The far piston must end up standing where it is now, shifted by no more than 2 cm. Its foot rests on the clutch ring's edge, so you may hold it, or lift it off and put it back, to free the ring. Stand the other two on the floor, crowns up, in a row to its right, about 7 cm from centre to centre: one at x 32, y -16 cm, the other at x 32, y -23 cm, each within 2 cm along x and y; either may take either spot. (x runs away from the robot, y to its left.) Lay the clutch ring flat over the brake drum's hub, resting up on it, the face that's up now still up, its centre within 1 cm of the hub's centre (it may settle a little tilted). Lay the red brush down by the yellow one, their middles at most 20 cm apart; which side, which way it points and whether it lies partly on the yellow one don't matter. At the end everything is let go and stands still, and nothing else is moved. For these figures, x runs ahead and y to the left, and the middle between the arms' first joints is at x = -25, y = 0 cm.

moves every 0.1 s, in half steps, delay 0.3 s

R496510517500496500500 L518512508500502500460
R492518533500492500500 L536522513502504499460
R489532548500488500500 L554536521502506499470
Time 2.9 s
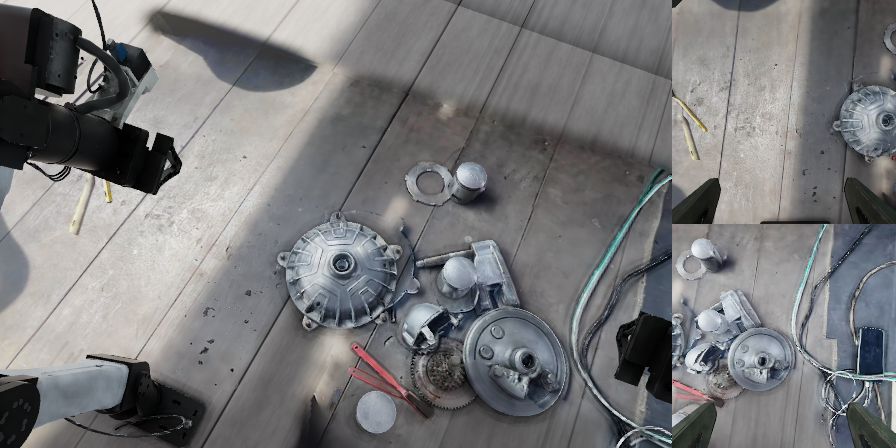C565 R587627271520587545593497463092 L439631334519589542593498463092

R484542556499486503500 L559542523502504499487
R481546560499486503500 L562544524499502498494
R481544560499486503500 L560544525499502498500
R479544560497486503500 L560544525
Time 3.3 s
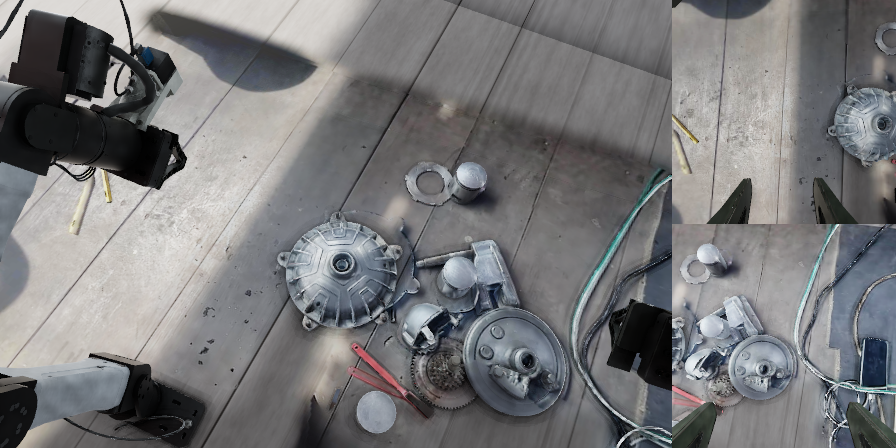C565 R587629276519586548595497468092 L446634336522588543590498457044

R479544560497486503500 L562544524500502500500
R479546560499484503500 L562546524500502500500
R479546560499484503500 L560546525502502499500
R477546559498482505500 L560546525500502500500
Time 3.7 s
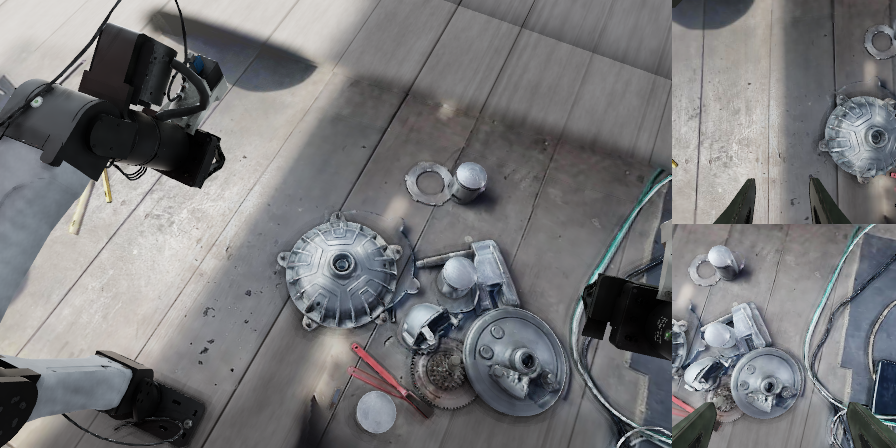C565 R585634285516586549597497475092 L456641340525587543588498453041

R473546561498482505500 L562546524500502500500
R472546563500480504500 L563546526502502499500
R471546562500480504500 L562548524502502499500
R471546562500480504500 L562546524500502500500
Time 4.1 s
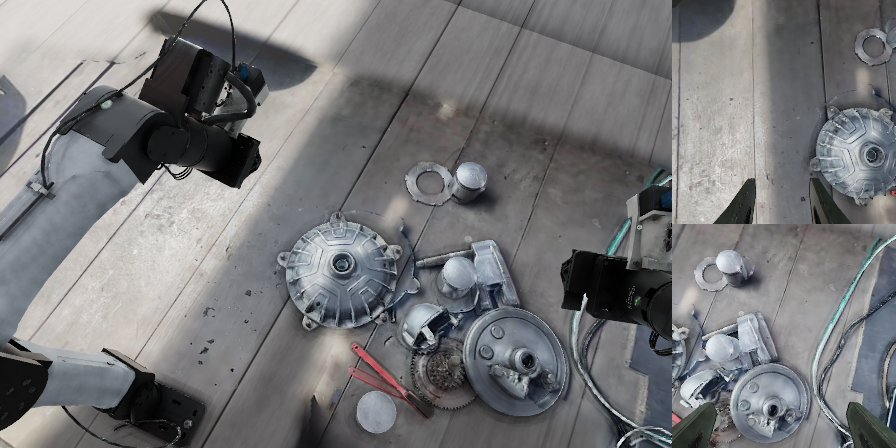C565 R583641297512585551598497483092 L469649345527586543586498449041

R471546562500480504500 L562546524500504500500
R469544562499478503500 L563546526500504500500
R470540564499478503500 L565540527504504498500
R472534568503478503500 L566538529504504498500
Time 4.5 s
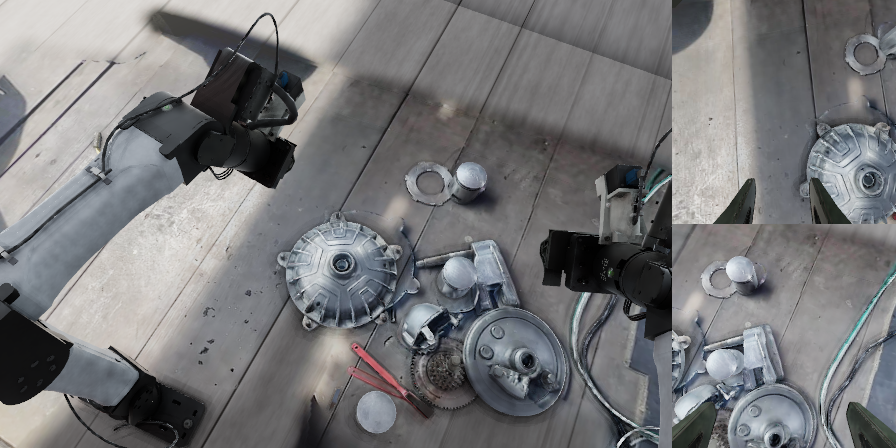C565 R581647306508585552599497490092 L479655348529585543584498446041

R474524573507478501500 L569532530506504498500
R474518573507478501500 L569528532506504498500
R472518574507478501500 L573522535507504495500
R472520574508478503500 L574520537508504494500
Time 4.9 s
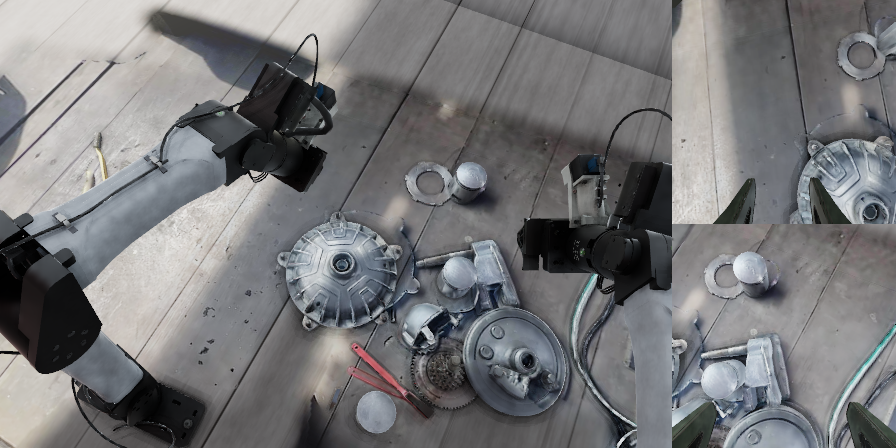C565 R578657317502586550600498500092 L491666352531586541581499442041

R472520574508478503500 L574522537508504494500
R472520574508478503500 L575524534507506495500
R470522575509478501500 L575526534507506495500
R470522575507478501500 L575524536507506495500
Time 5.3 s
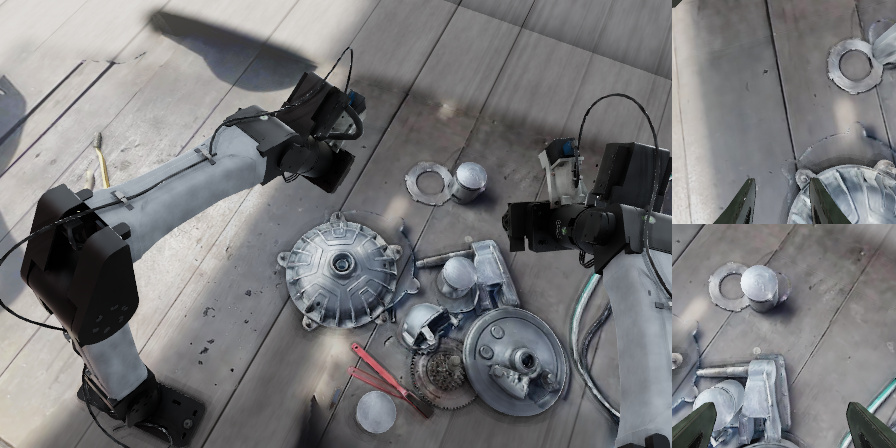C565 R576663327497586551600498509092 L502674356533585541579499438041

R470524575507476501500 L575524536507506495500
R470524575508476503500 L577524535507506495500
R469524567506478504500 L574524532507508495500
R471514551505482502500 L556512525507506495500
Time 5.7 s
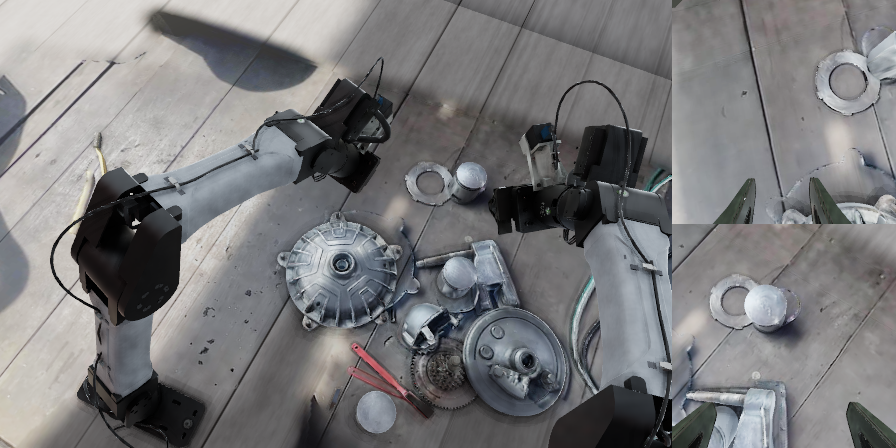C565 R574669338492585552598498518092 L512681361535585540576499435041

R473510544505484502500 L549508523507504495500
R475506540505486502500 L547502524508504494500
R477508540503486503500 L549502523508506494500
R476512531502488504500 L542506517506506498500
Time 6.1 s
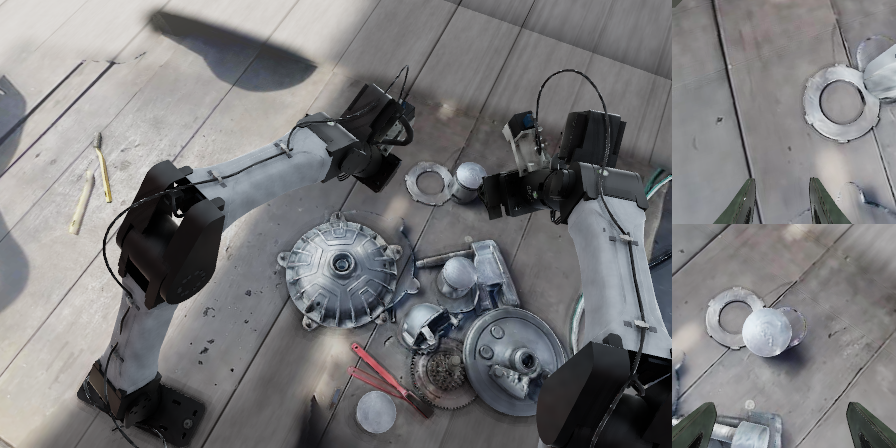C565 R572674347488584552597498526092 L521687364536584539574499433041

R478508524503490503500 L532502515506504498500
R479504522503490503500 L527498513506504498500
R479502524503490503500 L524498512506504498500
R479502524503490503500 L527498513506504498500
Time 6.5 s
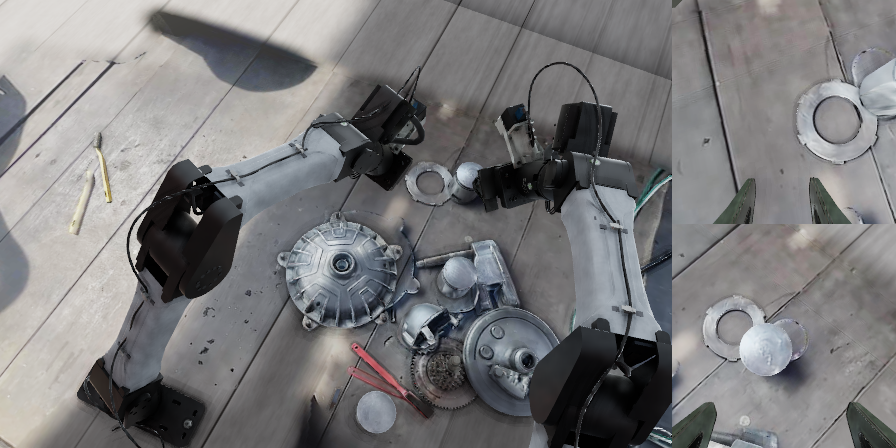C565 R571676351486584552595497530092 L527690367538583540573499432041

R479508522502490504500 L529502512506504498500
R478508520502490504500 L529502512506504498500
R480506519503492503500 L526500511504504498500
R480502515503494503500 L519496509504504498500
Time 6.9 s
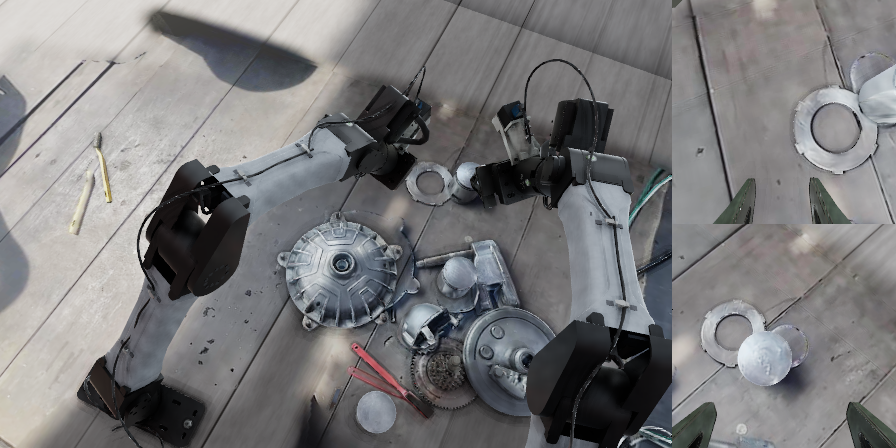C565 R571676353485584553595497532092 L529690368539583540573499431041

R481498512503494503500 L514494507
R483498511503494503500 L513492505
R483498511503494503500 L513492505
R483498511504494505500 L511494506
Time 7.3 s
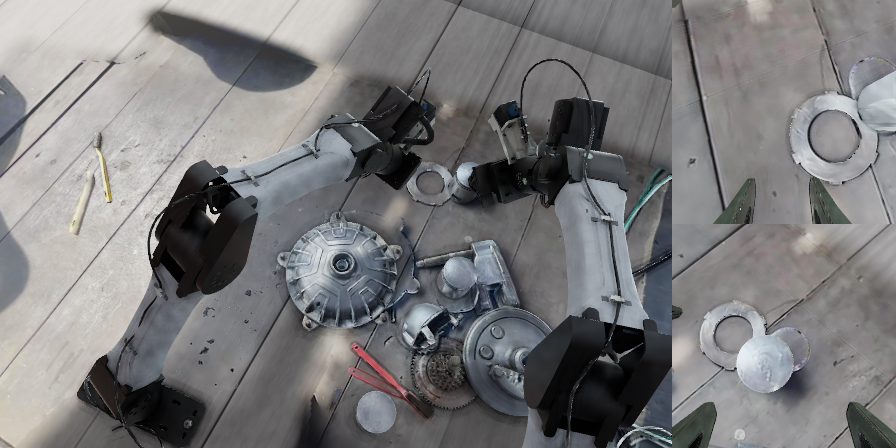C565 R570678355484584552594497533092 L531692369539583540572499431041

R485498511502496504500 L510498503
R490498506 L506500500
R496500502 L504500500
hold
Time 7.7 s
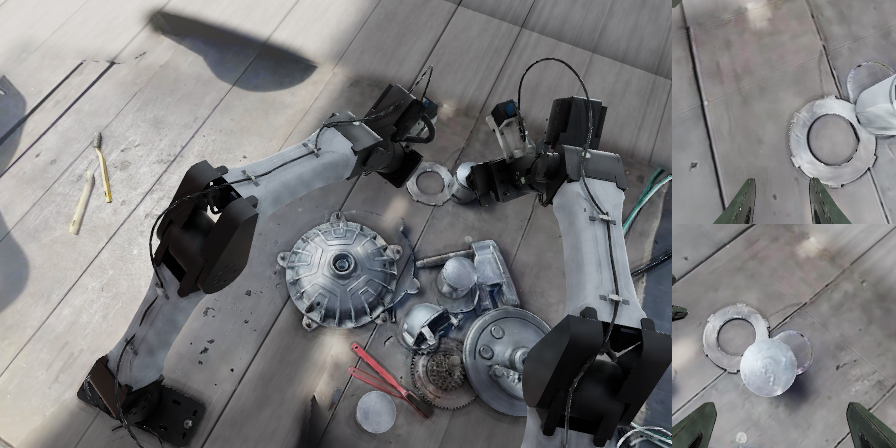C565 R569678356483583553594498535092 L532691369540582541572500430041

hold
hold
hold
hold
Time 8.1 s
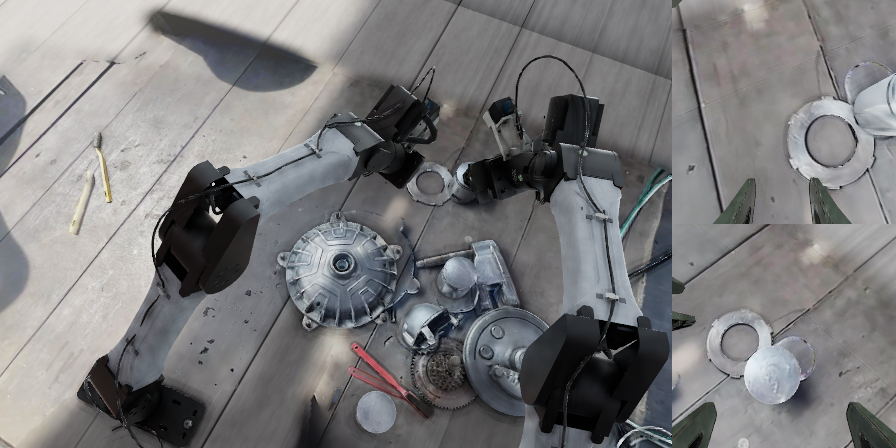C565 R568678356481583553593498536092 L533691369540582541571500430041

hold
R498510505 L510508504
R491520510 L521516509
R485534517 L531534511
R479544522 L534546510
R479554522 L529552508
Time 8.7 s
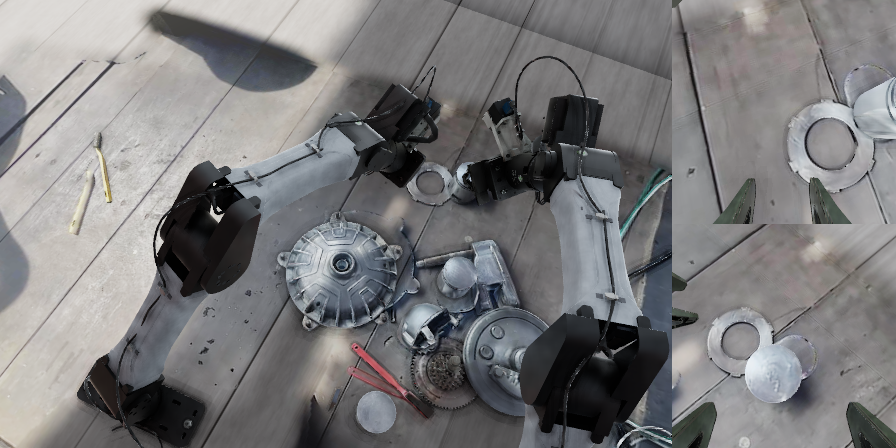C565 R568678356481583552593498536092 L534691370541582541571500430041

R485556515 L518546508
R491550510 L509534507
R495546504496504500500 L505522507
R498546501496504500500 L505512507
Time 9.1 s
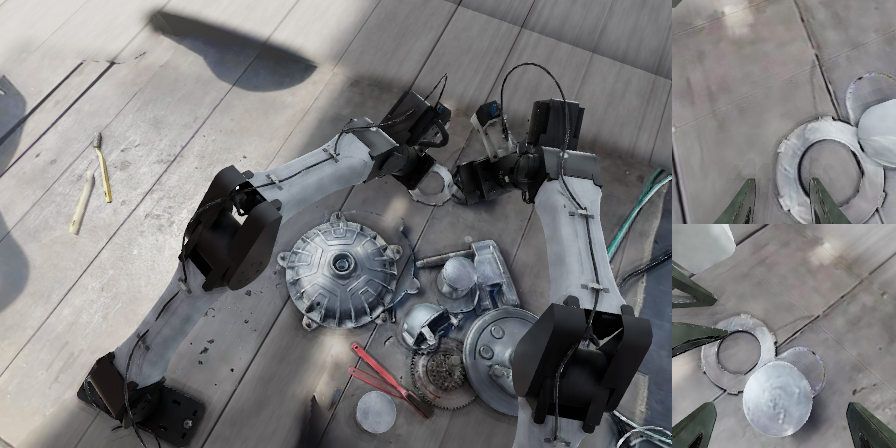C565 R564684360480582554593498538092 L540699372541582540570500428041

R499546498496504500500 L502510506
R498544494493506499500 L502514504
R496540491491504499500 L501516502
R497540493493504499500 L498516501
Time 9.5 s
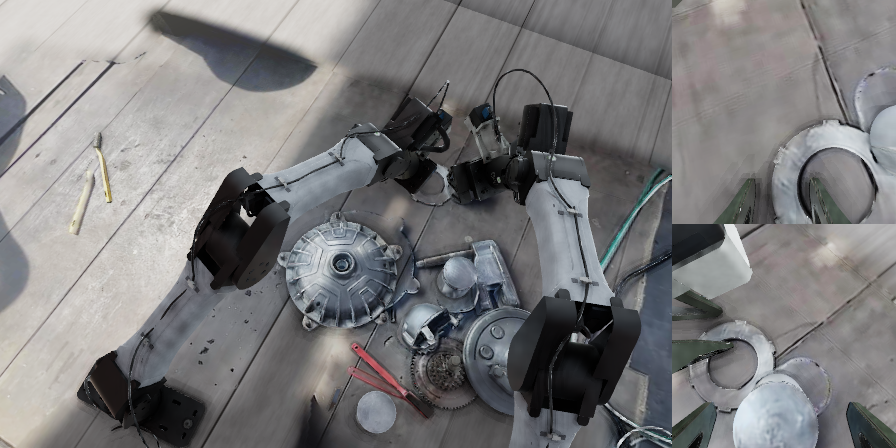C565 R563688363480581555593497538092 L541703373541582540570500428041

R500540494493504499500 L497514499
R500542494493504499500 L497516499
R499538492493506499500 L497516499
R501532491493506499500 L495514498
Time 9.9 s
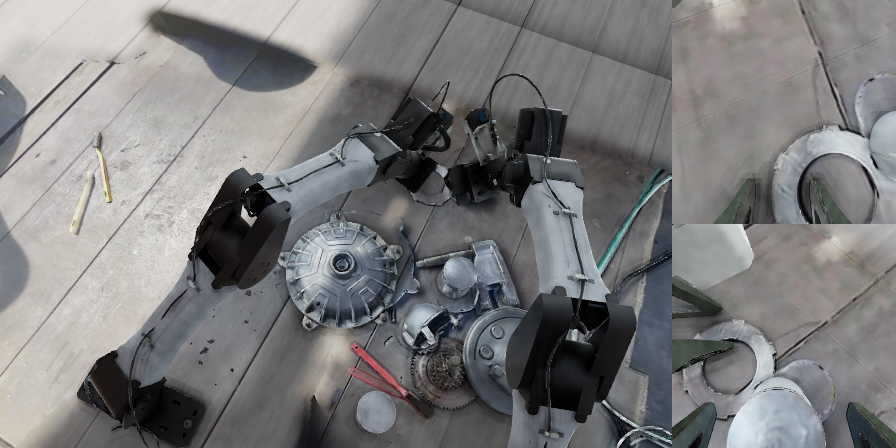C565 R563691363480581555593498538092 L541703373542581541570500428041

R500526489493504499500 L495514498
R503524490495504498500 L495514498
R503524490495504498500 L495514498
R503524490495504498500 L495514498
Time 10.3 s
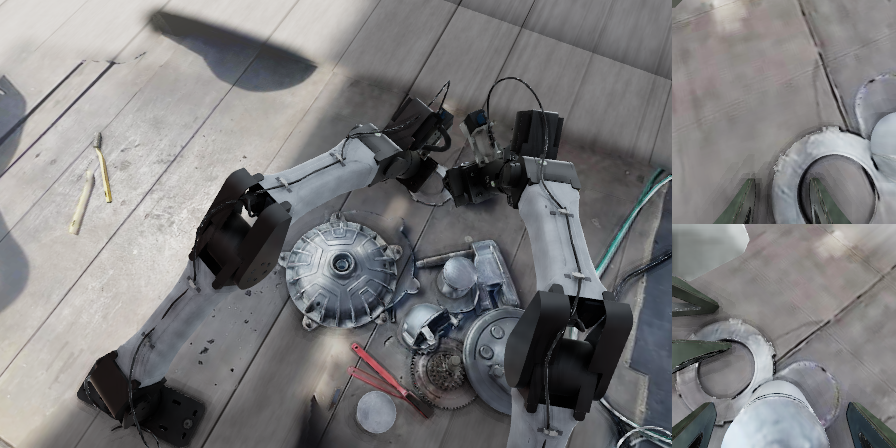C565 R563693364480581554593498537092 L541703374541581541570500429041

R501516491496504500500 L495514498
R501506497 L495514498
L495514498
L495514498
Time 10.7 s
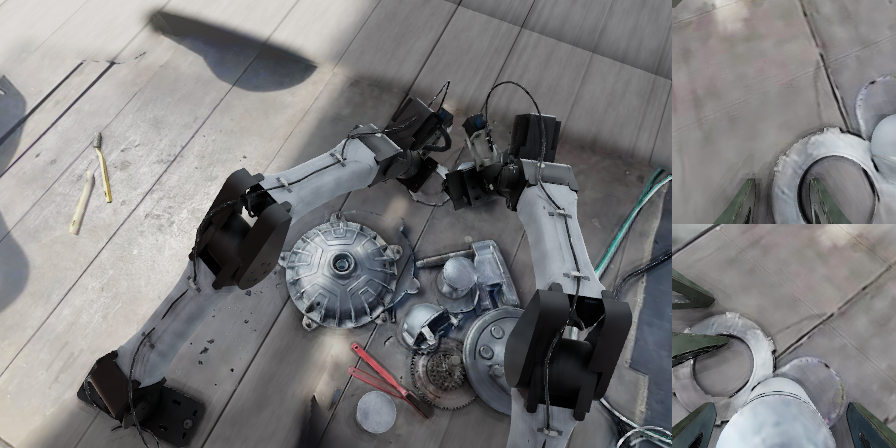C565 R563695363481583553593498537092 L542702374541581542571500429041

L497514497
L495512498
L497512497
L497512497
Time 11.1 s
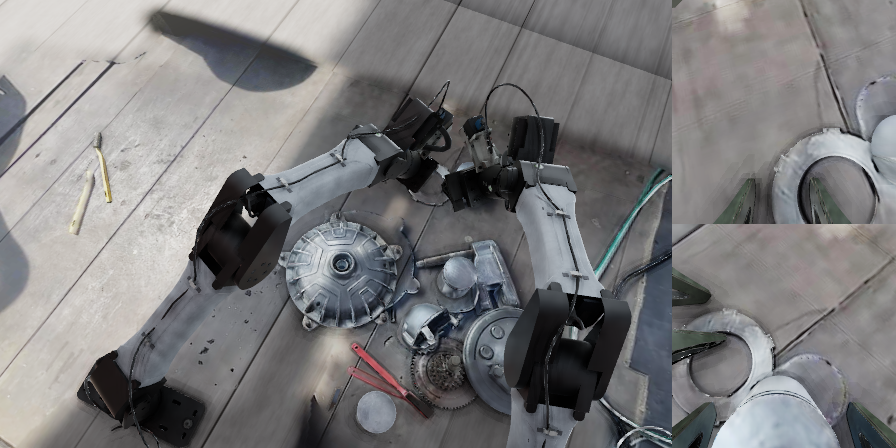C565 R563696362481583553593498536092 L542702374541581542571500429041

L497512497
L497512497
L497512497
R498498501500500500460 L497508497499500503460
R500498500500500500460 L497504497499500503460
R500498500500500500460 L496506495497500503481
R500498500500500500460 L496504495499502503481
R500498500500500500460 L496504495499502503481
R500498500500500500460 L496504495
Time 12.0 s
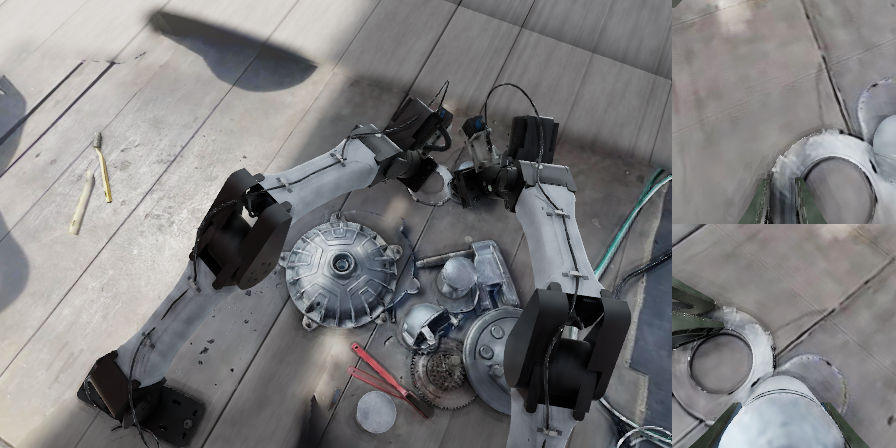C565 R563696362481583553593498536056 L542702374541581542571500430020

L495506493
L495506493
L495506493
L495506493
L495506493
L495506493
L495506493
L495506493
L495506493
L495504493
L495506493
R501486502 L495500493
R502474504 L495494493
R501464508 L486492497
R503456518506500500490 L475490502
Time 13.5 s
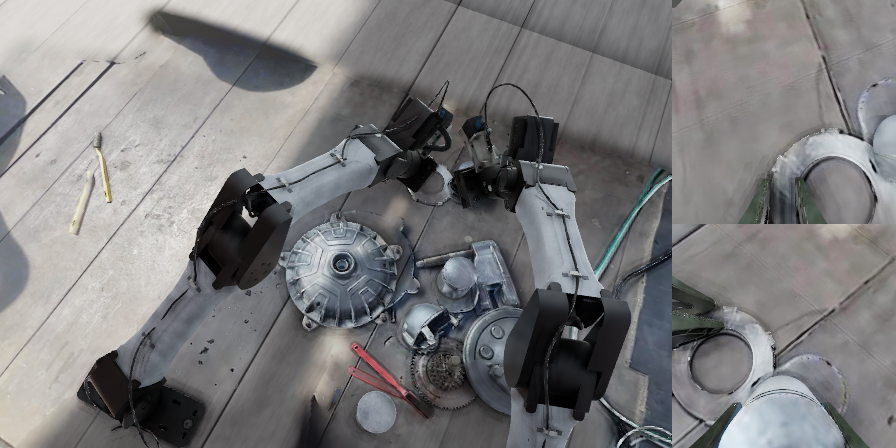C565 R563696362481583552593499536055 L542702374541581542571500430020

R501460519508500499490 L458484504
R501472517506500500490 L441476505
R501484513 L428450510
R501488513 L424426516
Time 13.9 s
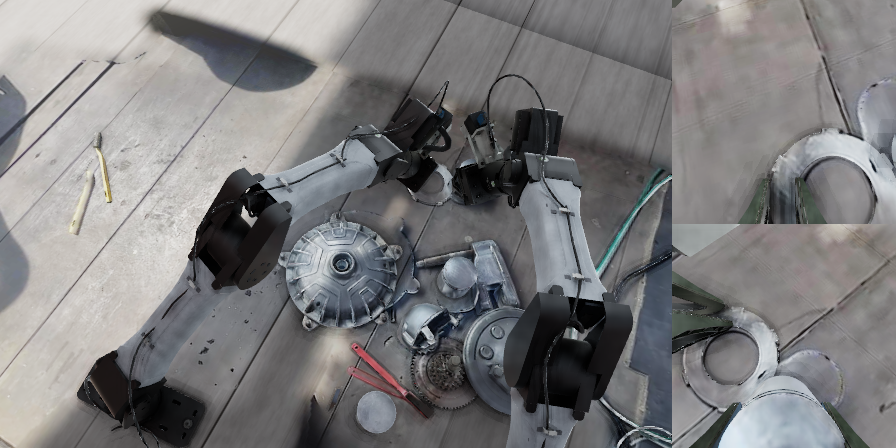C565 R563692362481584551593499536055 L541702374542580543571500430020

R501492513 L442426517
R502496510 L460398514507502497490
R502500510 L473370509509504496490
R501500508 L482362509512504493490
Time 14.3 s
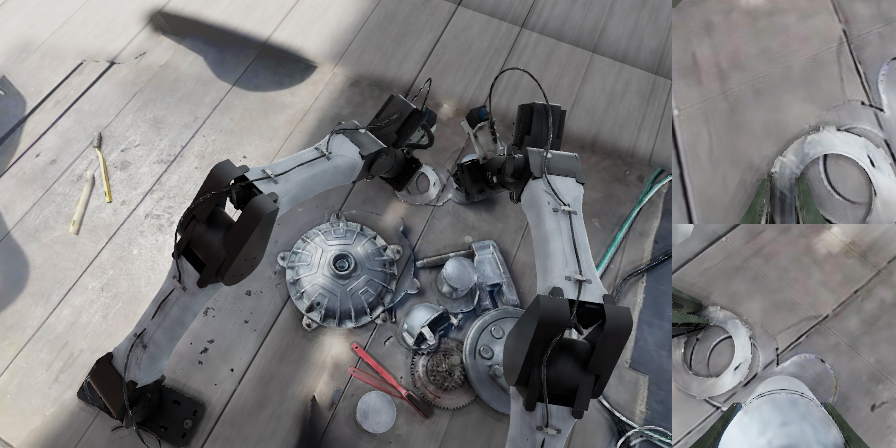C565 R563690362481584551593499536055 L534702373540583539571498430019

R501506508 L493336514519504488490
R500508506 L505338522522504485490
R499510503 L511340526525504481490
R500512500 L516344533528504478490
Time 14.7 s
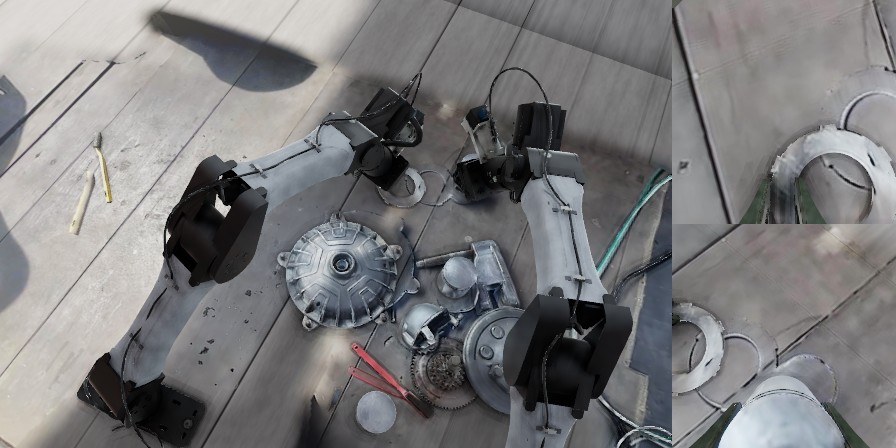C565 R563690362481584551593499536055 L526702371534588533572499431019

R500508500 L515350531526504479490
R501506502 L515354531526504479490
R501506502 L515352531526504479490
R500512500 L507334521522502480490
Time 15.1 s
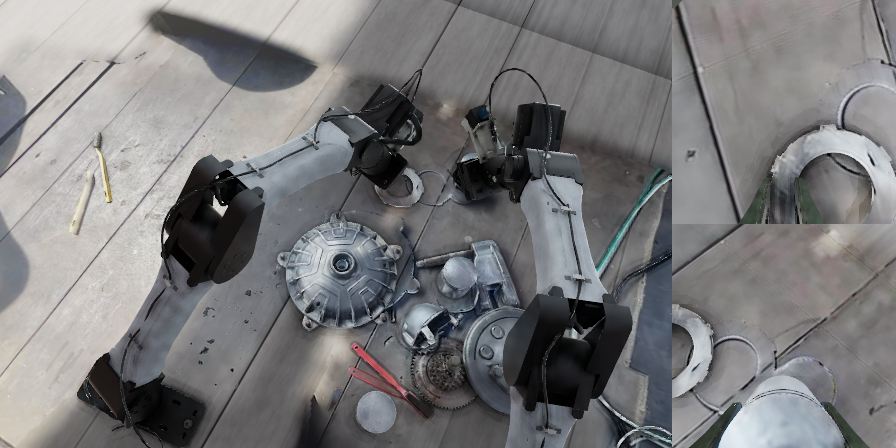C565 R563690363481583552593499536055 L525700370532589532572499430019

R499512498 L505358513519502483490
R499508498 L502392504513502488490
R500506500 L489420483506502493490
R500508500 L474428463
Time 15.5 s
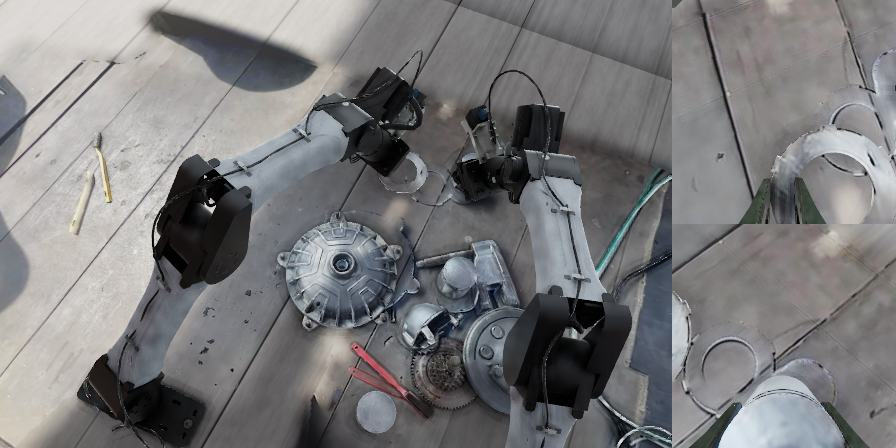C565 R563691363481583553593498536055 L526691373536586536571500430019

R499514498 L462430444
R500512496 L455436432
R499506498 L456458425
R499504498 L457480421
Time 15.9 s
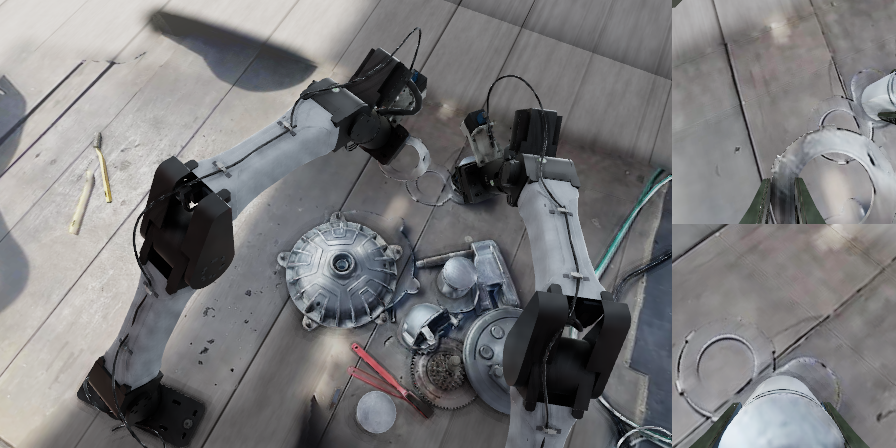C565 R563694363481583552593499536055 L524677371539583540571501429019

R500500500 L455494417
R501500497 L458496413
R500500496 L460490413
R500500494 L459488415
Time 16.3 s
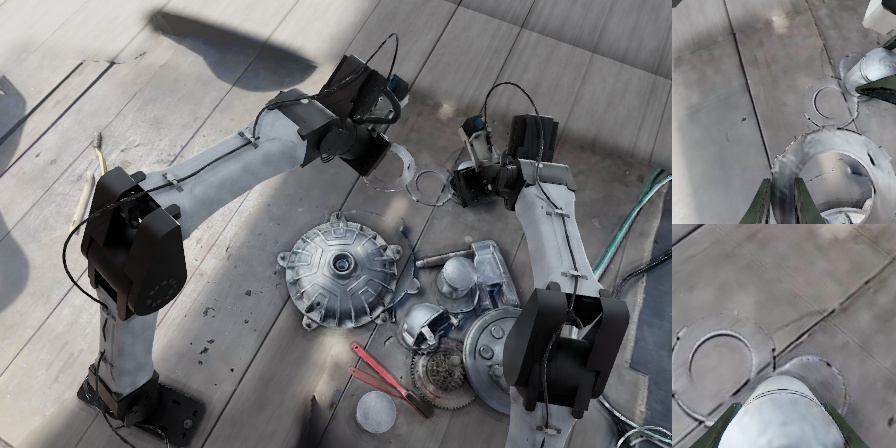C565 R563696363481583552593498536055 L515671362540582541571501429019

R500500494 L458490418
R500502494 L458494418
R500500494 L458502420
R500500494 L461506425
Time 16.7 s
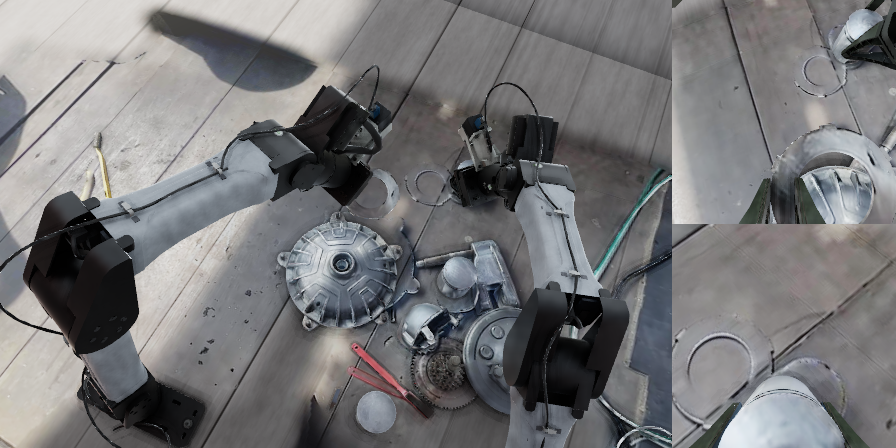C565 R563696363482583553593498536055 L508671349540582540570501428019

R500500494 L470508443
R500500496 L477516455
L482524462
L483530464
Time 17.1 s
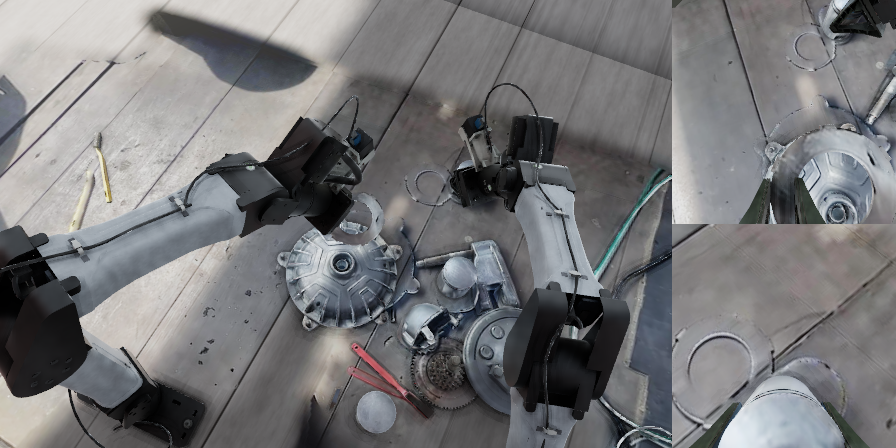C565 R563696363482583553593498536055 L502670339541582541570501428019

L484526466
L487516473
L491514478
L495514483
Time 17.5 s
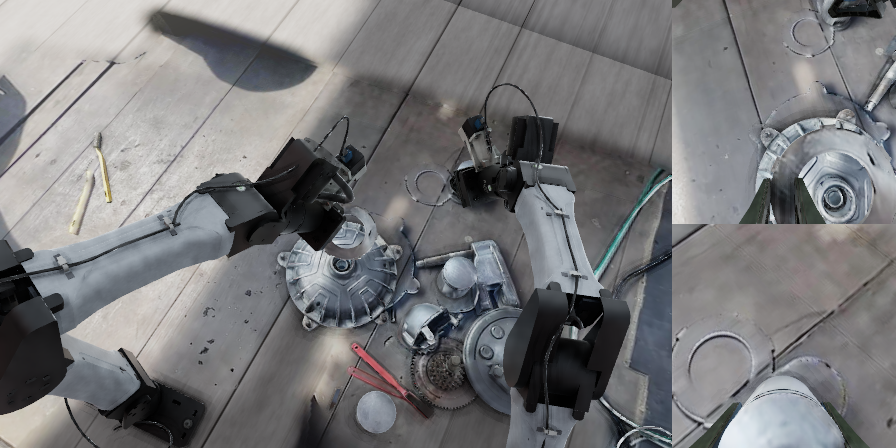C565 R563696363482583553593498536055 L499674334541582541570501428019

L494520481
L494524481
L494524481
L495516483
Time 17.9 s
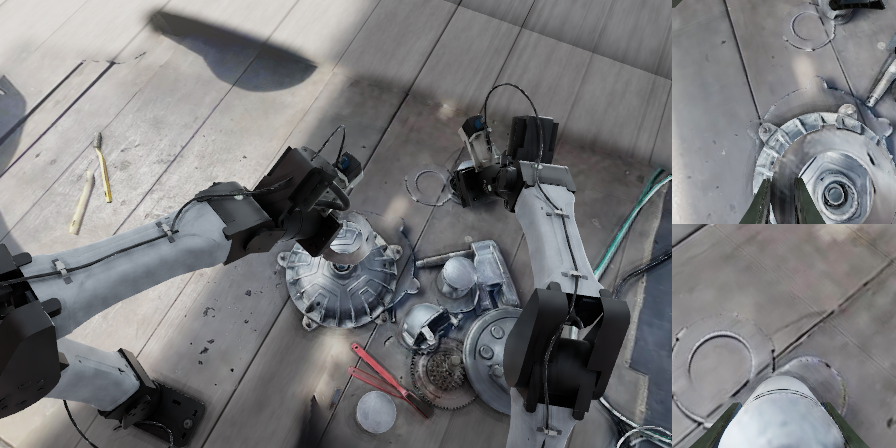C565 R563696363482583553593498536055 L498676333541581541570501429019

L493512483
L496508484
L496508484
L496506484
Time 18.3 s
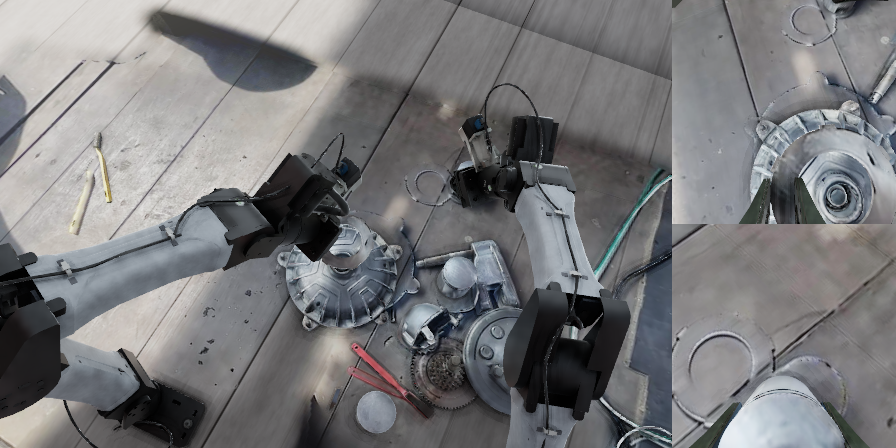C565 R563696363482583553593498536055 L498678332541581541570501429019

L496508484
L495504489
L498500494
hold
hold
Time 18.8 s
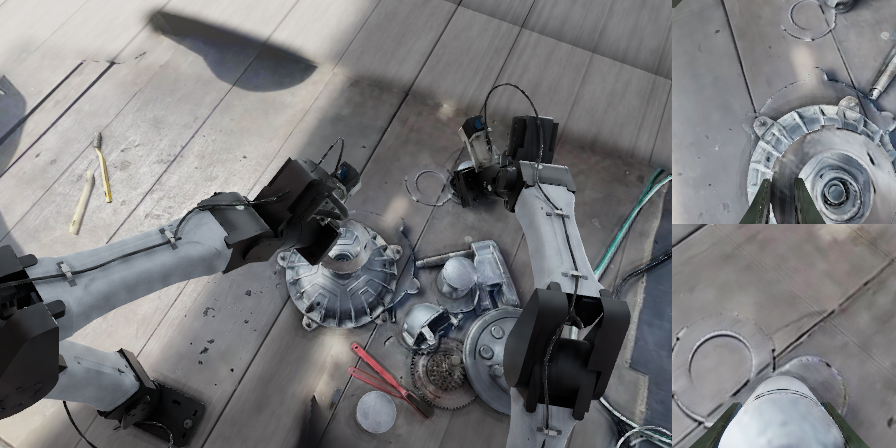C565 R563696363481583553593498536055 L498679331540582541570501429019

hold
hold
hold
hold
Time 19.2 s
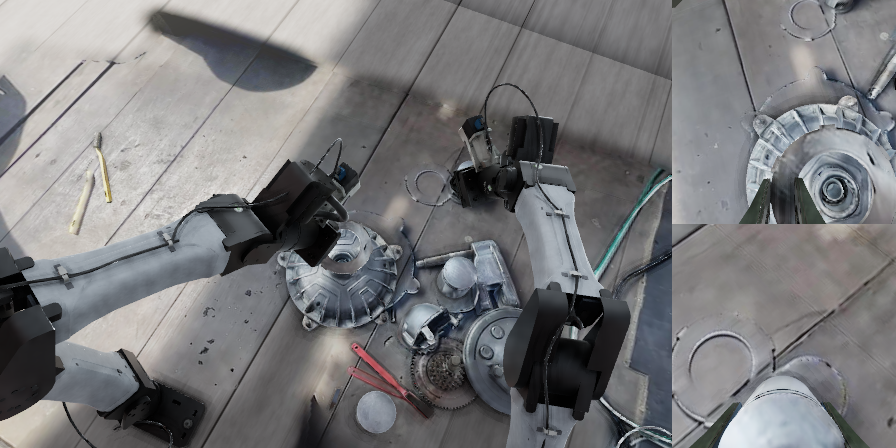C565 R563696363481583553593498536055 L497679330541582541571500429019

R498498501502500499538 L500506496
R498498501502500499538 L501512491
R500500500502500499529 L499518487
L499518487
R502496504 L499518487
R502492506 L500516489
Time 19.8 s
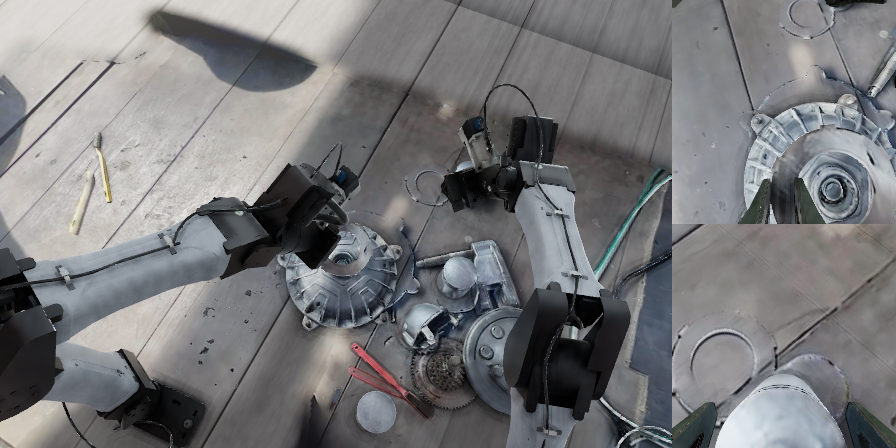C565 R563697362481583552593499536092 L498680329541582541571500429019

R502492506 L498518490
R502492504 L498518490
R503484497 L499520492
R506474493 L500520494
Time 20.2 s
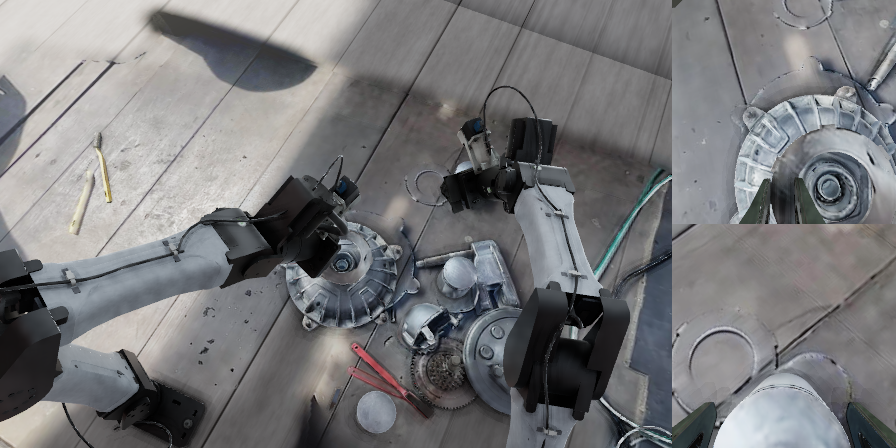C565 R563697362481583552593499536092 L498683327541582541570500429019

R508452488 L499514498
R508434482 L497512499
R509418475 L498508501
R511410469 L498508501
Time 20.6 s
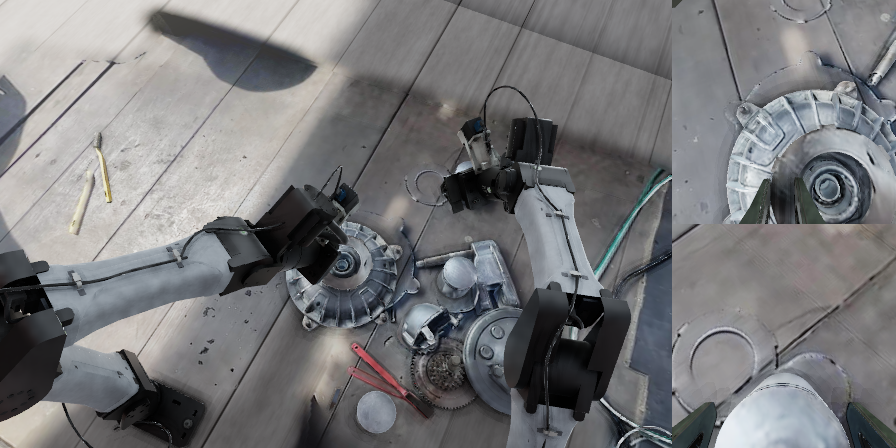C565 R562696361481583552593499536092 L498685326541581541570500429019

R512434476 L498508501
R510440468502508499500 L498508501
R506448452498516501500 L498508501
R500452437497524499500 L498506501
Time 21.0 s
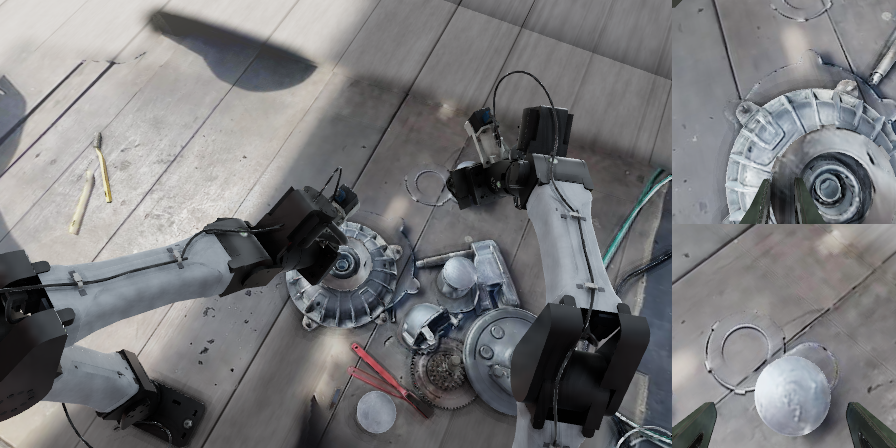C565 R563684358481583553593499536092 L498686326541581541571500429019

R501448435501530497500 L498506501
R499460429501534497500 L500506500
R491478426499536498500 L500506500
R483498423496536500500 L500506500
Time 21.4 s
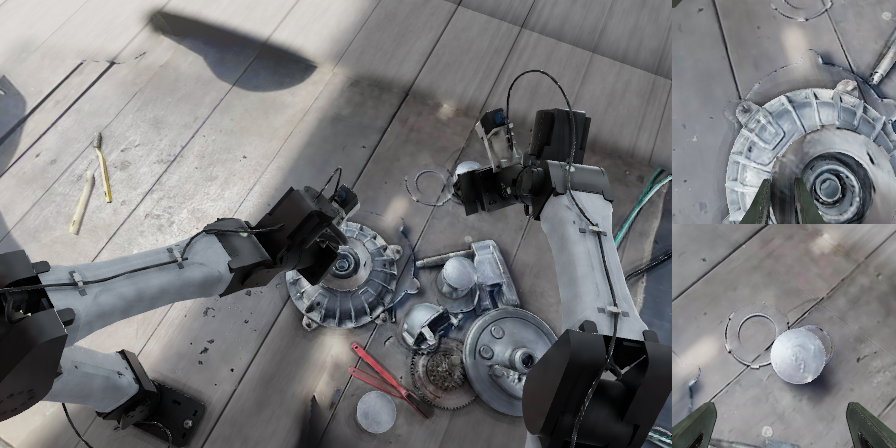C565 R563676349484583554596499529092 L498686326541581541571500429019

R481508423495538498500 L500506500
R483512423495538498500
R486510424497538497500
R489508425498538496500
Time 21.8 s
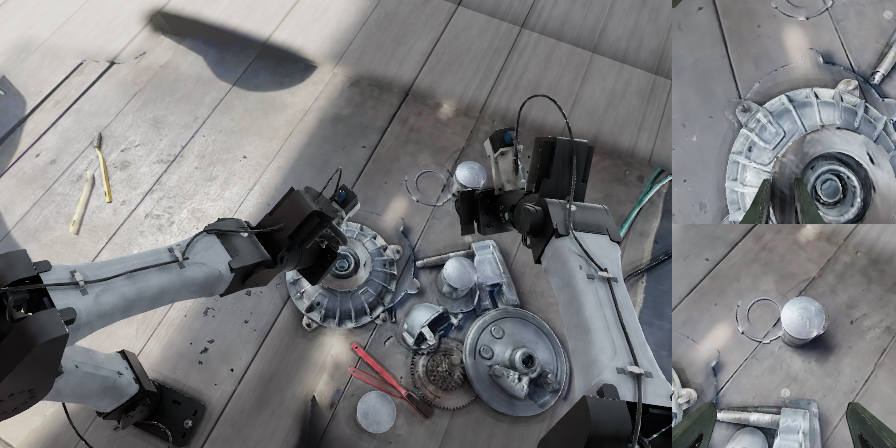C565 R561671336492582557599499515092 L497686326541581541571500429019

R492506432498538496500
R497506451498532496500
R499506461499528498500
R501508465498524496500
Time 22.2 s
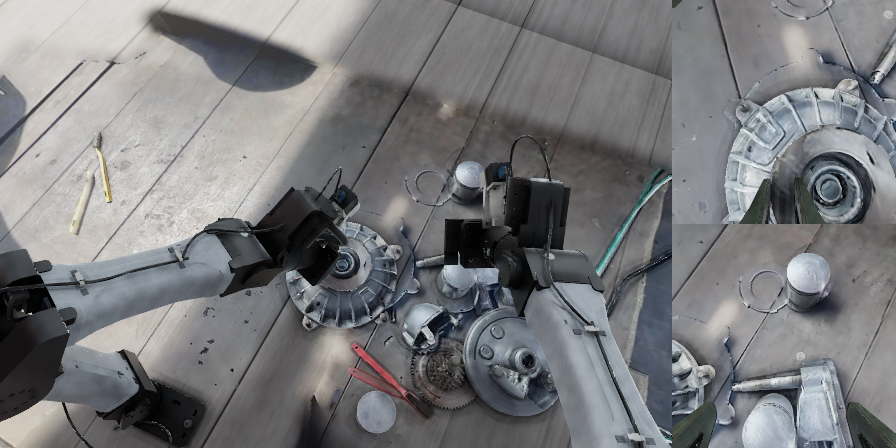C565 R556672324500583556600499501092 L498686326541581541571500429019

R499508466498522496500
R499504472500518496500
R503504481500516496500
R505504485498514496500
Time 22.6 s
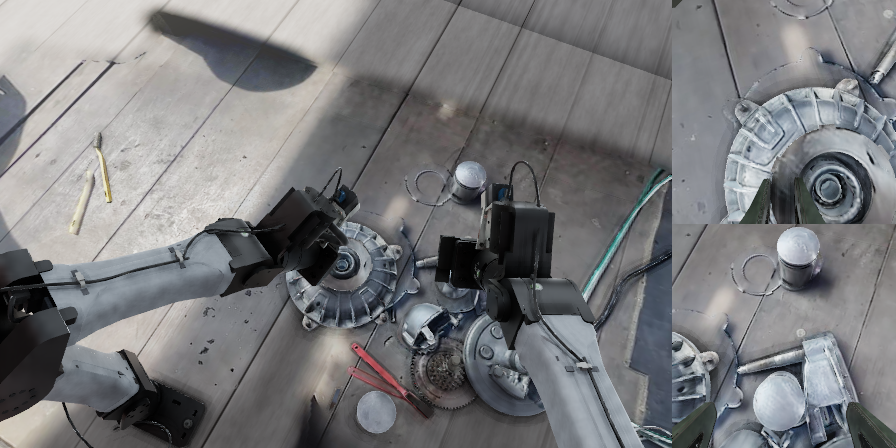C565 R554673315507583555599500488092 L498686326541582541571500429019

R503506486498512496500
R501506482498512496500
R499506481498512494500
R499506483498512494500
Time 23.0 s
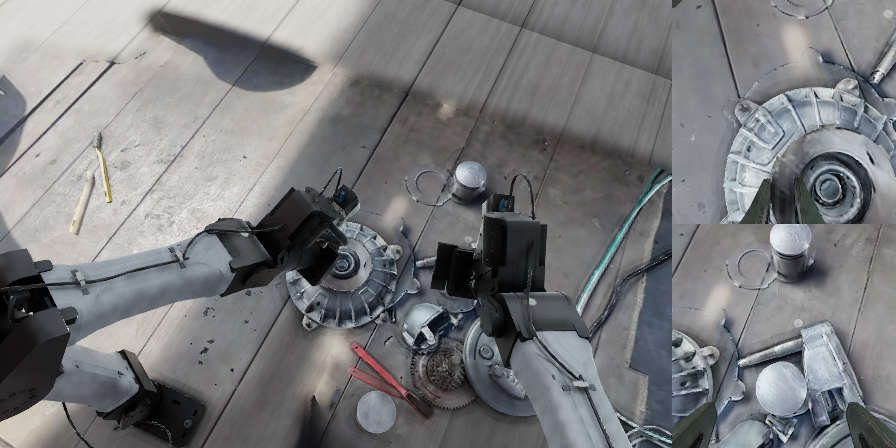C565 R553673312510583555598500482092 L498686326541582541571500429019

R504506488498510494500
R507508491498508494500
R506508493498506494500
R507508495496504495500
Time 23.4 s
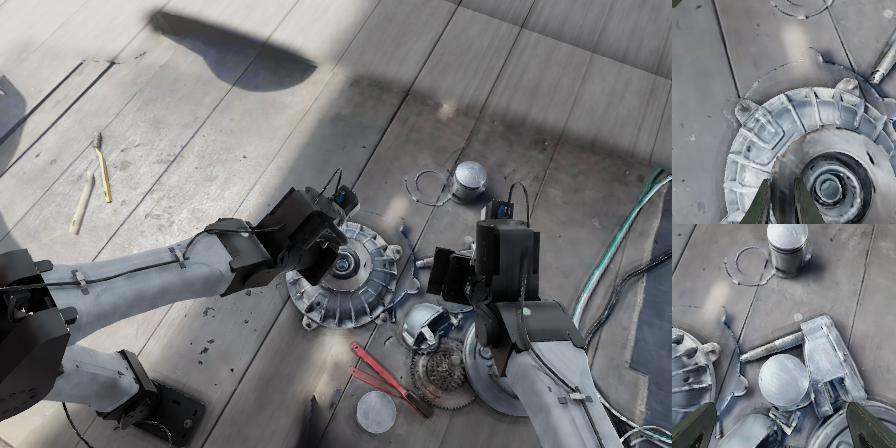C565 R552672310512582555598500479092 L498686326541582541571500429019

R505506496498504494500
R504506498
R503506497
R504506498
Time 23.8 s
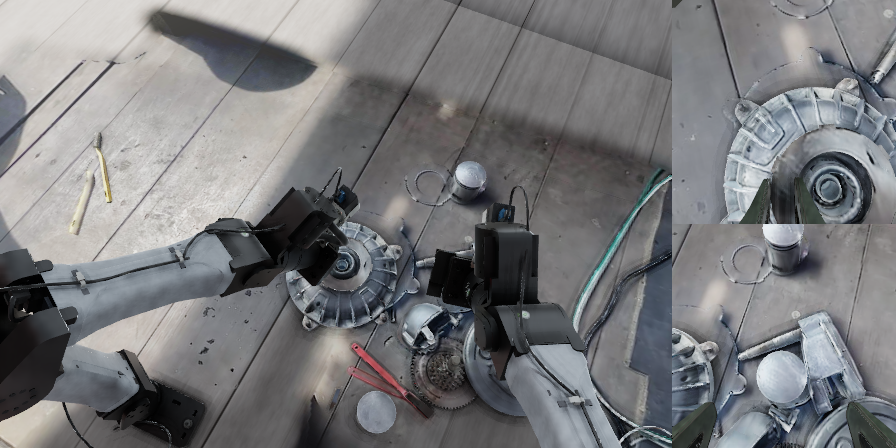C565 R553673309513582555597500477092 L498686326541582541571500429019

R504506498
R501506497
R499506498
R499506498
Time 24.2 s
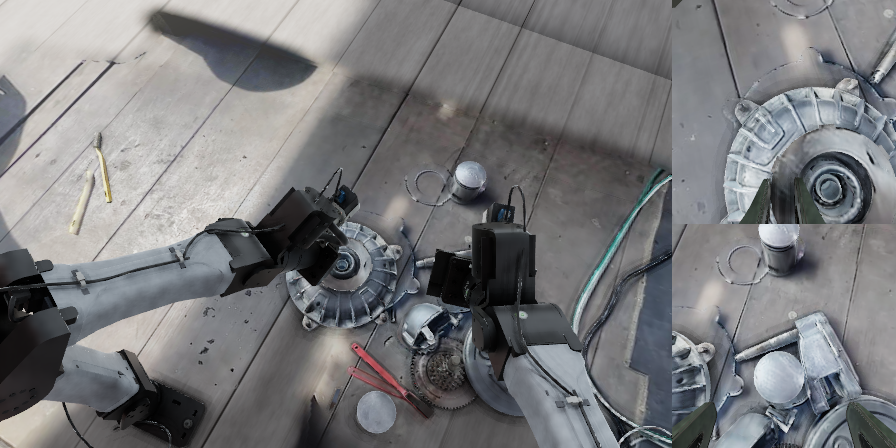C565 R553673309516582555597498476092 L498686326541582541571500429019

R498504501
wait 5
R499516507498500501490 L498500501500500500514
R498530516499500503490 L498500501500500500509
R499550524501500502495 L500498500500500500507
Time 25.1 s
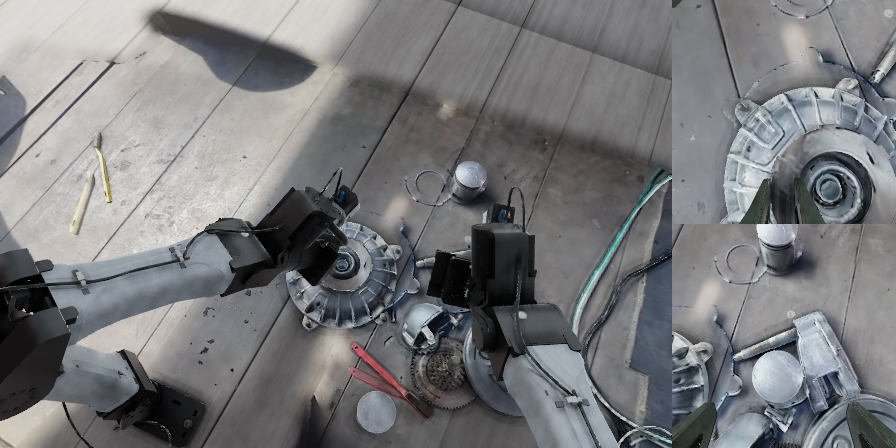C565 R553673309516582554597497476092 L498687326541582541571500429019

R500564526 L505492496
R502572521 L512480502
R502568516 L518470506
R504544509 L520468507
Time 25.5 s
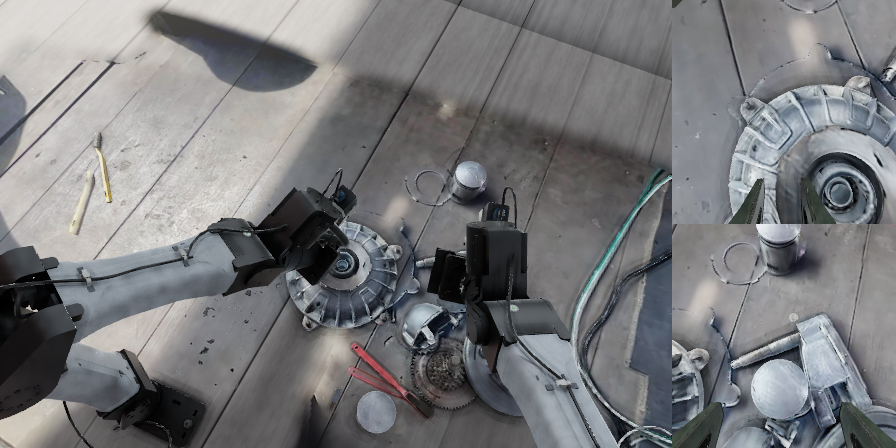C565 R553678312516582555597497475083 L497688326538582542572502430028

R504528505 L519458509
R505518507 L514458507
R505516507 L516454507
R504518505 L516454507
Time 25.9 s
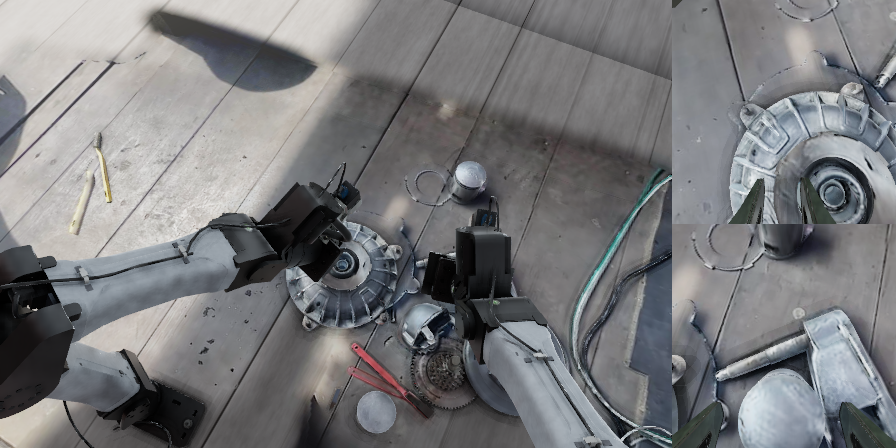C565 R553689314516583553597497476083 L498685327539582542572502430028

R503512503 L513464505
R503508503 L510466504
R505504502 L507466501
R505502502 L507464501
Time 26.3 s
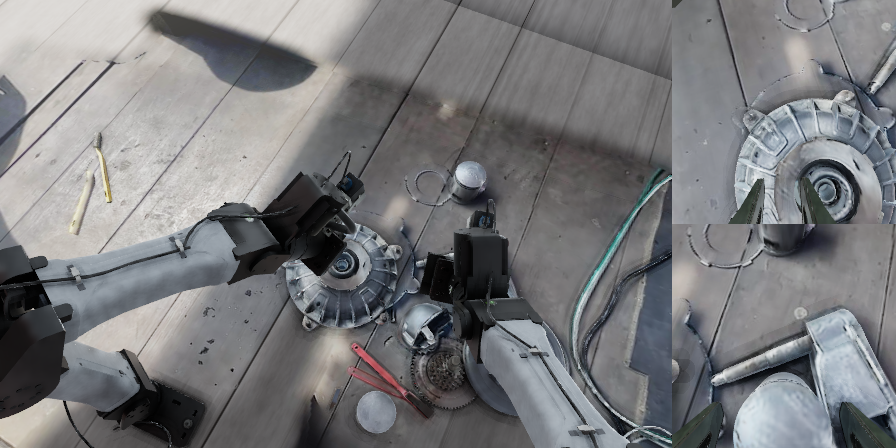C565 R553691315516583554597497476083 L499681328538583541571502430028

R505502502 L507462501502500495500
R503502503 L510458503504500494500
L508462503504500494500
L508466503504502494500
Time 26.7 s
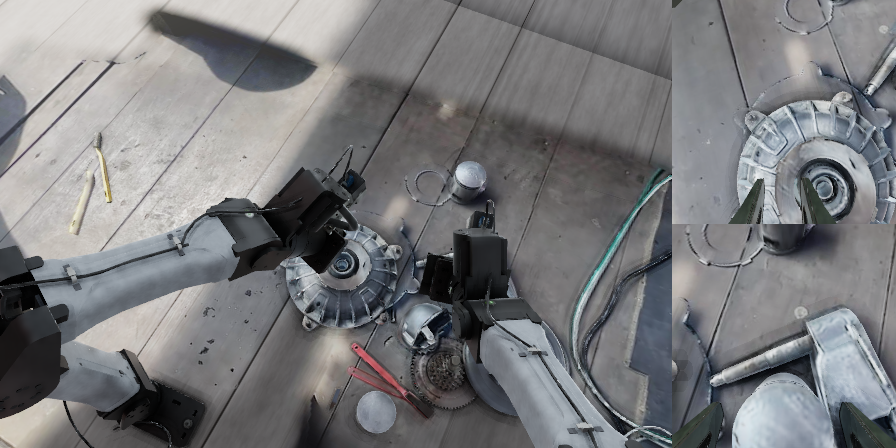C565 R553691315516583554597497476083 L499679328538583541571502430028

L507470501504502494500
L506470500504502494500
L507470501504500494500
L505470502504500494500
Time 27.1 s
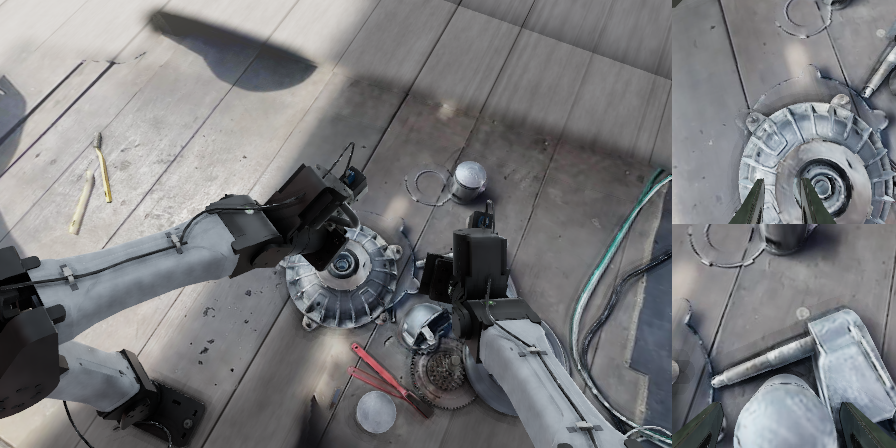C565 R553692315515583554597498476083 L499678328538583541571502430028

L504474500504500494500
L504480498
L502486499
L502494499
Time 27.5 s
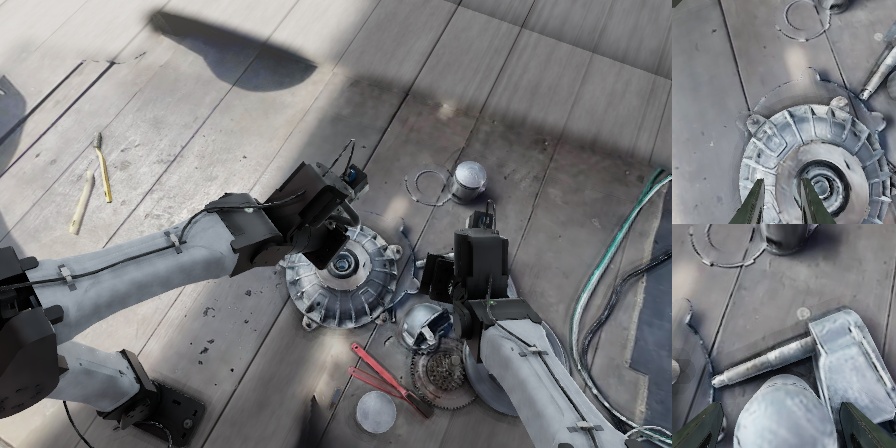C565 R553692315515583554597498476082 L500676328538583541571502430028

hold
hold
hold
R502500499500500500460 L503496490499510503510
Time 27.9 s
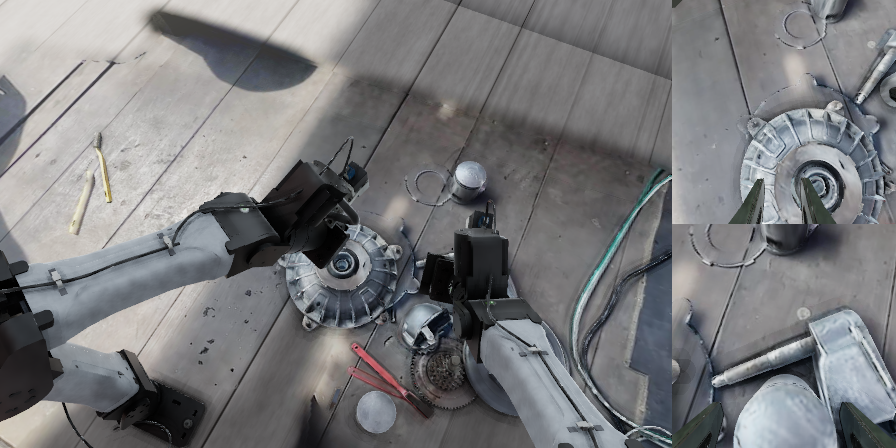C565 R553692315515583554597498476082 L500674328540582542571501430028

R502500499500500500460 L506490478500520504510
R500500500500500500460 L511484469500530506506
R497500499500498500460 L517480463500538506500
R497500499500498500460 L518480460501542508500
R497500499500500500460 L520484459501544508500
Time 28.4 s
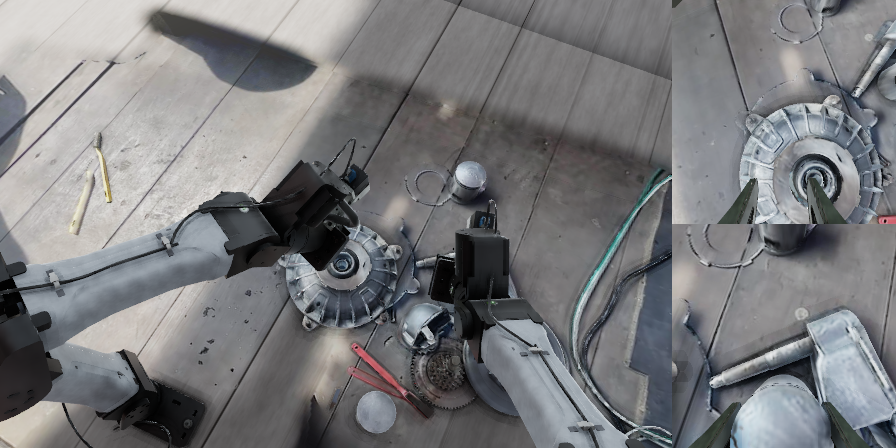C565 R553692315515583554597498476056 L500674326540583539568502427037

R499482518 L519486457503544507500
R498466538 L519488457503544507500
R498434538 L517490456501544508500
R499406535506498500490 L517490458501542508500
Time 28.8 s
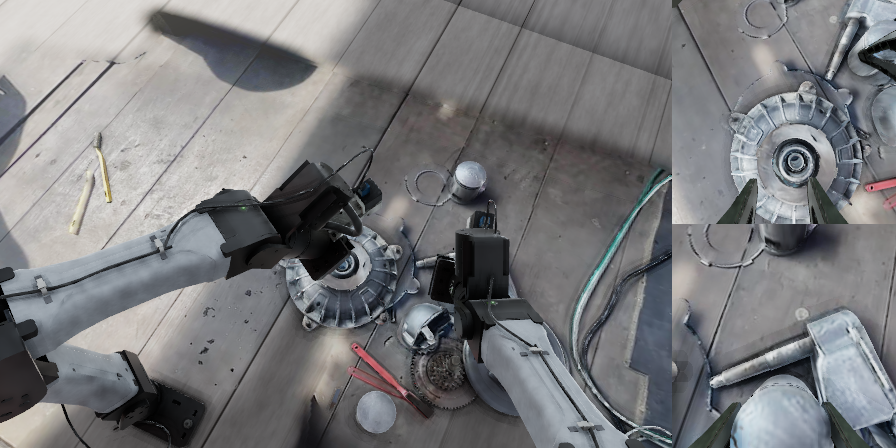C565 R553692315515583554597498476056 L502671320542585531553504416038

R498406531511498500490 L516494470502532504500
R503390540516488502490 L515500472502530504500
R508376540518478501490 L512504471500530506500
R511364543520472502490 L512504471499530507500
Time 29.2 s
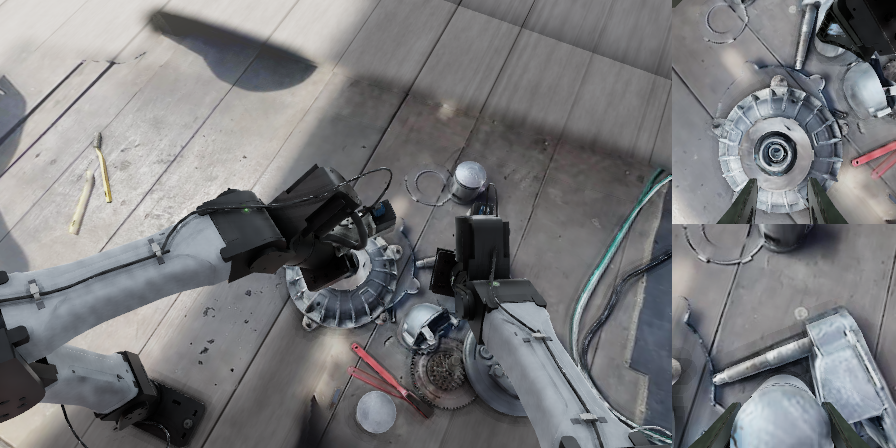C565 R553689316515587548597495477056 L504668313544587523535506407038

R518370555522466502490 L516506465499534507500
R527382565520462502490 L516512461497538510500
R535408570518460501490 L519520456498542512500
R538442571513458501490 L519526457497544514500
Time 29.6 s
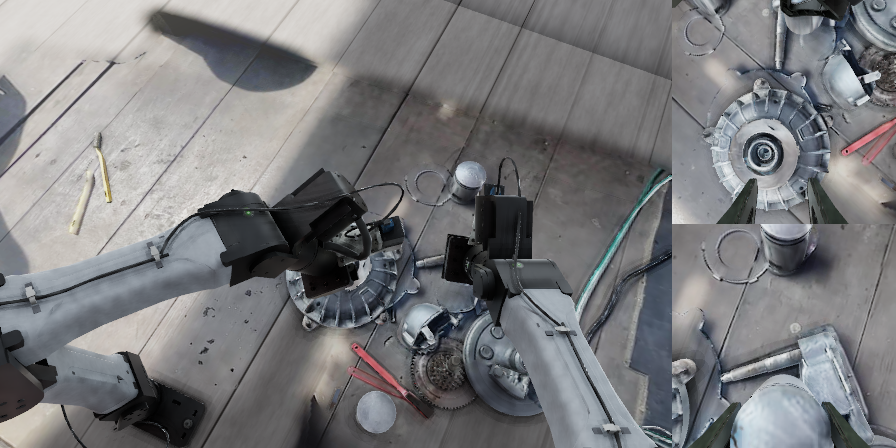C565 R555681318512587547598495483056 L505667310544588518524508403038

R537474563507456501490 L519532456497544514500
R536482561507456501490 L519534457497544514500
R536474565512456502490 L517536456497544514500
R536468567513456501490 L516538459497544514500
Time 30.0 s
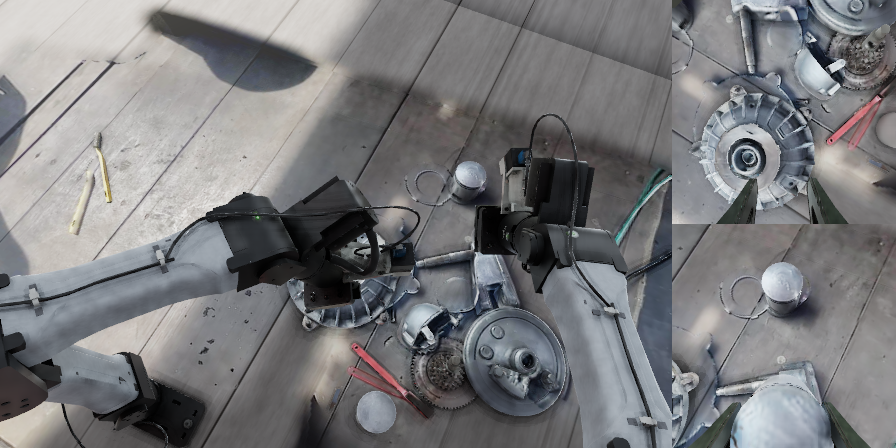C565 R563669327504584553600497498056 L507666303543590510506508401038

R535472570513456501490 L516540459496544512500
R534478572513456501490 L516542459496544512500
R527494571514456503490 L514544460496544512500
R521506571514456503490 L514544460497544514500
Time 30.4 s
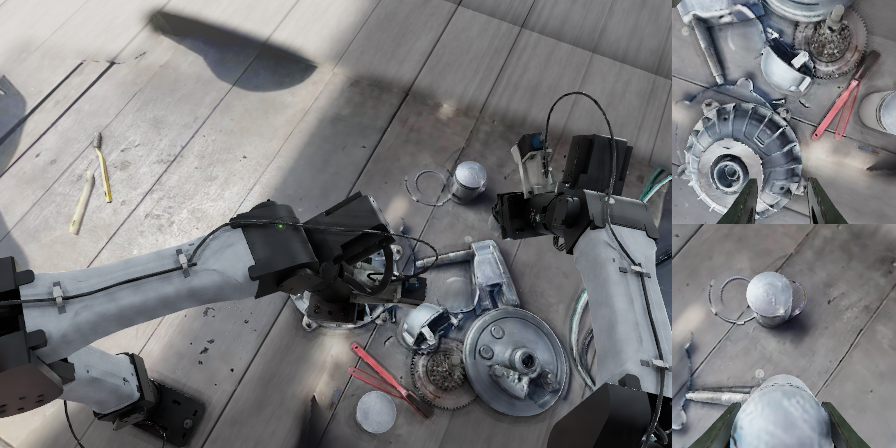C565 R573672336492586550598499518056 L510669296538592501482508402038

R508522562514464503490 L512546461497544514500
R499528555516474502490 L513546462496542512500
R492510538513482501490 L508538473496532510500
R490500532513490501490 L508536477496528510500
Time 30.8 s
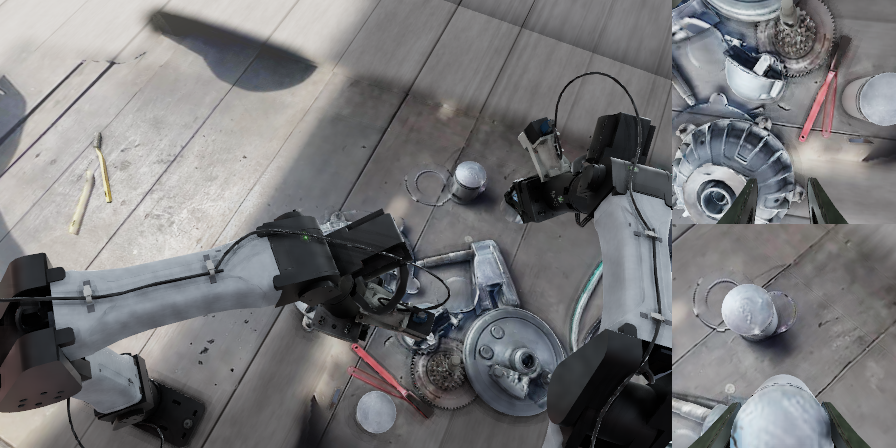C565 R580678346482586548593500535056 L512673290532594493462507408038

R488494533513492501490 L507534480495526509500
R486498529512494502490 L506536478495524509500
R487510521506496504490 L504536479495522509500
R487506516506496504490 L504530483495516509500
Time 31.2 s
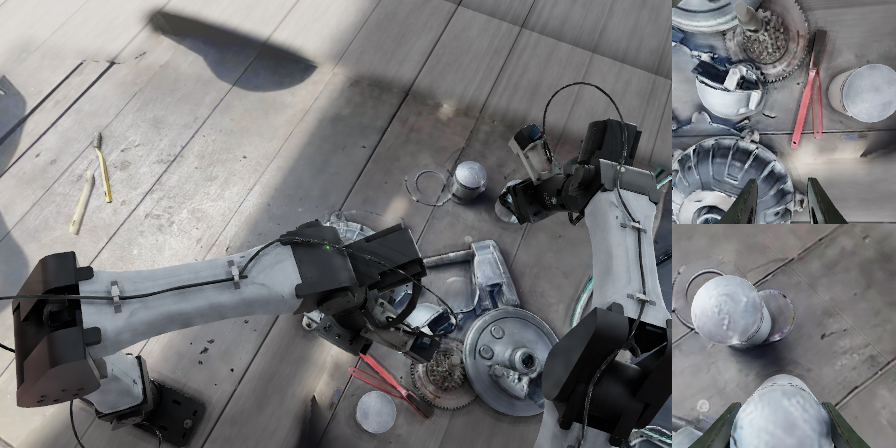C565 R581686350479585548591499542056 L513676286527596489448505415038

R485502515506496504490 L502530484495516509500
R483504511504496505490 L502530484495514509500
R482508509502496506490 L502532484495516509500
R480514508502496506490 L502532484495514509500
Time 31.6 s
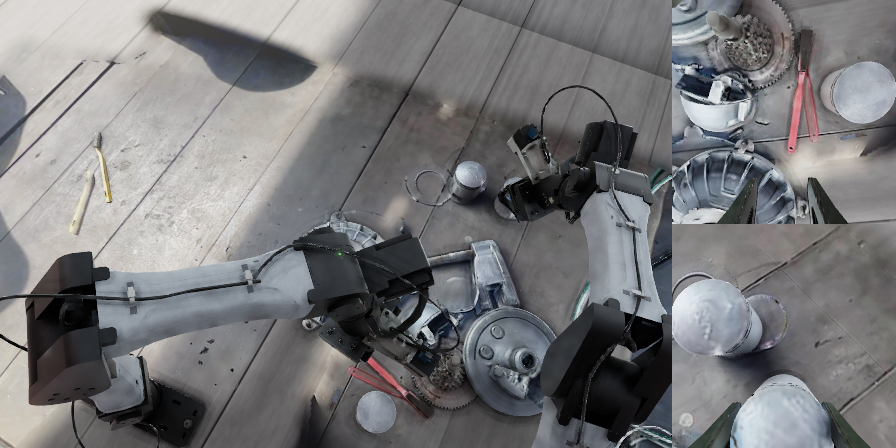C565 R582689352479584550591497542056 L514678284524596487441504420038

R478516509502496506490 L502532484495514509500
R477512507502496506490 L500530485493514509500
R477504507502496506490 L502528488494510507500
R478502505500496506490 L501526491494508507500
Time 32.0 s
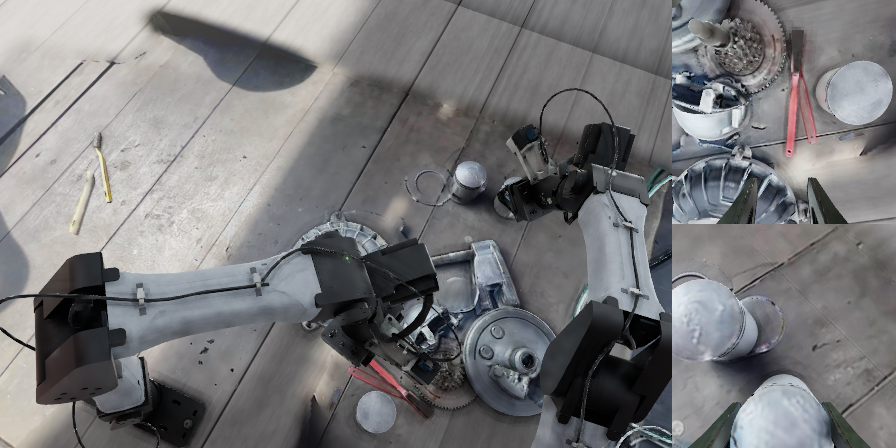C565 R582691353480584551591496542056 L514679282522596486436504423038

R477502503498498505490 L501524493494506507500
R477502503500498504490 L501524493494504507500
R477502503500496504490 L500524494494504507500
R477504503498498505490 L497522493495504504500
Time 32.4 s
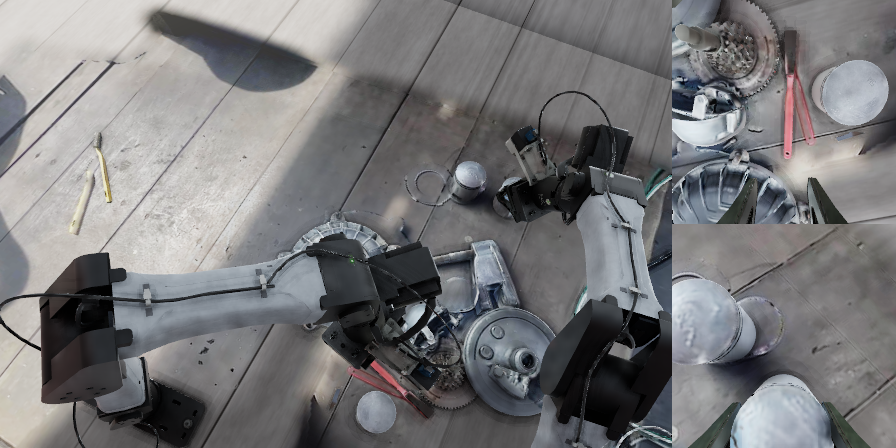C565 R582691354479583552590496542056 L514679281521597485434503425038

R481502501 L498512494
R489502500 L497508497
L497508497
L497508499
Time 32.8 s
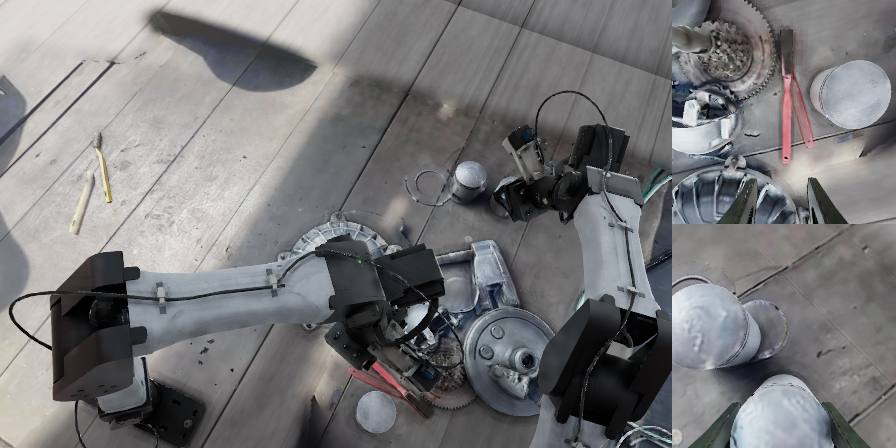C565 R581691354478583552590497543056 L515681281519597483433500426038

L496508500
L496508500
L496506500
hold
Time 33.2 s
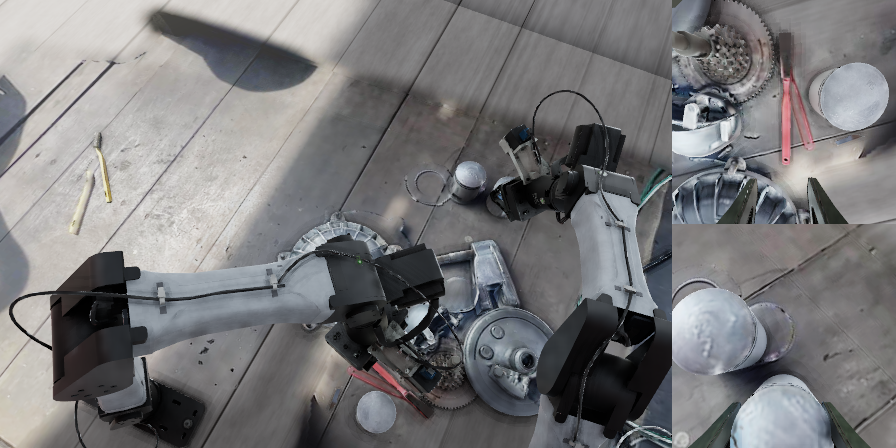C565 R579692354477583551590498543056 L515682281519597482432500427038

hold
hold
hold
R503500501500500500537 L500512500
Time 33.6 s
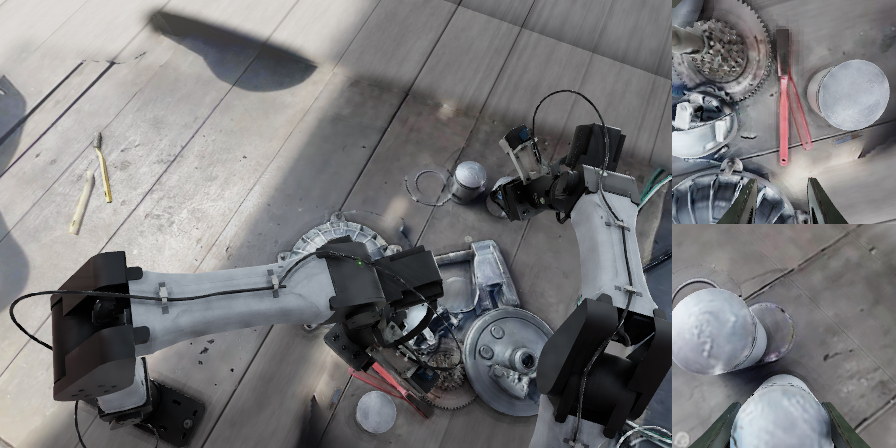C565 R579692354477583551590498543056 L514683280518597482432499427038

R503500501500500500537 L500524500
R503500501502500499529 L497542499
R504486505 L497556497
R504482505506500498500 L496566495
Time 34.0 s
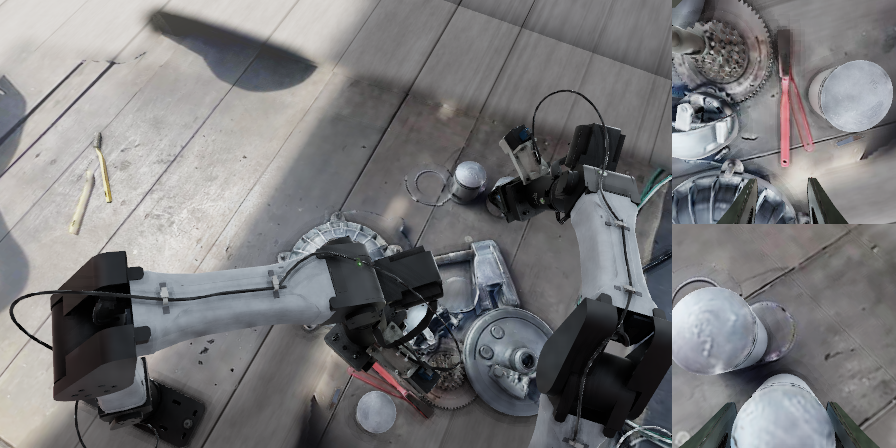C565 R579693354477583550590499543077 L515684280519597482432500427038

R503482503 L497570493
R503482503 L497564493
R503484503 L498558494
R504476500 L498544496
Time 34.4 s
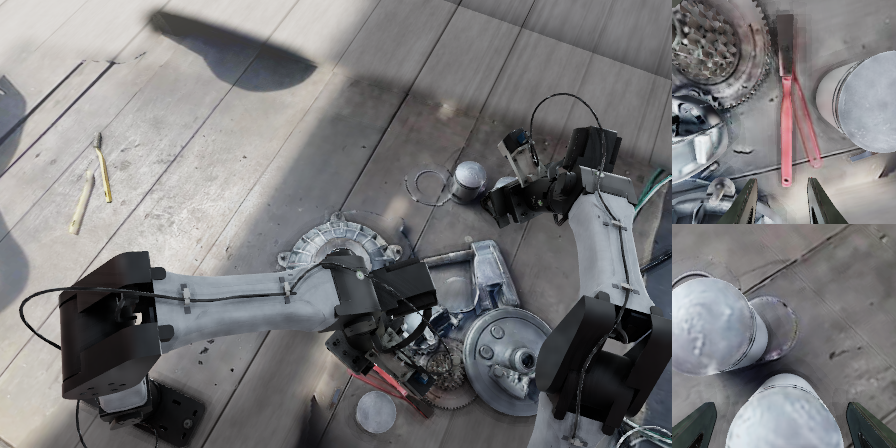C565 R579694354476584549590500543092 L515693280520596482432501427038

R505466496 L498534496
R509450490 L499518498
R513432484 L497510499
R515414485507498497500 L497510499
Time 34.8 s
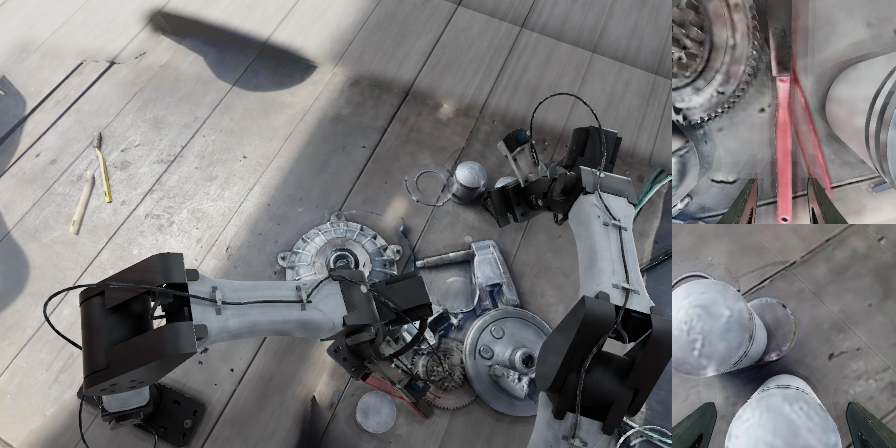C565 R579694354476584549590500543092 L515702279519597482431500428038

R515406489512498497500 L497510499
R519412494512498497500 L497510499
R519426494509500496500 L495510498
R516438496509500496500 L495510498
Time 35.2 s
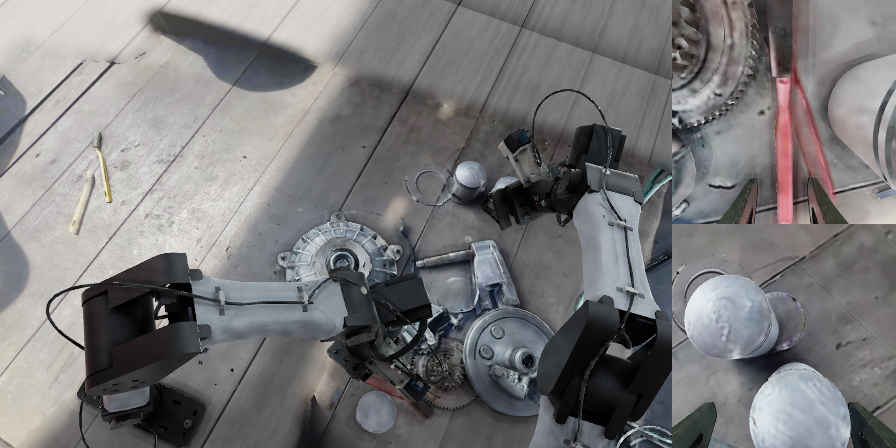C565 R578691351475585546590502544092 L515703279519596482431500428038

R513446495507498497500 L495510498
R513446495507498497500 L495510498
R516446496509498496500 L496510500
R516446496509500496500 L495510498
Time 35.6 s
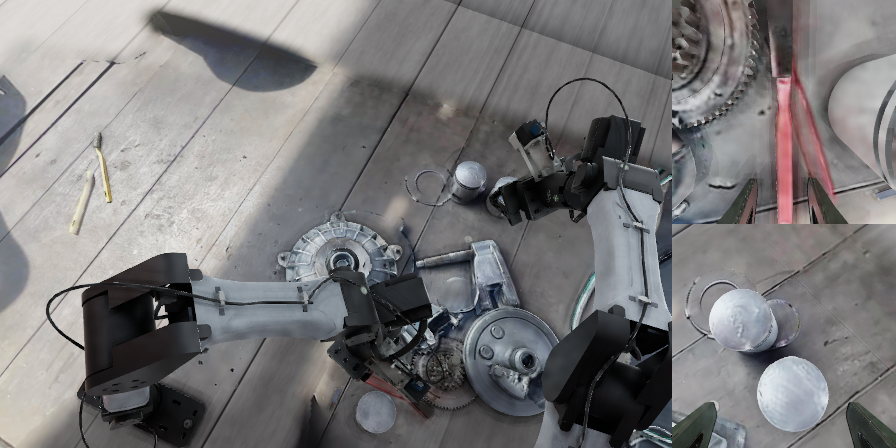C565 R579683349475584548590502544092 L515703279519596482431500428038

R513446495507500497500 L495510498
R513446495507500497500 L495510498
R512452497509498496500 L495510498
R511456500508498494500 L495510498
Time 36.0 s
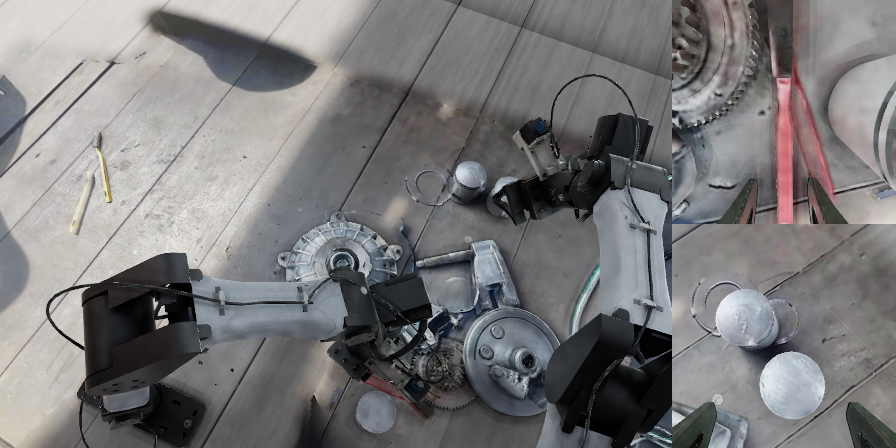C565 R580681348475584548590502544092 L516703279519596482431500428038

R510460498507498495500 L495510498
R511464500507500497500 L495510498
R511466500507500497500 L495510498
R511468500507500497500 L495510498
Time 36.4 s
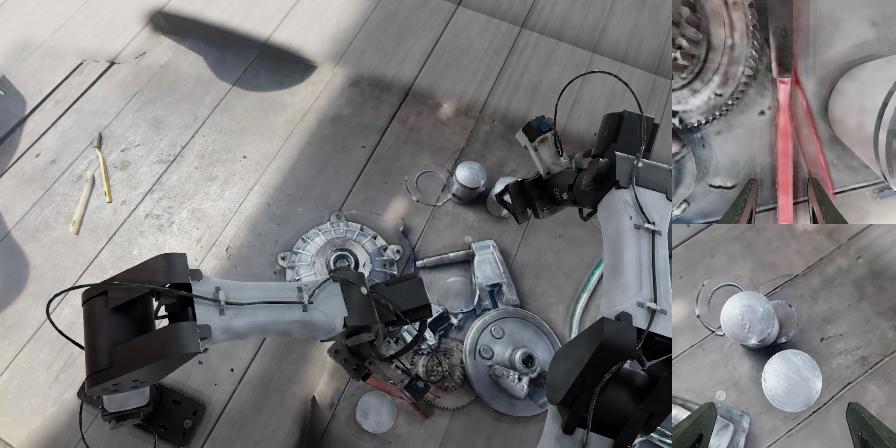C565 R580679348475584548590501544092 L516703279519596482431500428038

R509470501507500497500 L495510498
R504478500 L496510500
R501488502 L495510498
L495510498
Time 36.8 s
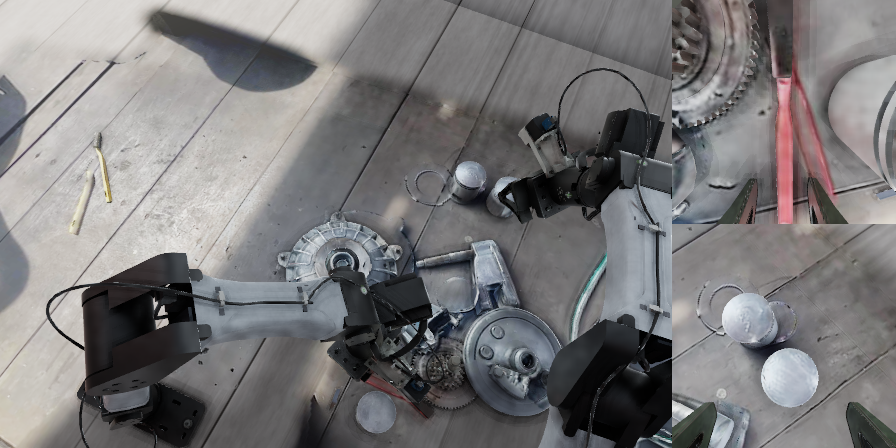C565 R581676348476583550590500544092 L516703279519596482431500428038

R501504502 L495510498
R501506502 L495510498
R501506502 L495510498
R500506500 L495510498
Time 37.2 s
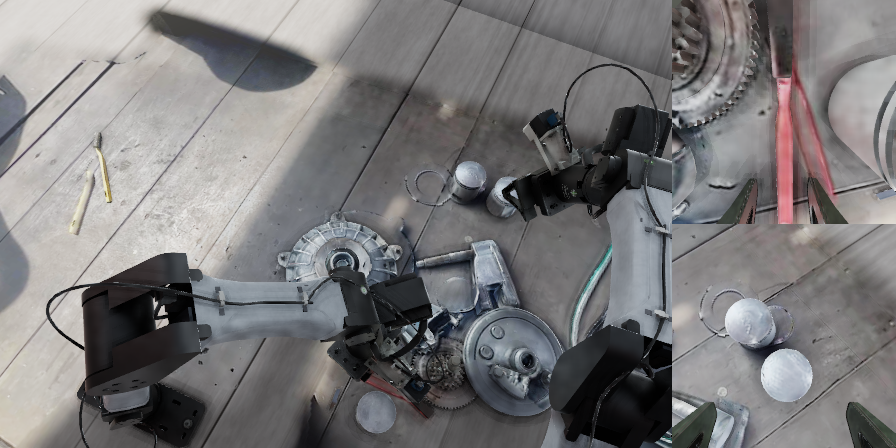C565 R581674348476582551590499544092 L516703279519596482431500428038

R500506500 L495510498
R499506498 L495510498
R499506498 L495510498
R499506498 L495510498
R499506498 L495510498
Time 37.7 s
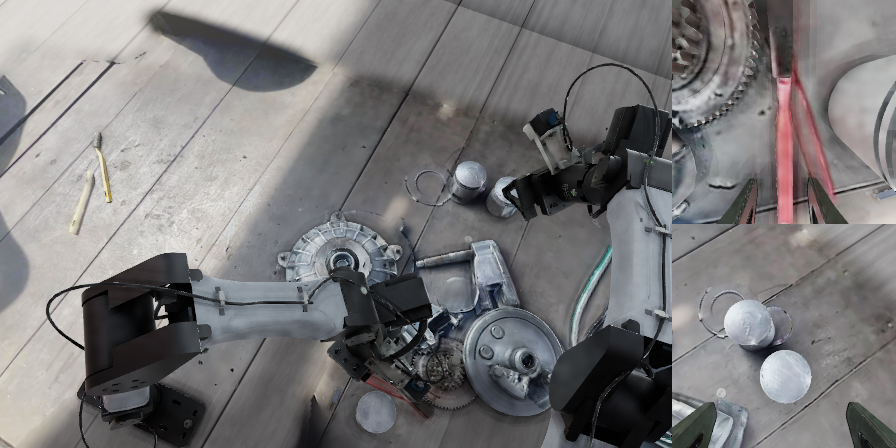C565 R582673348476582552590498544092 L516703279519596482431500427038

R499506498 L495508498500498504462
R499506498 L495506498500498504462
R499506498 L494506500500496504487
R499506498 L493500503500496506491
R499506498 L493500503500496506491
R499506498 L494500502502496504491
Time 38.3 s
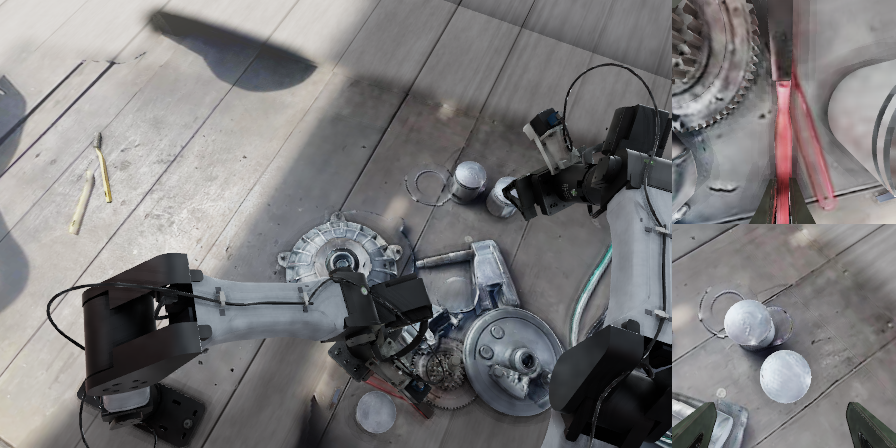C565 R582673348476582552590498544092 L516703279520596482431501428010

R499506498 L497500503
R499506498 L494500502
R499506498 L493500503
R499506498 L493500503
R499504498 L494500502
R499504498 L496500502
L497500503
L497500503
L497500503
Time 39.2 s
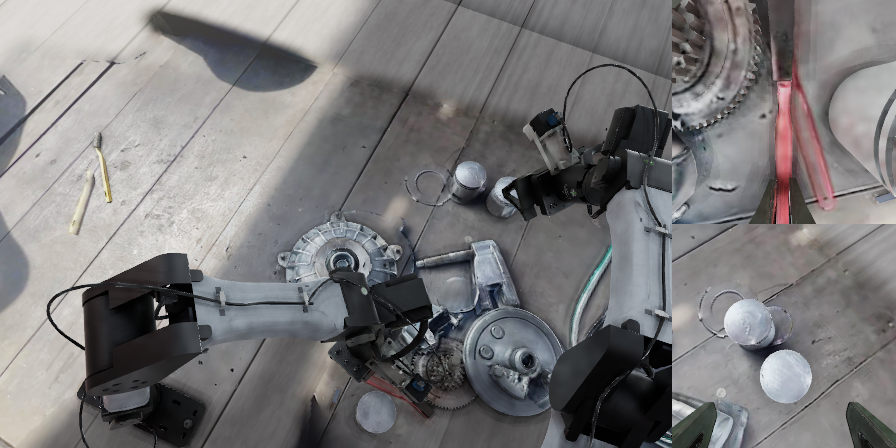C565 R582674348476582552590498544092 L516703279520596482432500427010

hold
R495494493 L513482505
R489488485498502501500 L527466508
R481474475500504500500 L537438511
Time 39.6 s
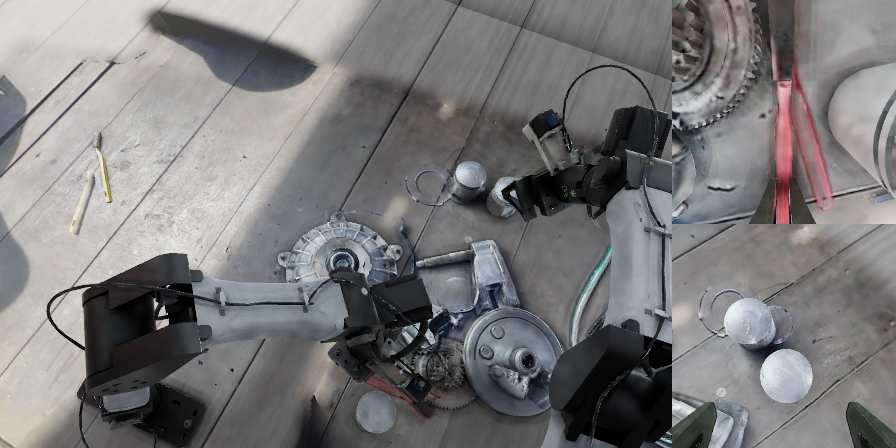C565 R581674348476582551590498544092 L516703279520596482433500426010

R477450471506506498500 L538414513503502490490
R484442476507508497500 L536422509500502485490
R482446477505508496500 L532412510499502483490
R477462475503508497500 L524400512499502483490
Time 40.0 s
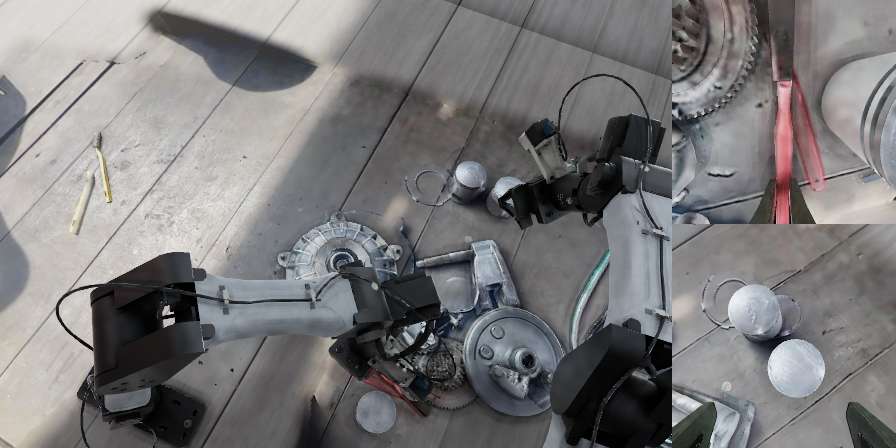C565 R580677345475584548590501544092 L514701279512598482433495426010

R473474472500508496500 L528386515500502478490
R469474467500510496500 L518382523503492475490
R468470464500510496500 L500378532503482475490
R474470469501510497500 L498394533503480475490
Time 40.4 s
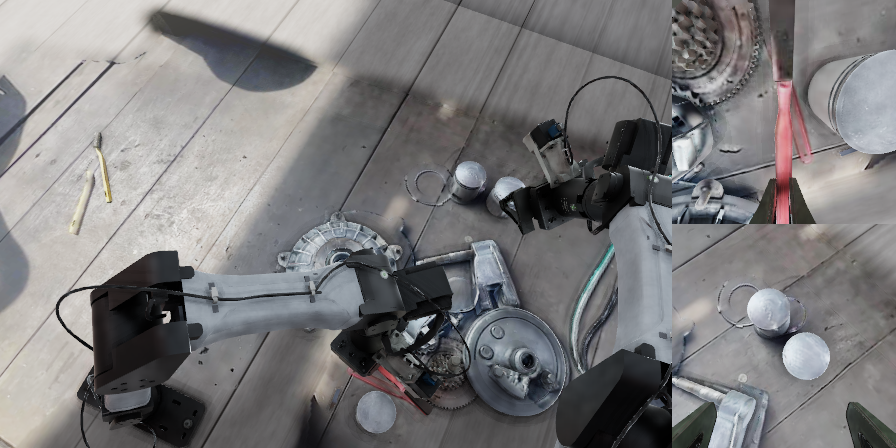C565 R578671341477582552591500541092 L514692280507598481433491426010

R474472468503510497500 L488408539503472477490
R471478462501512497500 L471422544502464480490
R474482469498510496500 L477438538501470482490
R473482470500510496500 L461452538502468484490
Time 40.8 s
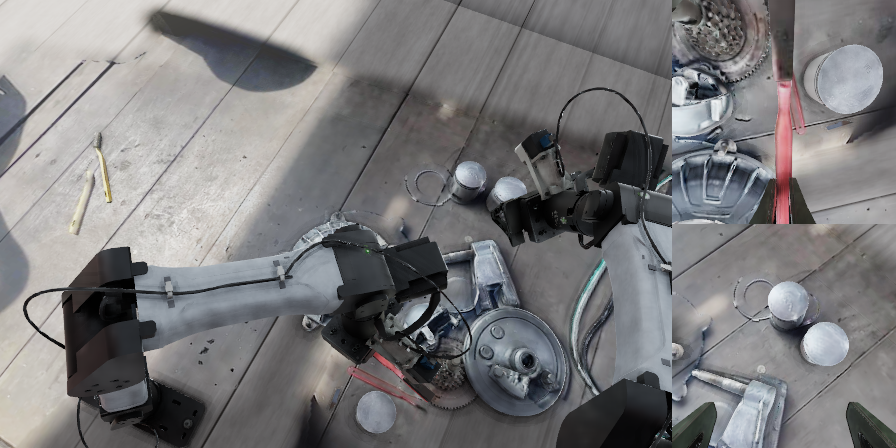C565 R573668334478583552592500538092 L511679283511598483438494422010

R472484464502512495500 L451466538501466487490
R478488468500510496500 L460470534502470488490
R476484467501510497500 L462468539503468486490
R475488465501512497500 L452474541503464486490
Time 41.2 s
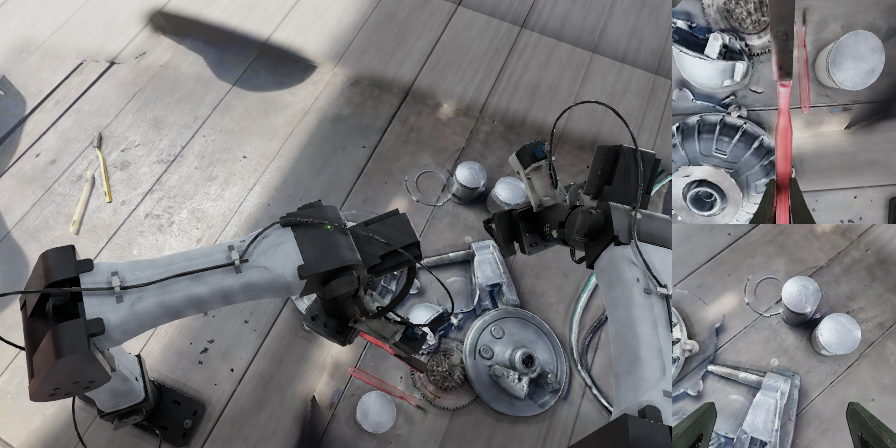C565 R569667328480583553594500535092 L504674288516598486451496413010

R476492469498510496500 L461476536503470486490
R474488468500510496500 L462474539505468485490
R474490463502512495500 L457476543505464485490
R468492453500514496500 L444478553503458486490
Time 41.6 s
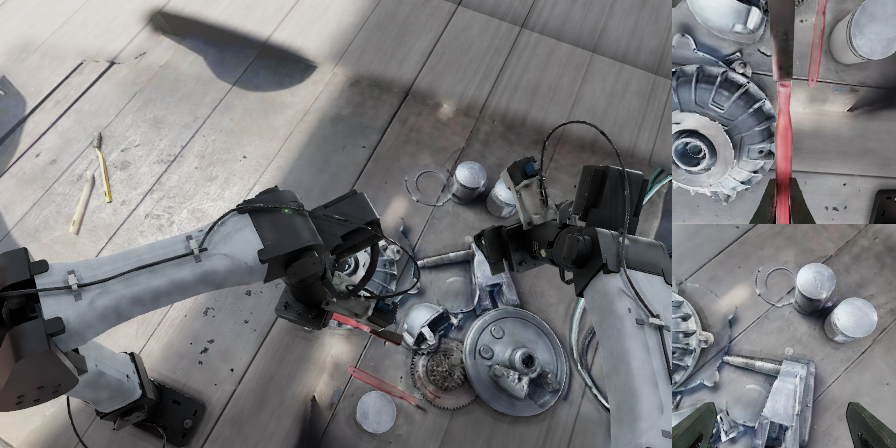C565 R565667323482583553595500533092 L496673293516598489464496407010

R467490451501514497500 L443476556505456485490
R467490451501514497500 L443478556507456484490
R469494450500516496500 L443480556507456486490
R469494452500516496500 L443482556505456487490
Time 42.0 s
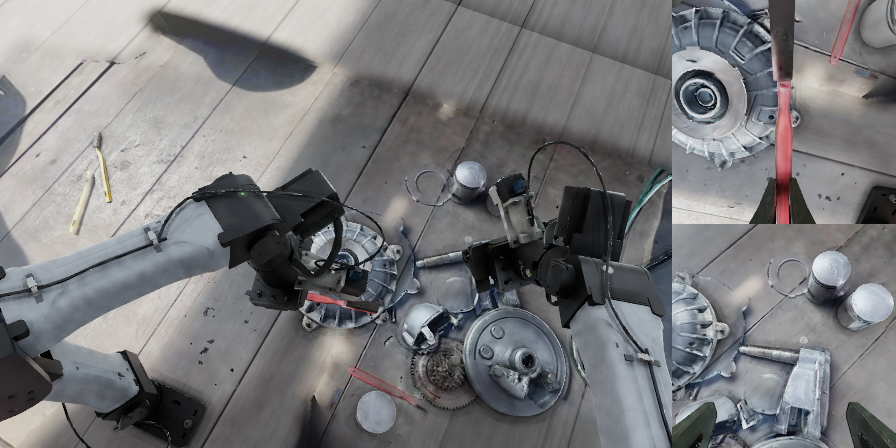C565 R560666316484583554595500530092 L486673300518598493482496402010

R470494454500516496500 L443484556506456489490
R472494453501518497500 L440486555508456488490
R472496453501518497500 L440486553508456488490
R472496453501518497500 L440488553511456489490
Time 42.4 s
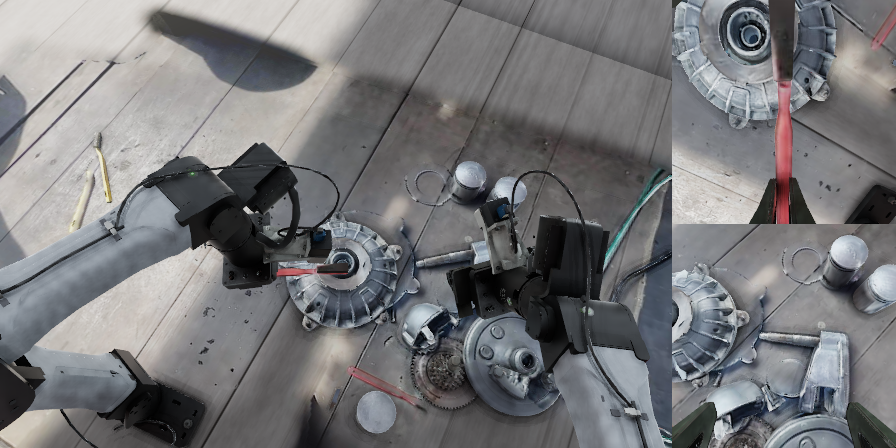C565 R552666306486583554597499526092 L473672309520598499509497400010

R472496453500518496500 L440490553511458489490
R474498452500518496500 L436494550509458490490
R475498450498518496500 L434494551510456492490
R477502449498520496500 L436496550511456491490
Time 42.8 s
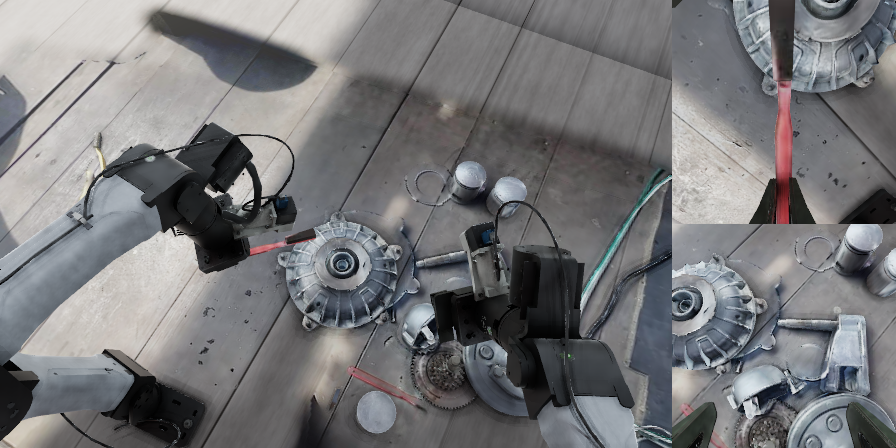C565 R545665297488582555598500522092 L462673317519598504533498406010

R477500449498520496500 L434498551511456491490
R479502448498520496500 L433500547510458494490
R479502450500522496500 L433500547510458494490
R480504452500522496500 L433504547510458494490
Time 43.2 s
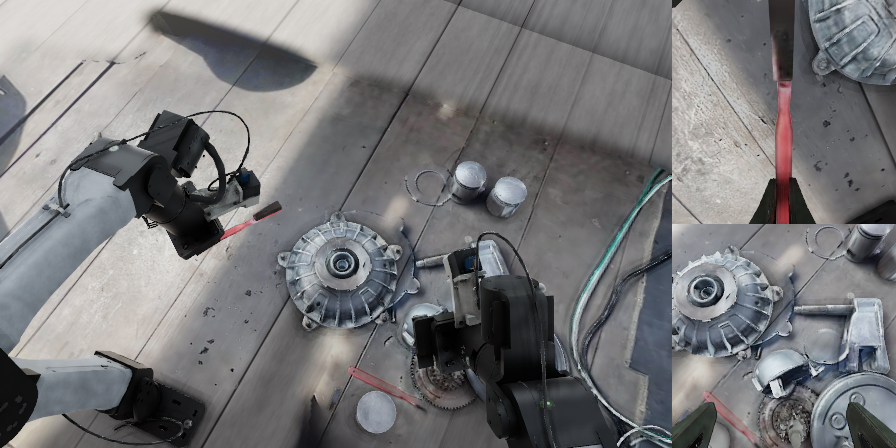C565 R539665289490582556598500518092 L450676324518598509555498417010

R480504452500522496500 L431508548508456494490
R483506453500524496500 L431514548507456495490
R484508455502524495500 L430514546505456496490
R484510457502524495500 L428514547506456498490
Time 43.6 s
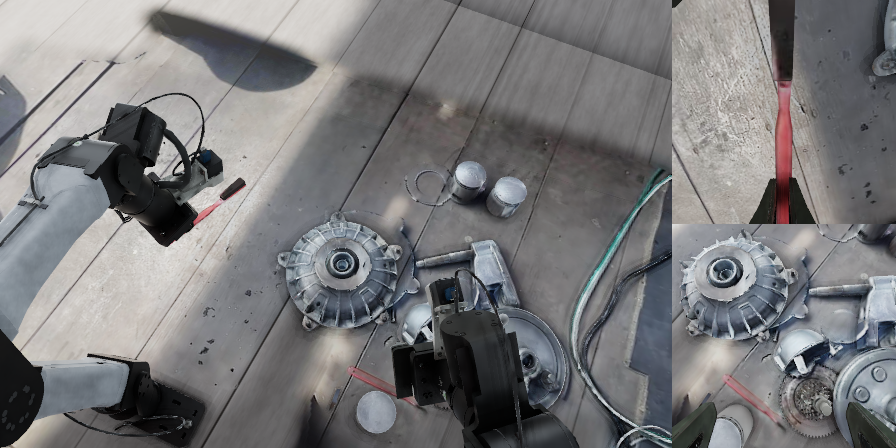C565 R532665279492583555599500515092 L438677331515598516573500432010

R486512456504526494500 L427512549507456497490
R487512458505526496500 L426510552510456498490
R488514460507526495500 L427508554510454498490
R487514462507528495500 L428510556510462498490
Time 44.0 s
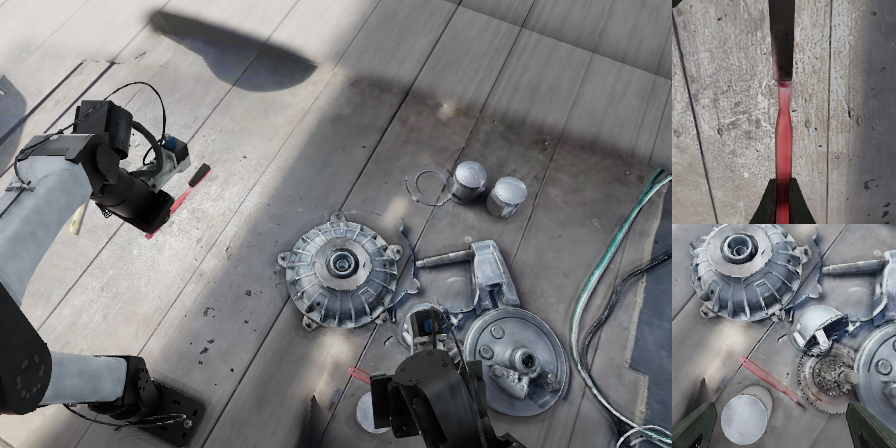C565 R526666271494584554599500512092 L427681336512598518586499448010

R487516464507528497500 L428510557512468497490
R490518470507528497500 L433516558514480498490
R494520474509526496500 L444518553514490498490
R498514486509522496500 L460512545513498499490
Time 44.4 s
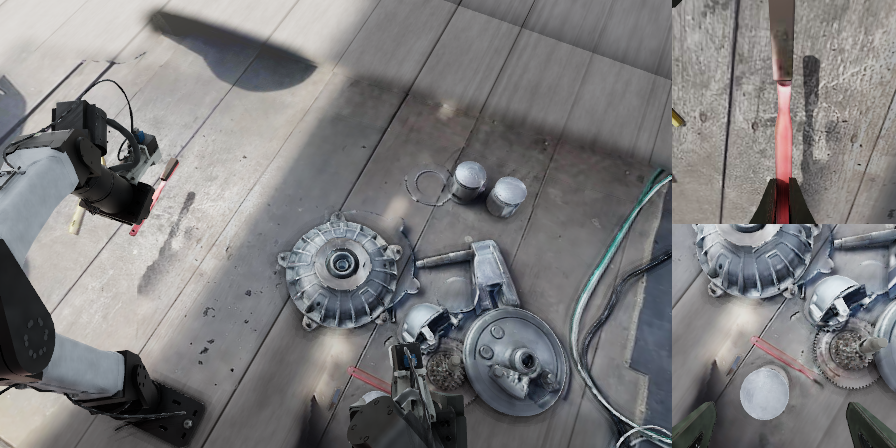C565 R521670262497585553600499508092 L416687340507598518595499469010

R503508492509520496500 L472510537513502499490
R506504498508516494500 L480508536515504500490
R504504498508514494500 L483508533514504498490
R504502500508510494500 L488510522512502497490
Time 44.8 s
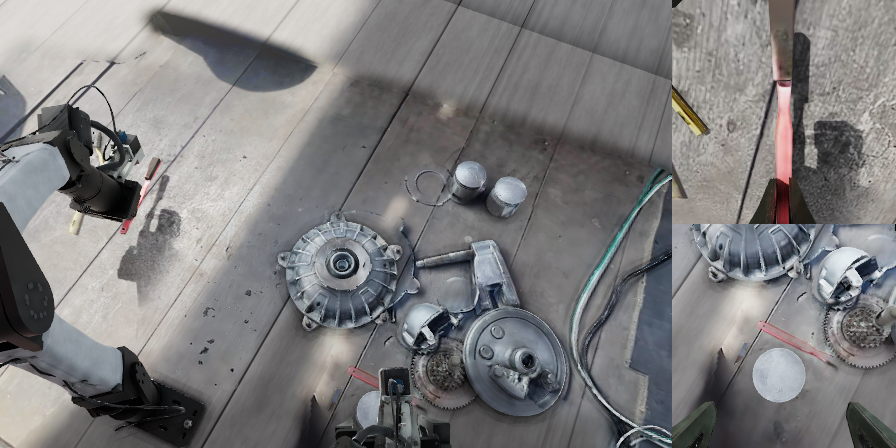C565 R516674255500585553600499500092 L407695345505598518598499479010

R507502501508510492500 L490512517510502498490
R510500503508508492500 L495506513507502497490
R509500505508506492500 L494506511507504497490
R509496507508506492500 L495508513507504497490
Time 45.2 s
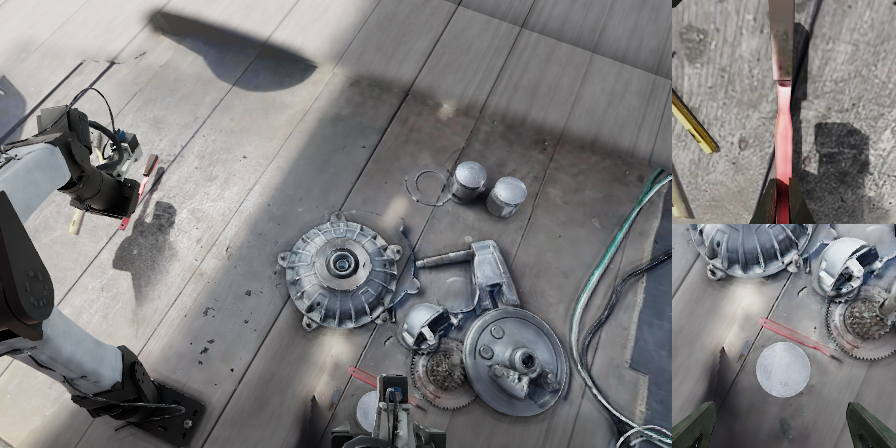C565 R515674254502585553600500497092 L404697348504598521598500479010

R509496507508504492500 L494510511509502496490
R509496507508504492500 L494512511509502496490
R508496510508504492500 L496504510507502497490
R508498508508504492500 L496498512507502497490
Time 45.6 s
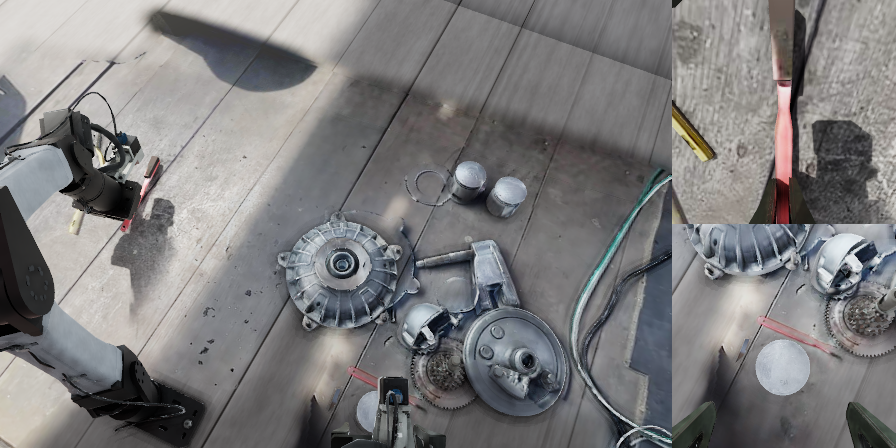C565 R515675253503585553600500495092 L404700348504598521598501478010

R505498507505502496500 L498496512507502497490
R503496503 L498496512507502497490
L496496512507502497490
L498496512507502497490
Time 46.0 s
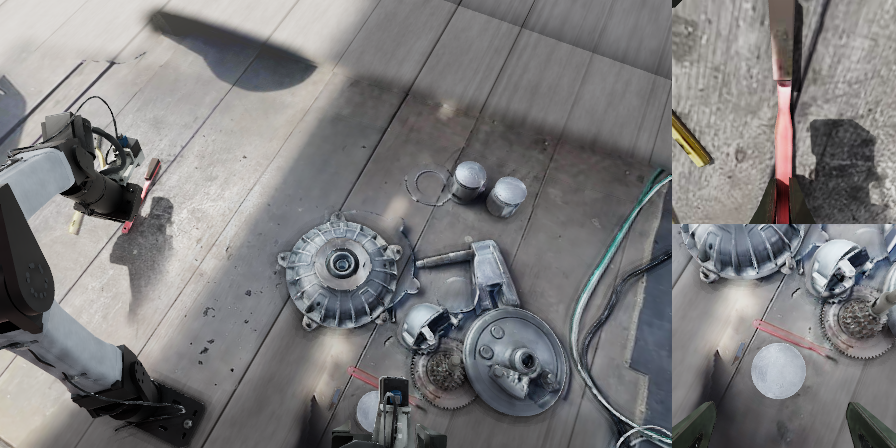C565 R516675254505583555600498494092 L404701348504598521598501479010

L497496510507502497490
L500496504505502496490
L502496504
L501496502
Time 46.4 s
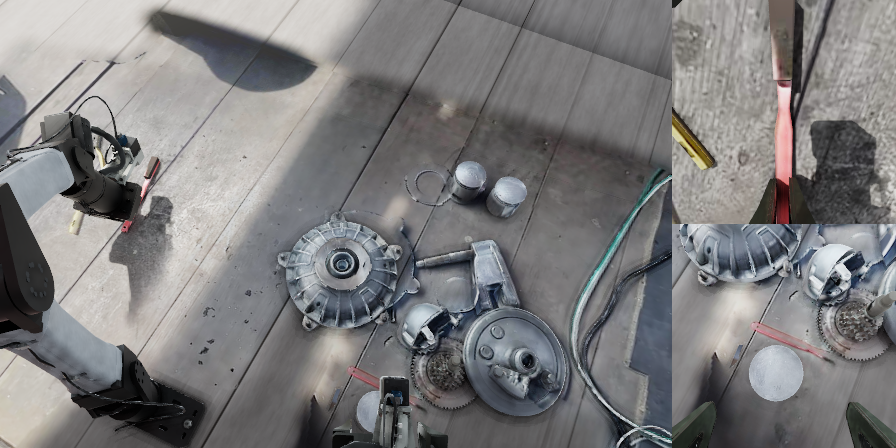C565 R516675254507583556600497493092 L403701349504597522598501479010

L501496502
hold
hold
hold
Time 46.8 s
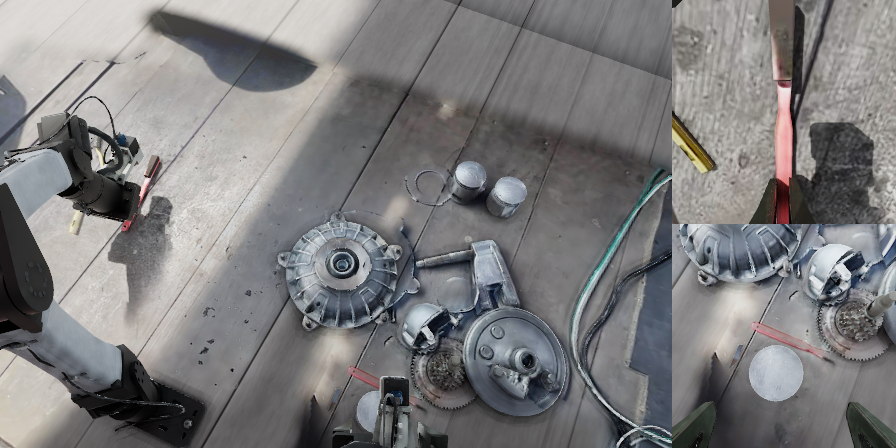C565 R516675254507583556600497493092 L404701350506597524597499478010

hold
R498512505 L498498501501500502530
R496522512 L501498502501500502530
R494542518 L501498502501500502520
R498558520
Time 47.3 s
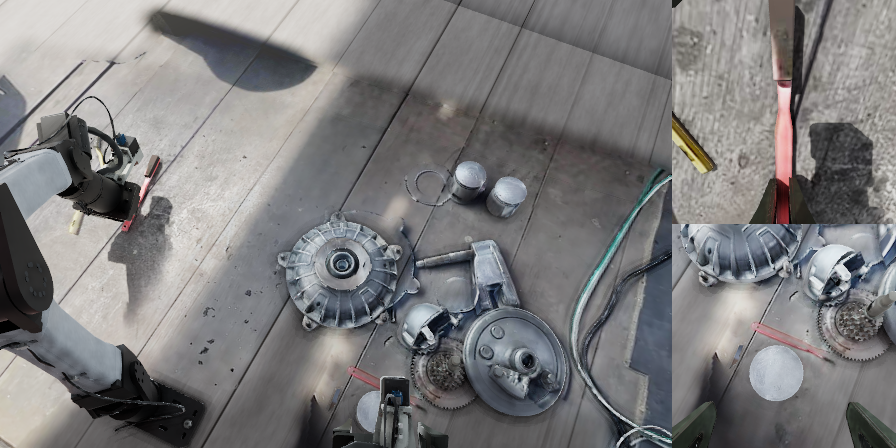C565 R516674254506582556600497493092 L404701350506597524597499478015

R501570519495496493500 L497486510
R503574518495496493500 L494476518
R503570514494496492500 L493454520
R506566508492496492500 L489436526
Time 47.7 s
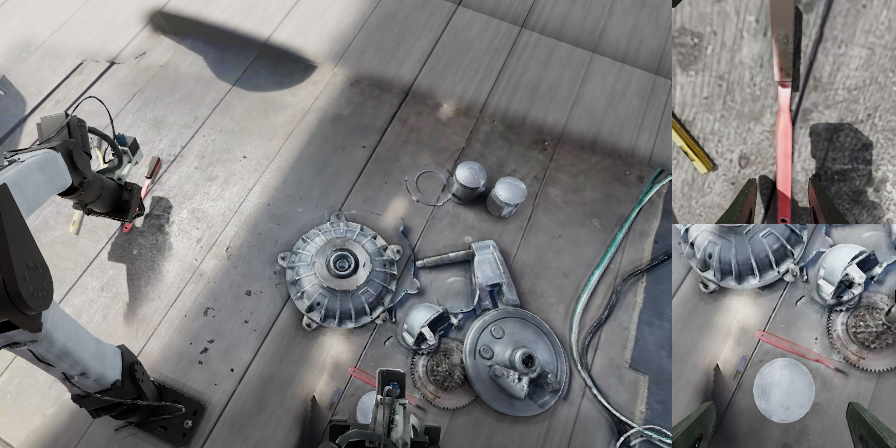C565 R515680258504581558600500492092 L404701350506597524597499478039

R504552505493496494500 L491426515
R504540500494496496500 L491422510508500503500
R502530499497496497500 L490420506510500503500
R502522499497496497500 L489434511510500504500
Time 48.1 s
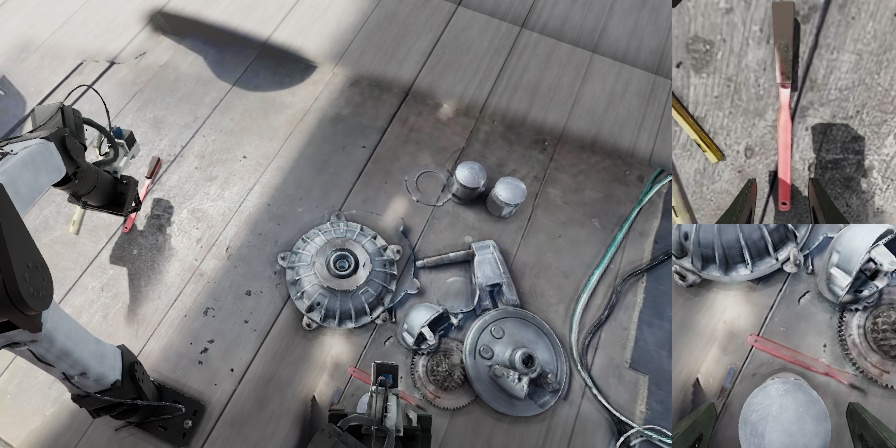C565 R515690261506581558600499492092 L404697350507598521597498478039

R504516498497498497500 L494446507508500503500
R503512497 L496454500507500501500
R501512497 L497454499508500503500
R501512497 L494454502508500503500
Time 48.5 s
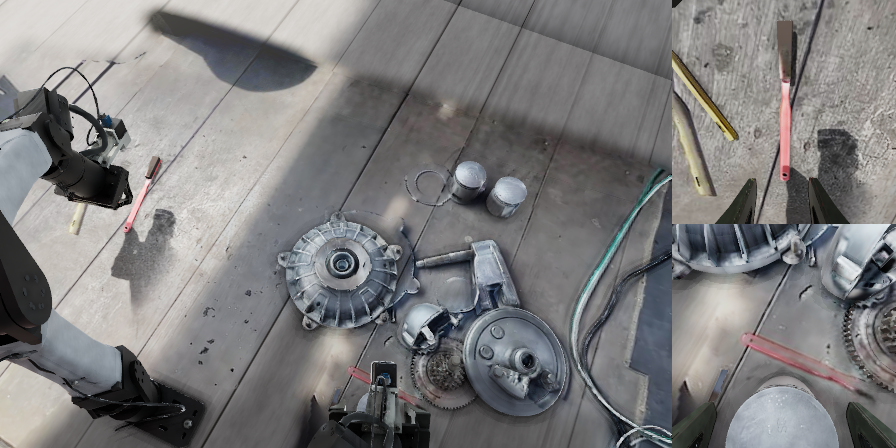C565 R515693262506582558600498493092 L403688349507597521598498478039

R501512497 L496458502508502503500
R501510497 L494462502508502503500
R501506497 L496460502508500503500
L496460502507500501500
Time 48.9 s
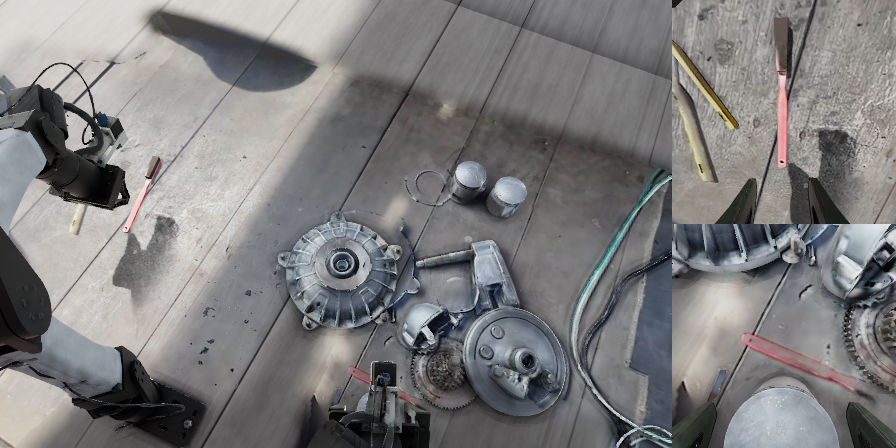C565 R515693262506582557600498493092 L403685347507598521598498478039

L495466504507500501500
L495470509508500503500
L495474509507500501500
L496474510507500501500
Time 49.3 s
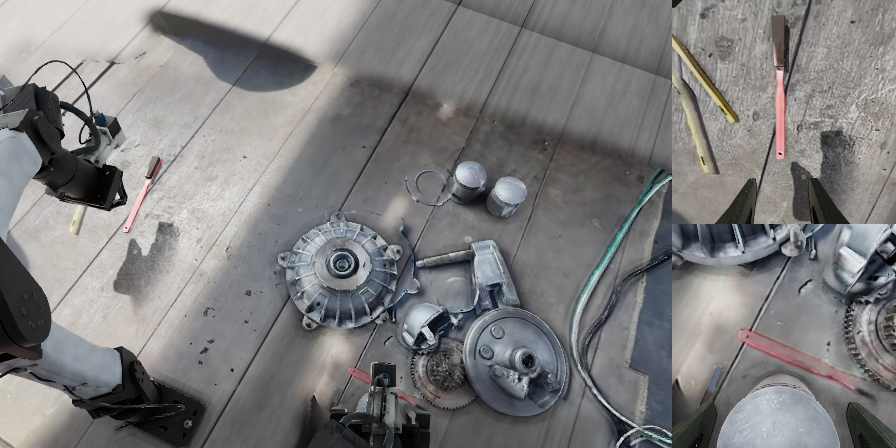C565 R515694261506582556600497494092 L403683346507597521597498477039

L496476510507500501500
L496474510507500501500
L497480508
L498486505
L501496502
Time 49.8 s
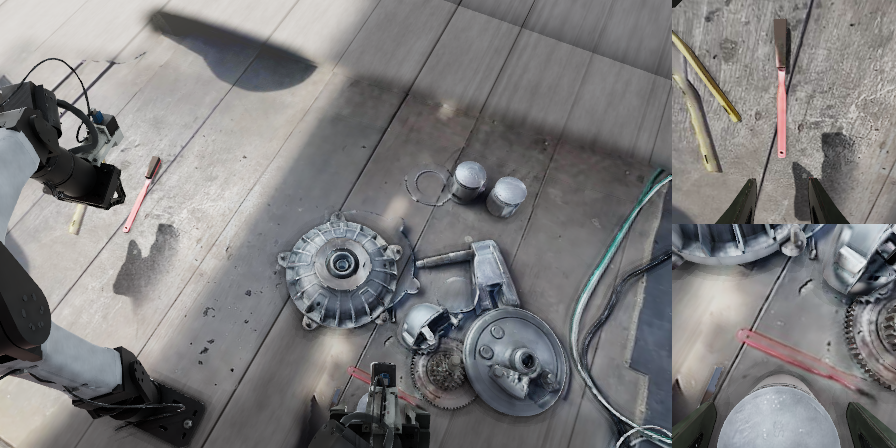C565 R515694261506582556600497494092 L403681346506597522597499478039

hold
hold
hold
R500498500500500500460
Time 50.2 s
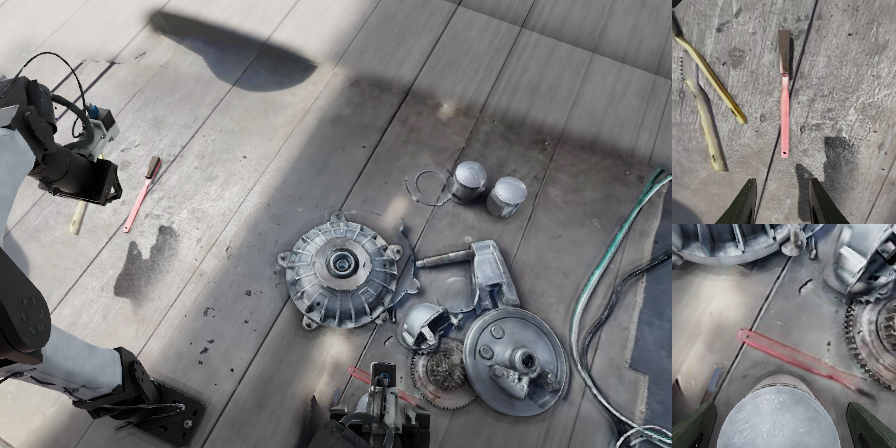C565 R515694261506582556600497494092 L403679347506597525597500478039

R500498500500500500460
R498498501500500500460
R501498502500500500460
R501500502500500500460
R500498500500500500460
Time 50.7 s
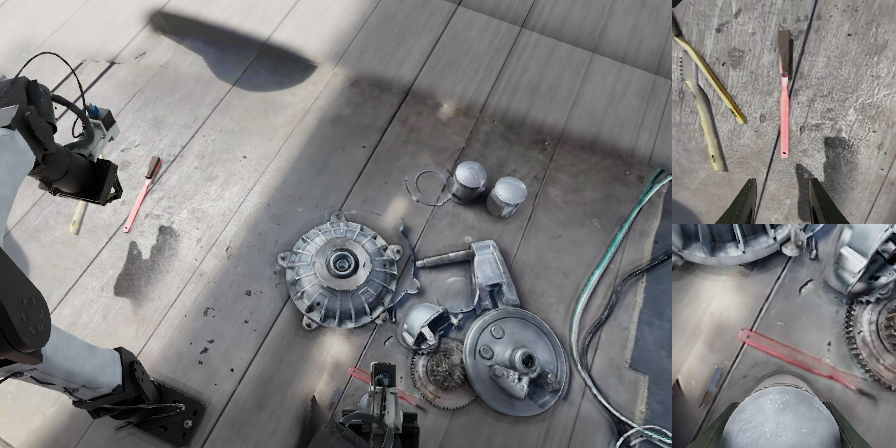C565 R515694261506582556600497494057 L403679347506597525597500478039

R500500500
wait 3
R490482517
R479464533
R476430531
R471400525504498505490
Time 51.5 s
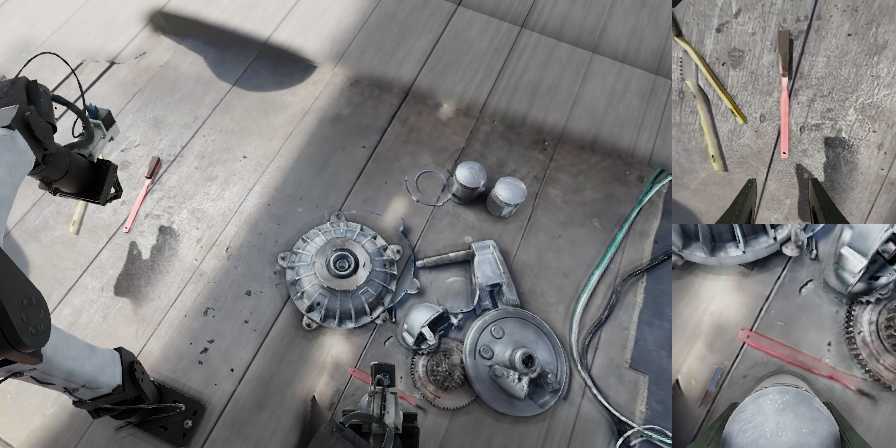C565 R515694261506582556600497494057 L403679347506597525597500478039

R474372521508498508490
R477354523511498511490
R494358533512494513490
R512370539512488513490
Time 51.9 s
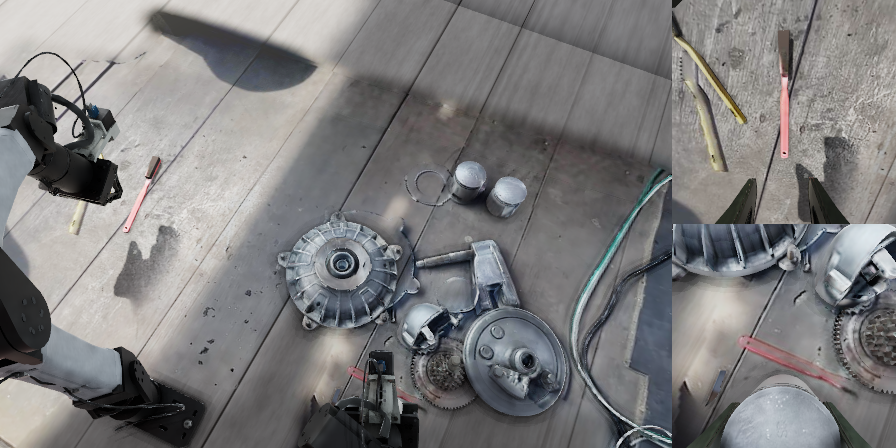C565 R516687263511585552599492493057 L403679347506597525597500478039

R535404544510484509490
R541430546507480506490
R546456548505476502490
R543466552506472504490
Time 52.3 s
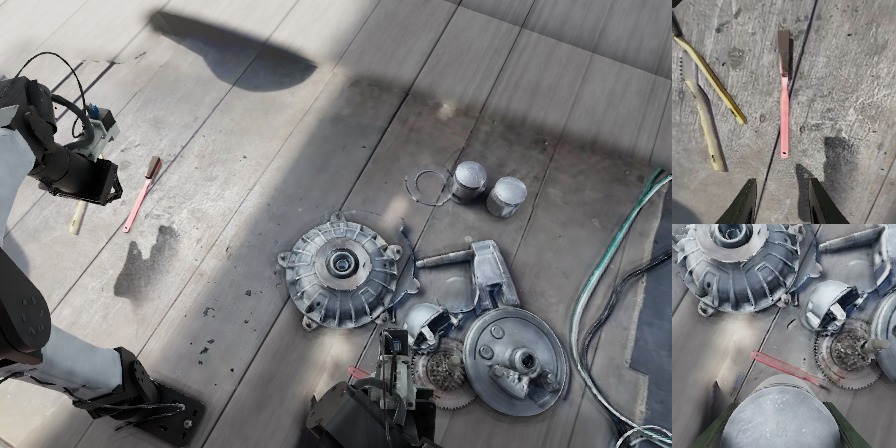C565 R518669267508584554600495493057 L403679347506597525597500478039

R543470552506470504490
R544478549505470502490
R540482551505468502490
R538486556505468502490
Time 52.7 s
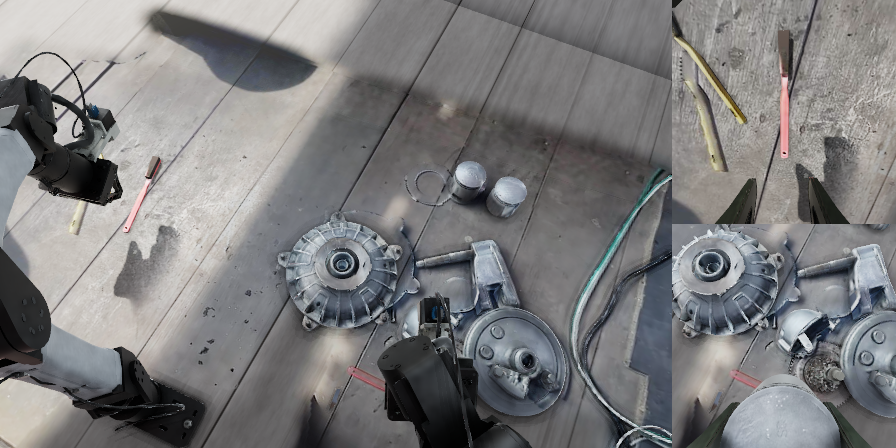C565 R528665274506584554600496495057 L403679347506597525597500478039

R536488561503468501490
R532482567505468502490
R530472574510468504490
R533466575512470504490
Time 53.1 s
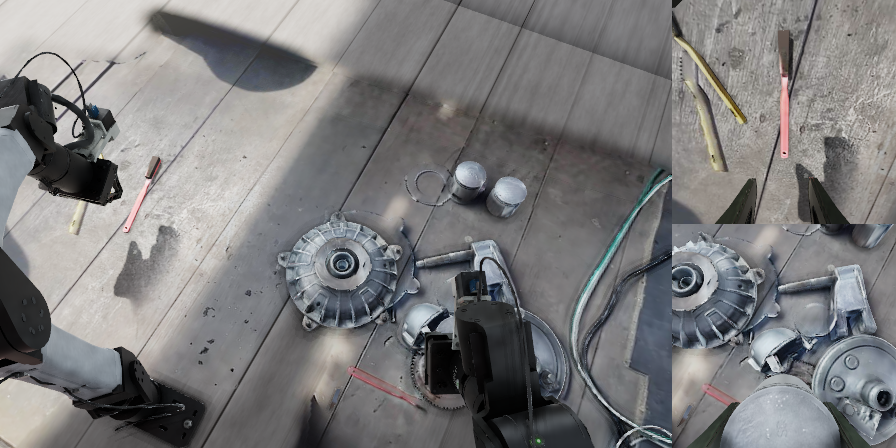C565 R540665282502584554600497501057 L403679347506597525597500478039

R535468574512470504490
R536468578512470504490
R537470580512472504490
R537470580514472503490
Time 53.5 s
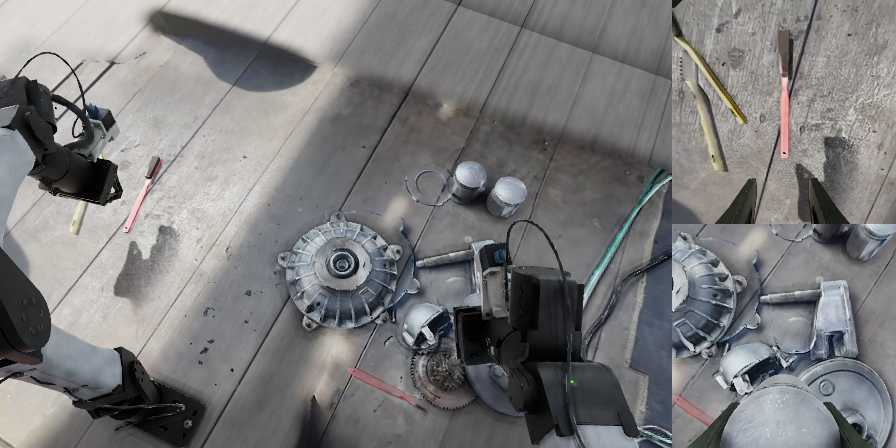C565 R552667292497586551599497510057 L403679347506597525597500478039

R539470579514474503490
R542468580514474503490
R542468580514474503490
R540472577512474504490
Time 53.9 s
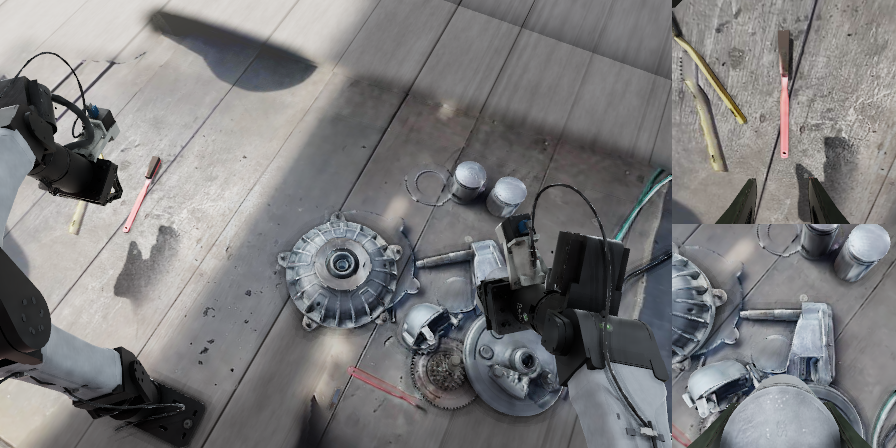C565 R561668302493586550598498518057 L403679347506597525597500478039

R540474577512474504490
R543474578512476504490
R545474577512476504490
R545474577512476504490
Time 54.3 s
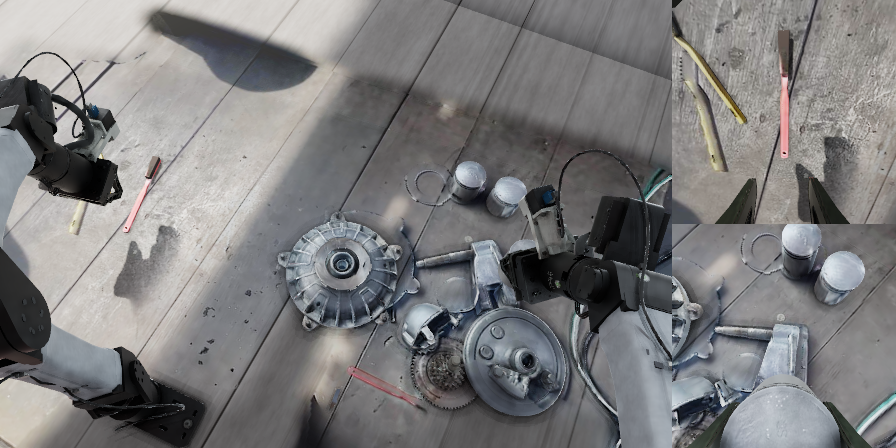C565 R571668312488586550597498526057 L403679347506597525597500478039

R545474577514476503490
R545476579514478503490
R543478578514478503490
R543484579514478503490
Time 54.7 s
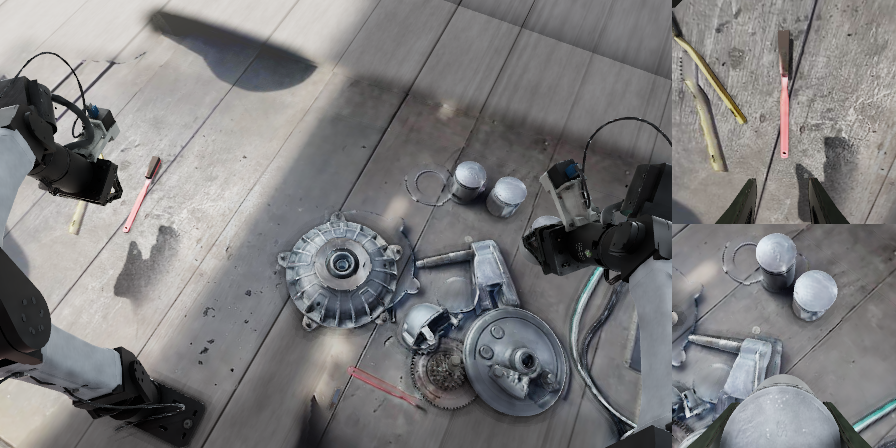C565 R580668321484586548595499532057 L403679347506597525597500478039

R540498577514482503490
R535510574514486503490
R520530563510490504490
R508542557510492504490
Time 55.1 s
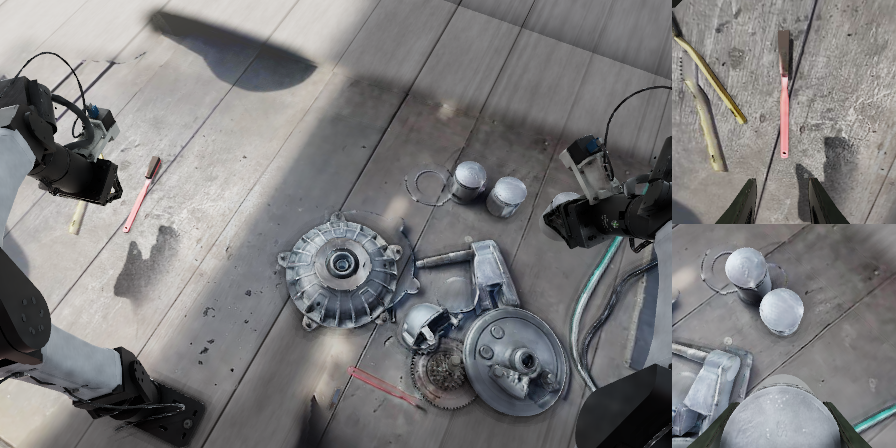C565 R592669333480586547592499540057 L403679347506597525597500478039

R496554547509492505490
R489552541510494504490
R484532530510494504490
R477534518506494508490
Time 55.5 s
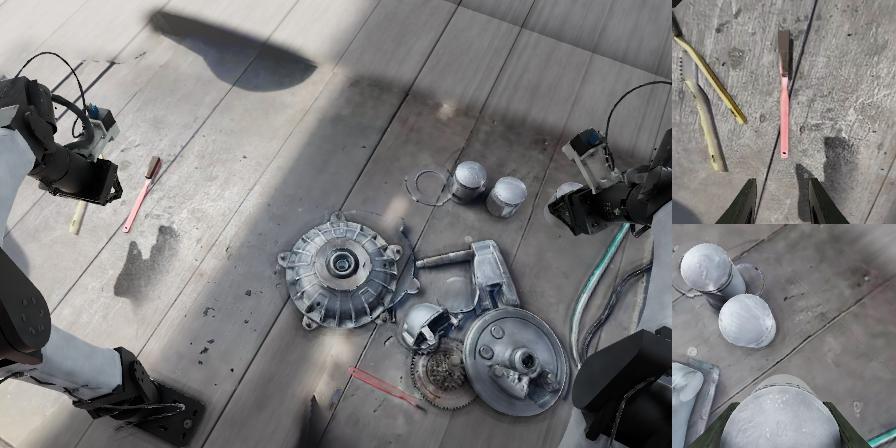C565 R597677340479586547591499542057 L403679347506597525597500478039

R476538514504496509490
R474540515504496509490
R472540511500496511490
R472528511500496511490
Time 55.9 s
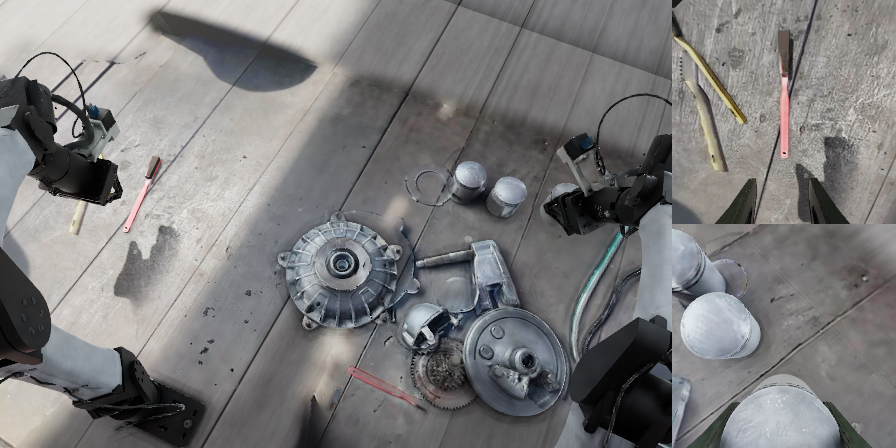C565 R599685344481584551591495542057 L403679347506597525597500478039

R471524514502496510490
R471522514503496507490
R469522513501496508490
R468522511502496510490
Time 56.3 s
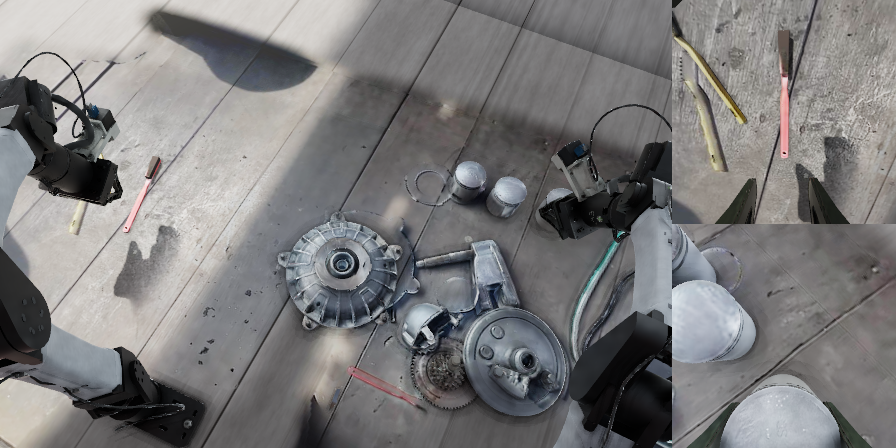C565 R600690345481584551591496542057 L403679347506597525597500478039

R469522515501496508490
R469522513501496508490
R469516513501496508490
R470510510501496508490
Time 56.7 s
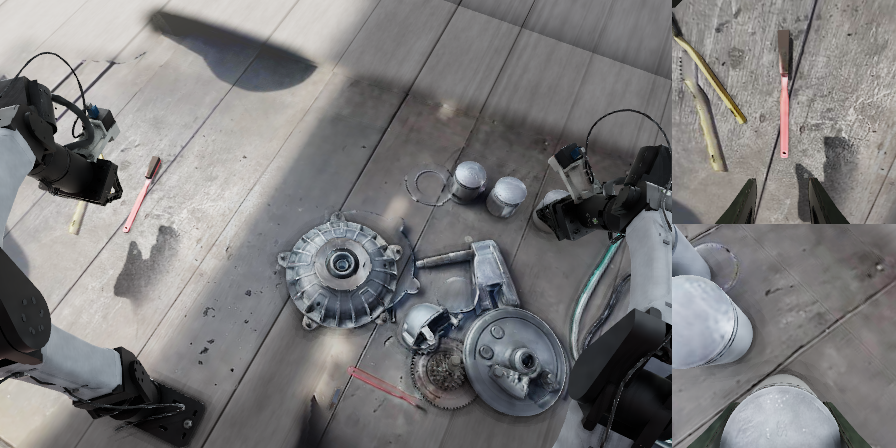C565 R599693345481584551591495542057 L403679347506597525597500478039

R471508510501496508490
R474508511501496508490
R474508511501496508490
R474506511501496508490
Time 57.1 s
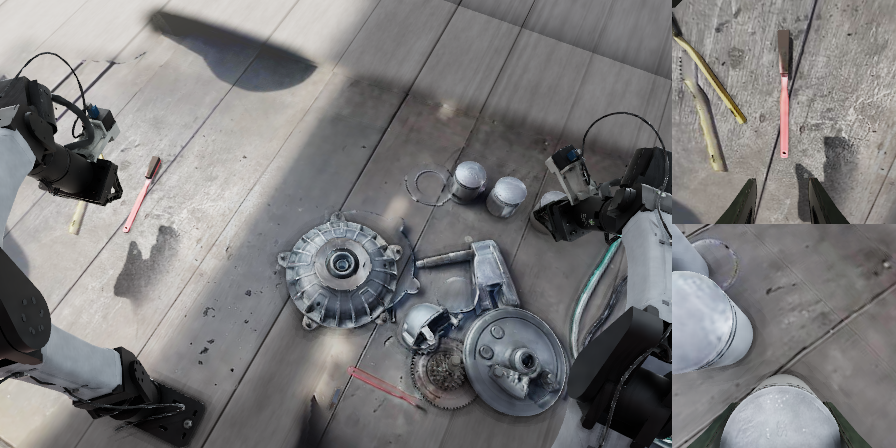C565 R599694346481584551591495542057 L403679347506597525597500478039

R474506511501496508490
R478506509500496506490
R485506506
R494506502
R498506501
R500506500
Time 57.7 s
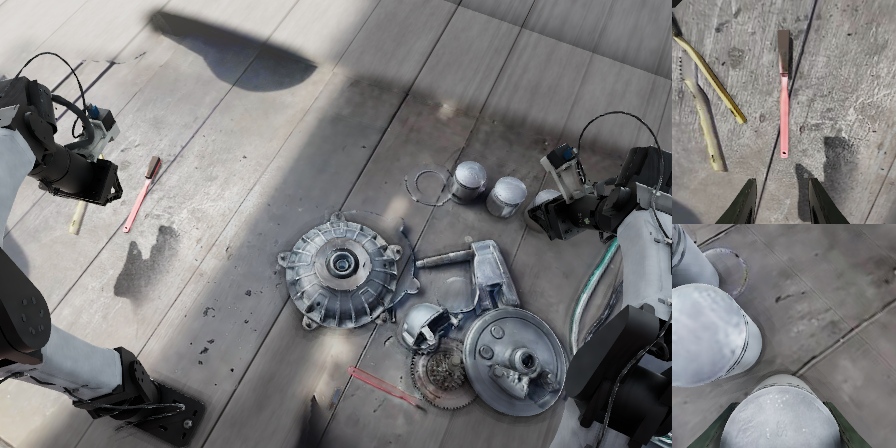C565 R596694347477583551590498543057 L403679347506597525597500478039

R500506500
R499504498
R501504497
R501506497
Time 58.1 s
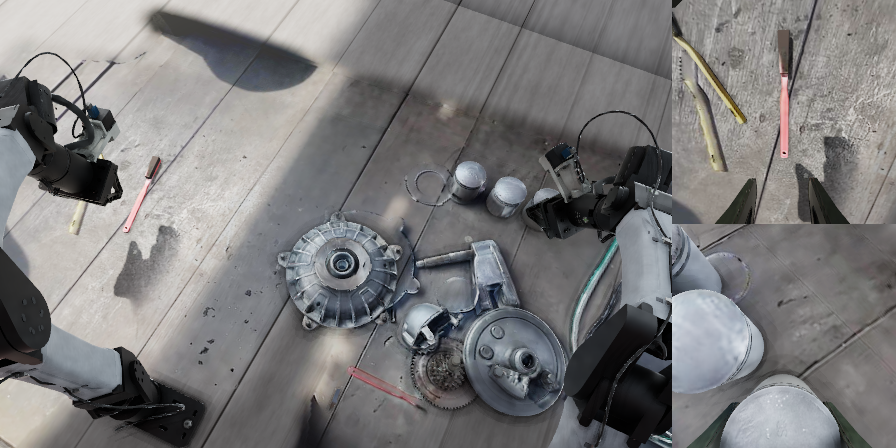C565 R596694347476582552590498544057 L403679347506597525597500478039

R501504497
R501504497
R501504497
R501504497
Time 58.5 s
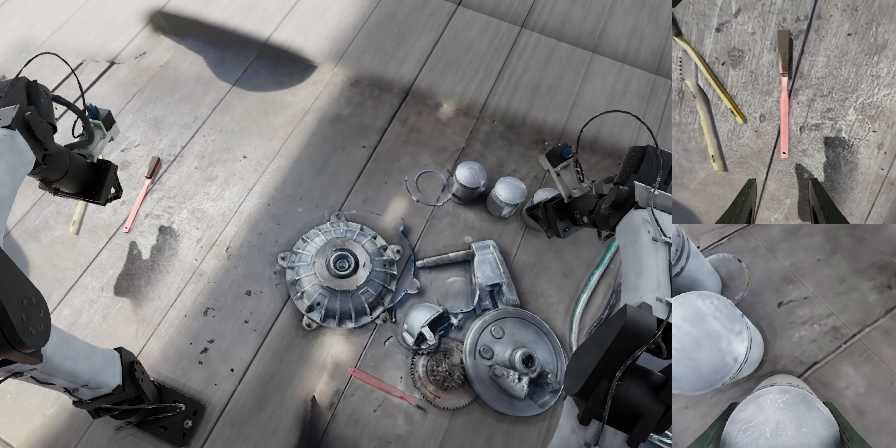C565 R596694347476582552590498544057 L403679347506597525597500478039

R501504497500500500536
R501504497500500500536
R501504497500500500528
R506492498
R507486497
R507486497
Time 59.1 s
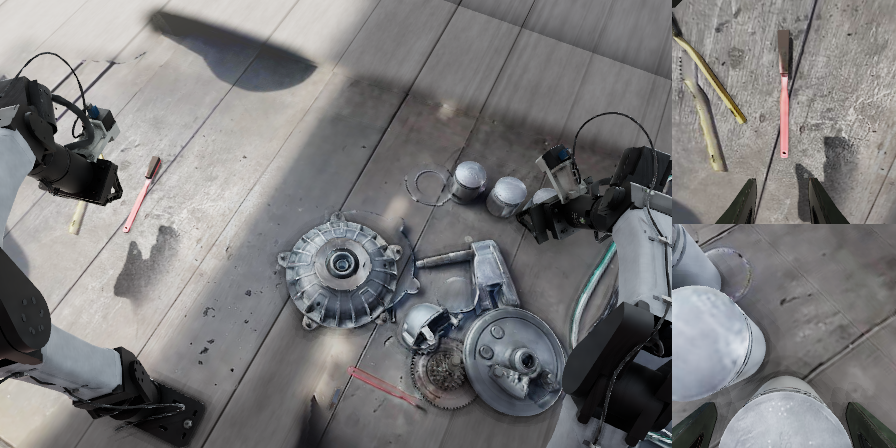C565 R595696347476583550590500544092 L403679347506597525597500478039

R509482501
R509478505505502496500
R509476505505502496500
R508478503
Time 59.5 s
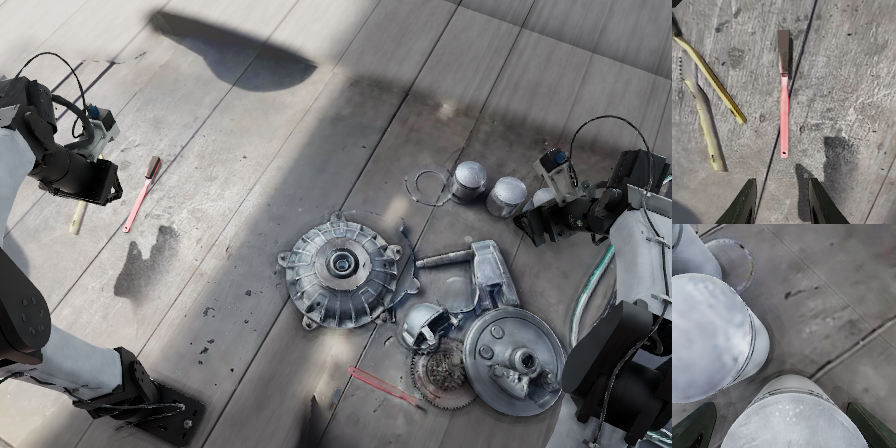C565 R594698346475583549590501544092 L403679347506597525597500478039

R508468499
R507458497
R507444491
R509436485
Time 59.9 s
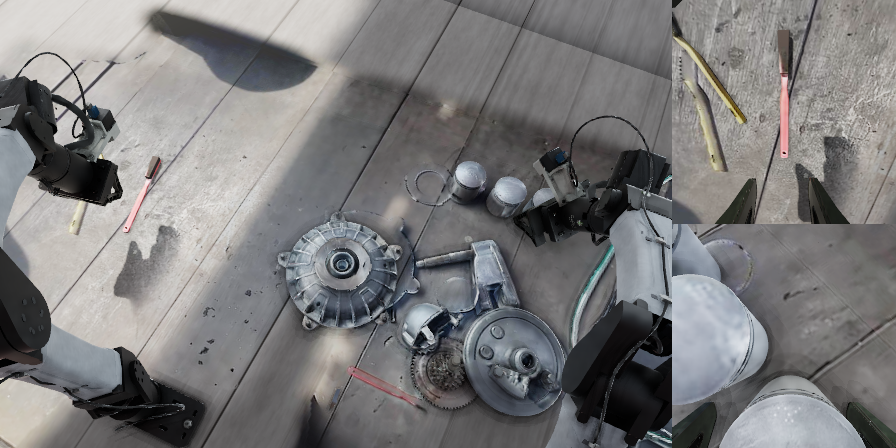C565 R594698347475583550590500544092 L403679347506597525597500478039

R517418482
R524400486507500497500
R526390489511498495500
R523392493513498495500
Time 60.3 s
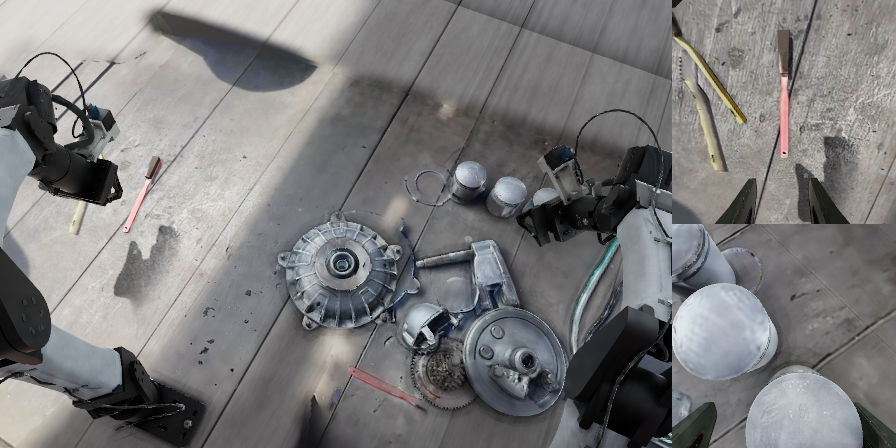C565 R594693344475584548590502544092 L403679347506597525597500478039

R513422499511496495500
R504452505509496496500
R500474506508496499500
R498482505504496500500
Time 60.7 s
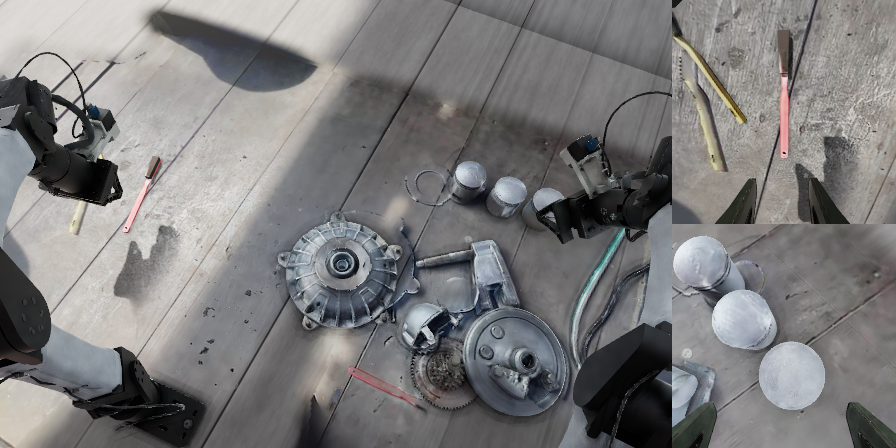C565 R598680340476584548590501543092 L403679347506597525597500478039

R498482505
R499480507506498500500
R500490506
R499496503
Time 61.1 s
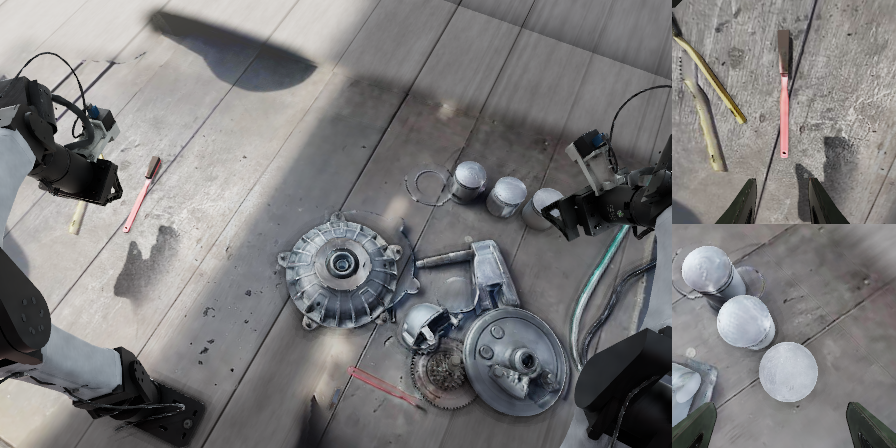C565 R598677340477584549590500543092 L403679347506597525597500478039

hold
hold
hold
hold
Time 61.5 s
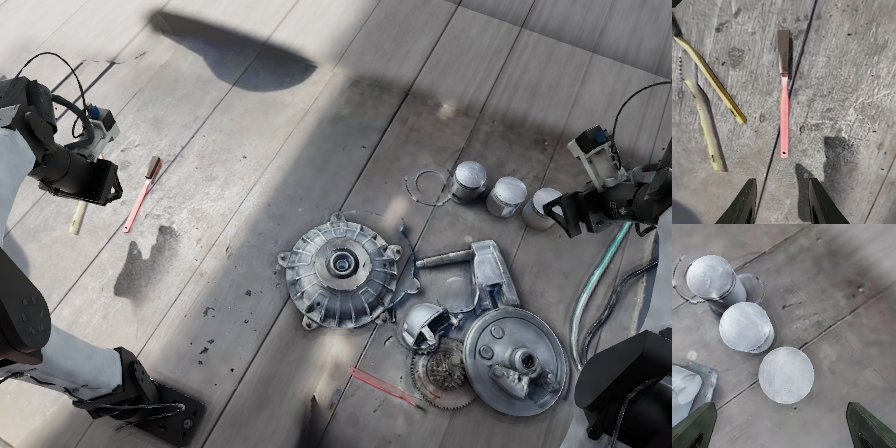C565 R598675341476583551590499544092 L403679347506597525597500478039

hold
hold
R499504498
hold
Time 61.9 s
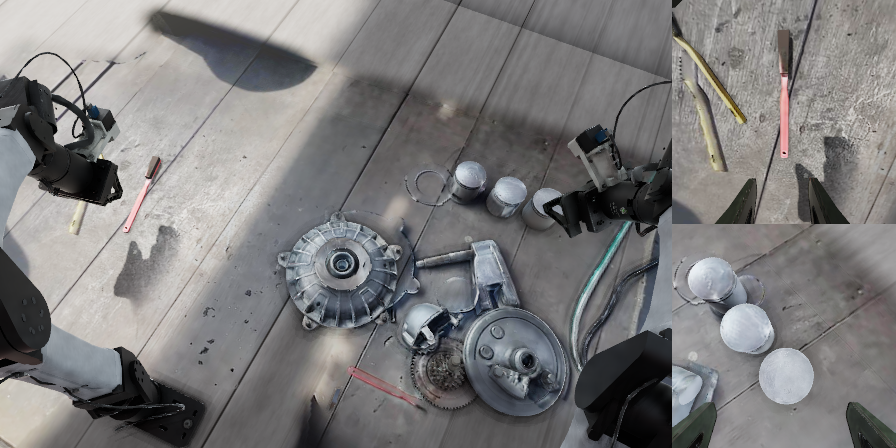C565 R598675341476582552590498544092 L403679347506597525597500478039

hold
hold
hold
hold
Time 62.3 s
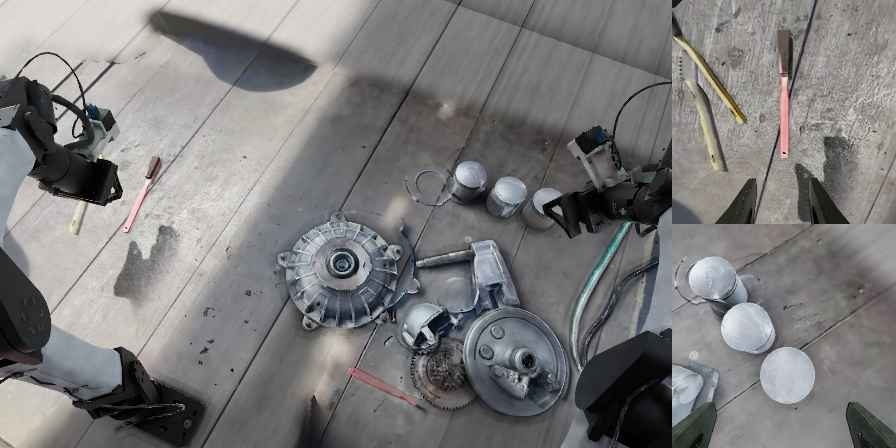C565 R598675341476583551590499544092 L403679347506597525597500478039

hold
hold
hold
hold
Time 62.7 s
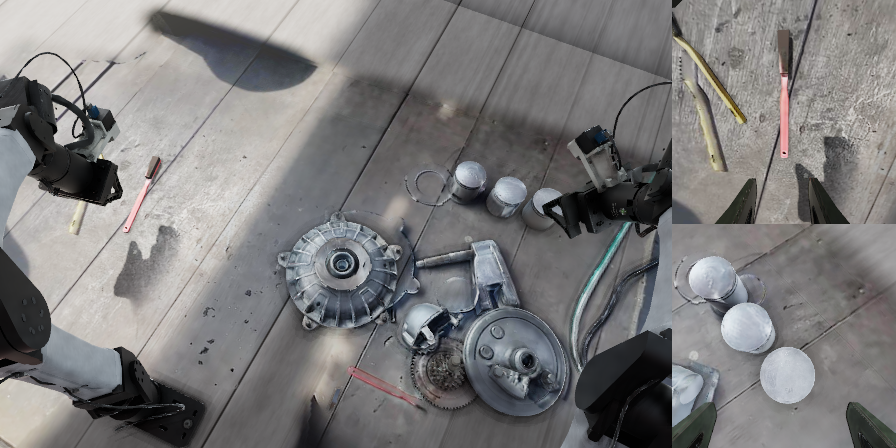C565 R598675341476583551590499544092 L403679347506597525597500478039

hold
hold
hold
hold
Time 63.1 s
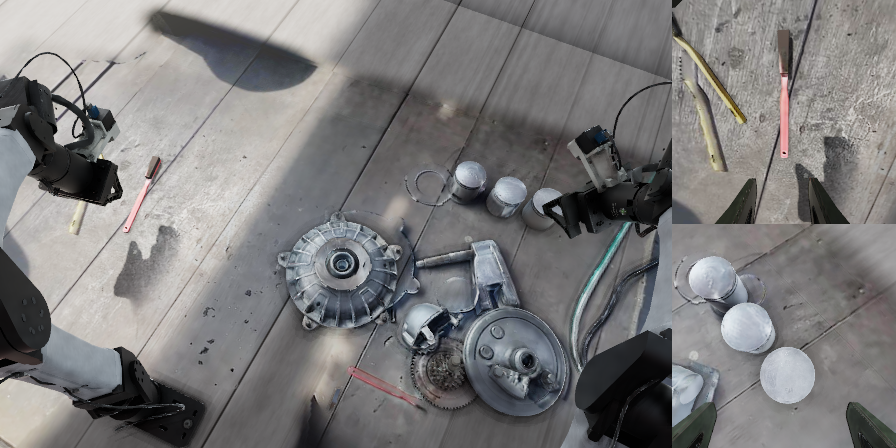C565 R598675341476583551590499544092 L403679347506597525597500478039

hold
hold
hold
hold
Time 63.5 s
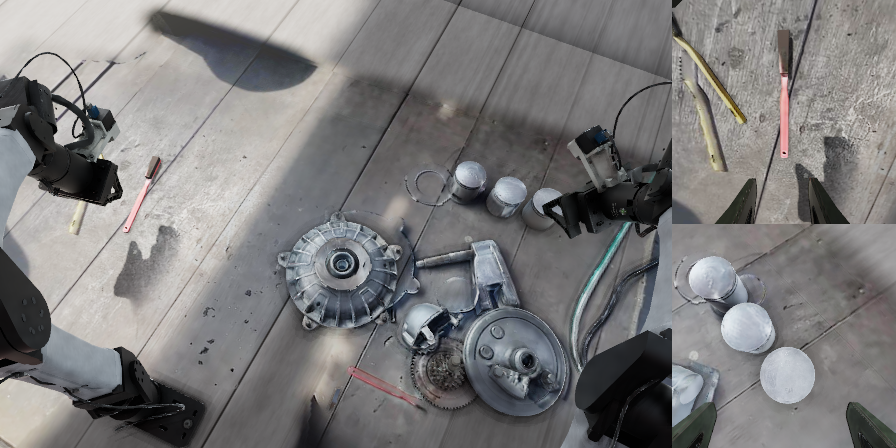C565 R598675341476583551590499544092 L403679347506597525597500478039

done
